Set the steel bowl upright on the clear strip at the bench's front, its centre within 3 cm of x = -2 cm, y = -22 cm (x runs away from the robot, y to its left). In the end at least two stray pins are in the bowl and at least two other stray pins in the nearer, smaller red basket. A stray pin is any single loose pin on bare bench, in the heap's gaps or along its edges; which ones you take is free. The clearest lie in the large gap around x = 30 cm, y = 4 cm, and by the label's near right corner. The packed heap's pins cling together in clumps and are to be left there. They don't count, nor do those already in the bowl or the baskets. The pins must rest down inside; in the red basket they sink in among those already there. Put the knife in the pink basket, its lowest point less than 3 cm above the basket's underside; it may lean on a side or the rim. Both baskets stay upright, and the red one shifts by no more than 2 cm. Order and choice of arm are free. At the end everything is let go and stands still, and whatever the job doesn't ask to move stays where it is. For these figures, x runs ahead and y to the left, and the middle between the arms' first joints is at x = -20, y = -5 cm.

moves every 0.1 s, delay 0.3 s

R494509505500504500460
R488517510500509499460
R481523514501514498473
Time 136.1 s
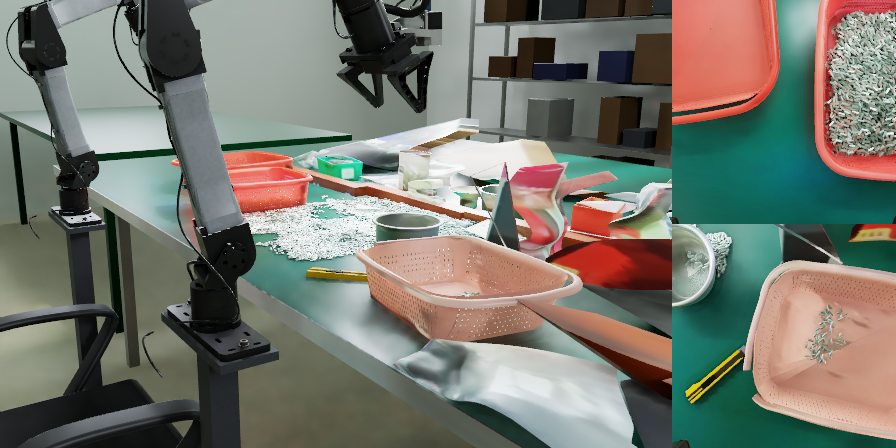C515 R521524496538589526554501416092 L403523683540589524553499415092

R478523513501519497491
R479522510501523496495
R481524509501525496500
R483525509502527496500
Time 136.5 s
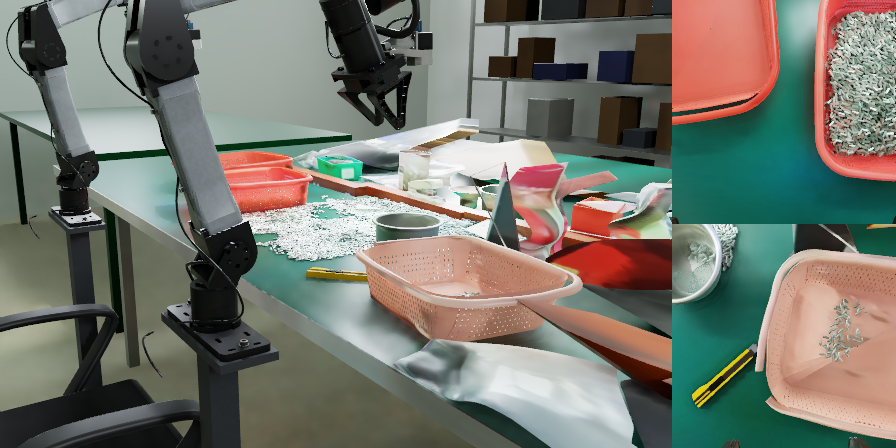C515 R517532502538589524551501414047 L403523683540589524553499415092

R484524508502527495500
R485523509503527495500
R485523509503528494500
R487522510503527493500
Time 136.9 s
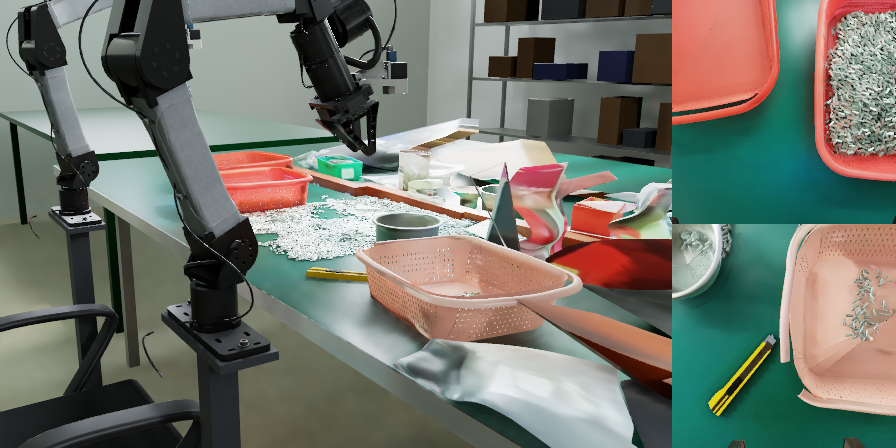C515 R509543508542590516537500407044 L403523683540589524553499415092

R487524512503527493500
R487526514503527493500
R487525514504527493500
R487525514504526493500
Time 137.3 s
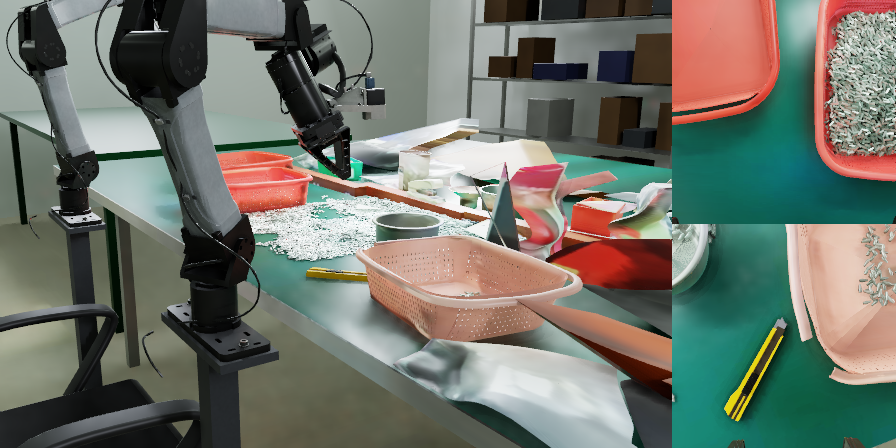C515 R501552513545589507518498402044 L403523683540589524553499415092

R488523514505525493500
R490520513505522493500
R492516511505519493500
R497508507504514494500
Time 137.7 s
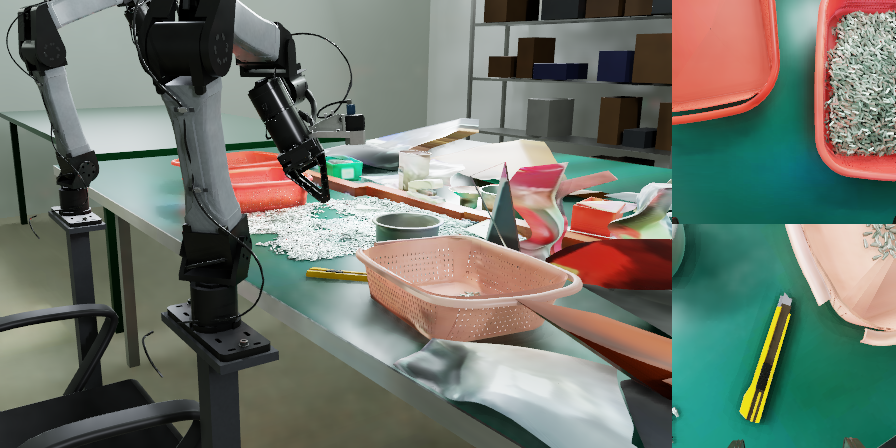C515 R495561518547588497501496400044 L403523683540589524553499415092

R498506506504511494500
R499505506503509494500
R498506507502508495500
R498505506502507495500
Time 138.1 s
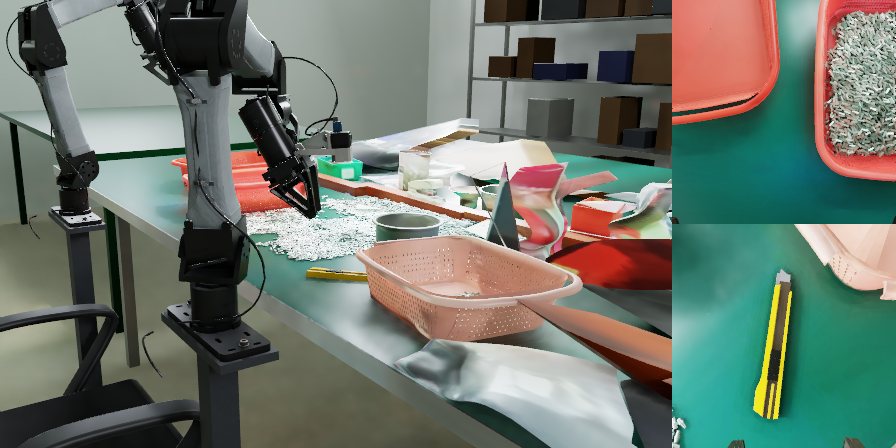C515 R490569522548587489482498402044 L403523683540589524553499415092

R499503507502506495500
R500500506502505495500
R500500507502505496500
R500500508503504496500
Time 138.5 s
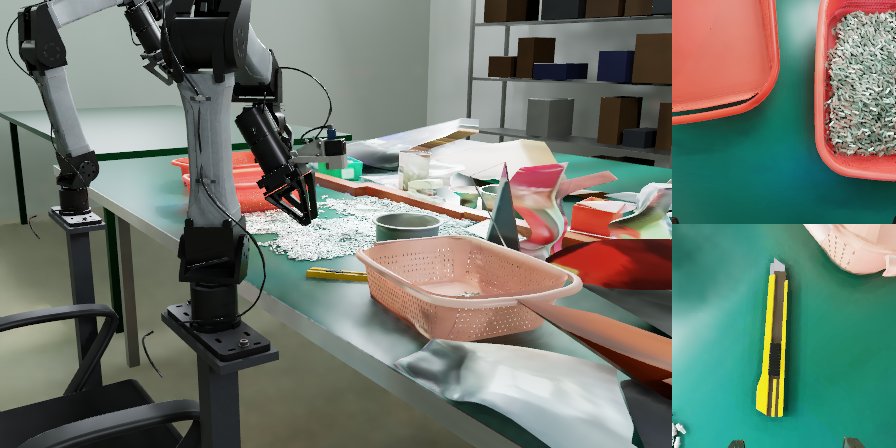C515 R489572523549586486476498403044 L403523683540589524553499415092

R500499509503504496500
R501497508503503496500
R502496508503502496500
R503494508503501496500
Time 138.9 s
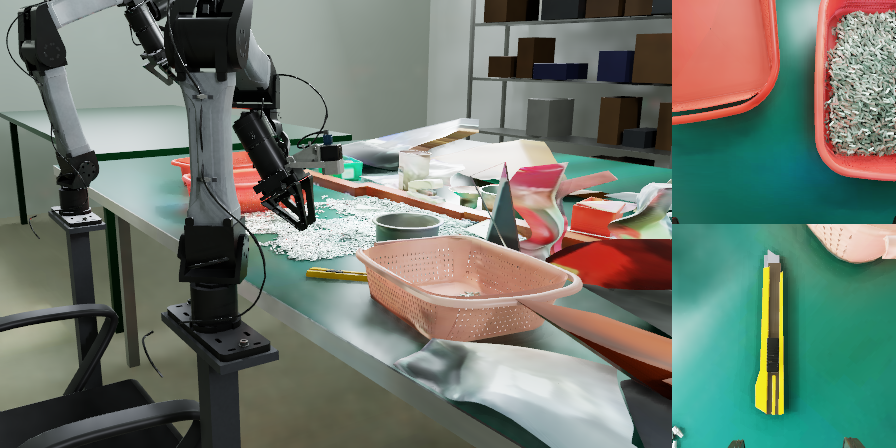C515 R487574523549586484472498404044 L403523683540589524553499415092

R503494508503500496500
R503494508503500496500
R503494507503500496500
R503494507502500497500
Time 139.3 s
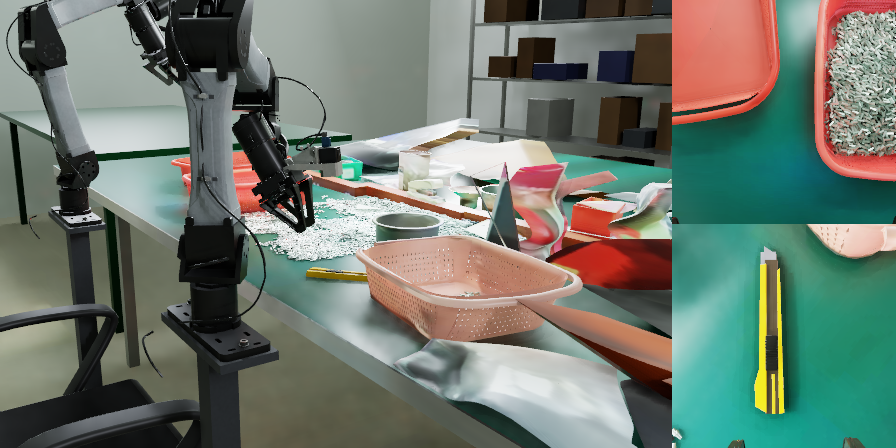C515 R487575523549586483470498405044 L403523683540589524553499415092

R503495505
R502497503
R500499501
R500499500
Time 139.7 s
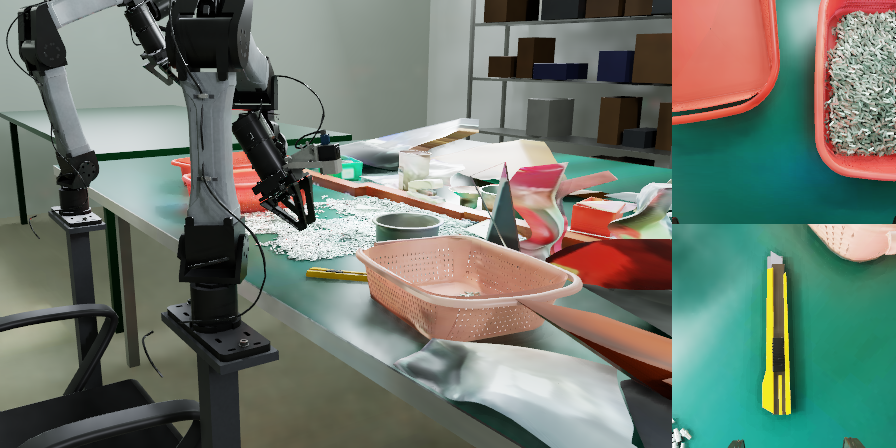C515 R487574524550585484470500405044 L403523683540589524553499415092

hold
R510510497
R519521493
R517521487497499500500
R517528479493498501500
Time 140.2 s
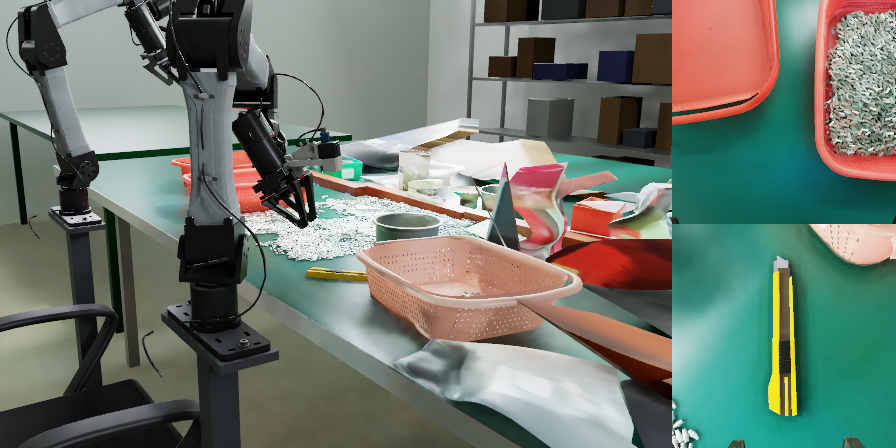C515 R488573525552584485470501405044 L403523683540589524553499415092

R516531483495498501500
R516532481494498501500
R510531481492498501500
R505528483492498501500
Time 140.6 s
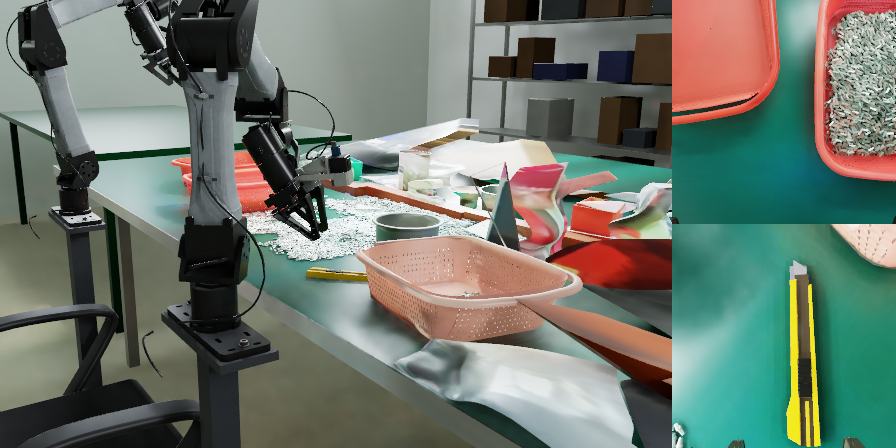C515 R493580526552585489469508405044 L403523683540589524553499415092

R502525485493498502500
R502520486494499502500
R502517487494499502500
R502516488495499502500
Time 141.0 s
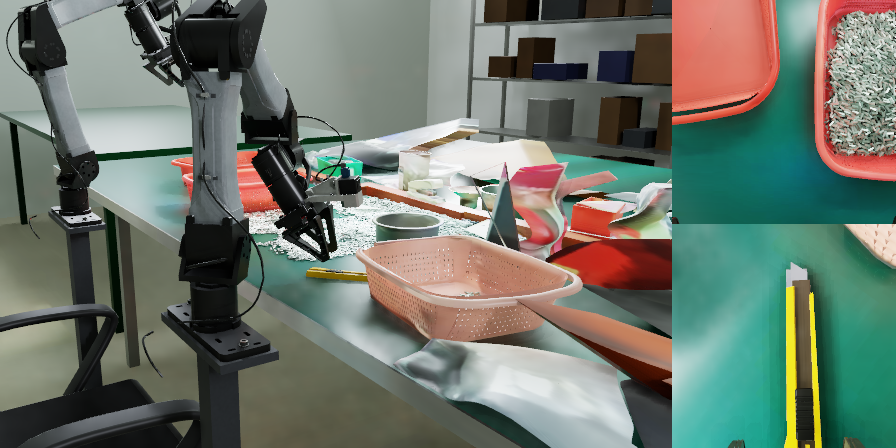C515 R497588525553584489469507405044 L403523683540589524553499415092

R501516488495499502500
R501516488495499502500
R501516489494499502500
R501516489494500502500
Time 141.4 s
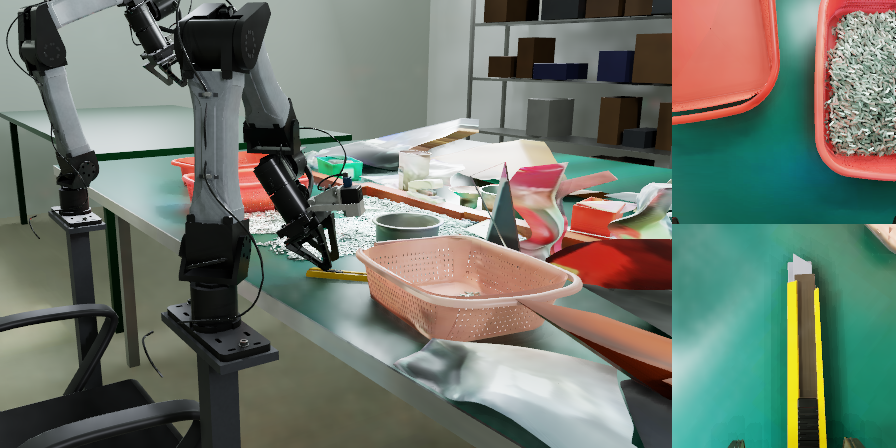C515 R498591525553584489470506405044 L403523683540589524553499415092

R501513488495500502500
R501509488496500501500
R500507488496500501500
R500507487496500501500
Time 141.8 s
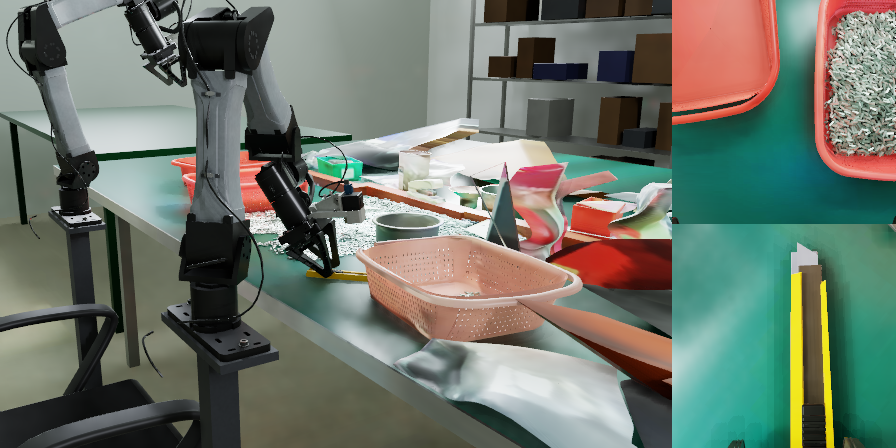C515 R498594526553584488470505405044 L403523683540589524553499415092

R500507487496500501500
R500507487496500501500
R499506488496500502500
R498506490496500503500
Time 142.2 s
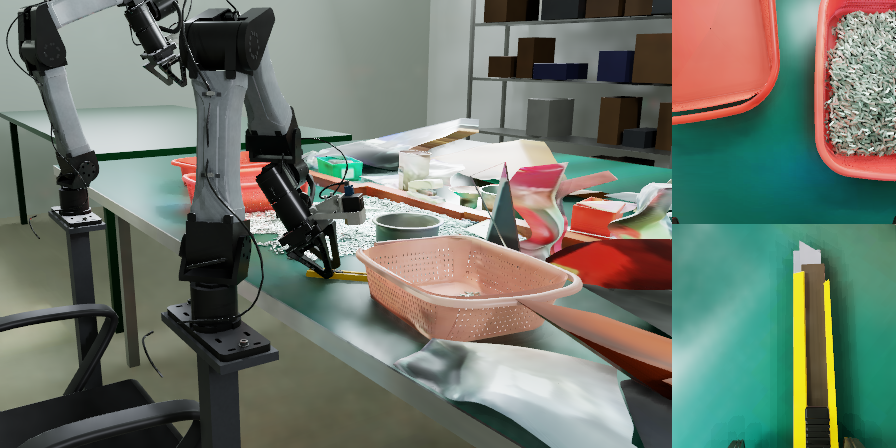C515 R498595526553584488470506405044 L403523683540589524553499415092

R498506491497500503500
R498506492498500503500
R497506492498500503500
R497506491497500503500
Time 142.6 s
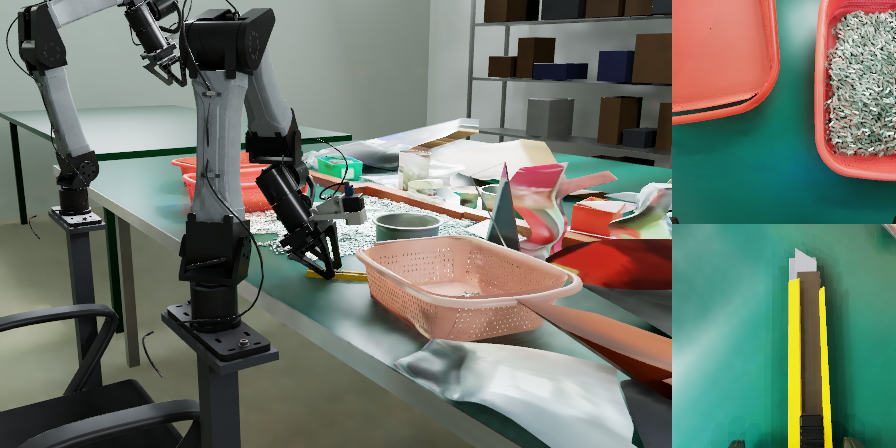C515 R499595525554583487470505405044 L403523683540589524553499415092

R497506492498500503500
R497506493498501503500
R497504492498501503500
R497502493499501503500
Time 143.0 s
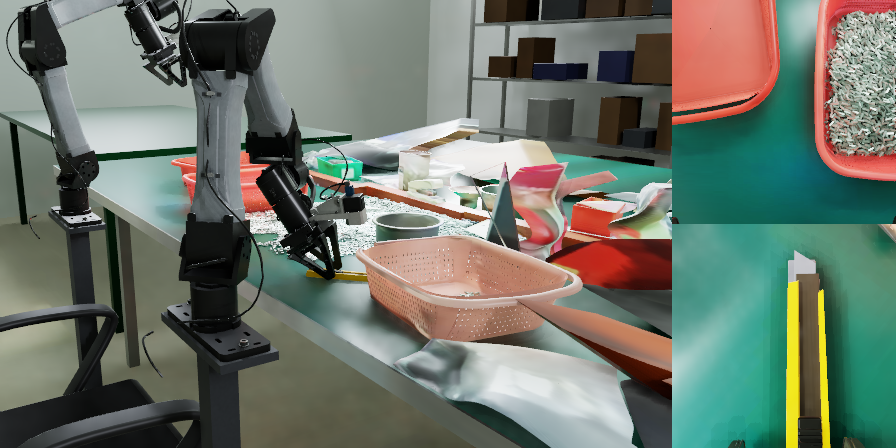C515 R499595525554583487471504404044 L403523683540589524553499415092

R497502494499501503460
R497502494499501503460
R497502498500500503479
R497502499501500503479
R497502498501500503479
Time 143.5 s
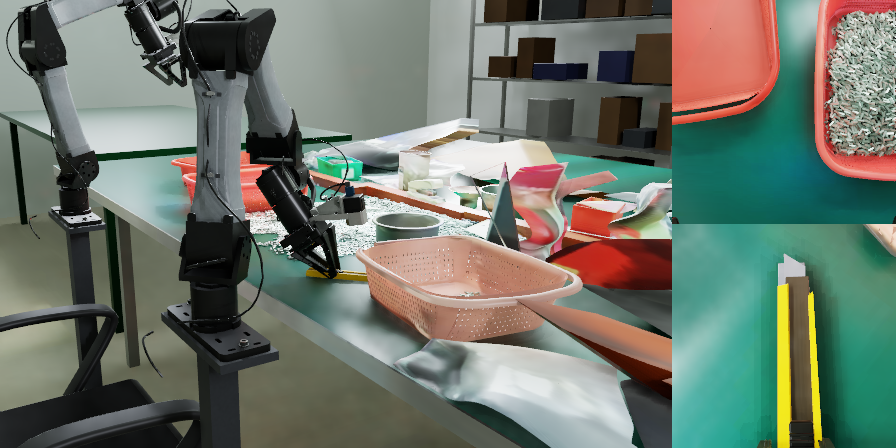C515 R499595523554583485471502404021 L403523683540589524553499415092

R497502498
R497502498
R495495503
R494488507
R493477514
R494467527504501499490
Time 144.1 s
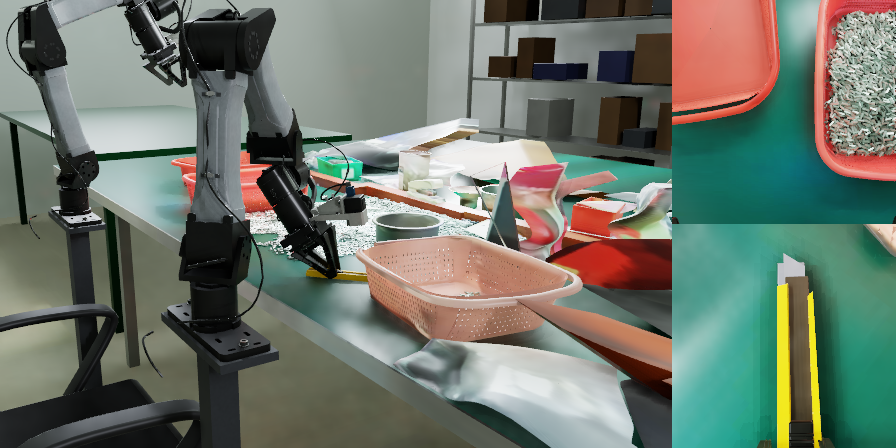C515 R499595523554583486471502404021 L403523683540589524553499415092

R498461534507501496490
R498462535508500495490
R500473526506500495490
R501482520505500495490
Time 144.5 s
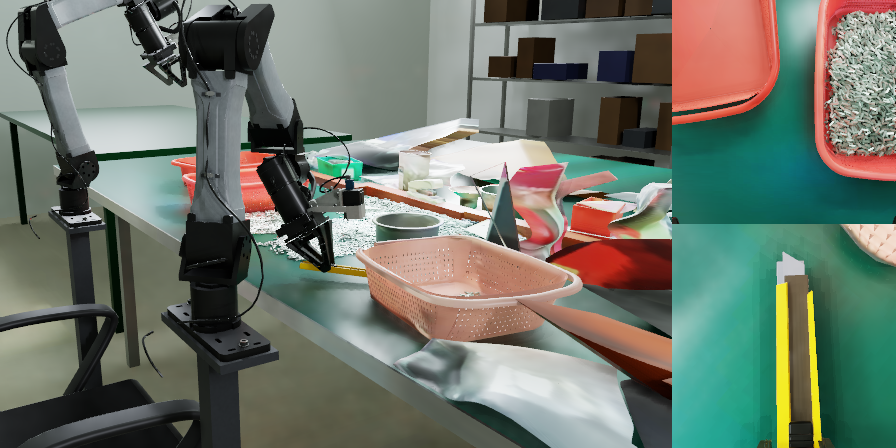C515 R496592522548586480470495405021 L403523683540589524553499415092

R502488515504500495490
R502490514504500495490
R503490514504499495490
R503490514503499495490
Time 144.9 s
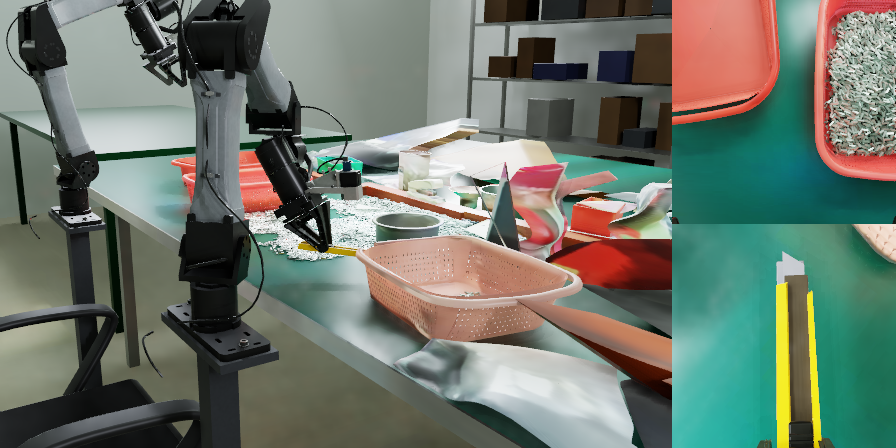C515 R495585527548586483469498405021 L403523683540589524553499415092

R503491510502499495490
R504494506501500496490
R503497501500500497490
R502499500
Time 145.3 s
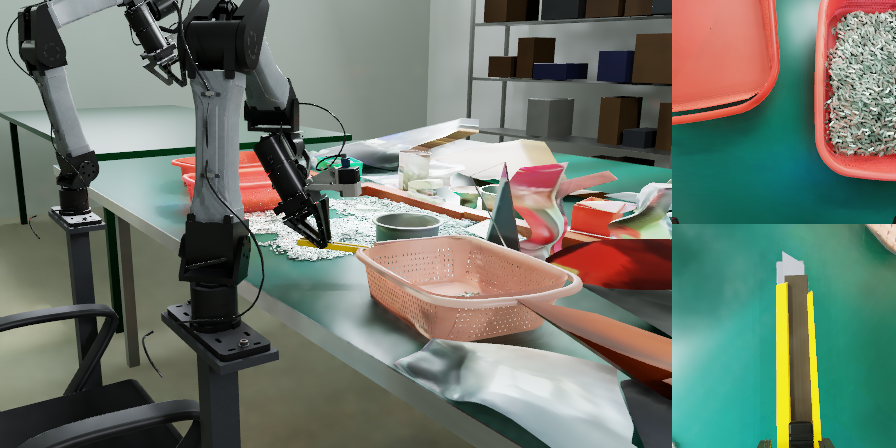C515 R495584529548586485470500405021 L403523683540589524553499415092

hold
hold
hold
hold
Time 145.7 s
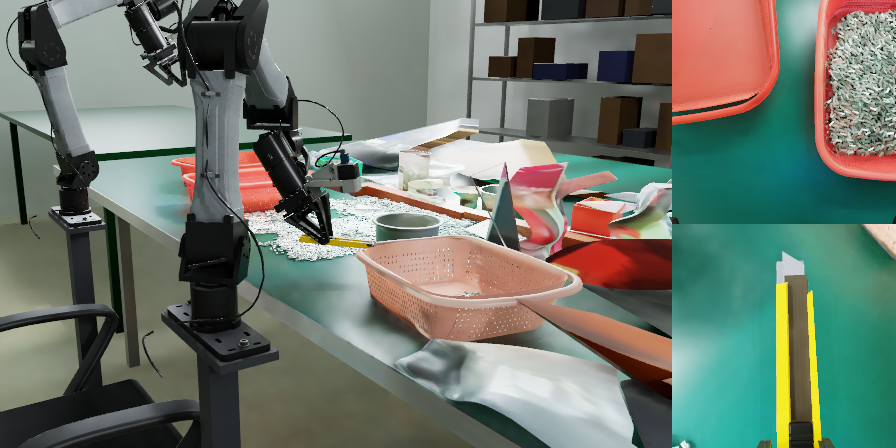C515 R496583531551585486470502405021 L403523683540589524553499415092

R500485500
R500469499
R505451498502502500490
R510439496504503499490
R520451488507507499490
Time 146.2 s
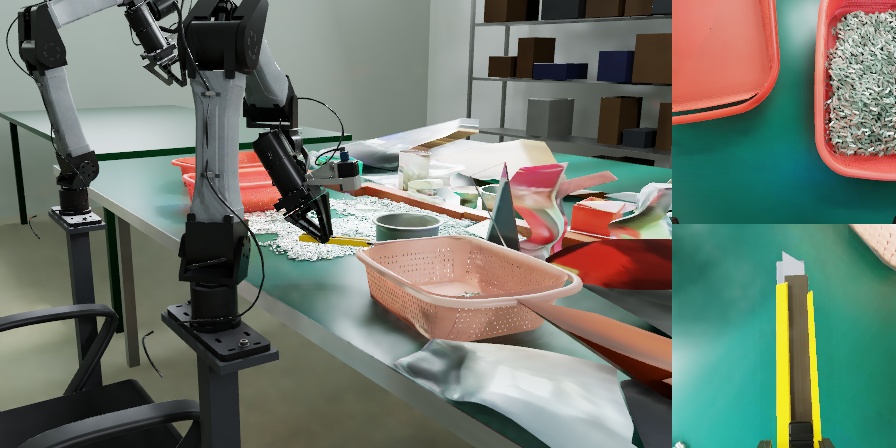C515 R496581530551584483470499405021 L403523683540589524553499415092

R529470479507511498490
R533486469503513499490
R532492466501512500490
R531495465500511500490
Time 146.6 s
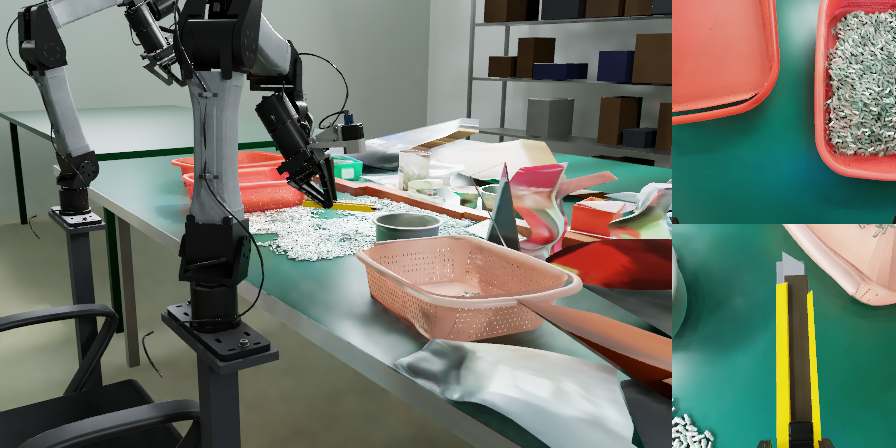C515 R499566528551584482465501406021 L403523683540589524553499415092

R531497463500511500490
R519499472499507501490
R519500473499506501490
R522500471500508500490
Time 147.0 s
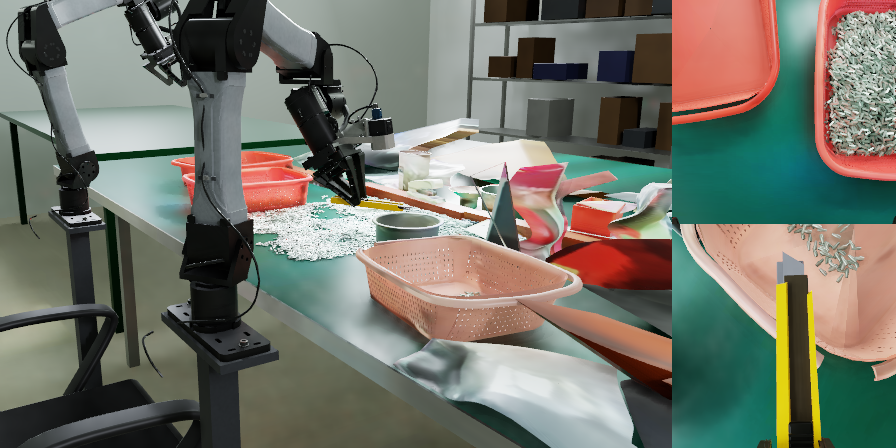C515 R509564519548584476452502412021 L403523683540589524553499415092

R529501464500510500490
R519501472500507500490
R518501472499506501490
R521501471500508501490
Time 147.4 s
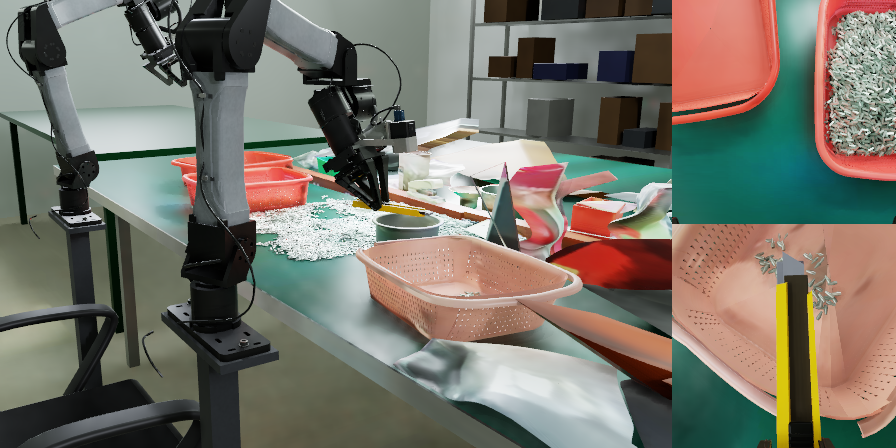C515 R517563511545584470442502418021 L403523683540589524553499415092

R527502465500511501490
R519502476500507501490
R521502478500506501490
R526501477500508501490
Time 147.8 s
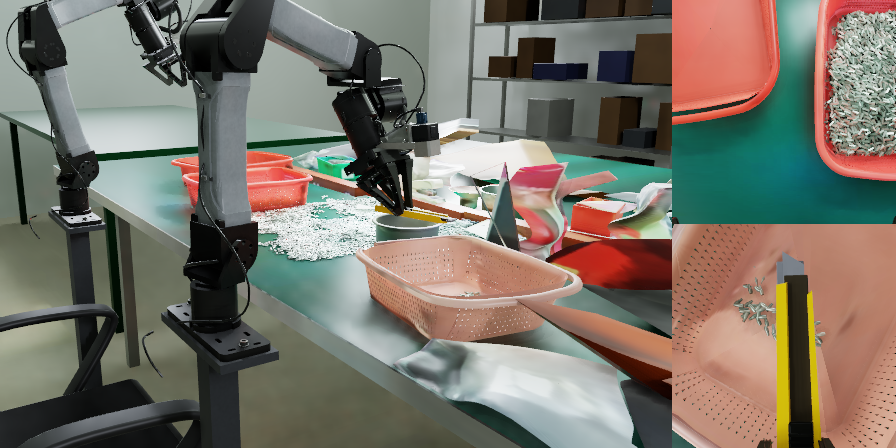C515 R526564501541584464432502427021 L403523683540589524553499415092

R533501471500511501490
R523501480501507500490
R521509482501506500490
R523515480501506500490
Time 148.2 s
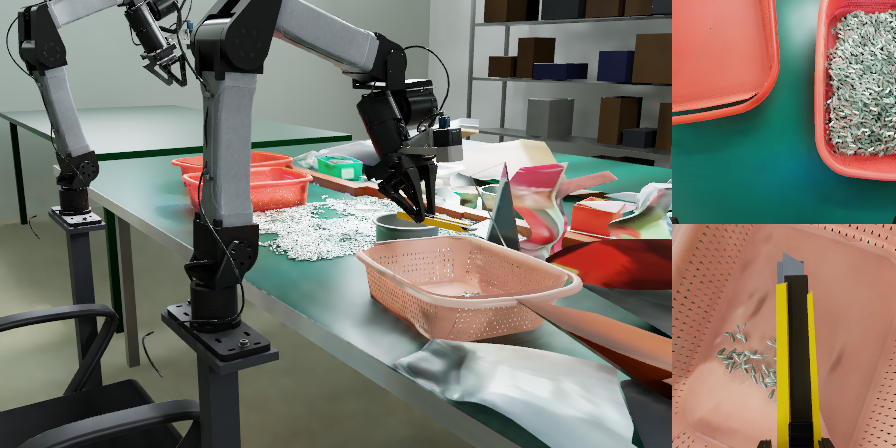C515 R533564492536584459424501436021 L403523683540589524553499415092

R523518478500507501490
R515527484500504502490
R509534491
R501531493500500502490
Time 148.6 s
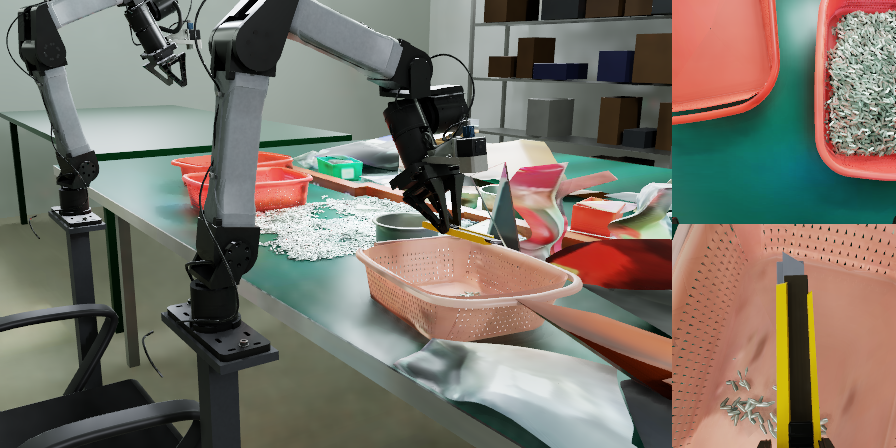C515 R541568486533584456418502443021 L403523683540589524553499415092

R494537491498500505490
R495536493499500504490
R494537493499500504490
R493527492499500505490
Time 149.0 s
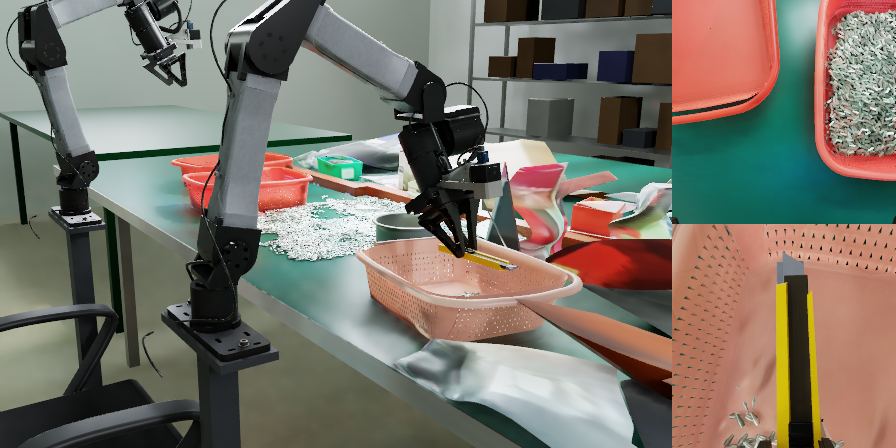C515 R545576484533583456416505446021 L403523683540589524553499415092

R493522492499500504490
R495520493
R494522493499500504490
R493521493499500504490
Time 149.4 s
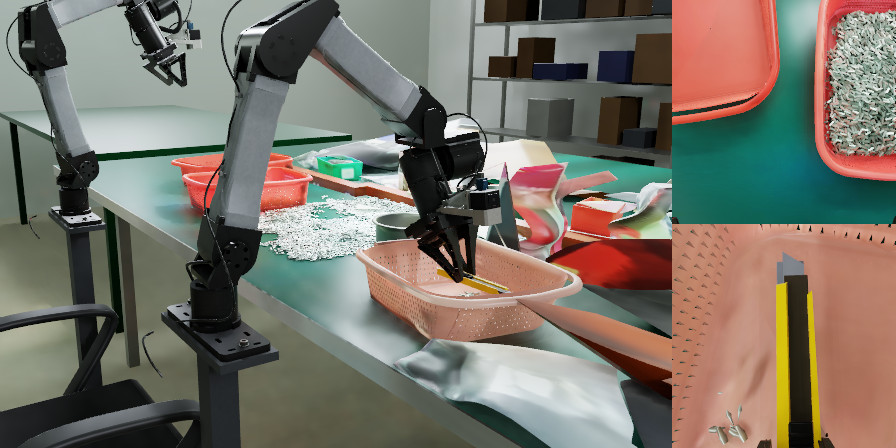C515 R545584484533584456416504446021 L403523683540589524553499415092

R494518493499500503490
R494516493500500503490
R494516493500500503490
R493517493499500504490
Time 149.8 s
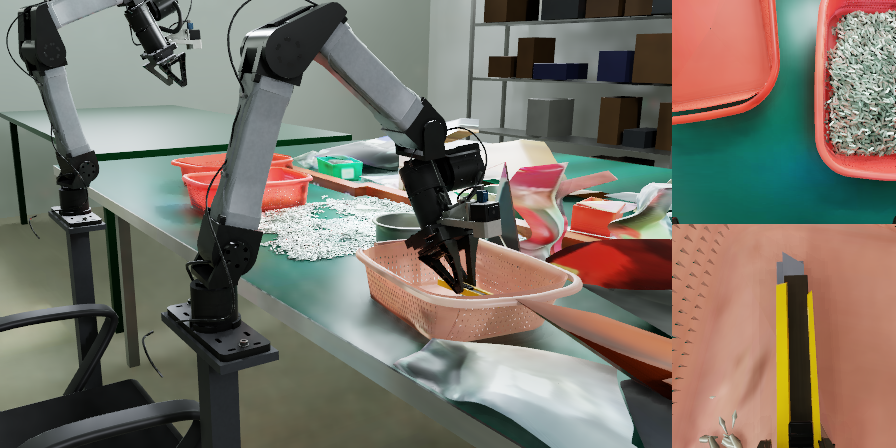C515 R546589484533584456416504446021 L403523683540589524553499415092

R493516493499500504490
R493513493499500504490
R494510493
R494508493
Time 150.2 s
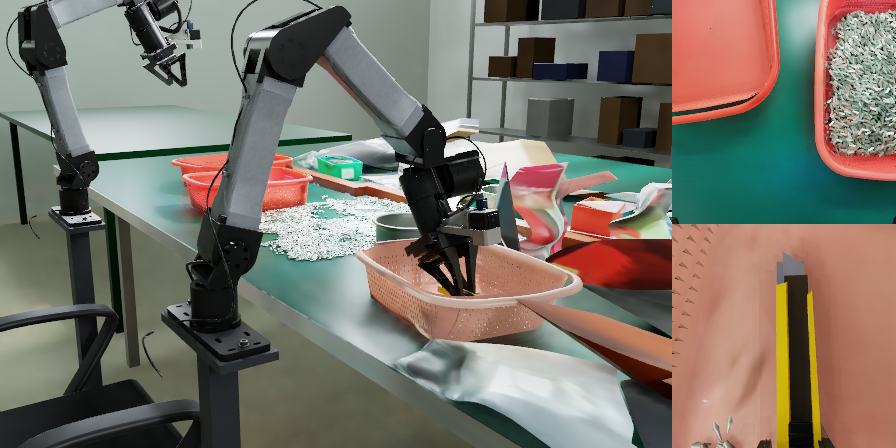C515 R546591484533584456416504446021 L403523683540589524553499415092

R494508493
R494508493
R494508493
R495506495
R497504498
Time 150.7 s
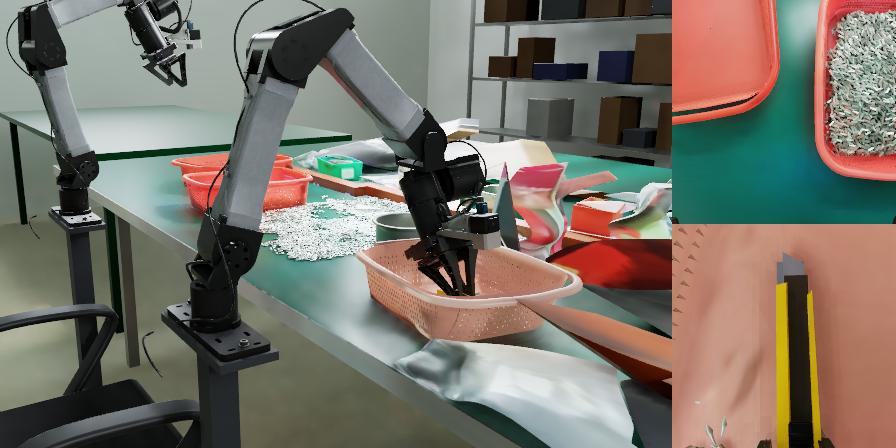C515 R545592484532584455416503446021 L403523683540589524553499415092

R499502500
hold
hold
hold
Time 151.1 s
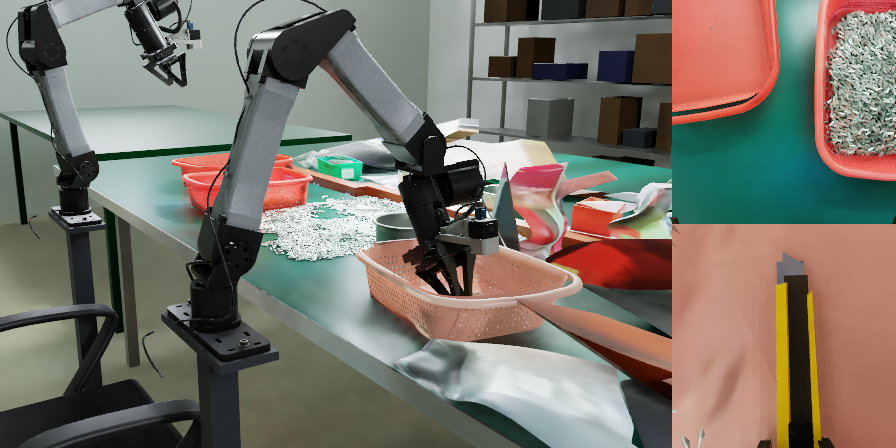C515 R544594482531584455416501446021 L403523683540589524553499415092

hold
R500500500501500500522
R500500500501500500521
R500500500501500500518
R502501503
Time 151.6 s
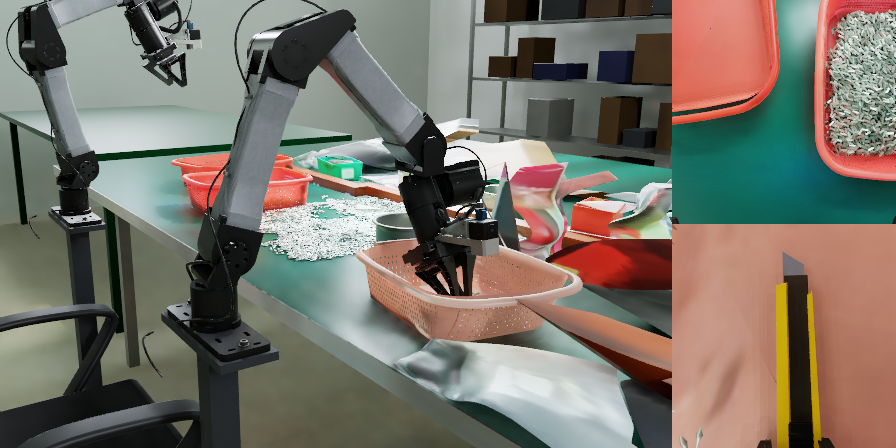C515 R544594482530584455416501446023 L403523683540589524553499415092

R501501503
R501501502
R501493502
R501485502
R501476503
R503466503
R507446505503500495500
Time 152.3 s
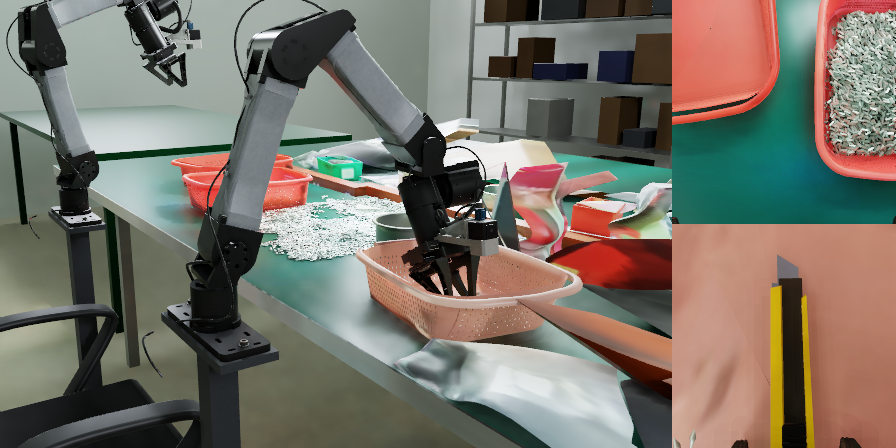C515 R544594482530584454416500446042 L403523683540589524553499415092

R511428505503500493500
R509422511503495492500
R506425516504489492500
R498443522503483495500
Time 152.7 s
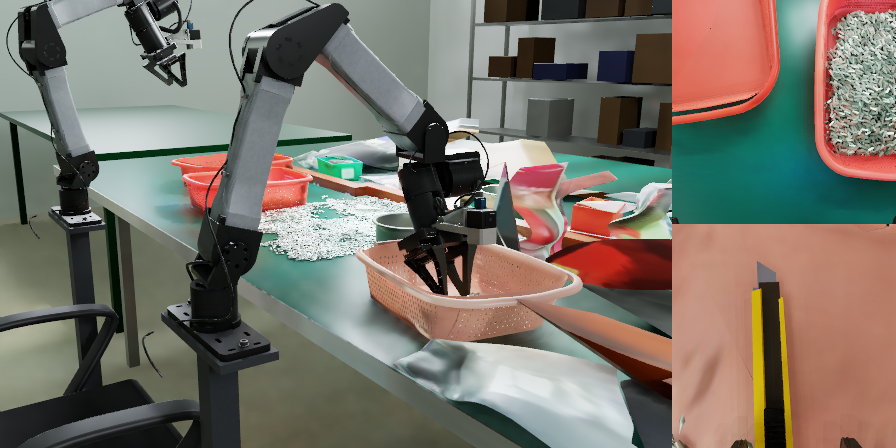C515 R541590481524585453416494446042 L403523683540589524553499415092

R494458528502477497500
R490473531502474499500
R488480530501473500500
R485486528501473501500
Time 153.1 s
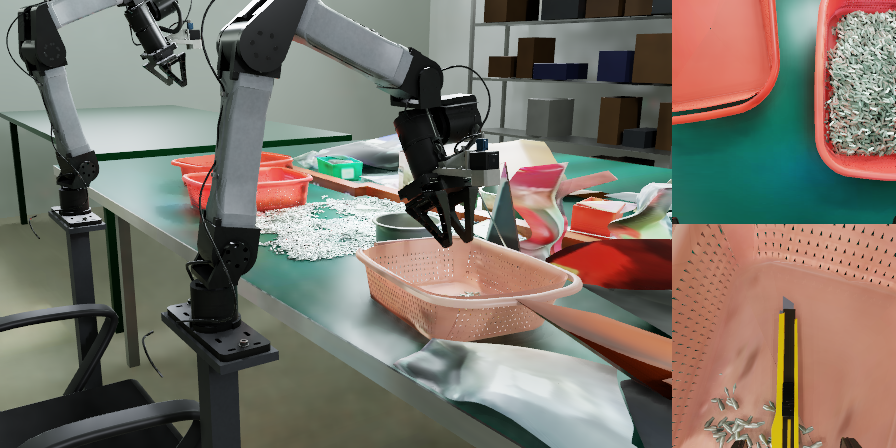C515 R542570484532585458421498438042 L403523683540589524553499415092

R483490528500472501500
R483491529500472501500
R483491529500472501500
R484490530500472502500
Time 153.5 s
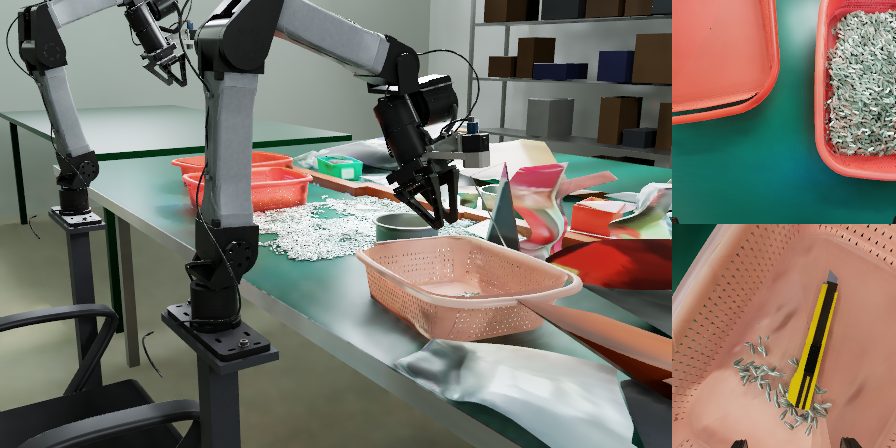C515 R539566493540586468440498420042 L403523683540589524553499415092

R483491530500472502500
R484491532500472501500
R483491532500472501500
R484491532501472501500
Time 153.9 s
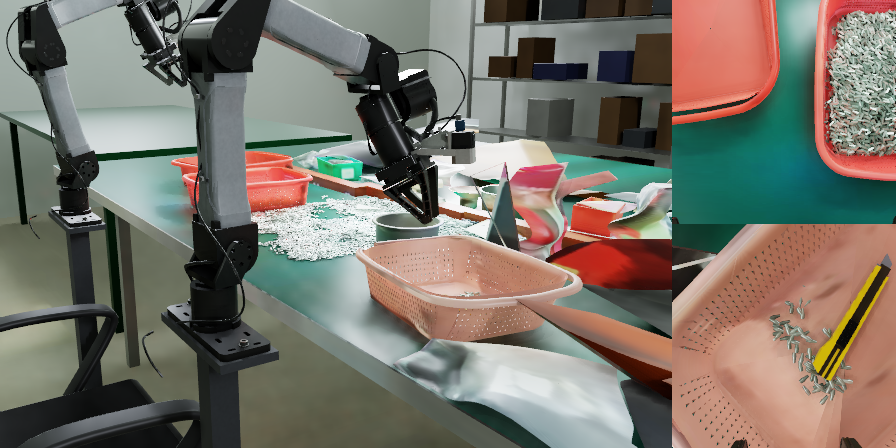C515 R534566502545587480464497407042 L403523683540589524553499415092

R484491532501472501500
R484491533501472502500
R484491534501472502500
R485490537501472501500
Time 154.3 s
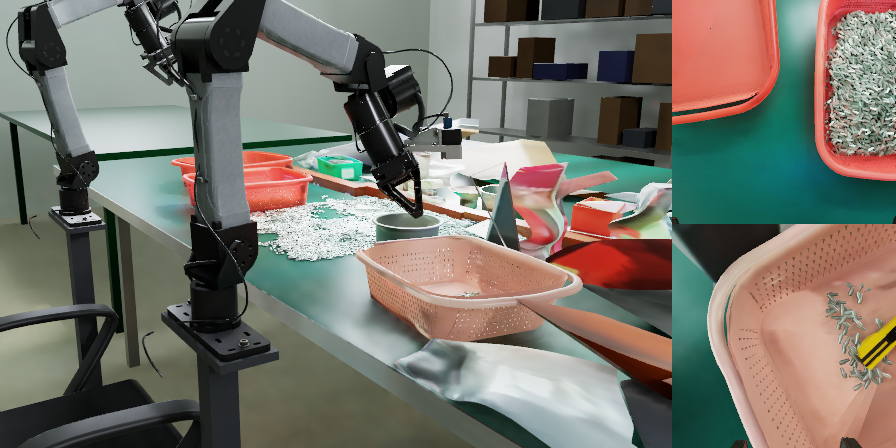C515 R531566512546588492491496400042 L403523683540589524553499415092

R486489539502472501500
R488489542502472501500
R490488544502471501500
R490489546502471501500
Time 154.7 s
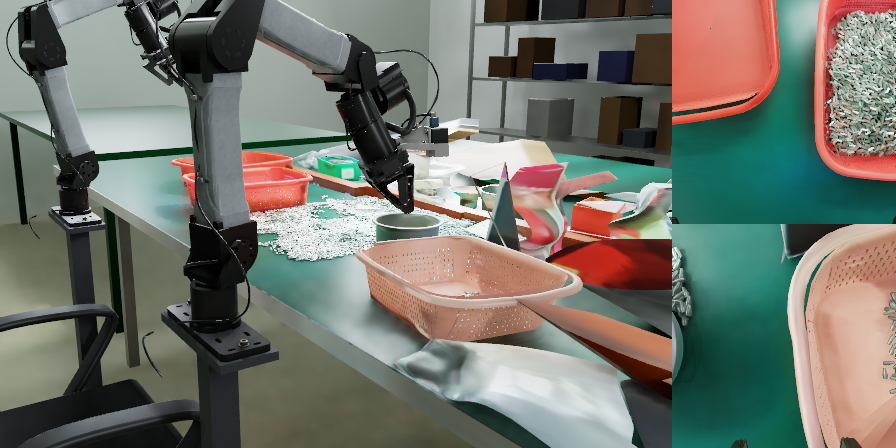C515 R527566520544590502514495401042 L403523683540589524553499415092

R490489547503471501500
R490488548503471501500
R490488547503472502500
R492488536503479501500
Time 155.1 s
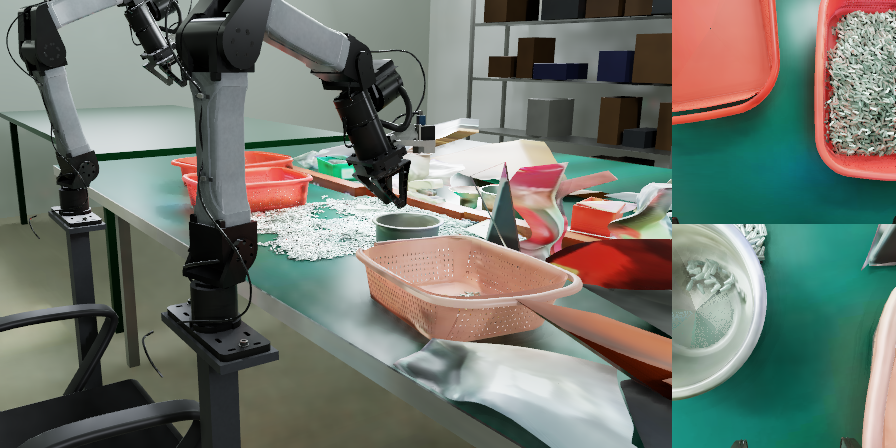C515 R524567532538591515544496410042 L403523683540589524553499415092

R491489532503481501500
R491488529503483501500
R492488529503483501500
R491489526502485501500
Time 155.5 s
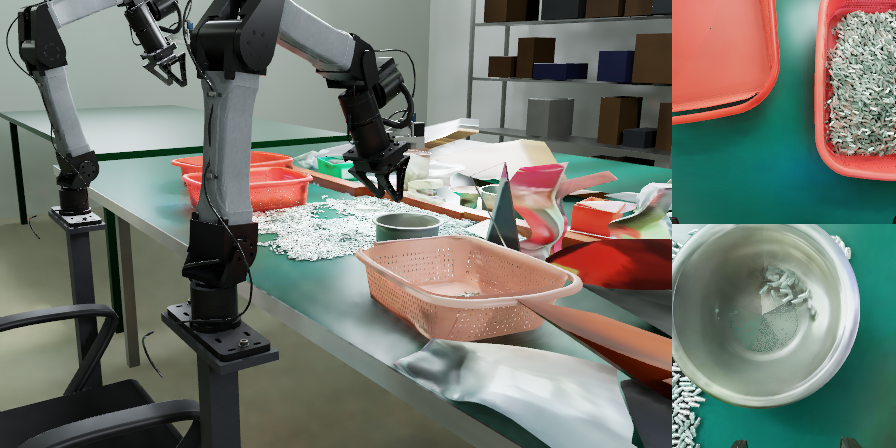C515 R523566543532592523563498423042 L403523683540589524553499415092

R492490520502489500500
R493490518502490500500
R494489517503491500500
R494489518503491500500
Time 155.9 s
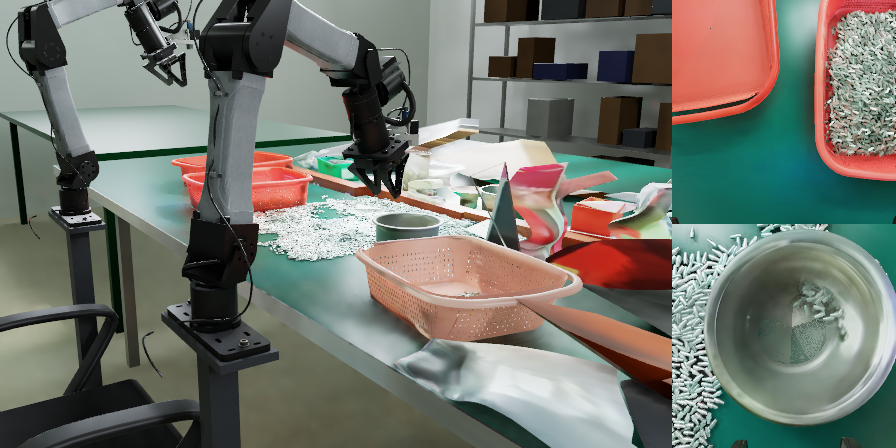C515 R522566549527592527573499432042 L403523683540589524553499415092

R493489519503491501500
R493489519502491501500
R493490518502492501500
R493490514503494500500
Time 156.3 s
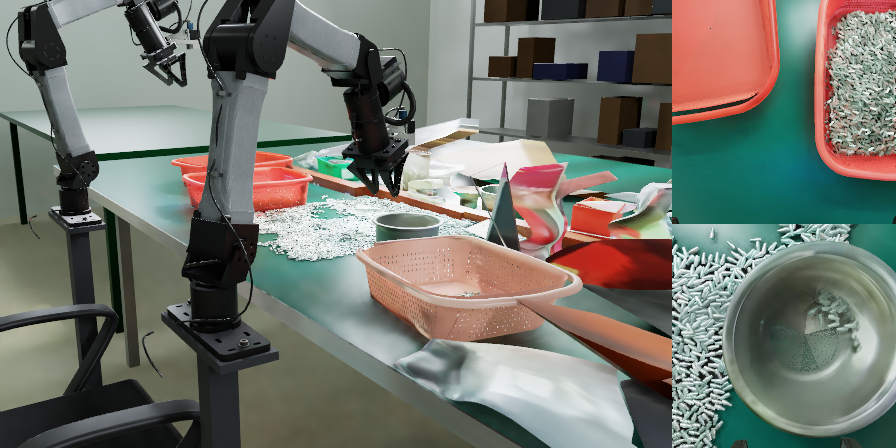C515 R522566552525592529577499437042 L403523683540589524553499415092

R493490511503495500500
R494489510503496500500
R494489510503497500500
R495489509503497500500
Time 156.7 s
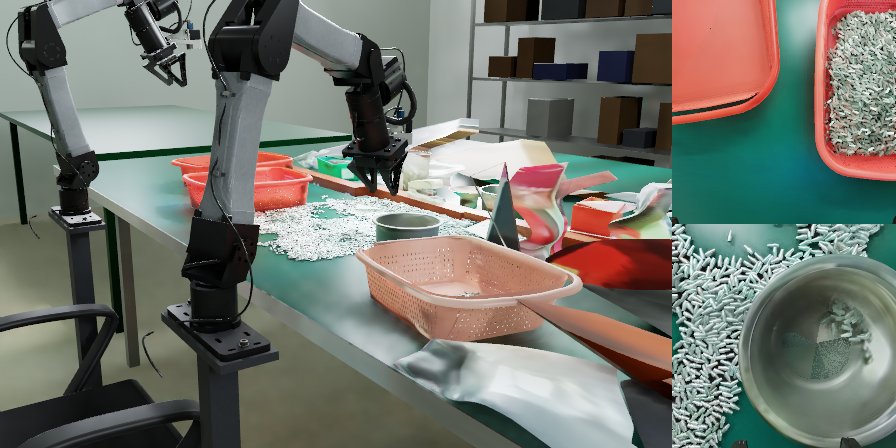C515 R521566554523593530581499441042 L403523683540589524553499415092

R495489509503498500500
R496491508
R497494505
R498497502
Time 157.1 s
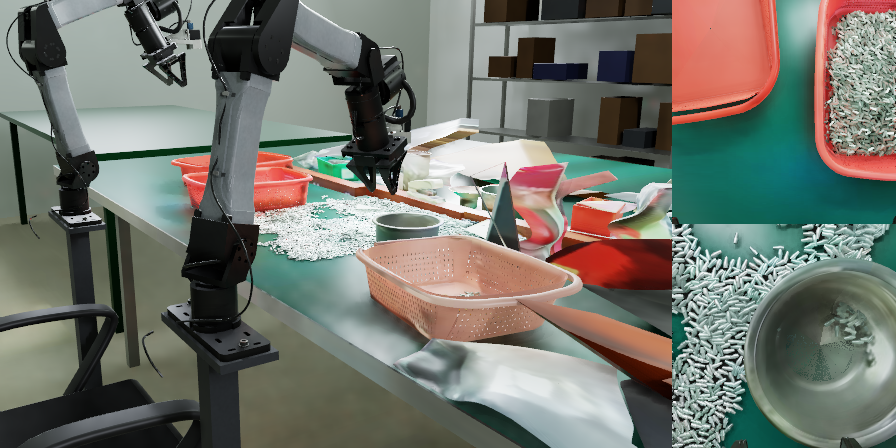C515 R521566555523592531581500442042 L403523683540589524553499415092

hold
hold
hold
R503509508498500501500
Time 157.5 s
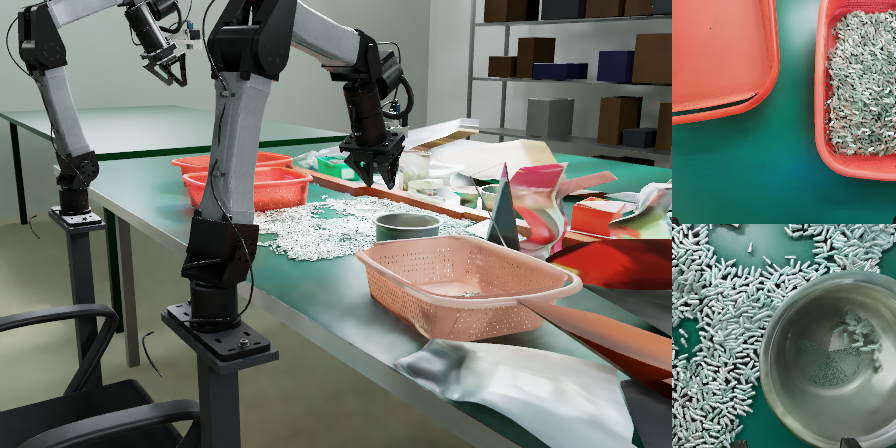C515 R520564557522592533582501443042 L403523683540589524553499415092

R504520516496500502500
R506532520494501503500
R504539516493501504500
R505532511495502503500
R505525507498502501500
R505519505
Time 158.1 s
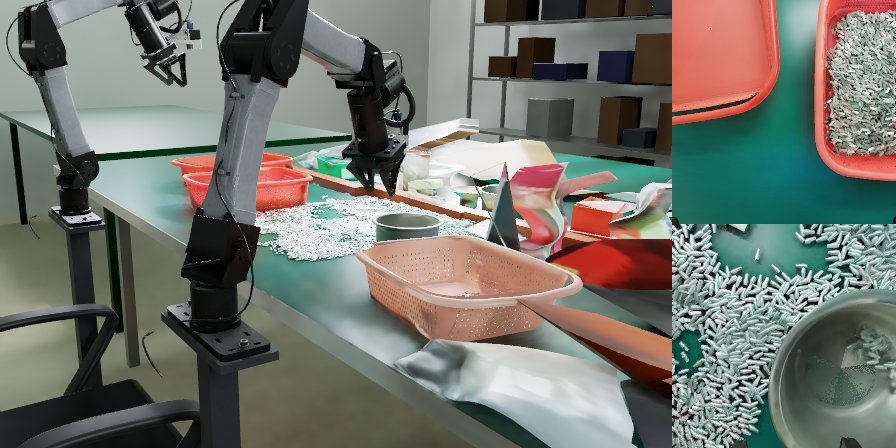C515 R521570562519593530583501445042 L403523683540589524553499415092

R503518502
R500522498497502501500
R498526494496502502500
R498527493495502502500
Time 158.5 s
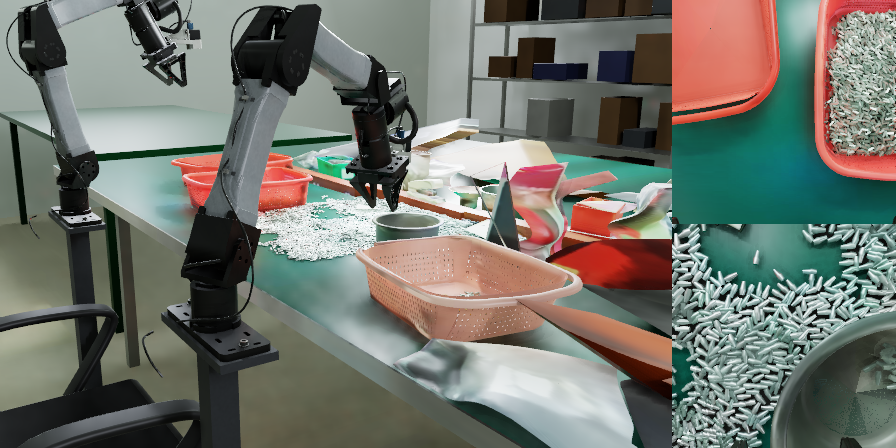C515 R522576565518594530583501444042 L403523683540589524553499415092

R498525492496502502500
R498524493496501501500
R498524492496501501500
R498522492496501501500
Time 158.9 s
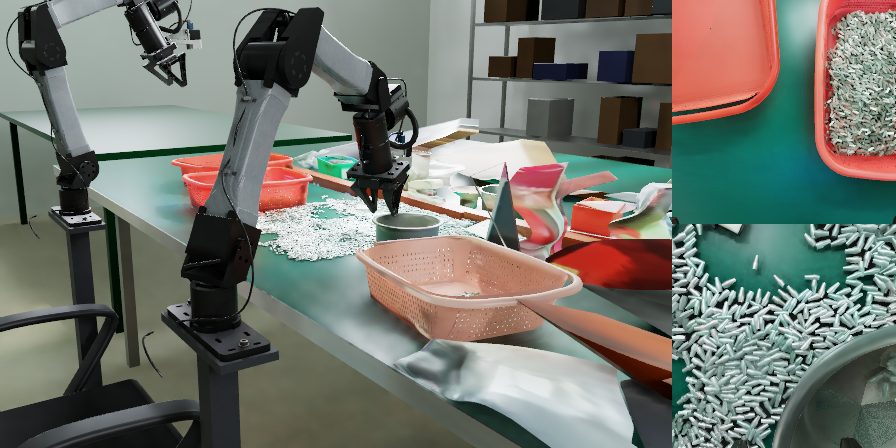C515 R523579566518594530583502444042 L403523683540589524553499415092

R498519492496501501500
R498517492496501501500
R498516492497501501500
R498516493497501501500
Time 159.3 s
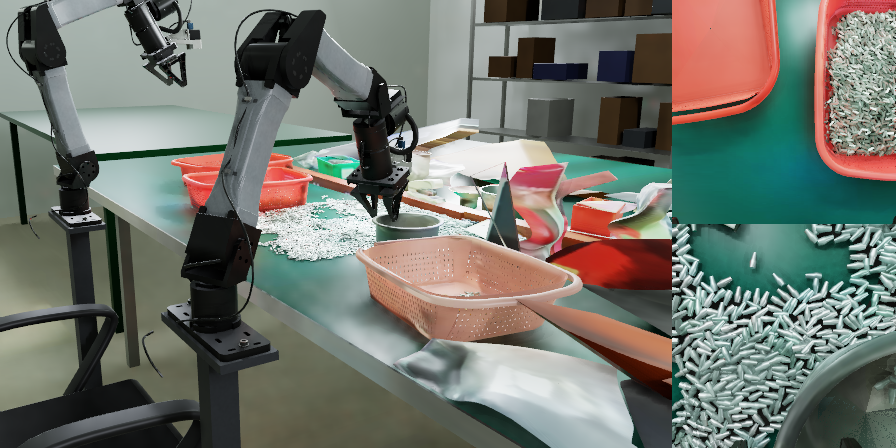C515 R523581566518594530583502444042 L403523683540589524553499415092

R497515492496501502500
R498511494497501501500
R499507495
R500504497
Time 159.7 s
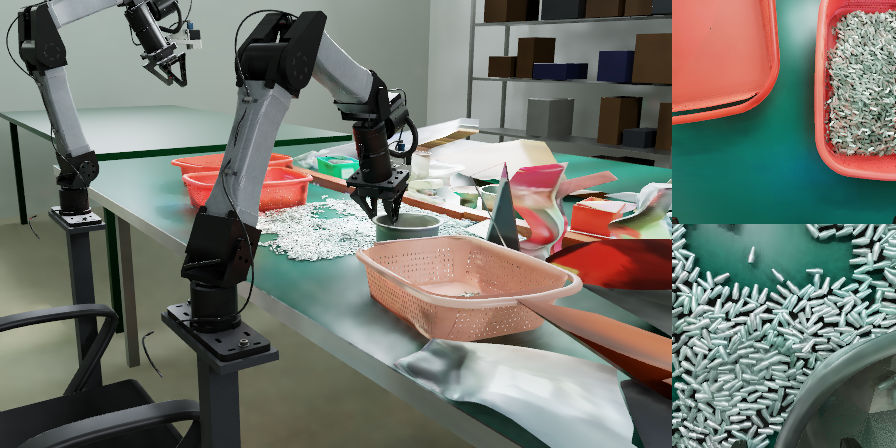C515 R522582566518594529583502444042 L403523683540589524553499415092

hold
R502499500
hold
hold
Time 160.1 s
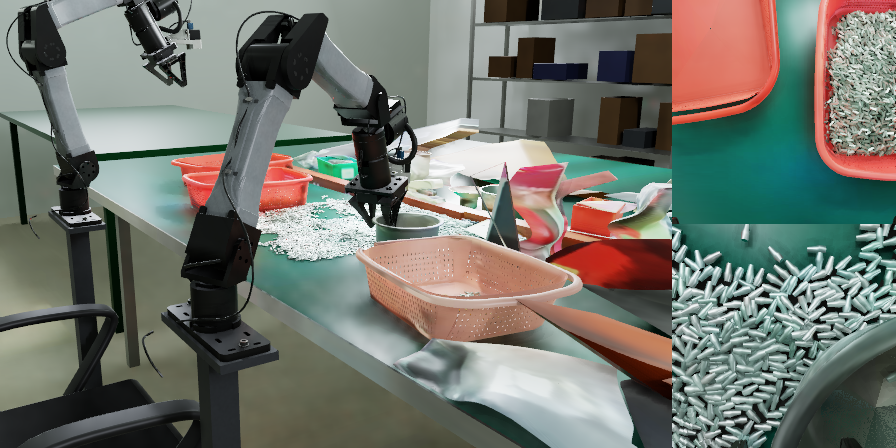C515 R521585564517595527583501444042 L403523683540589524553499415092

hold
R500500500500500500460
R500500500500500500460
R501500500500500500482
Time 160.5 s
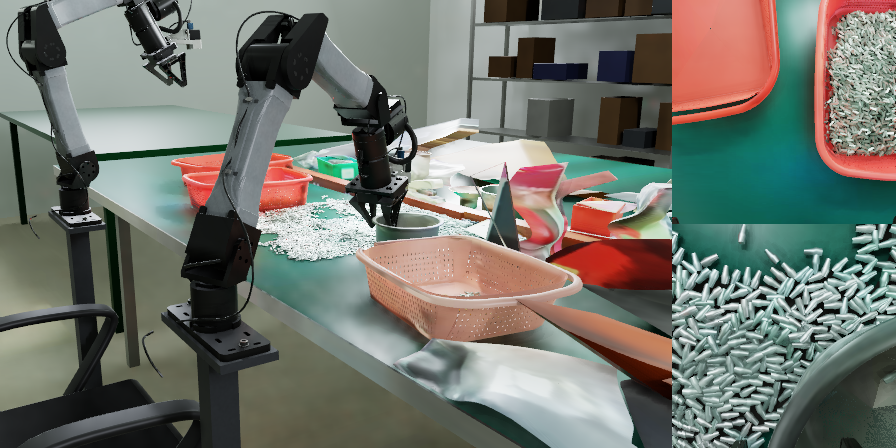C515 R522585564517595527582501443042 L403523683540589524553499415092

R501500499500501500490
R501500499500501500490
R501500499500501500490
hold
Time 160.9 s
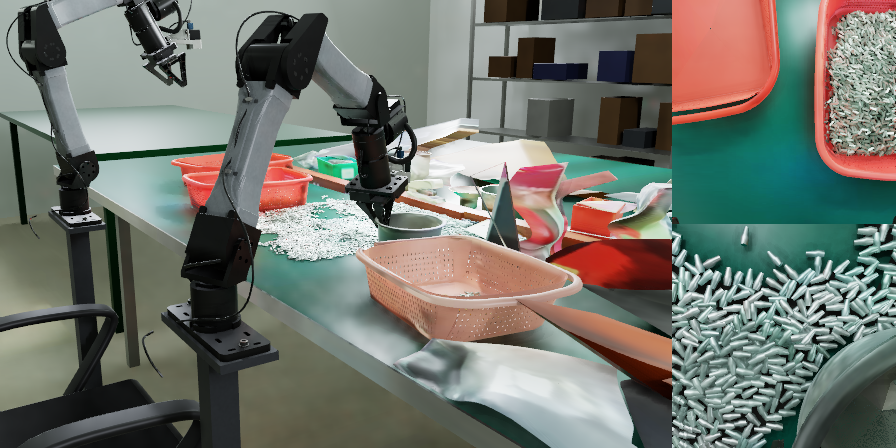C515 R522585565517595527583501444011 L403523683539589524553499415092

hold
R500491499
R500483499
R500474500
R502465503
R505460508504499497490
R507458511506499496490
R507465510506499496490
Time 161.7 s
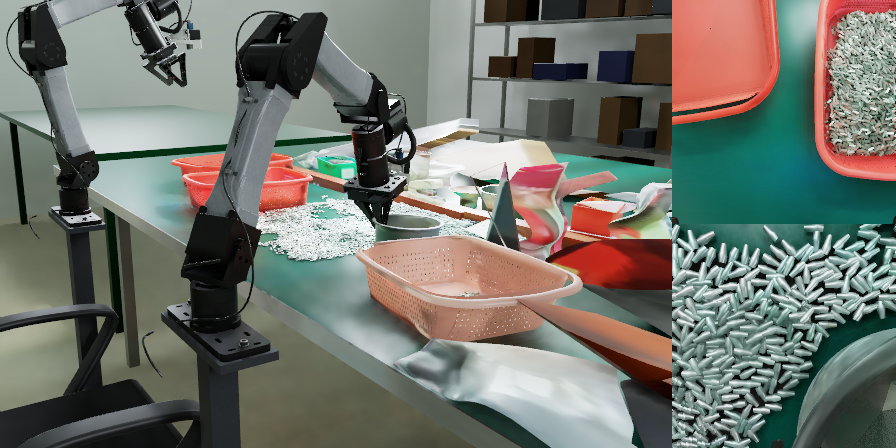C515 R520585562515596522582501443011 L403523683539589524553499415092

R506472509506499496490
R504476507506499497490
R504476507505499497490
R504476507505499497490
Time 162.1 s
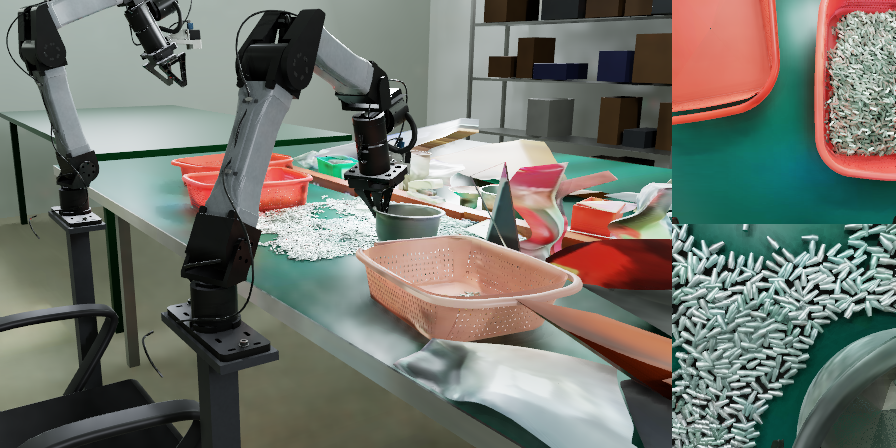C515 R520580563514597522582501443011 L403523683539589524553499415092

R504476508506499497490
R504479507505499497490
R502483504504499497490
R501486504503499498490
R500491502
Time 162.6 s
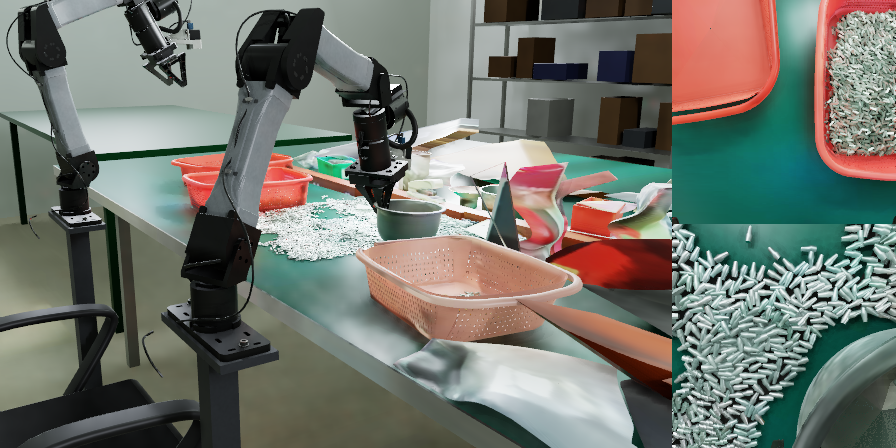C515 R521578564515596523582501443011 L403523683539589524553499415092

R500497501
hold
R499502499
R499502499
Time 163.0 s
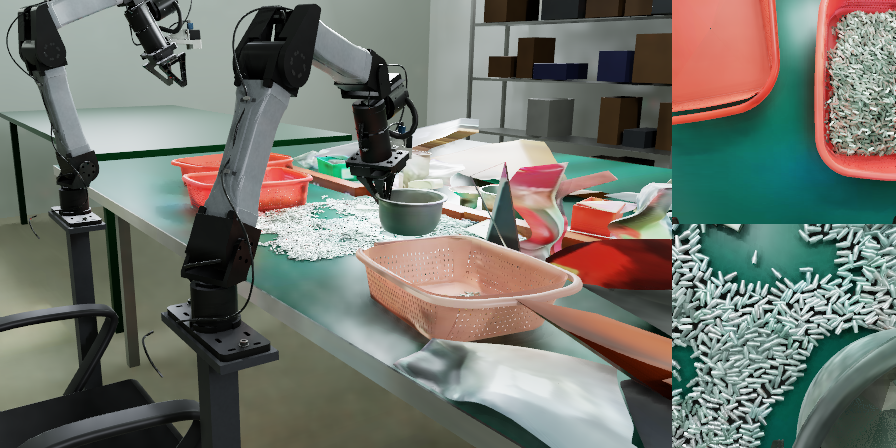C515 R522573565517595527582501443011 L403523683539589524553499415092

R499502499
hold
hold
R499502499
R500502499
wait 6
L511505494500500500460
L521509487500500500460
R490500497 L530514482499499500460
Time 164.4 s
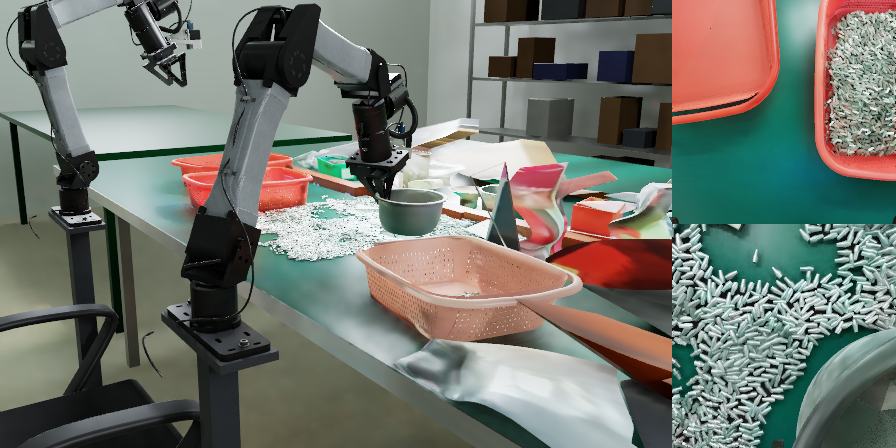C515 R522573565517595526582501443011 L403523683539589524553499415092

R480499494 L531517481499497501466
R473497492 L531518483499495501478
R477495497 L522516490499494502494
R475494496 L522517490499494502500
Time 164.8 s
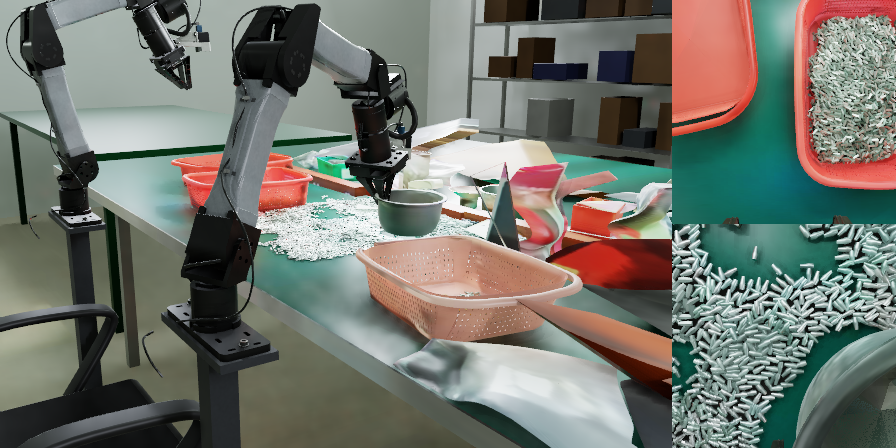C515 R521574564517595526582501443011 L411525677542588523549499413034

R470496492 L526517488500495501500
R462497489 L532520484500496501500
R472496493 L523517489499495502500
R473496492501502499490 L522517489499495502500
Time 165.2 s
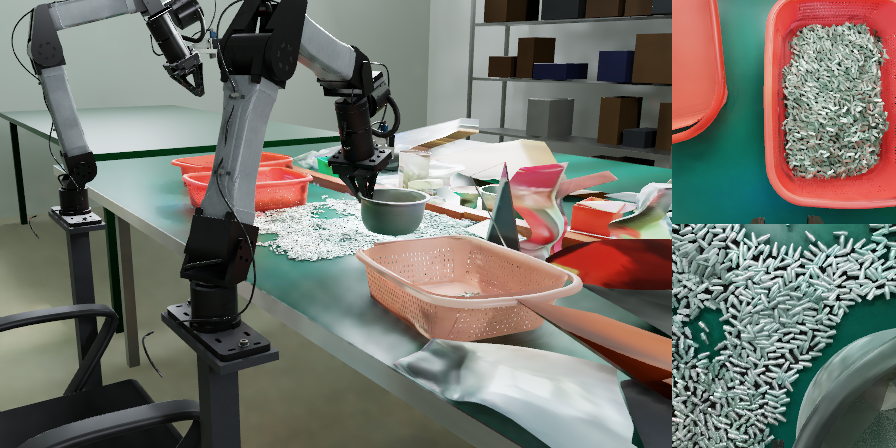C515 R512573562515595526584501445011 L420529671542588523550499413020

R472499490 L526517488500495501500
R464500488500501499490 L533519484500496501500
R473499493 L524517489500496502500
R473500492501501499490 L524516489501496501500
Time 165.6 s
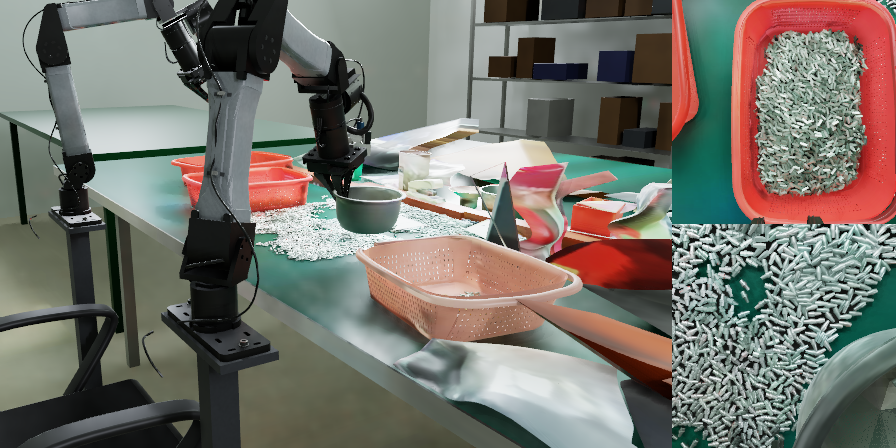C515 R500571559515595527585502447011 L429533666542588522550498414020

R471502490500501499490 L528512488501496500500
R464503488499500499490 L534515483501497500500
R473502492 L528511489501496500500
R474503490500501498490 L529506489501497498500
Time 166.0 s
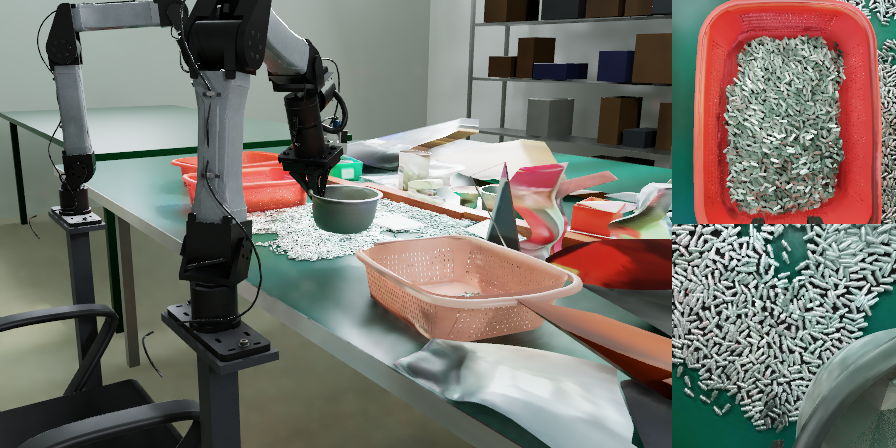C515 R489570556514595528586503449011 L438539660540589522551498414020

R472505488499500498490 L533504488502498496500
R465505487499498498490 L538507484502499496500
R474503492 L529508488
R475505491500499499490 L529509489502500498500
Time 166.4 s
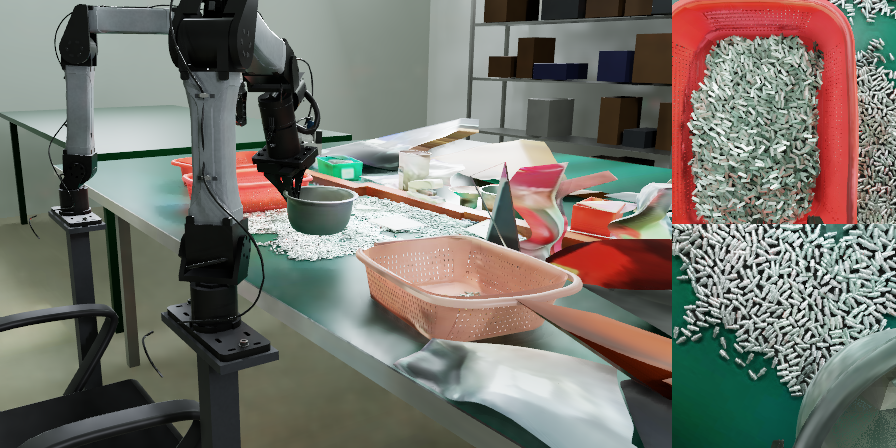C515 R478570553512595529588503453011 L447545654538590521551499414020

R472506489499499499490 L533508488502501497500
R465507487499498499490 L538510483502503497500
R474505491 L529509487501502499500
R480509492500501498490 L529510487501504498500
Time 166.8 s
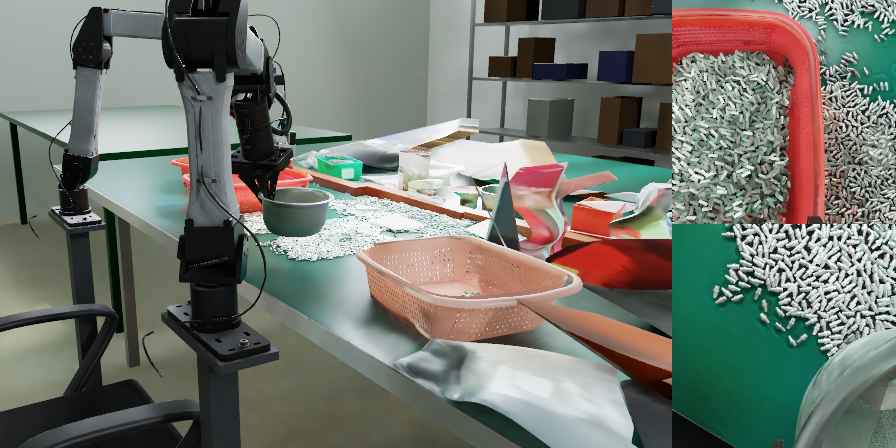C515 R467571551510595529591503459011 L456549649540589521549499413020

R482514492499501498490 L533510486502505497500
R478518491499499498490 L537514481502508497500
R484514493 L528513484502507499500
R492515495 L527513486502508499500
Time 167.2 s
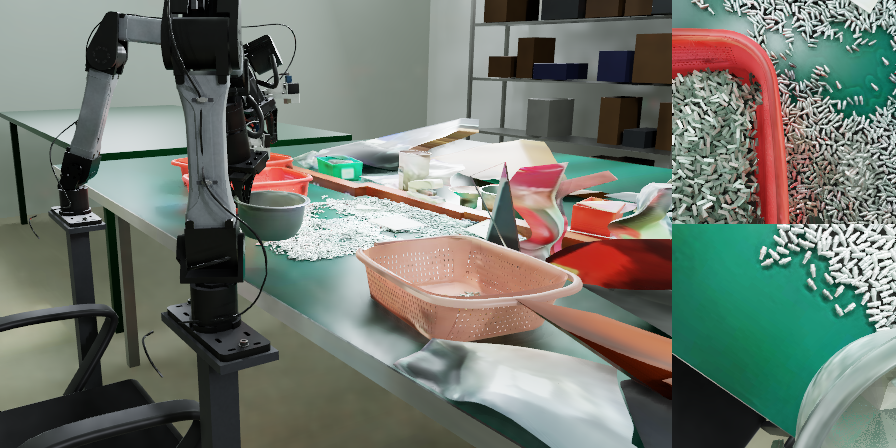C515 R457572548508595530593503464011 L466554644541589519546498411020

R499516498501503498490 L528509486501509498500
R500517498500503497490 L529509485501510498500
R500516497499502497490 L525511485501510499500
R500514498499502497490 L522509486501508499500
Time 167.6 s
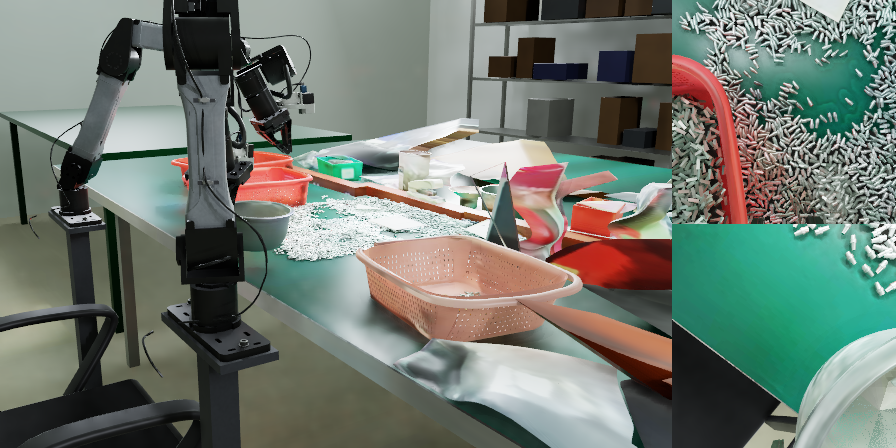C515 R450576547507595530594504467011 L474559639543589518540499408020

R502513498499503498490 L517505490501506498500
R502514498498503498490 L515503491500506498500
R503515498498502498490 L514502492500505498500
R503516498498502497490 L514503492500505499500
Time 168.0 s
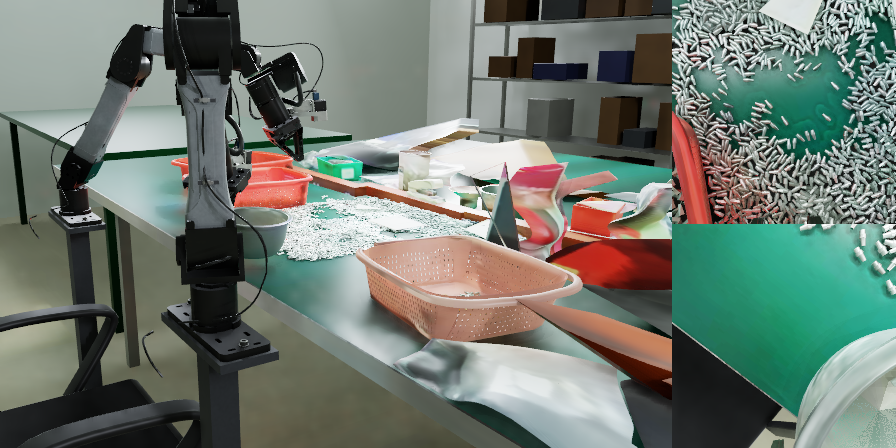C515 R450579546507595531594504467011 L480563635544588515533500406020

R503518497497502497490 L514504492501505499500
R503518497497502497490 L513505491500505499500
R503519497497502497490 L512505491500505499500
R503519497496502497490 L511503492500504499500
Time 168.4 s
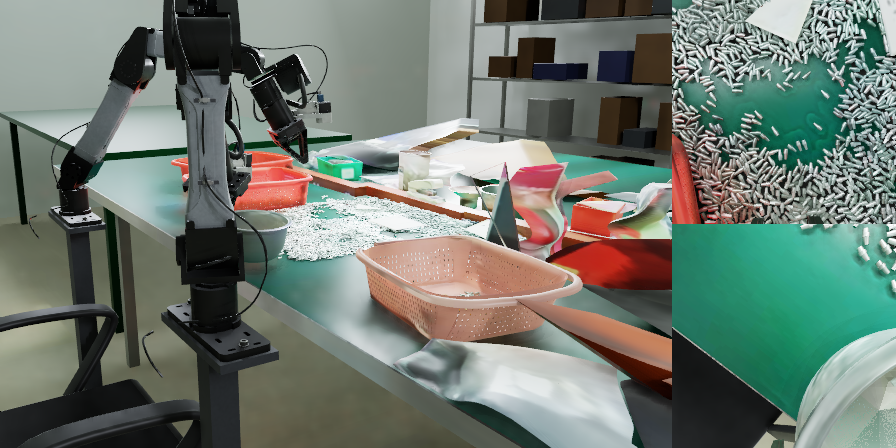C515 R450580547507594533594505467011 L483564634545588514530500405020

R503516496496502497490 L509501494500503498500
R503514497496502497490 L508500495500503498500
R502512497497502497490 L507500495
R502512497497502497490 L505501496
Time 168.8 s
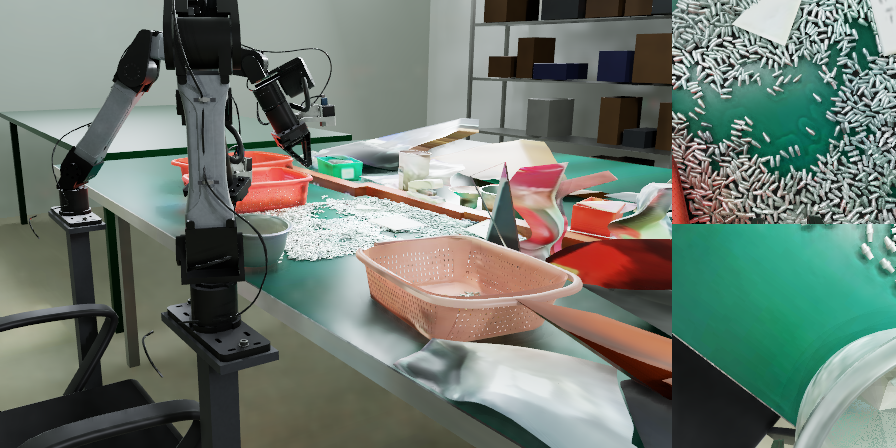C515 R450582547507594533594505467011 L485565633545588513528500404020

R503512497497502497490 L505501496
R503510497497502498490 L505501496
R502506499 L503500497
R501503499 L502499499
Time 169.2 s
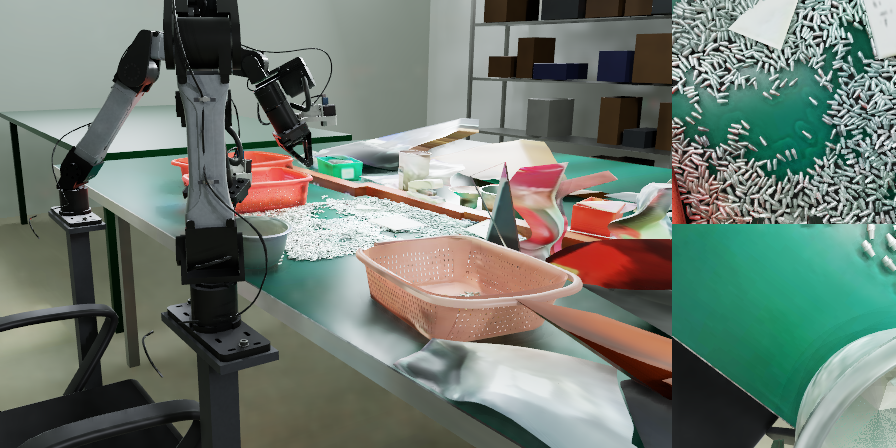C515 R450583546508595532594503466011 L486565632546588512527499404020

R501503499 L501499500
R501503499
R500503499
R500503499
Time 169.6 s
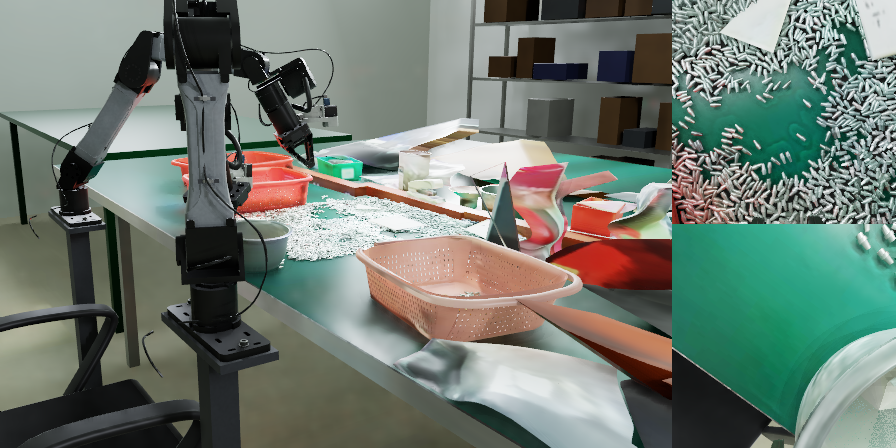C515 R450585546510595531594502465011 L486565631547587512525499403020

R500503499499500500532
R501503499499500500532
R501502499499500500523
R500498500
R499497501
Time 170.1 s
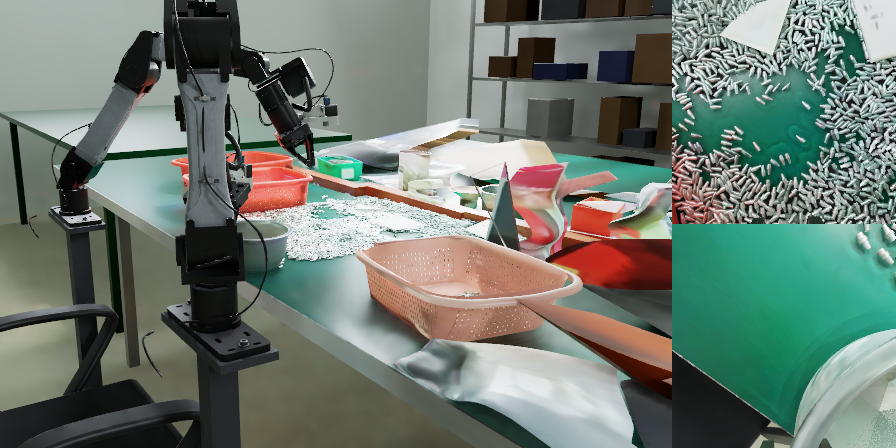C515 R450586546510595530594501465030 L487565631547587512525499403020

R499497501
R500487501
R500478501
R499467503
R497456511506500502500
R503450514507500502478
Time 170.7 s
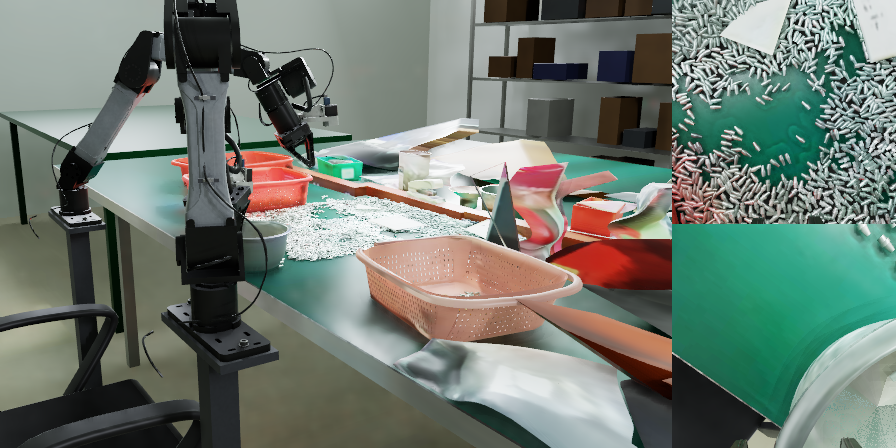C515 R450586545511595528594500465042 L487565631547587512525499403020

R509448516507501502478
R510453515506500502489
R519466519506500502500
R527479522505499502500
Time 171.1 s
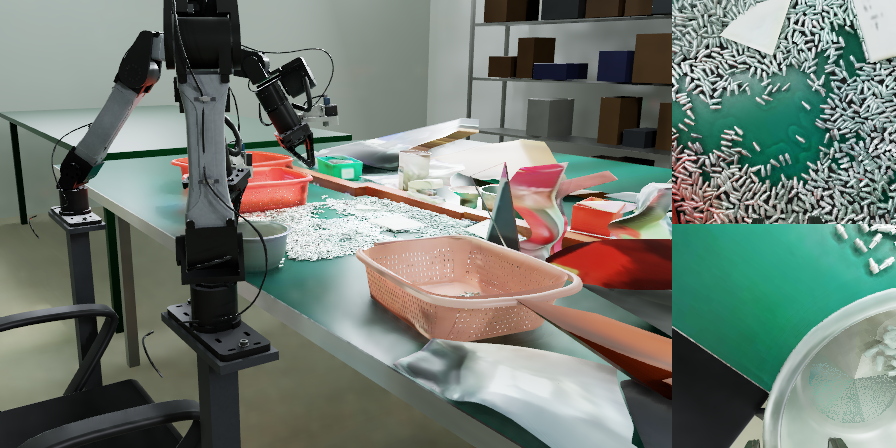C515 R451577544512596525593498464026 L487565631547587512525499403020

R534487524503499501500
R522492519502497501500
R521496520501497501500
R525495523502497502500
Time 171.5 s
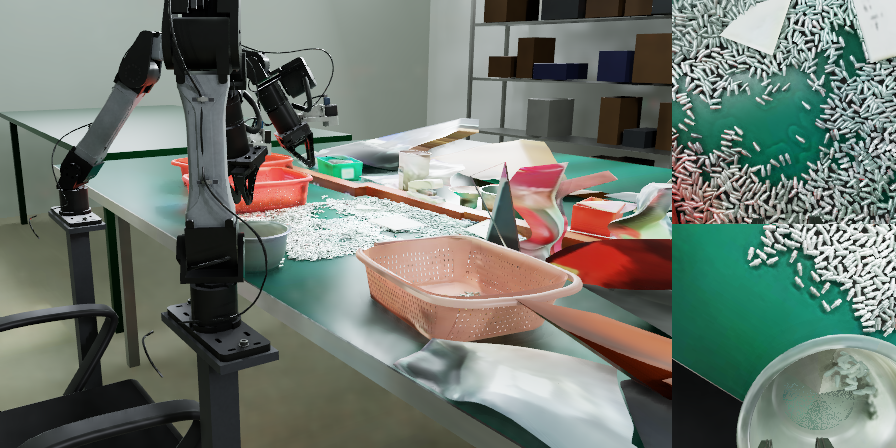C515 R460569549513595527591500459021 L487565631547587512525499403020

R534496528503499502500
R523495522503497502500
R522495521502497501500
R526495524502497501500
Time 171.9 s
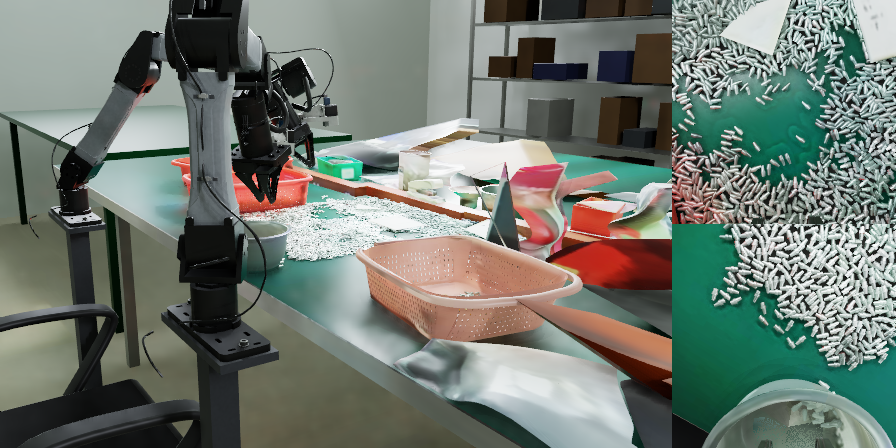C515 R470570553513596526590499457021 L487565631547587512525499403020

R534496527502499501500
R525497520502498501500
R524496521502498501500
R527495524503498501500
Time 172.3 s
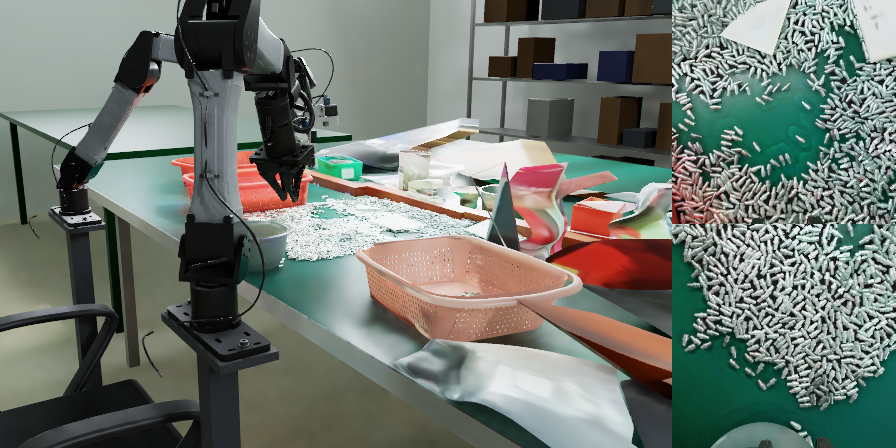C515 R478570558514596526590499456021 L487565631547587512525499403020

R535496527503499501500
R525498519502498502500
R525498519502498502500
R527497522502498502500
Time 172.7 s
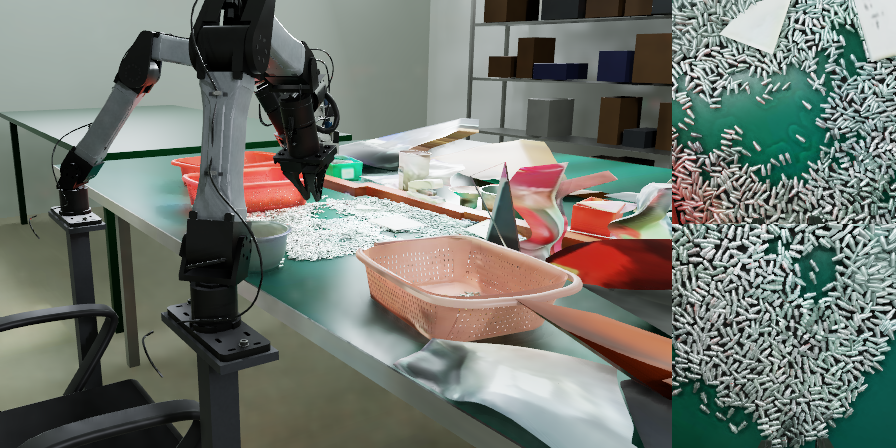C515 R489571564515595526588499453021 L487565631547587512525499403020

R535497525
R525498518
R525499518501498501500 L503507499500496500500
R527498521501499501500 L505515498500492501500
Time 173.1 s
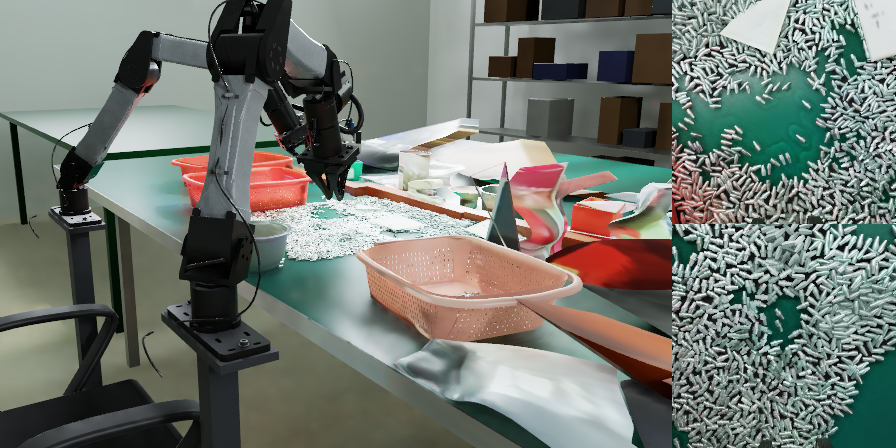C515 R501572570516595526587499451021 L487565631547587512525499403020

R536499526 L506522496499488501500
R527500518 L505520497500490501500
R526503518502499501500 L508519497500487500500
R526505520 L509519499501484500500
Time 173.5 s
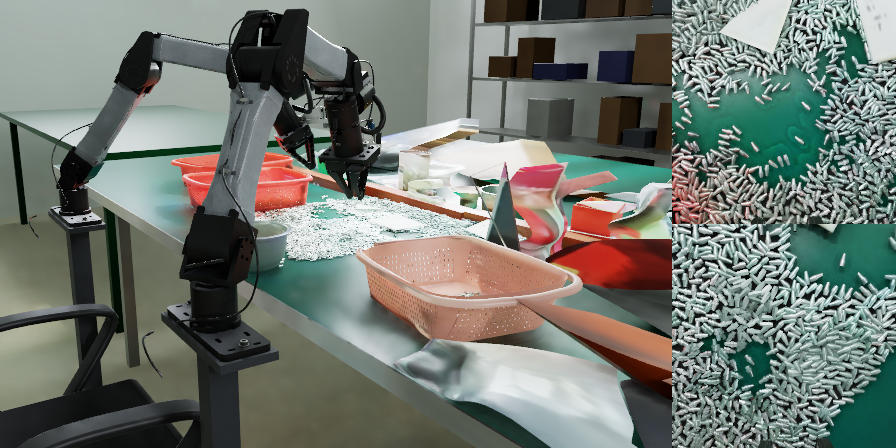C515 R511573575516596525586499449021 L487568631546588512528499404020

R531508524502499502500 L511523498501482500500
R526518519 L511524497501482500500
R519522516 L510519498501482498500
R511520513502498501500 L510514500501483498500
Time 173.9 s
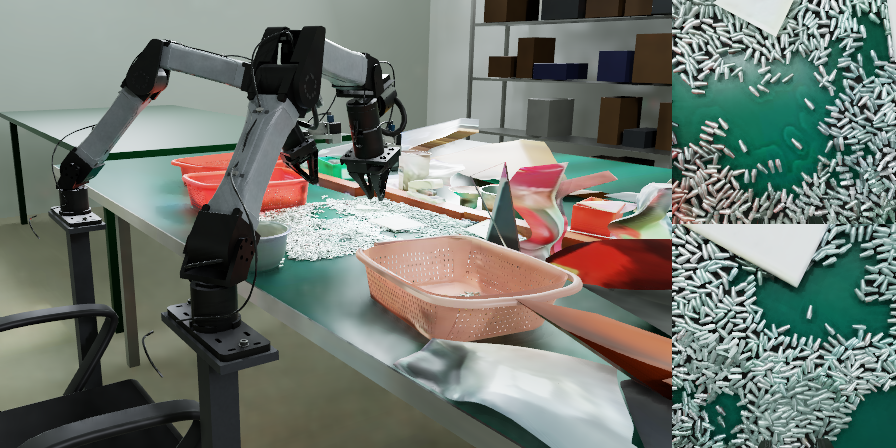C515 R520574580517595525585498447021 L488575630543589516537498407020

R508515514503498501500 L509509501501485498500
R506507511503498501500 L508504501501489497500
R505507510503498501500 L507502501501492497500
R505506509503498501500 L506501501502493498500
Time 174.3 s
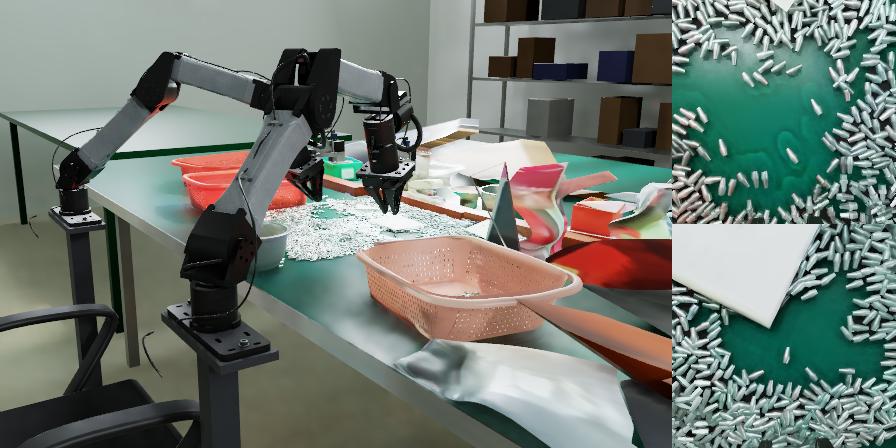C515 R527583584516596523584498446021 L490585628537590522553499415020

R504507508503498501500 L507501500502494498500
R503509507503498501500 L505502500502495499500
R502509506502498501500 L505502500502495499500
R500513503500498502500 L505501500502495499500
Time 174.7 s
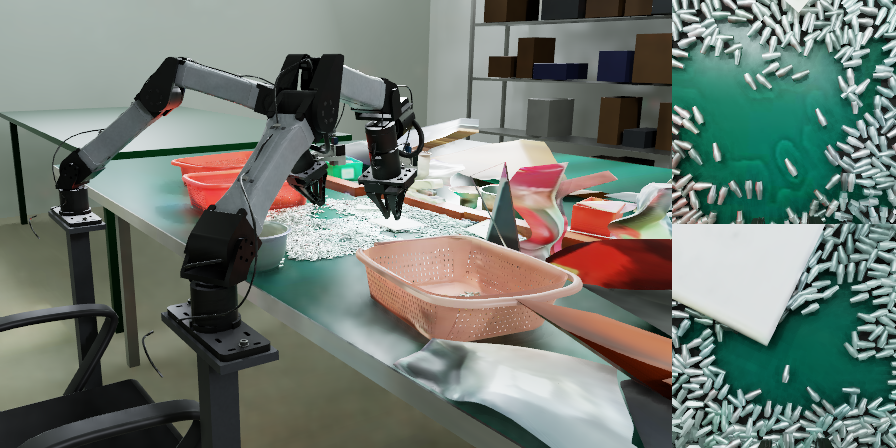C515 R528585585517596523584499446021 L491587628536590524559498419020

R499516501499498503500 L505501500502495498500
R499515501499498503500 L504500500502497498500
R499511501500498503500 L504498501502498498500
R499508501500498502500 L504498501
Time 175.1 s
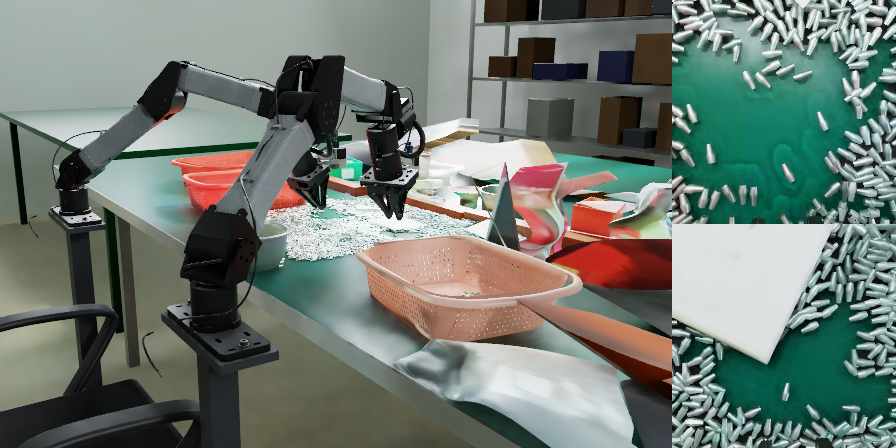C515 R530586587518595526584499446021 L492589628535590526562499422020

R499507501500498502500 L504498501
R498507500500498502500 L504498501
R499507500500498502500 L504498501
R498507499500498502500 L504498501
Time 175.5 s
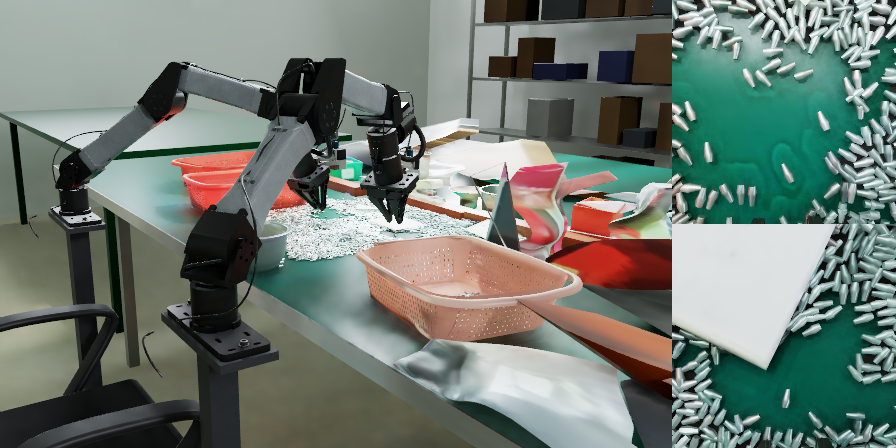C515 R530588587518595525584499446021 L492589628534590526563498422020

R499505499 L503498500
R499504499 L502498500
L501498500
hold
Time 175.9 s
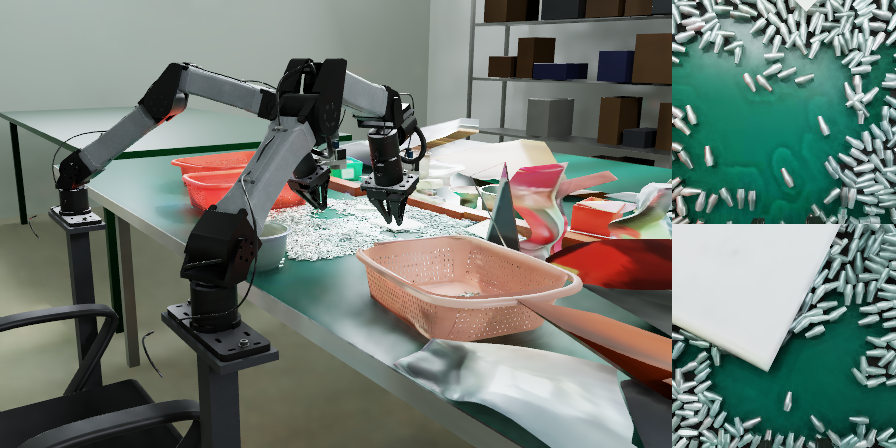C515 R530589587516595526585500447021 L492589628535590528564499423020

hold
hold
hold
hold
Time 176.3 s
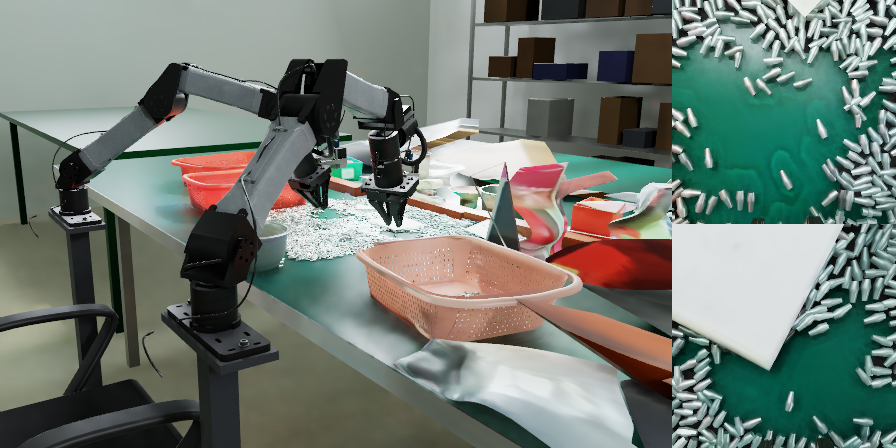C515 R529590587515595526585501447021 L493589628535589528564499423020

R502502503 L504502504
R504504506 L507505507
R505506508 L508509509
R505503509 L505511509
R505496508 L503510510
R504495507 L503508510
R504497506 L503507509
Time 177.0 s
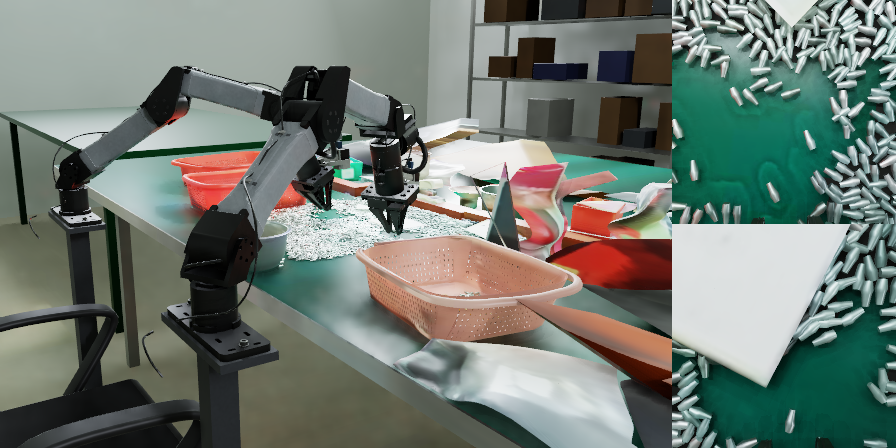C515 R530594588514596524585500447021 L495590628536589528564498423020

R504499506 L502508507
R504502506 L500510506
R503504505 L499511506
R502504503 L497512507500501503500
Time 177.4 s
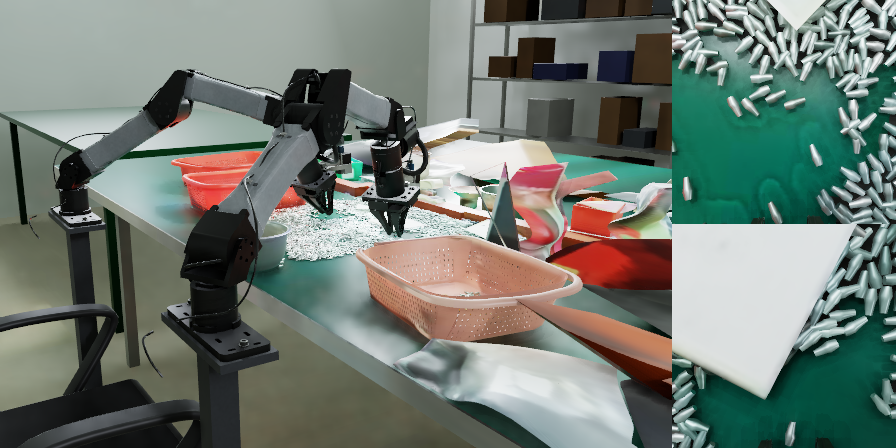C515 R530595588515596525585500447021 L496592629537589528564498423020

R501503502 L495512507500500504500
L494511507500500504500
R501502501 L495509507500500504500
R501502501 L495507507500500503500
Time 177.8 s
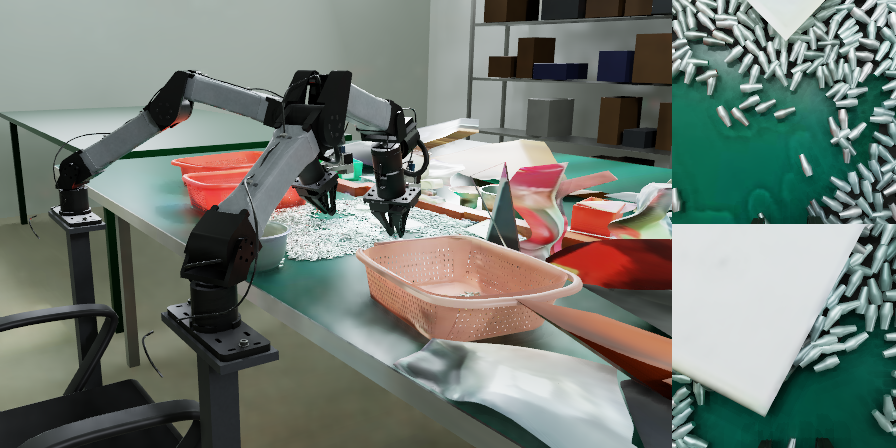C515 R531595590515595526585501447021 L497593629538588528564497423020

L495507507500500503500
R501502501 L495507506500501503500
L495507503500501503500
L496506500500501503500
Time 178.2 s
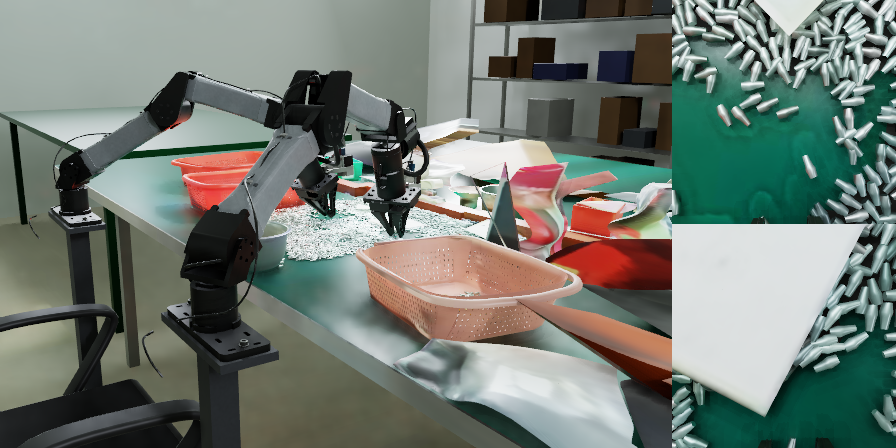C515 R531595590515595526585501447021 L497593629538588528564497423020

L497504498
L498503498
L499502498
L499502498
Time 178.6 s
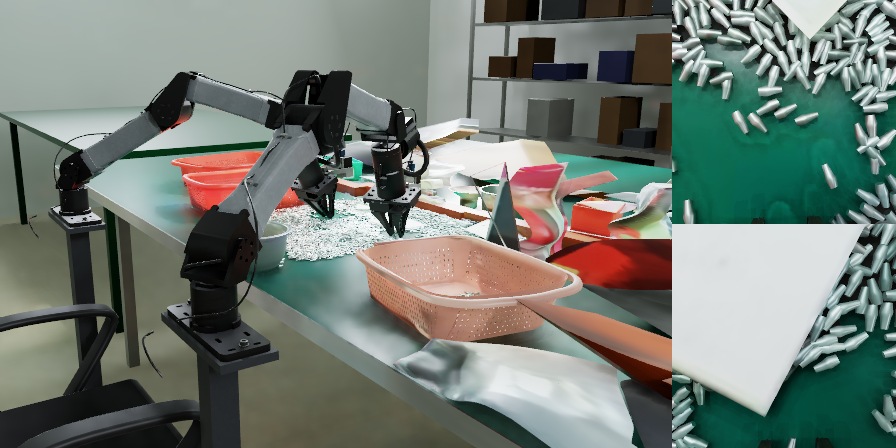C515 R531595590515595526585501447021 L496595631536589529564499423020

L499502498
L499502498
L499502498
L499502498
L499502498
L499502499
L500502499
L499502499
hold
R499501499499500501480 L500501500499500500480
R499501499499500501480 L500501500499500500480
R499501498499500501495 L501501498499500500495
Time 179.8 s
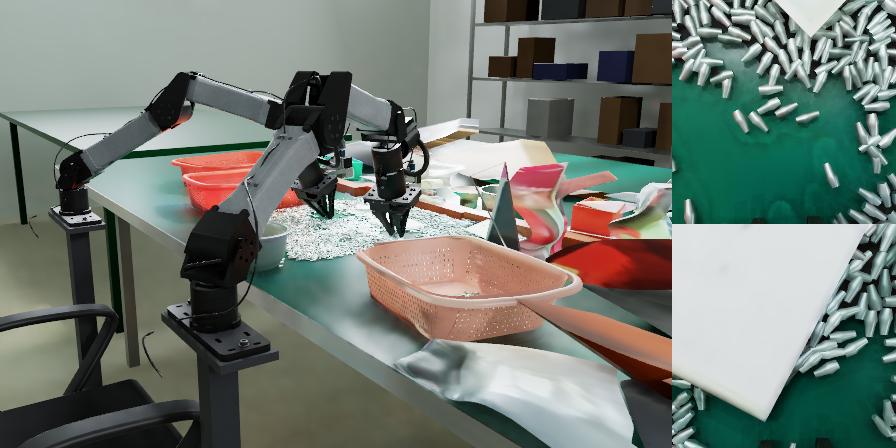C515 R531595590516595527585501447021 L496595631536589529564499423020

R499501498 L501501497499501500495
R499501498 L501501498499500500495
R499501498
R499501498 L501501498
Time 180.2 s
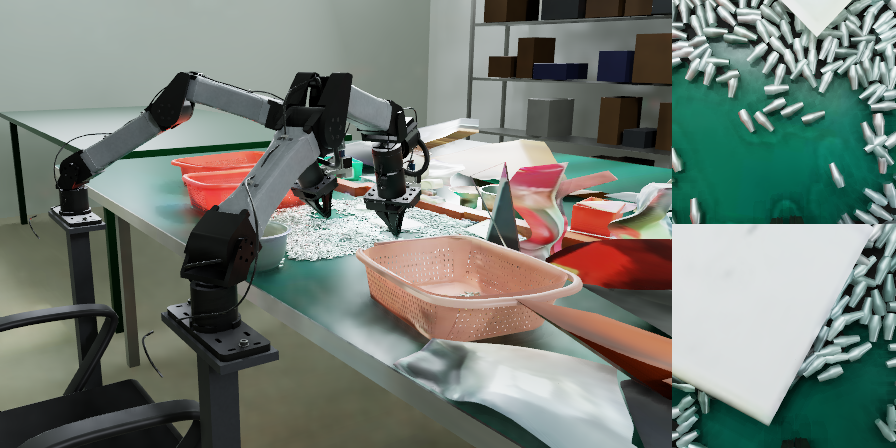C515 R531595591515595527585501448003 L496595631535589530564500423005

R500501498 L501501498
R500501498
hold
hold
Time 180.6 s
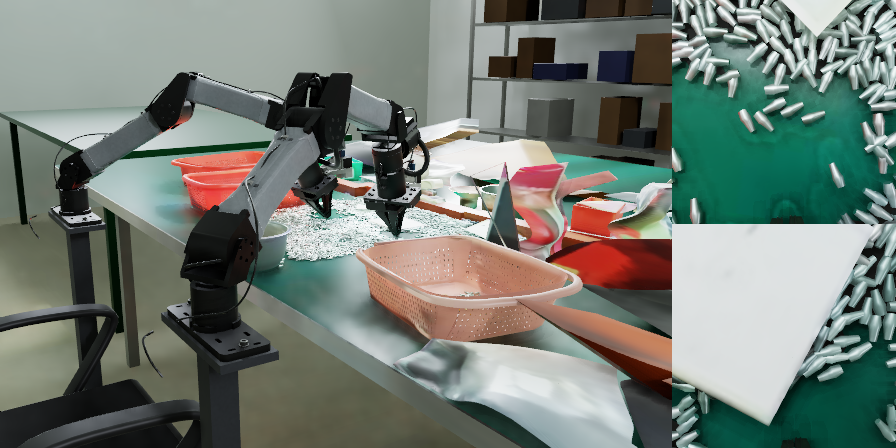C515 R531595591515595527585501448003 L496595631535589530564500423005

hold
R500494499
R500487499
R500472500502500498498 L500495500
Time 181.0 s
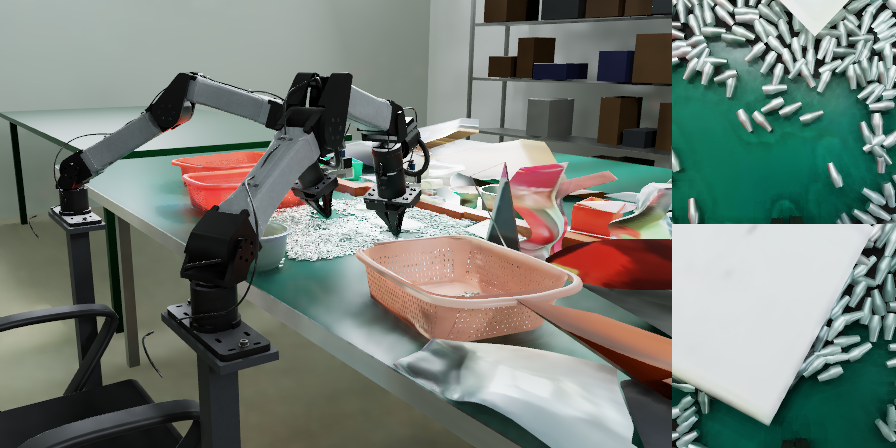C515 R531595591515595527585501448003 L496595631535589529564500423005

R502457503506500496498 L500489500
R503455505507500495498 L500488500
R495435499509499494498 L501473501500500496496
R488414495512499492498 L502459503501500493496
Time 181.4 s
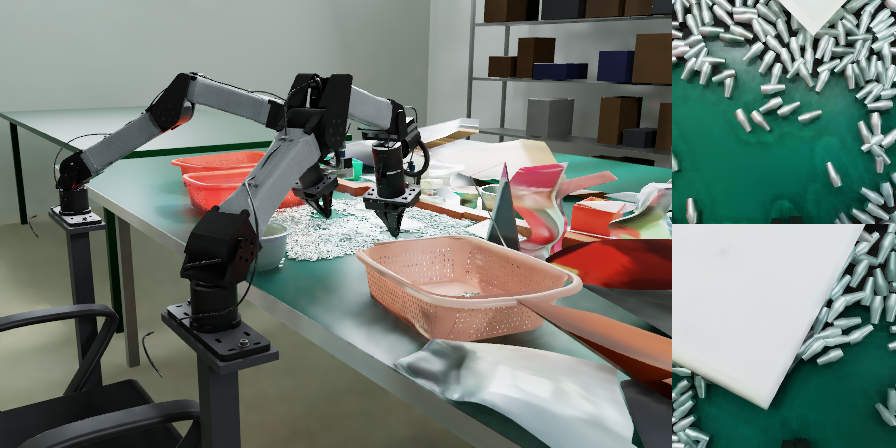C515 R530596589513596524585501448003 L496595631534589529564500423005

R490417498512499492498 L502460503501500493496
R497428504513499492498 L502460503501499493496
R487450496508498495498 L502446504502499491496
R474465485504497497498 L502432505503499489496
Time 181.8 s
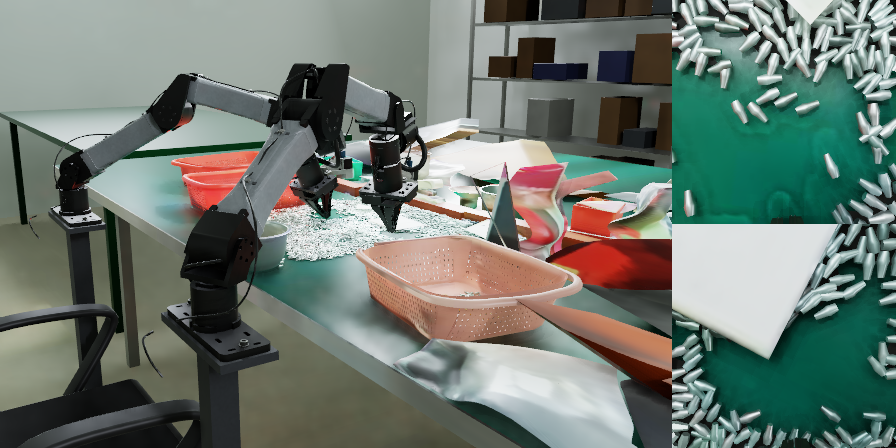C515 R528589585513596523585501448003 L495595630533590527563499423005

R465462481503496497498 L503418506503499486496
R474455493507497495498 L505422506503499485496
R484453502509498494498 L505432507503498487496
R482460496508498495498 L497437513503499489496
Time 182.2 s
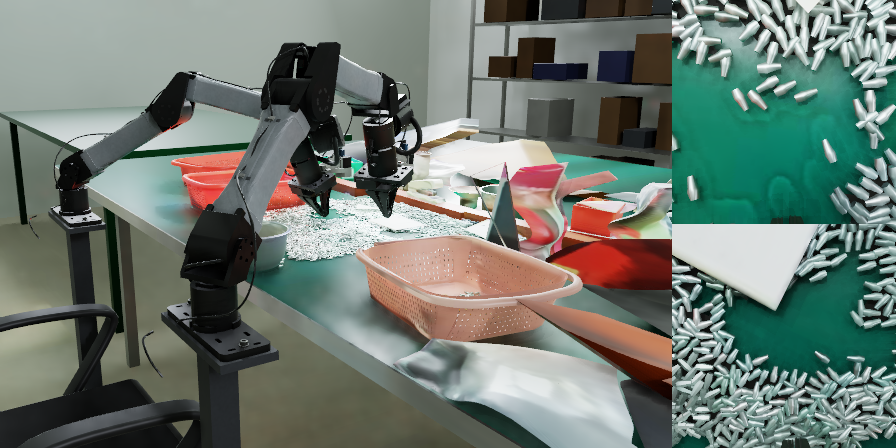C515 R525584581513596524585501448003 L494594629532591525563499422005

R472467486505498497498 L491436519504501490496
R463467481504497498498 L488427523504502489496
R473463492506497496498 L494430523504501488496
R485464499508499495498 L497440520504500489496
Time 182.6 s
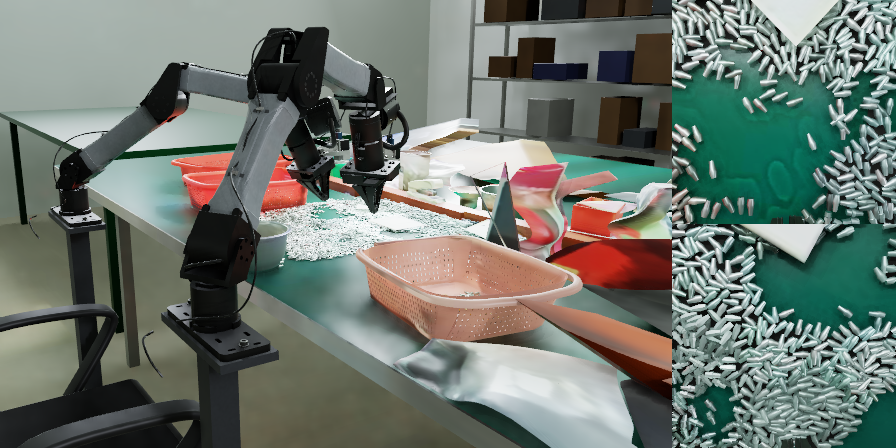C515 R518580577513596524587501450003 L495584629537590524563495422005

R482468494507499496498 L489455524504502492496
R472471485505498497498 L479464531504504496496
R463469481504497498498 L473462539504505497496
R472467489506498497498 L481456534505504494496
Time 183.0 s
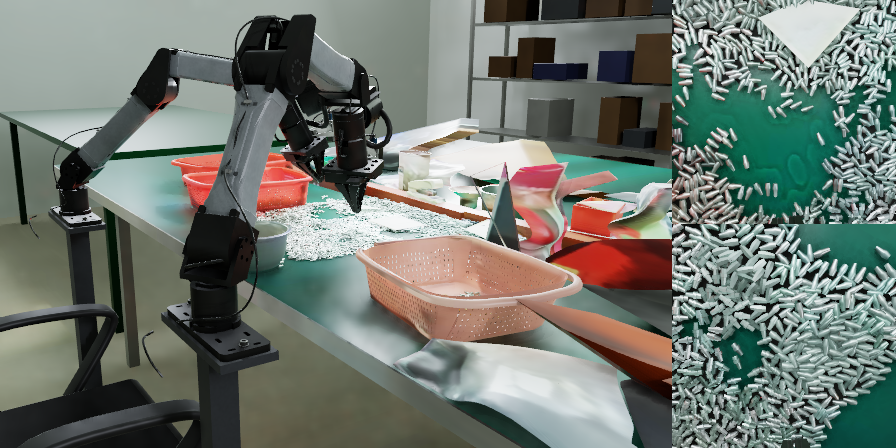C515 R509579571510597520588501453003 L492574633541588523561492421005

R472469487506498497498 L481457532505506494496
R470474481504499498498 L478461531505507495496
R463475478503498499498 L473465535505508497496
R472474485505498498498 L480465531505506495496
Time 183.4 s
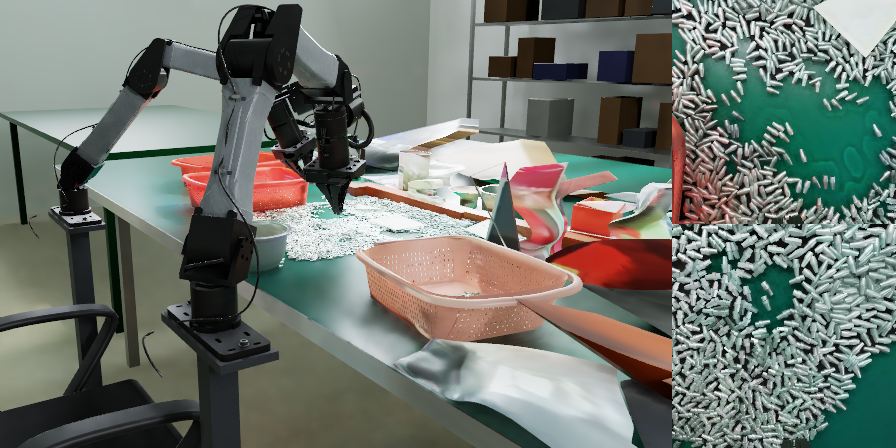C515 R500578565508598518590500456003 L485575642538590521558494419005

R472475485505499498498 L480464531505506495496
R470477481504499499498 L477466531505507496496
R464478477503498499498 L473467536505508497496
R472478484505498499498 L480467531506506495496
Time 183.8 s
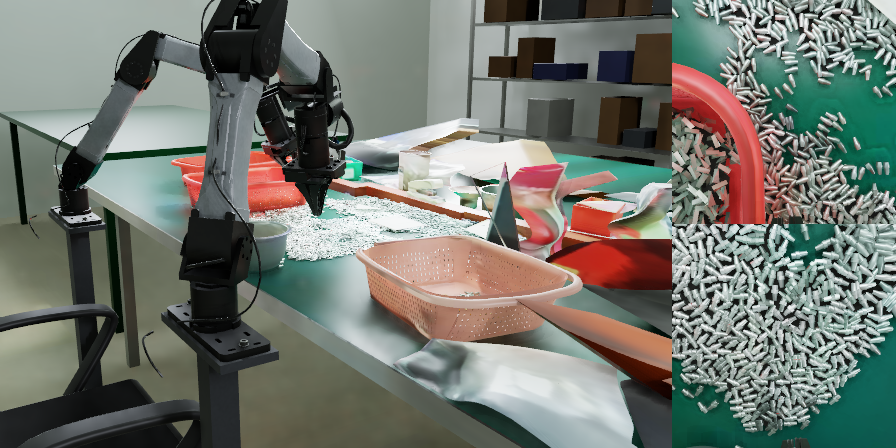C515 R490577558506599514591500459003 L477574650536592518554495416004

R472479484505499499498 L481471528506507495496
R470482481504499499498 L480476526506507496496
R464482477503498499498 L476480529506507497496
R473482484505499499498 L482477526506505495496
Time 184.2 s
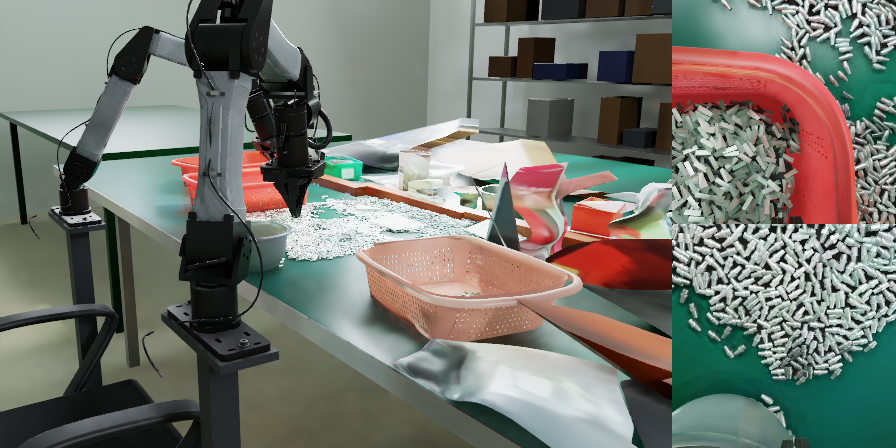C515 R481576551504599511592500462003 L471574659534593516550497413004

R477492486505500499498 L488485520506505495497
R478504485504500500498 L492493515506504494497
R478506487504500500498 L492496512506503495497
R485507494506500499498 L492497511506502496497
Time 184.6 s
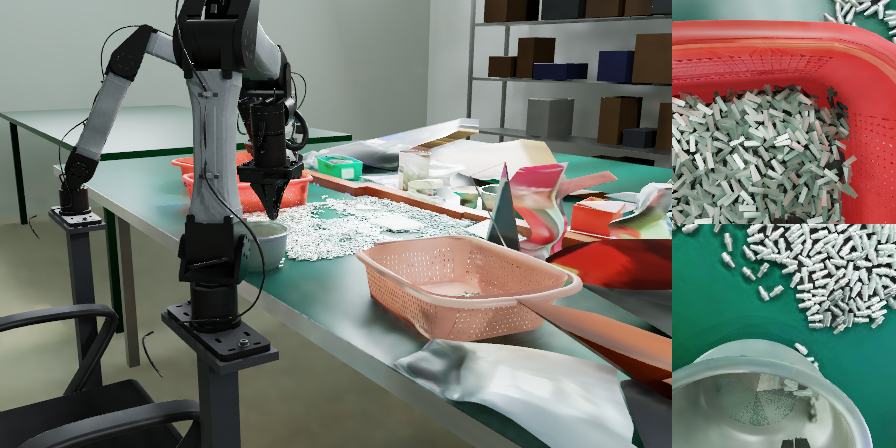C515 R471576544503600507594500465003 L464577666532594513545497411003

R492506501508501499498 L497495510506501495497
R495506502508501499498 L498495509506500495497
R496504502507500499498 L497496510506500496497
R496498503506500499498 L497492510506499497497
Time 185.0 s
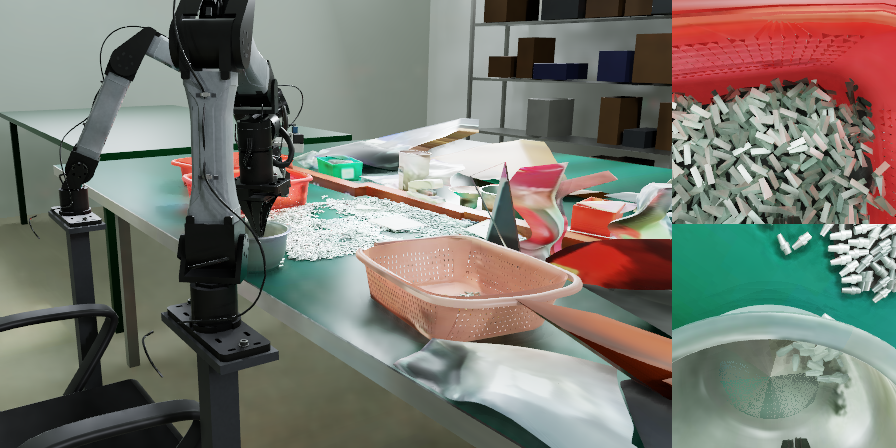C515 R465583539502600504594499466003 L463584667533594512541497409003

R496498504506500499498 L497492510505499497497
R497499505506500499498 L498493510505499497497
R496501503505500499498 L497495510505499497497
R497501503505500499498 L496497509505499498497
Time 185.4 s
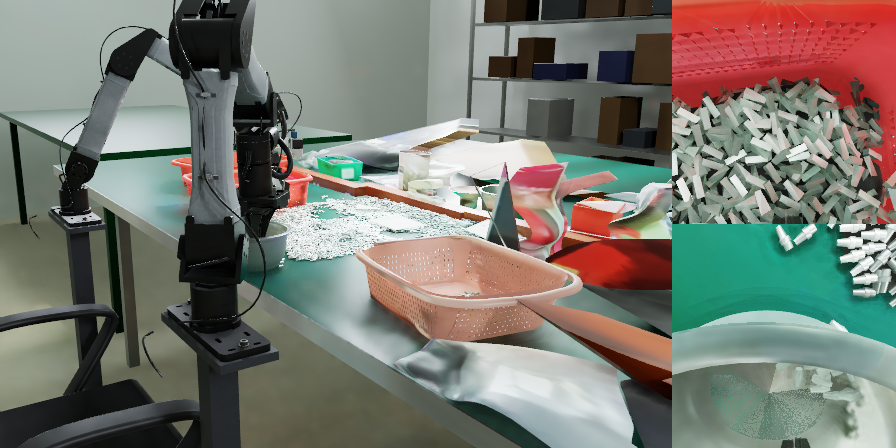C515 R465588539502600506594500465003 L463587667535593512541497409003

R497502503504500499498 L496498509505499498497
R497502503504500499498 L497498510505499499497
R497501503504500499498 L497496510505499499497
R497498503504500499498 L497493510505499498497
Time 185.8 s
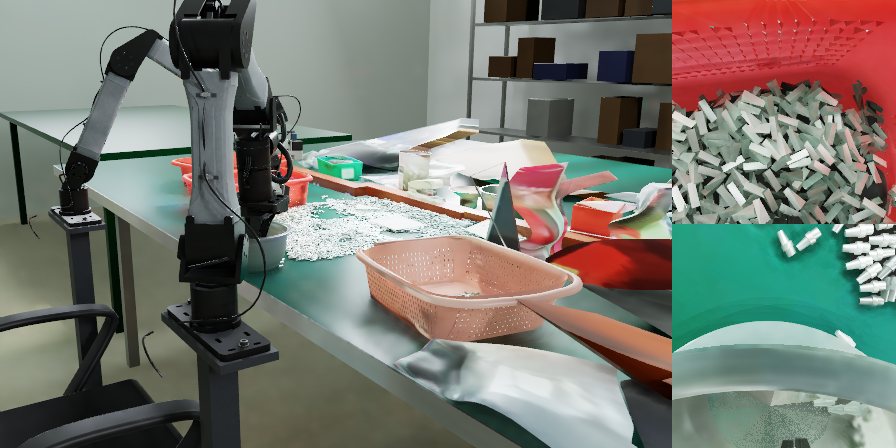C515 R465590539502600507594500465003 L463589667536592512541496409003

R497495504505500499498 L498490510505499498497
R497493504505499499498 L497489509505499498497
R497493504505499499498 L498489510505499498497
R497493504505499499498 L498489510505499498497
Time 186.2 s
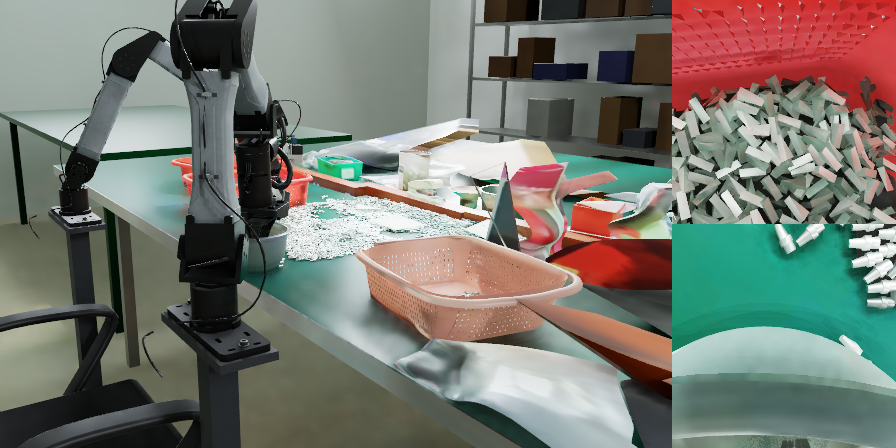C515 R465592539502600506594500465003 L463591667535593512541496409003

R497493504505499499498 L498488509505499498497
R498492503504500499498 L499488507504499498497
R499491504504500499498 L500487505504499497497
R500492504504501499498 L502487504503499497497
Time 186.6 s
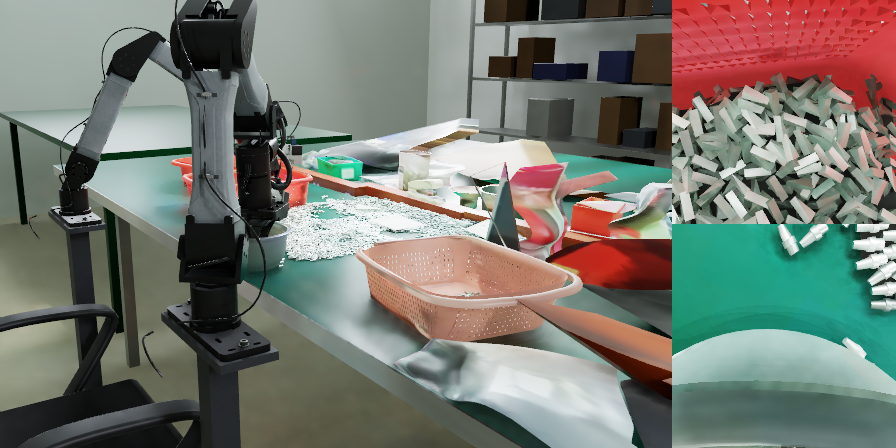C515 R465593539502600507594500465003 L463591667535593513541497409003

R500495503 L502489502
R500498501 L501495501
L501498500
hold
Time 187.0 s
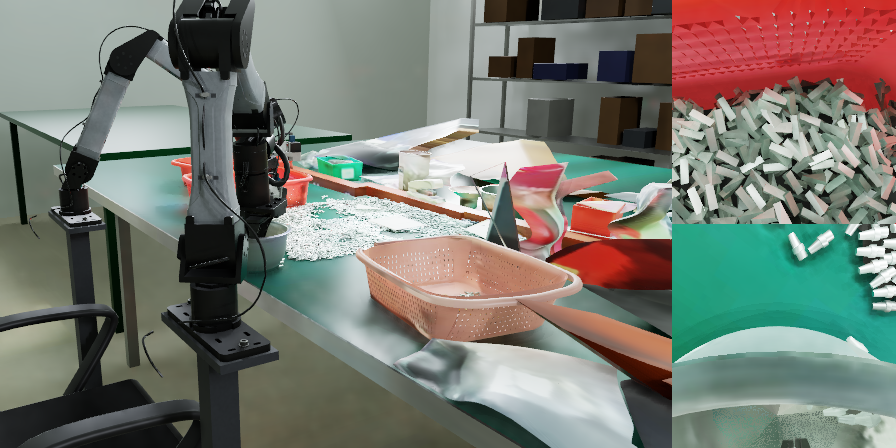C515 R464591540503599510594501465003 L462590669536592516541499409003

hold
R500500500500499500514
R500500500500499500512
R500500500500499500508
hold
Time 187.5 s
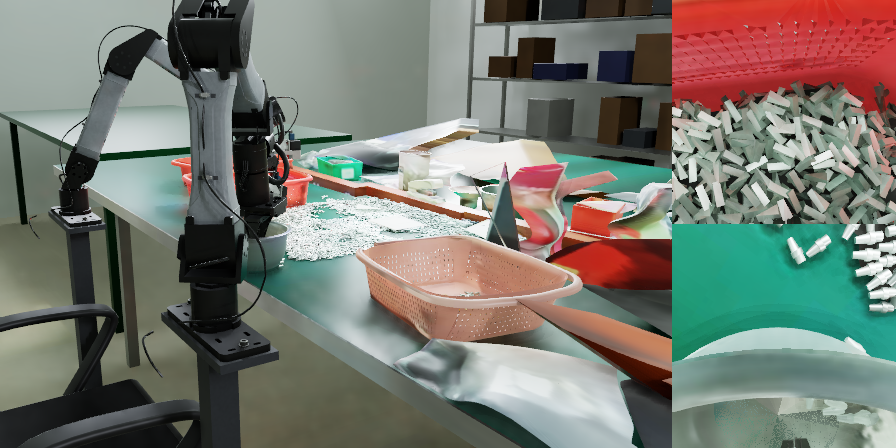C515 R464591540503599511594501465004 L462588669537592517541500409003

hold
hold
R500489500
R500477499
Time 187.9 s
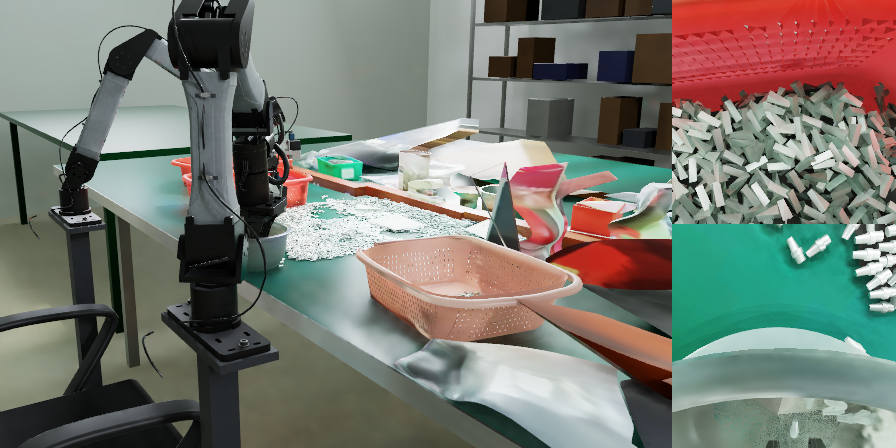C515 R464591540503599511594501465014 L462588669537592517541500409003

R501463502 L501499500500500500517
R503452511504500500500 L501499500500500500517
R503459514505500500500 L501499500500500500513
R515468519505500500500 L501490500
R525475521504500500500 L501481500
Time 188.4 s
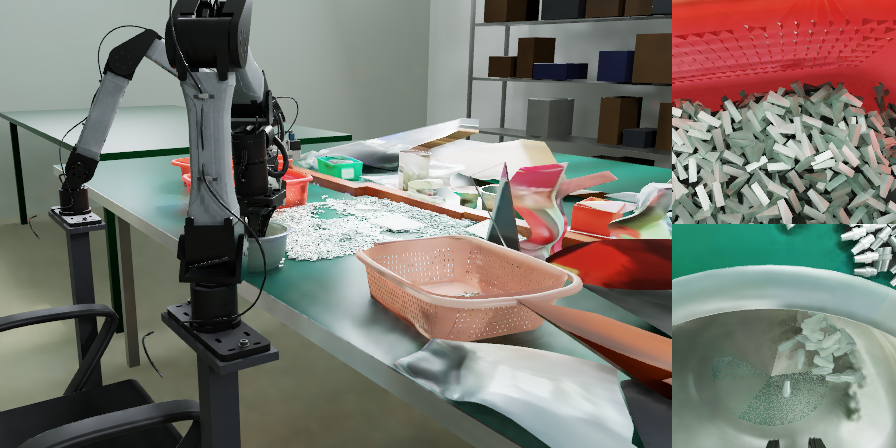C515 R464585537503600507594500465014 L462588669537592517541500409013

R531478523503499500500 L503475500
R534489524501498500500 L505467500500500497500
R535498525500497500500 L504463500
R537503525500497500500 L505461499
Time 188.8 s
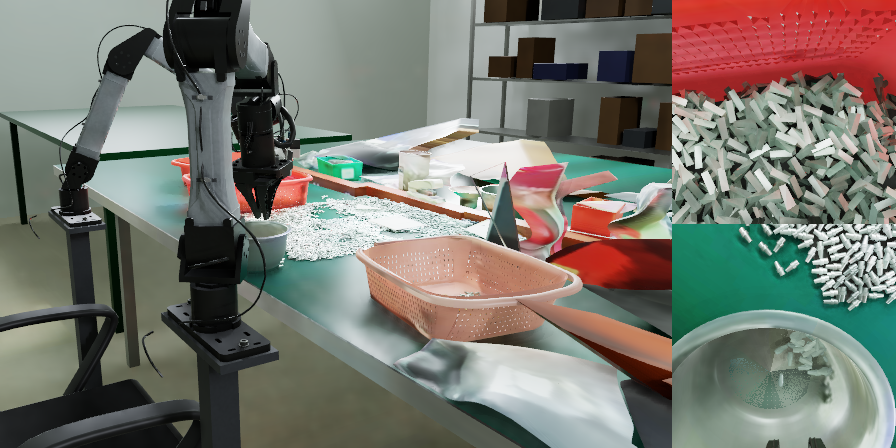C515 R469574542504599513593501464014 L461586669535592516541500409019

R537503526501497501500 L513464490
R538502528502497501500 L520469481
R538502529503497501500 L524474474
R537502529503497501500 L528488467
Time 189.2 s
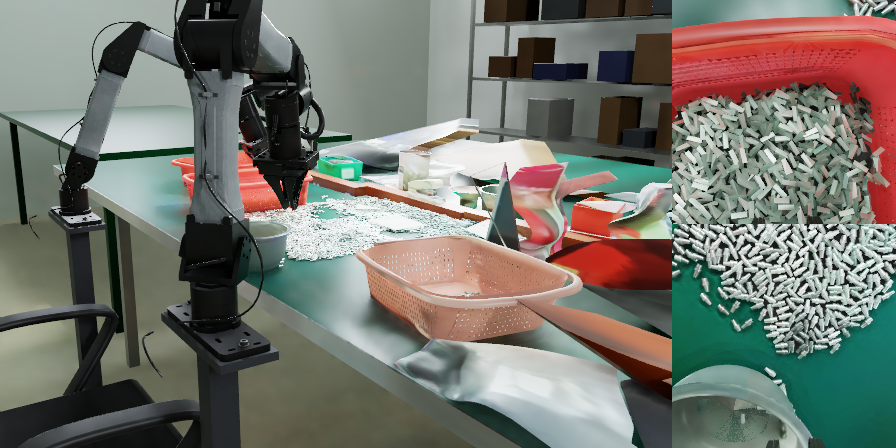C515 R480572548506599514593499464014 L462574669535592516542500409019

R537503528503498501500 L529504467
R537503528503498501500 L528518466499498504500
R527504522502498502500 L520523476500498505500
R527504522502498502500 L521521476501496503500
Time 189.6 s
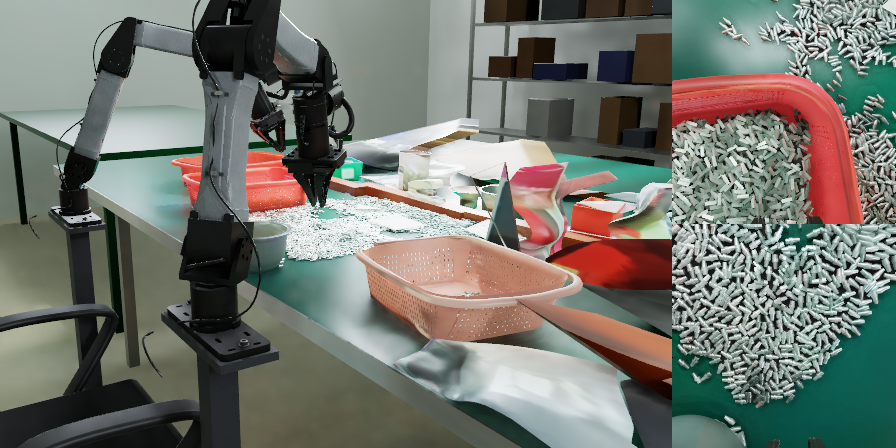C515 R493572555508598516593498465014 L469560661541590516540498408019

R530504523502498502500 L524519475502494502500
R536505525502498502500 L528520469502494501500
R527507517 L521522475501495502500
R527507518501498502500 L520525477503492500500
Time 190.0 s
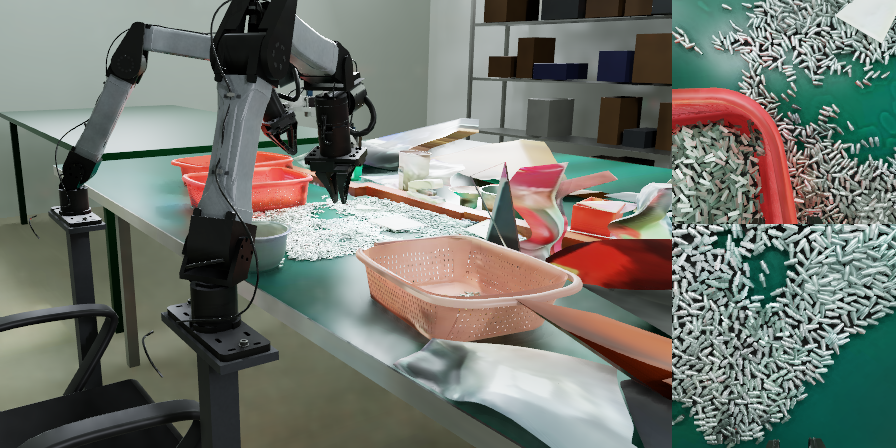C515 R501572561509598519594498465014 L475561652541590516540498408019

R530506521502498502500 L523526476504488498500
R538506525503499502500 L528528473505486496500
R528509516 L521527478504489497500
R526514516501499503500 L520531481505488497500
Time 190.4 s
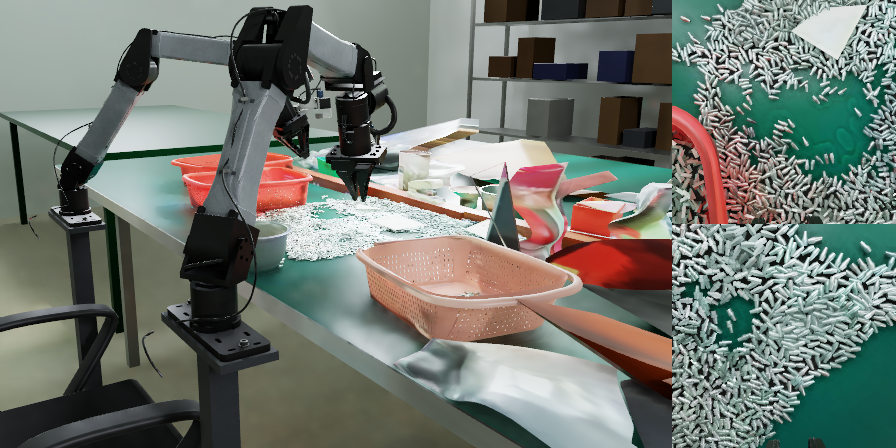C515 R512572568510597521594498466014 L484562642543588519544498410019

R526517519501498503500 L523533482506486495500
R530519523502498502500 L526537482507485494500
R525528517 L520546484506487497500
R518531513500499503500 L515547489505490498500
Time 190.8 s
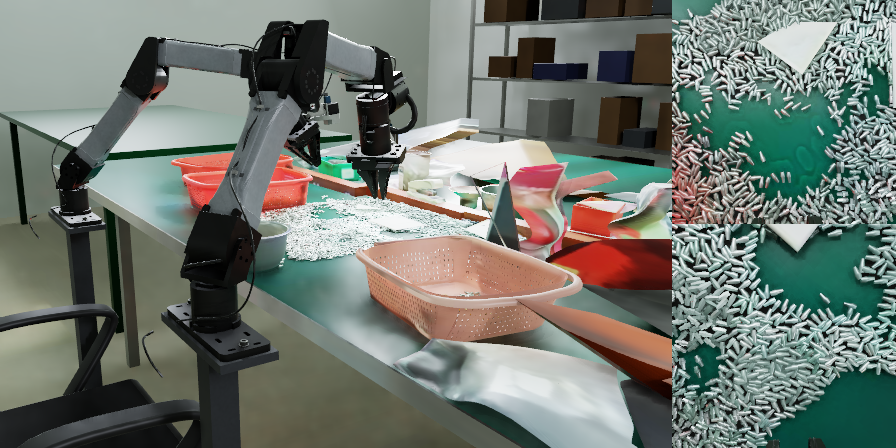C515 R521572573511597523594498465014 L489565633546585524551498414019

R513530511500499503500 L512544497504492499500
R512526511501499503500 L509539499504494500500
R510520508 L506534500504495501500
R508518506 L504532501503496502500
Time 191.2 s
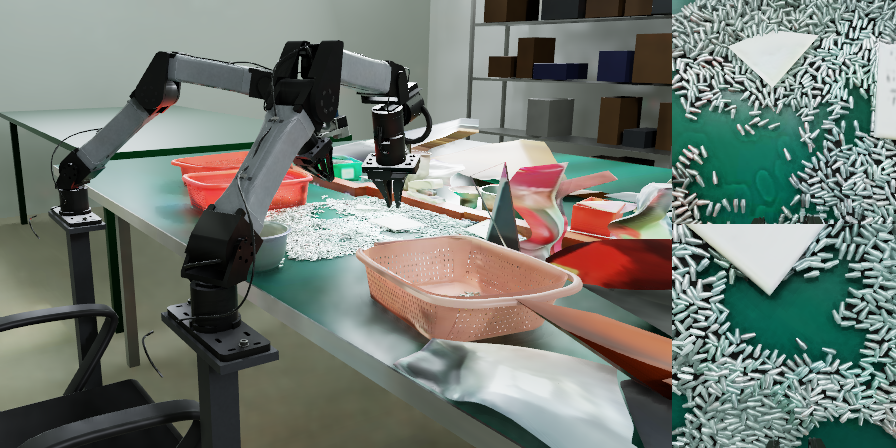C515 R528578578511596524594498466014 L497572627549581533560497420019

R507517505 L503531500502498502500
R506519504 L503531500
R504522502500500503500 L501533500502499503500
R503525501499500504500 L498538501503499505500
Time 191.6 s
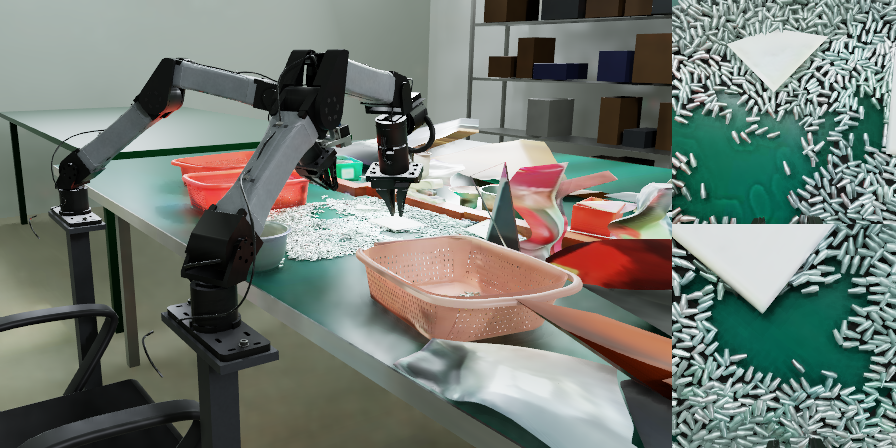C515 R530583581511596524594498467014 L499578628549579537564497423019

R502527499498500505500 L497542502503499506500
R501528498497500505500 L495545502503499507500
R501526498498500505500 L494544502503499508500
R501523498498500504500 L493540502503499507500
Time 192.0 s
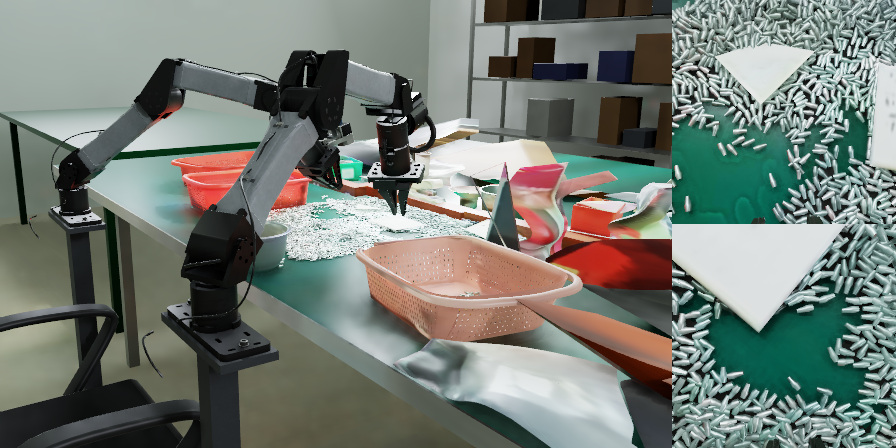C515 R531583583512595527594497467014 L502577627552577536564493423019

R501521497498500504500 L494537501503499507500
R500520496498500505500 L494534501503499507500
R500520496498500504500 L494533502503499506500
R500519496498500504500 L494532502503499506500
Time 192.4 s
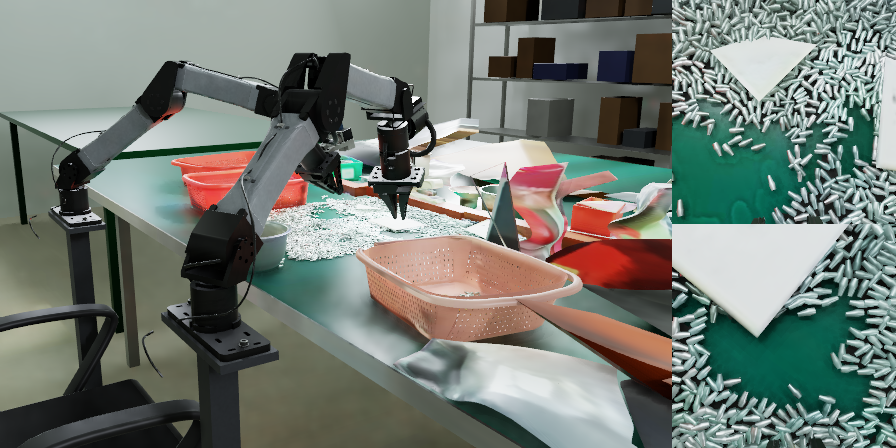C515 R531585583512595527594497467014 L502580627552577537564494423019

R501517496497500504500 L494527501502499505500
R501512497498500503500 L496518501501500504500
R501504500 L498508500
R501494503
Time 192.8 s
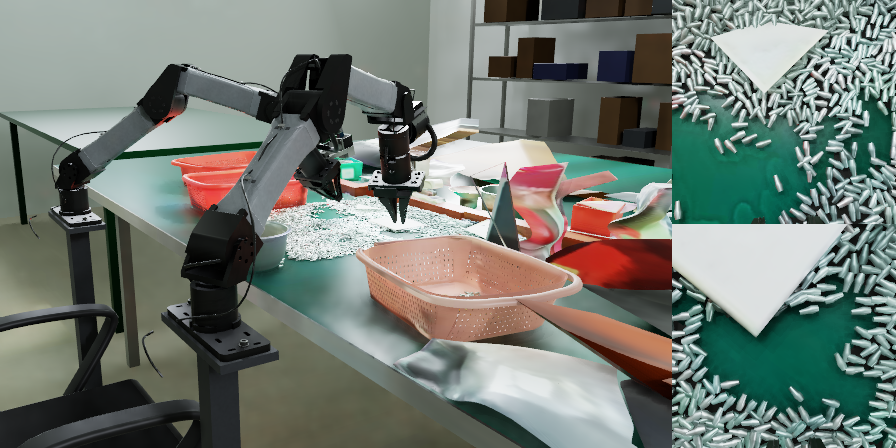C515 R531587583511596527594498467014 L501584628550578538564496423019

R501491504
R501492503
R501493503
R500495502
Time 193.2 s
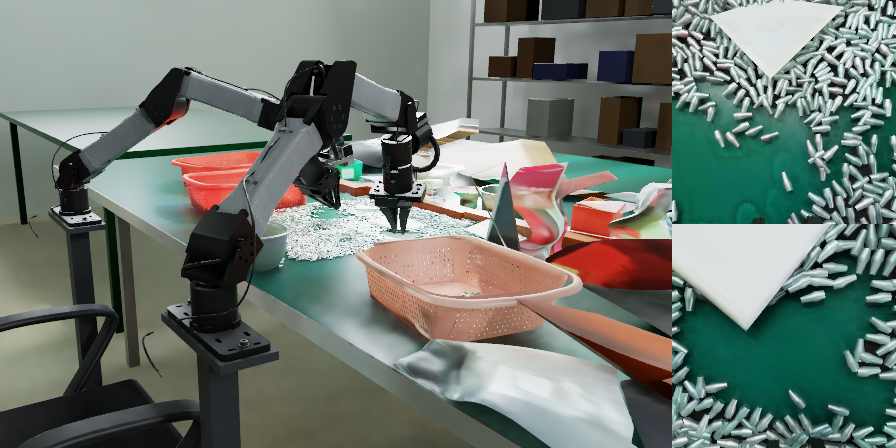C515 R531592581508597524594501467014 L500588628547579539565499424020

R500495501
R500497501
R500498500
R500498500
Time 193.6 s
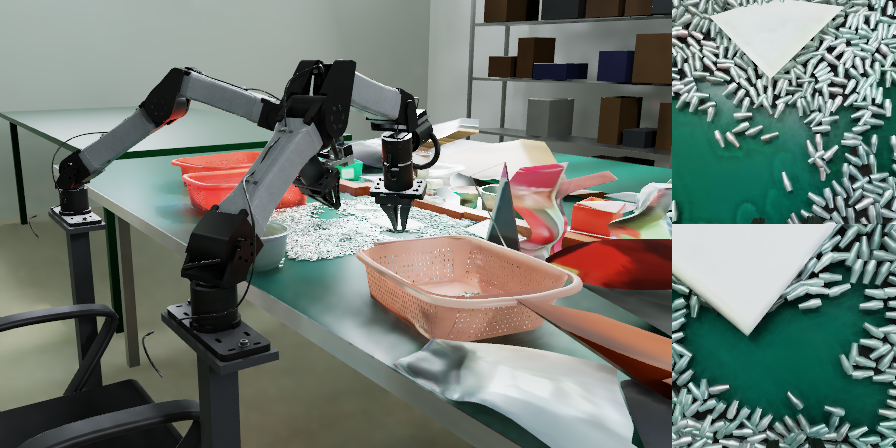C515 R532591582508597525594500467014 L500588628547579539565499424020

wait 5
R501501504 L504502504
R502502508 L508504509
R503503508 L508504508
R503513507 L509506508
R501523503497501502500 L510504510
R500525502496501502500 L511502510
R499523501497501502500 L511502508500500497500
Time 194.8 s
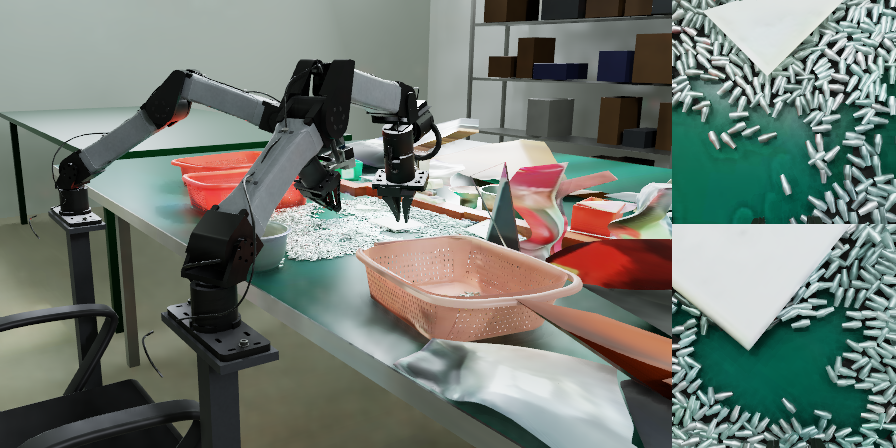C515 R533586584510595528594499467014 L501590628546580539564500423020

R500520501498501502500 L511502506499500497500
R499519502 L510503505
R499522501 L508506505
R499524501 L508506505
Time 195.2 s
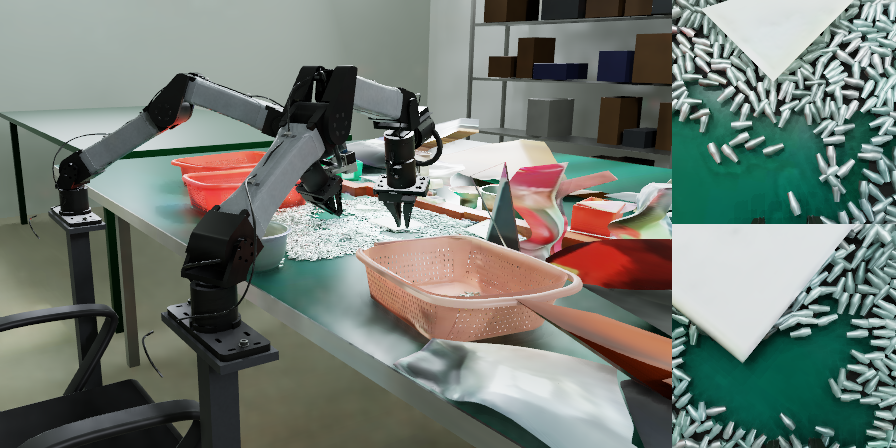C515 R534590585510596527594500467014 L502593630546580539564501423020

R498523500497501502500 L507505504
R497523497496501502500 L505504504
R497523497496501502500 L504505504
R497521497496501502500 L504504504
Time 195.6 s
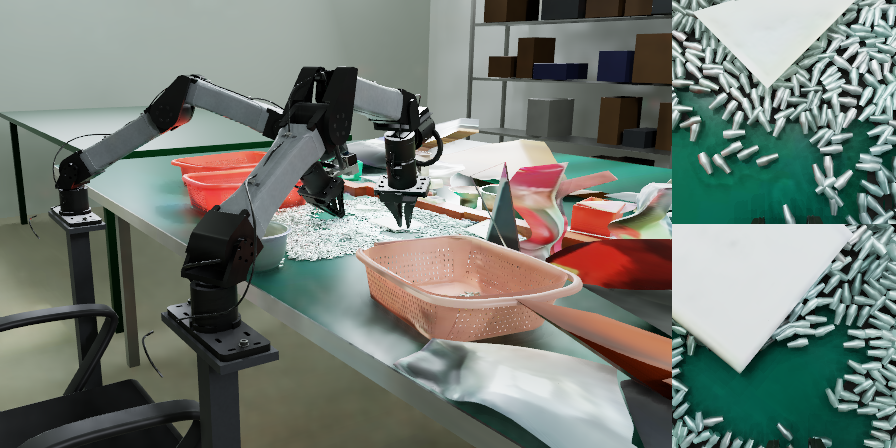C515 R534590586511595528594499467014 L503594630547579539564500423020

R496521497496501502500 L504504504
R497521497496501502500 L504504504
R497519497497501502500 L504503503
R497513498498501502500 L503502501
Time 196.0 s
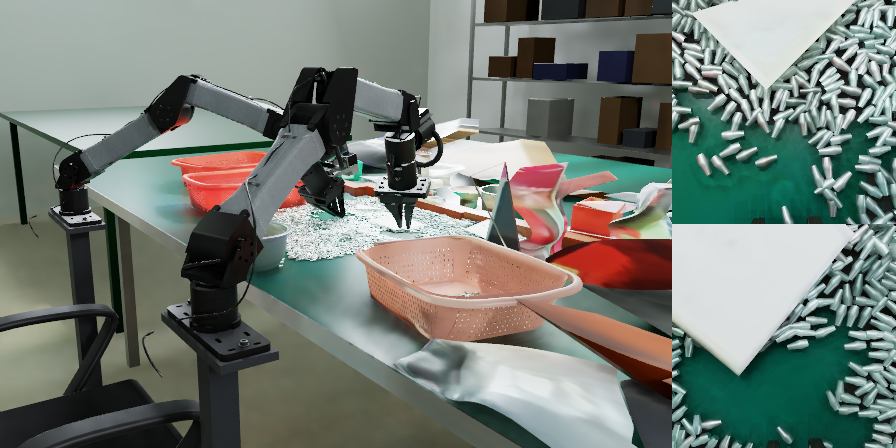C515 R534590586511595528594499467014 L503594630547579539564500423020

R497506499 L502502501
R498502500 L501502501
R499502500 L500502500
R499502499 L499502500
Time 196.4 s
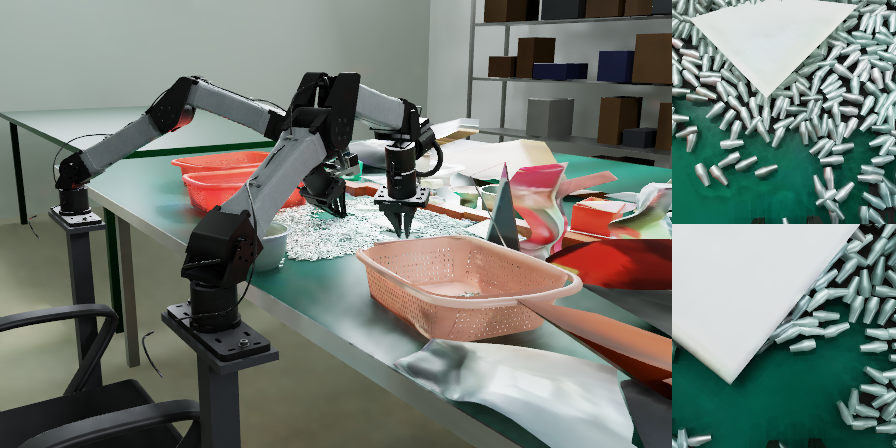C515 R534595586509596526594500467014 L504594631547579539564499423020

L499502500
L499502500
L499502500
L499502500
L499502500
L499502500
L499502500
L499502500
L499502500
L499502500
L499502500
L499502501
L499502501
R500500499499500500486 L499502500500500500480
R500500500499500500486 L499502500501500500480
R501500500500500500495 L498502499500500501495
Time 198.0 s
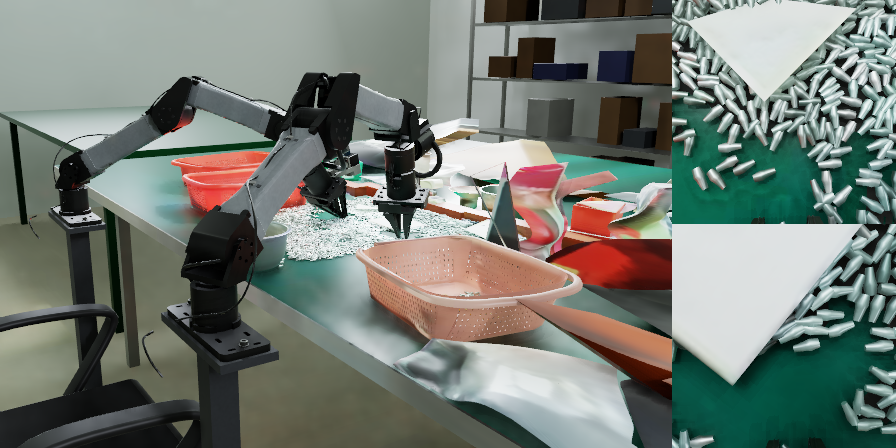C515 R533596586509596525594500466014 L504594631548579538564499423020

R501500500500500500495 L498502499
R500501500500500500495 L498502498
L498502499
L498502499
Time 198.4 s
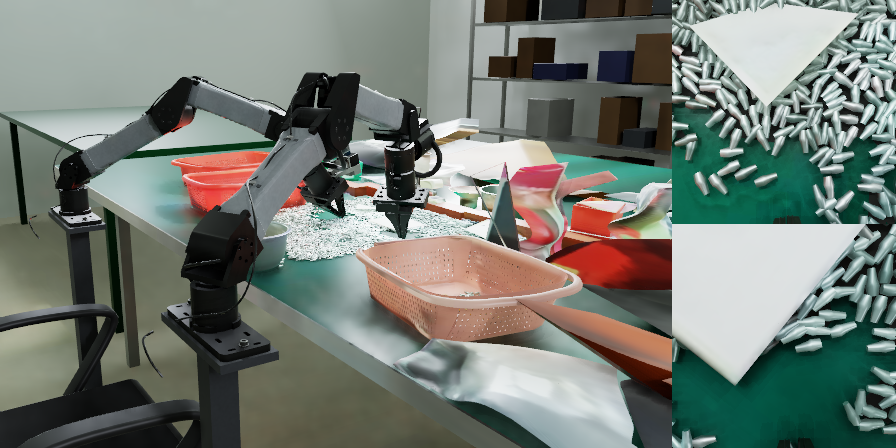C515 R533595586508596526594501466006 L504594632548579539564498423003

L498502499
L498501499
L498502499
L498501499
L498501499
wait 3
R501494499
R501487499
R501472500502500498495 L500494500
R503457503505500496495 L500488500
R505456505507500495495 L500487499
R497436502510500493495 L502471499500500496498
R489416497512500491495 L504455499500500493498
R491420498512500492495 L504456500500500493498
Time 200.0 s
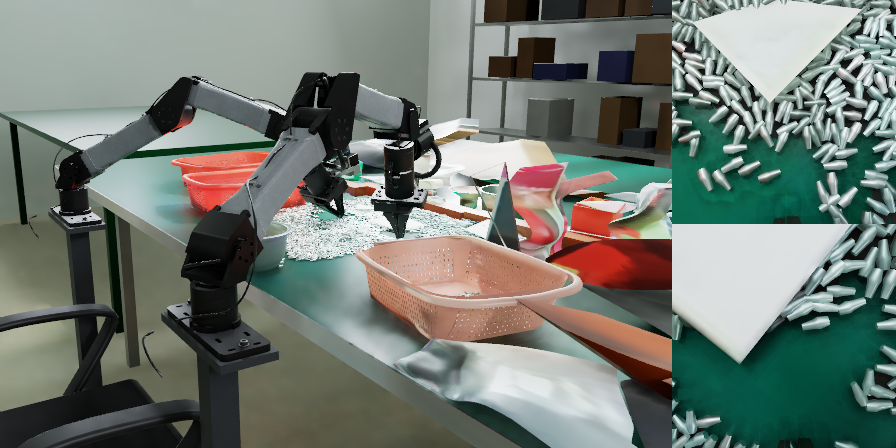C515 R532595583506597522594502466005 L504594632547579539564500423003

R484433496510500493495 L505441501500500490498
R477457487505500496495 L507427501500499487498
R480474486 L509428501500499487498
R478472487503501497495 L512416502500499483498
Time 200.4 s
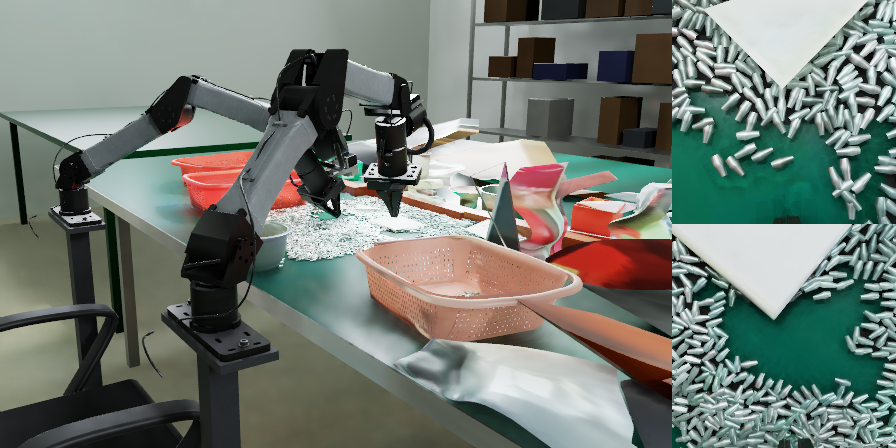C515 R528581582510596528594500467005 L502594632544581539564502423003

R488469493505501496495 L514423502500499483498
R494467496506501496495 L514428502500499484498
R500467502507501495495 L513434501500499485498
R489472493504501497495 L505431508500501486498
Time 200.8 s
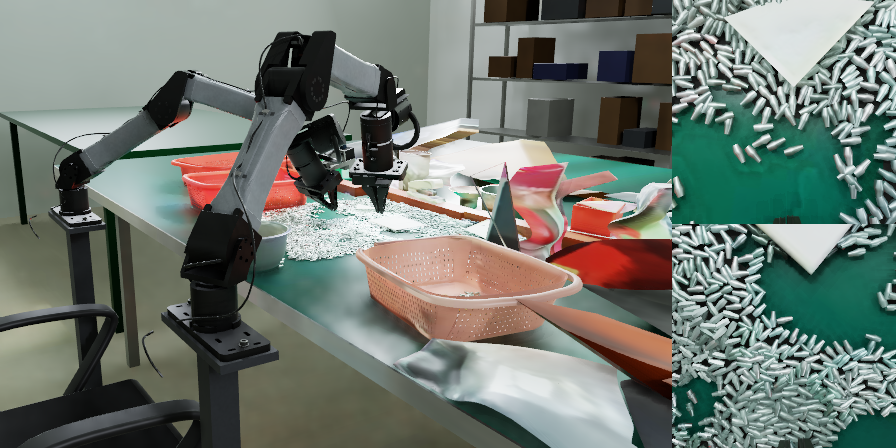C515 R520580577508596525594501467005 L500589632544581539564502423003

R476473484503501497495 L499421514499502486498
R480471489504500497495 L500423512499502486498
R491468498506501496495 L507430511500501486498
R489471494505501497496 L502435514500502488498
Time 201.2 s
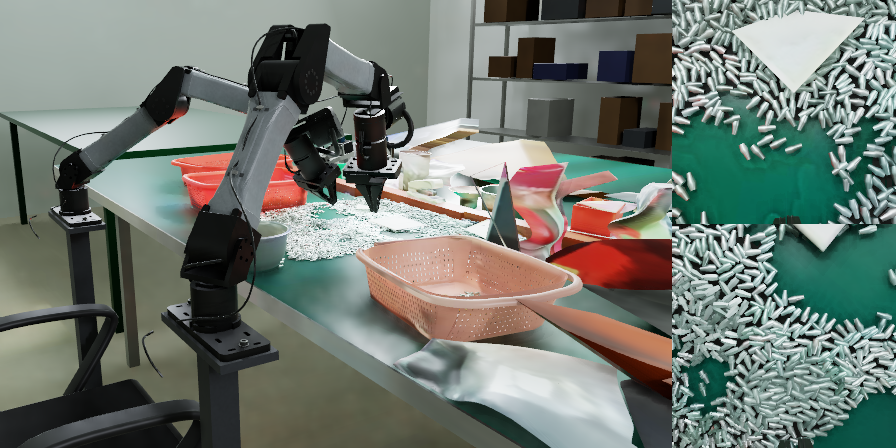C515 R517580574508597524594501467005 L499586632545581538563501423003

R489476491504501497496 L500444512500502490498
R479474486503501497496 L492445521499503491498
R474473484503501497496 L485445528499505492498
R469473480503501498496 L479448533499506494498
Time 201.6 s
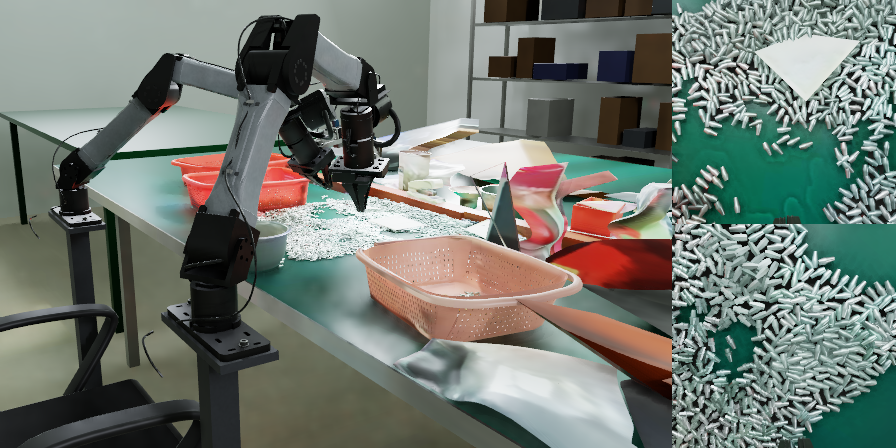C515 R512578571507597523594501467005 L497579634547581536562499422003

R478474487504501497496 L488449526500505493498
R478476486503502498496 L489452524500507493498
R475479483502502498496 L485456523499508494498
R468480478502502499496 L479458528499509496498
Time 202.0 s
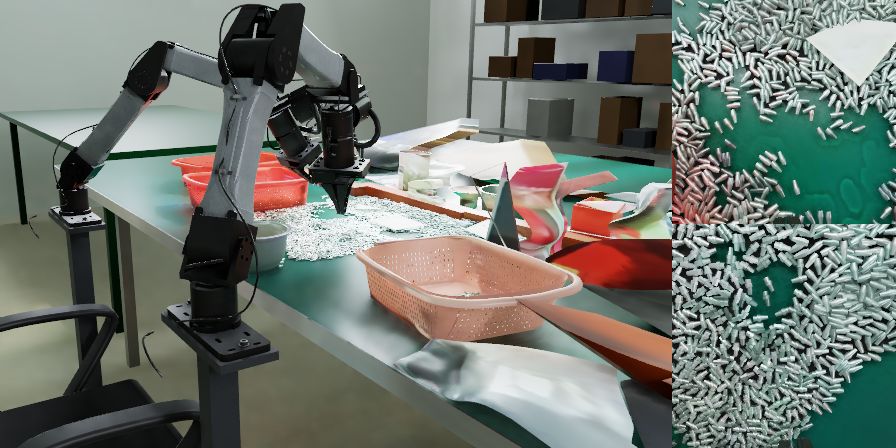C515 R501578564506598519595501468005 L488577642543584532560500420003

R477478484503502498496 L489455524500506493498
R477478484503502498496 L489455524500507493498
R475481481502502498496 L484459524500508495498
R468483476500502499496 L478461529500509496498
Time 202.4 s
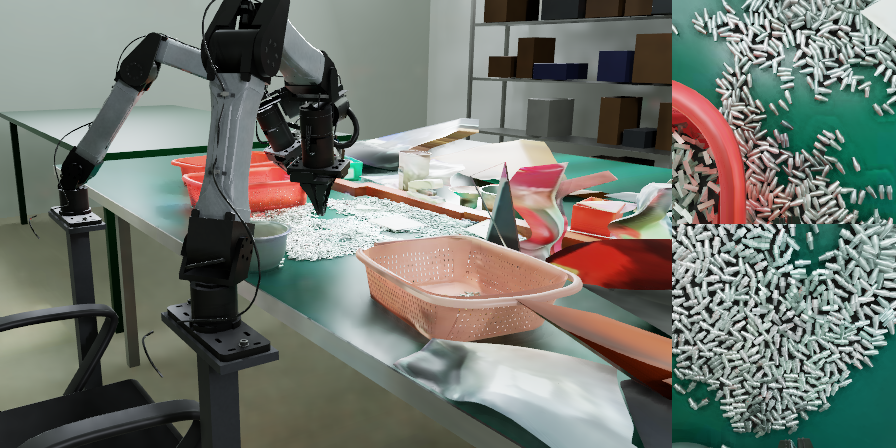C515 R491577558505599516595501468005 L480576650539588526555500417003

R477482484 L485461526501507495498
R478483484502503499496 L487464524502508495498
R475485481502503499496 L487469522501508495498
R468486477501502500496 L481472526501509496498
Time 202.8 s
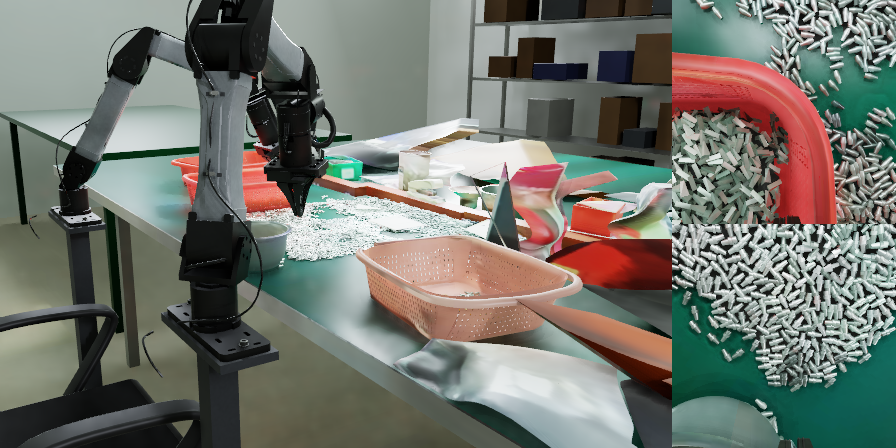C515 R482576552504599514595501468005 L473576656536591521551500414003

R477484484503502499496 L489469522502507494498
R482495487503503499496 L495477517503506493498
R482506486502503499496 L500487512503506492498
R483509488502502500496 L502489511503505491498
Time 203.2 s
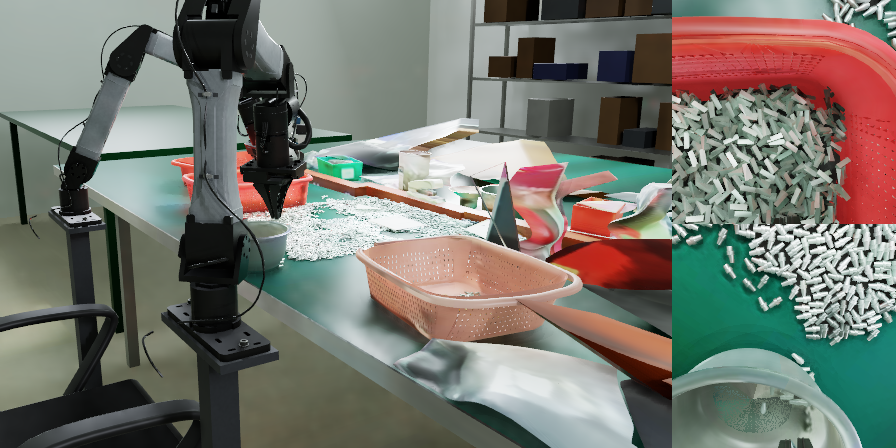C515 R471576545502599510595501468005 L464578665530594517547501412003

R490509494503502499496 L505490511504503491498
R497508501505502499496 L510488509504502490498
R500508502505502499496 L512488507504502490498
R501507502504501499496 L512488507504501491498
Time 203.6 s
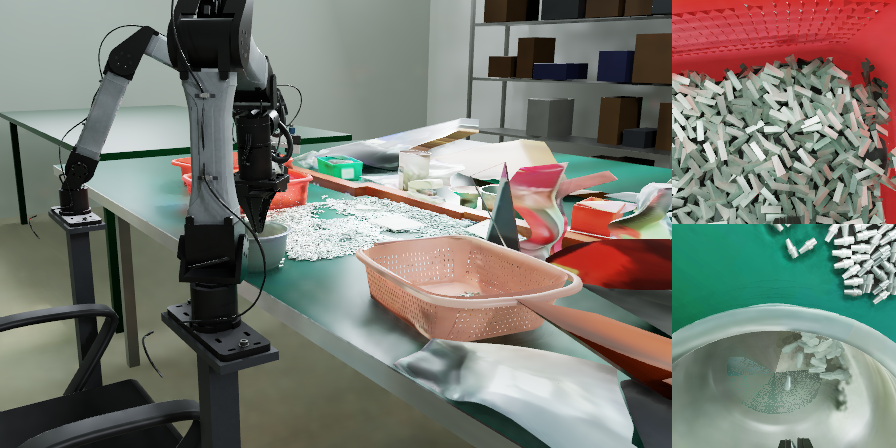C515 R465581539502600506594500467005 L460584667529595514543500410003

R501501502504501499496 L511484508504501492498
R501500503503500499496 L511484508504501493498
R501501503503500499496 L512485508504501492498
R501502504503500499496 L512487508504500492498
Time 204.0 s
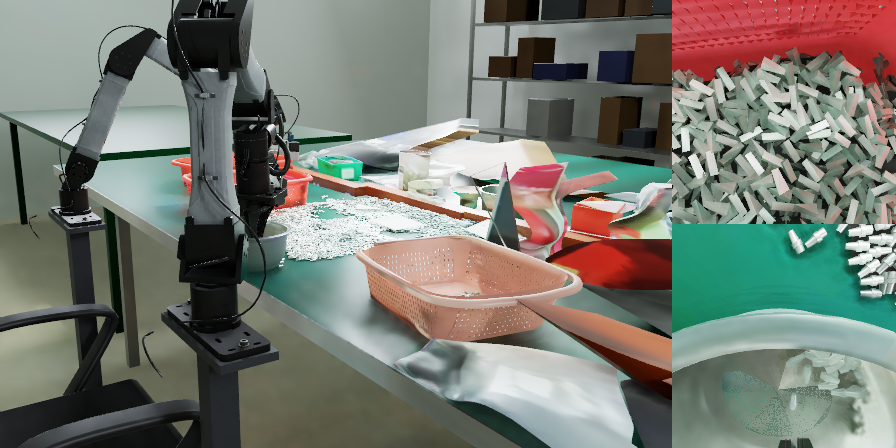C515 R464587539502600508594501466005 L460588667531594514542499409003

R501504502 L511489508504500493498
R501504503 L512489508504500494498
R501504502 L512490508504500494498
R501502503 L512489508504500494498
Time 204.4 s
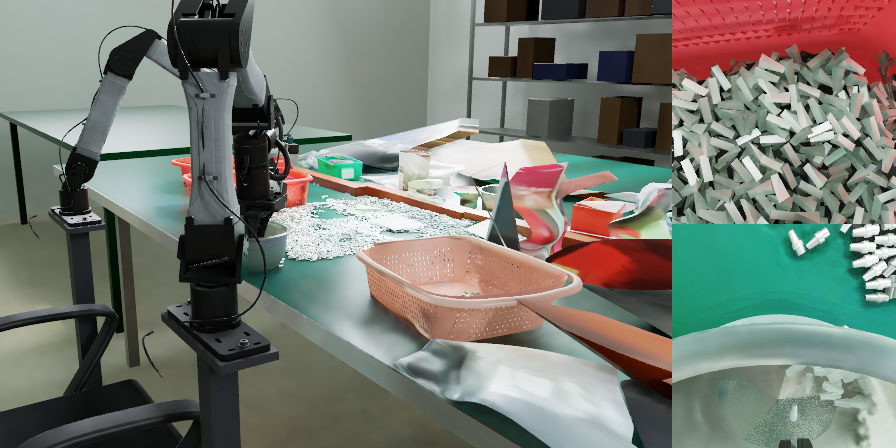C515 R464589539502600509594501465005 L460590667532594514542499409003

R501499503 L512486508504500494498
R501497503 L512483508504500493498
R501496504 L512482508504500493498
R501496504 L512482508504500493498
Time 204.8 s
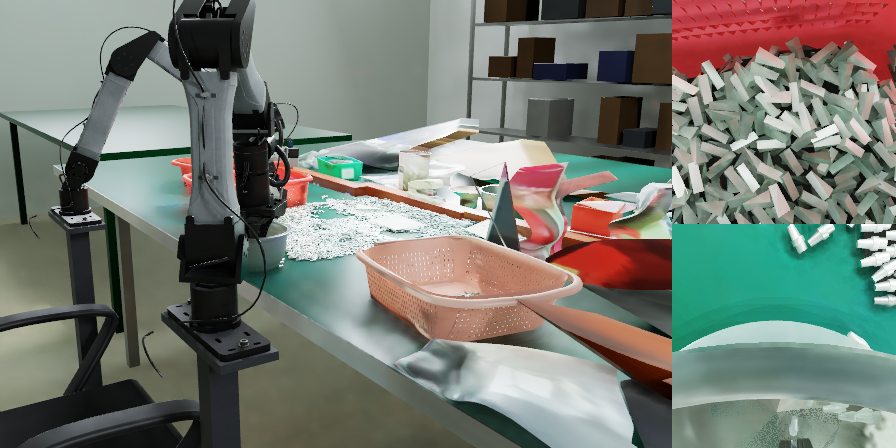C515 R464591539502600509594501465005 L460592667532594514542499409003

R501496503 L513480509504500493498
R501496503 L511481508503500494498
R501496502 L509482507503500495498
R500496502 L509483506502500495498
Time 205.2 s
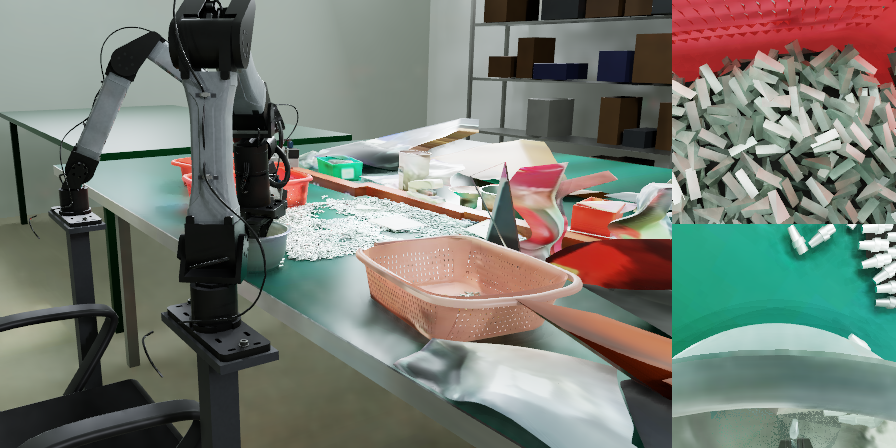C515 R464592539502600509594501465005 L460593667532594514542499409003

R500496502 L509483505502500495498
R500496502 L507485504502500496498
R500496502 L504489502502500497498
R500496502 L502493501
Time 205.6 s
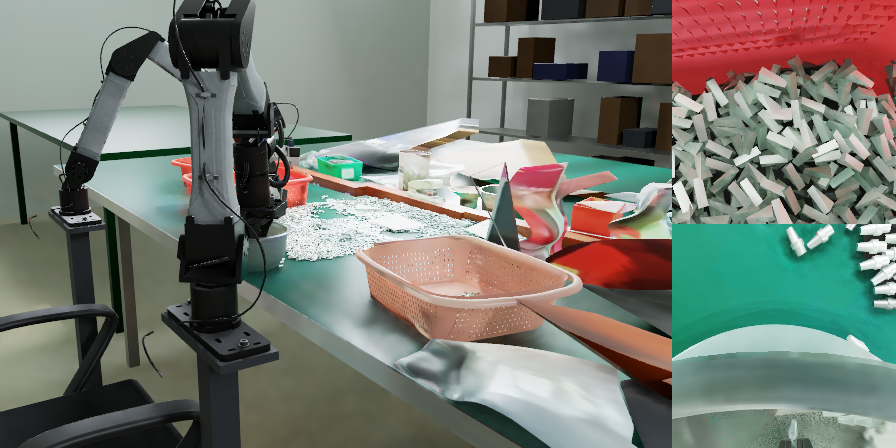C515 R464592539503600509594501465005 L461592668534593515541499409003

R500497502
R500498502
hold
hold
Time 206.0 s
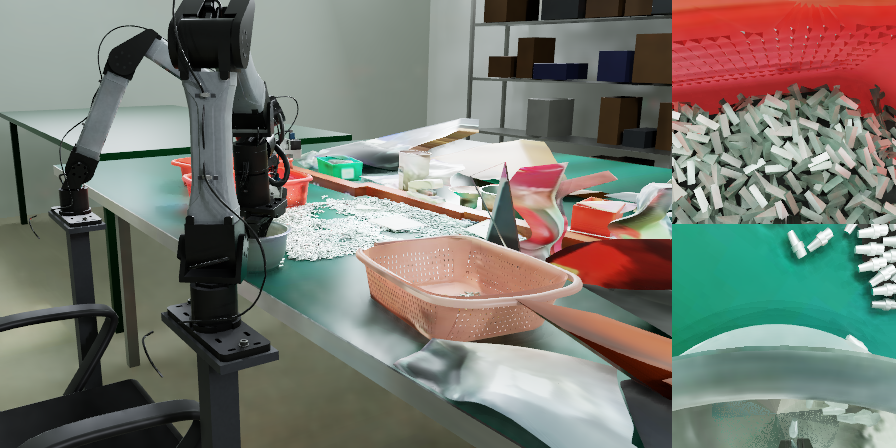C515 R464591539503599510594501465005 L463588669537591516541499409003

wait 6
R500499501500500500520
R500500500500500500520
R500500500500500500514
hold
hold
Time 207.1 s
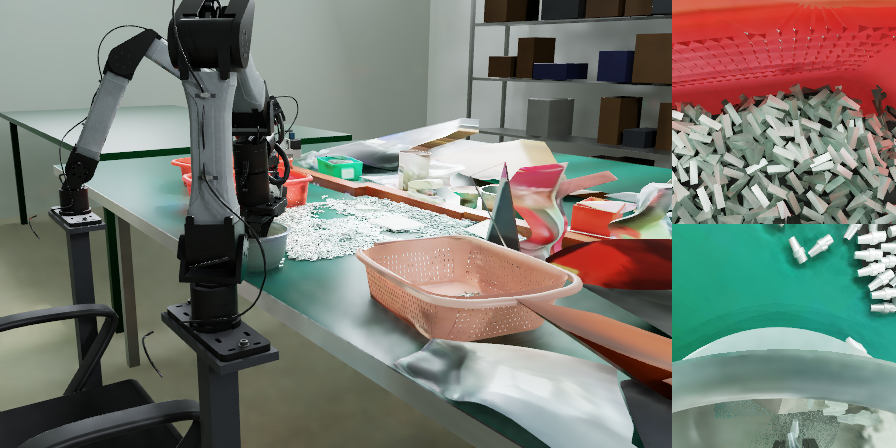C515 R464591540503599511594501465016 L463588669537591517541500409003

hold
R500490499 L499501500499500500522
R500479499 L499501500499500500522
R500465501 L499489499499500500514
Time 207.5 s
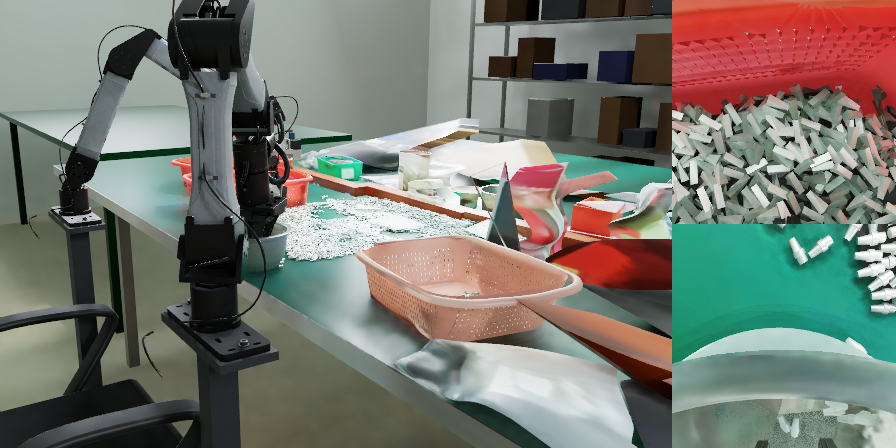C515 R464591540503599511594501465023 L463588669537591517541500409003

R500457502 L499477499
R500450498507497499540 L501459500
R500446493510494498540 L505445501501500497500
R499447486514490497526 L499435499501502496540
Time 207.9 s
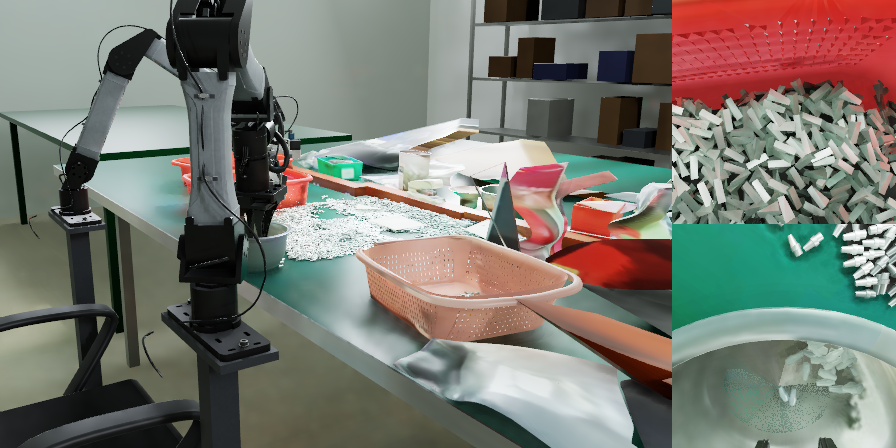C515 R464583539503600509594501465023 L462588669535592516541500409023

R499452484516487496507 L492433497501504496540
R499459479515485495500 L481436493501508496525
R498464476514484495500 L476439491501511496507
R498476479510485495500 L477454492500510497500
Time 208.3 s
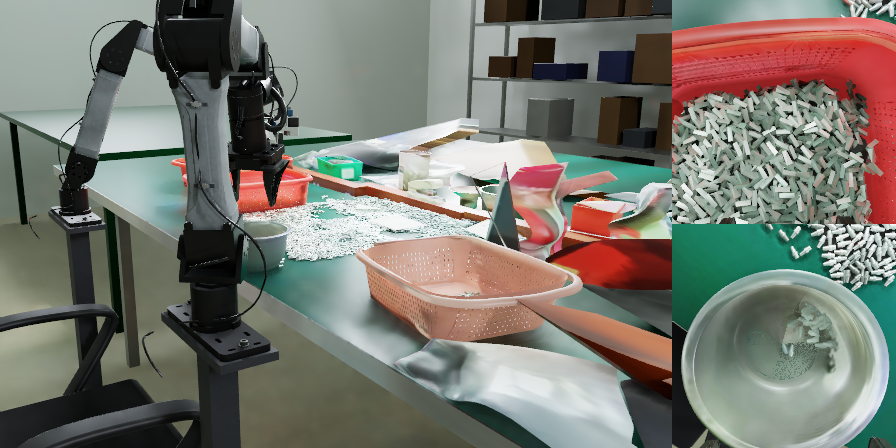C515 R464565536504597522595503469068 L460571668535592516541500409053

R499485483507487496500 L484465494500509497500
R499499489501491498500 L492484497499506499500
R498508493497494499500 L497496498498504500500
R498512495495496500500 L500501500498502500500
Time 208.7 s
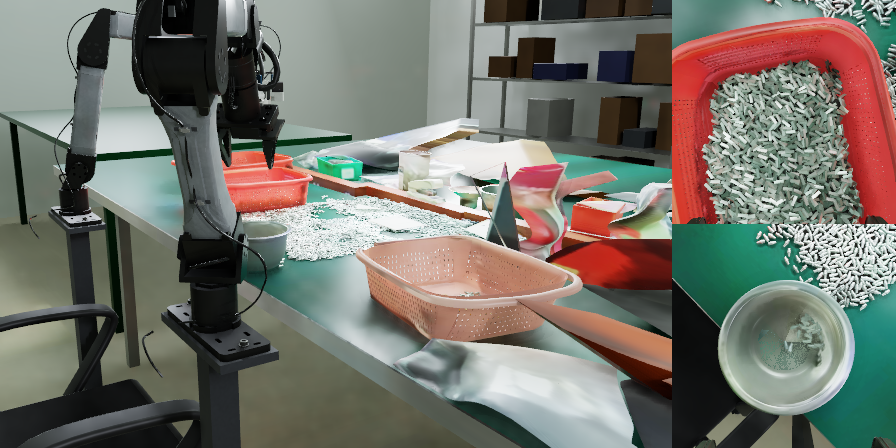C515 R463549530506590543598502482069 L452551666540591515533501406069

R499512495495497501500
R500512495495498501500
R499512496495498501500
R499511497496498501500
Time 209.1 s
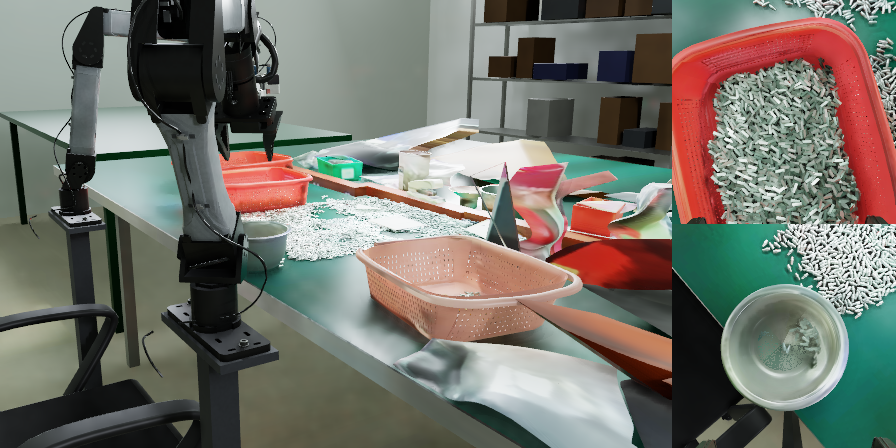C515 R463547529506589546599500487069 L450549665541590514530501405069

R499509498497499501500
R500506499
R500503500
hold
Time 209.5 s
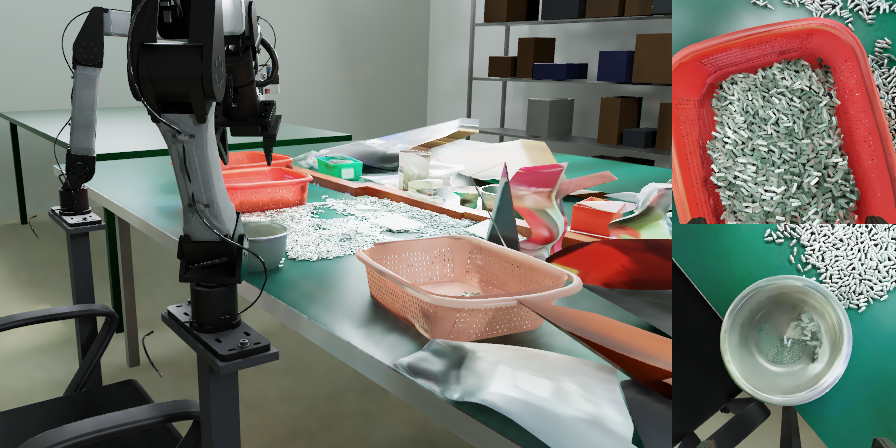C515 R463549528505590543599500489069 L450549665541590513529500404069

hold
hold
hold
hold
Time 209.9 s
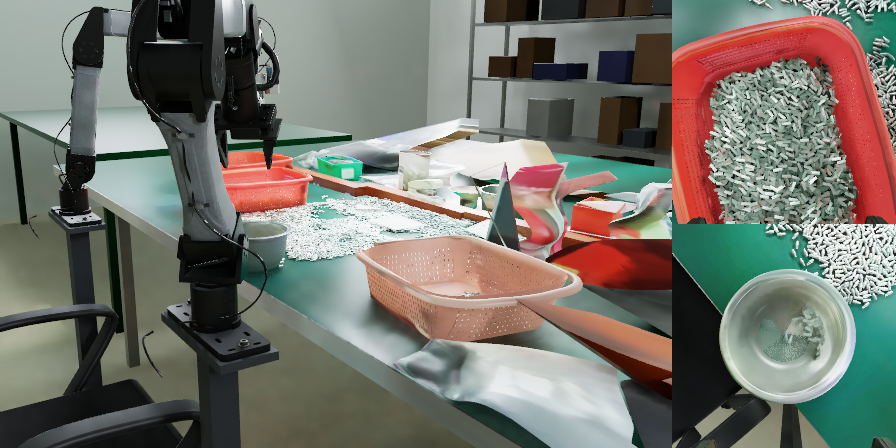C515 R463550528504591542599501489069 L450549665541590512529500404069

hold
hold
hold
hold
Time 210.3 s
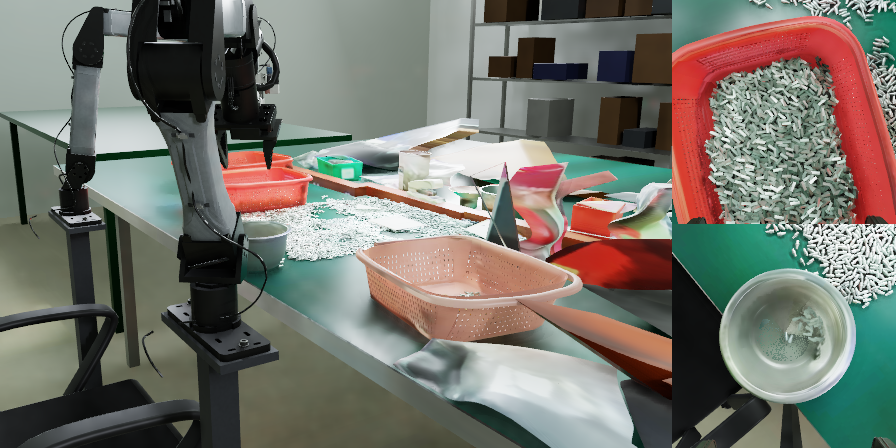C515 R463550528504591542599501489069 L450549665541590512529500404069

hold
hold
hold
hold
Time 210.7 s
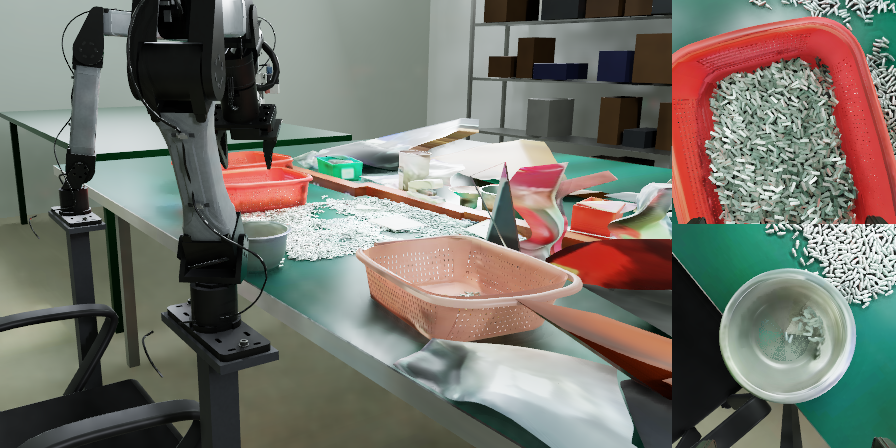C515 R463550528504591542599501489069 L450548665541590512529500404069

done
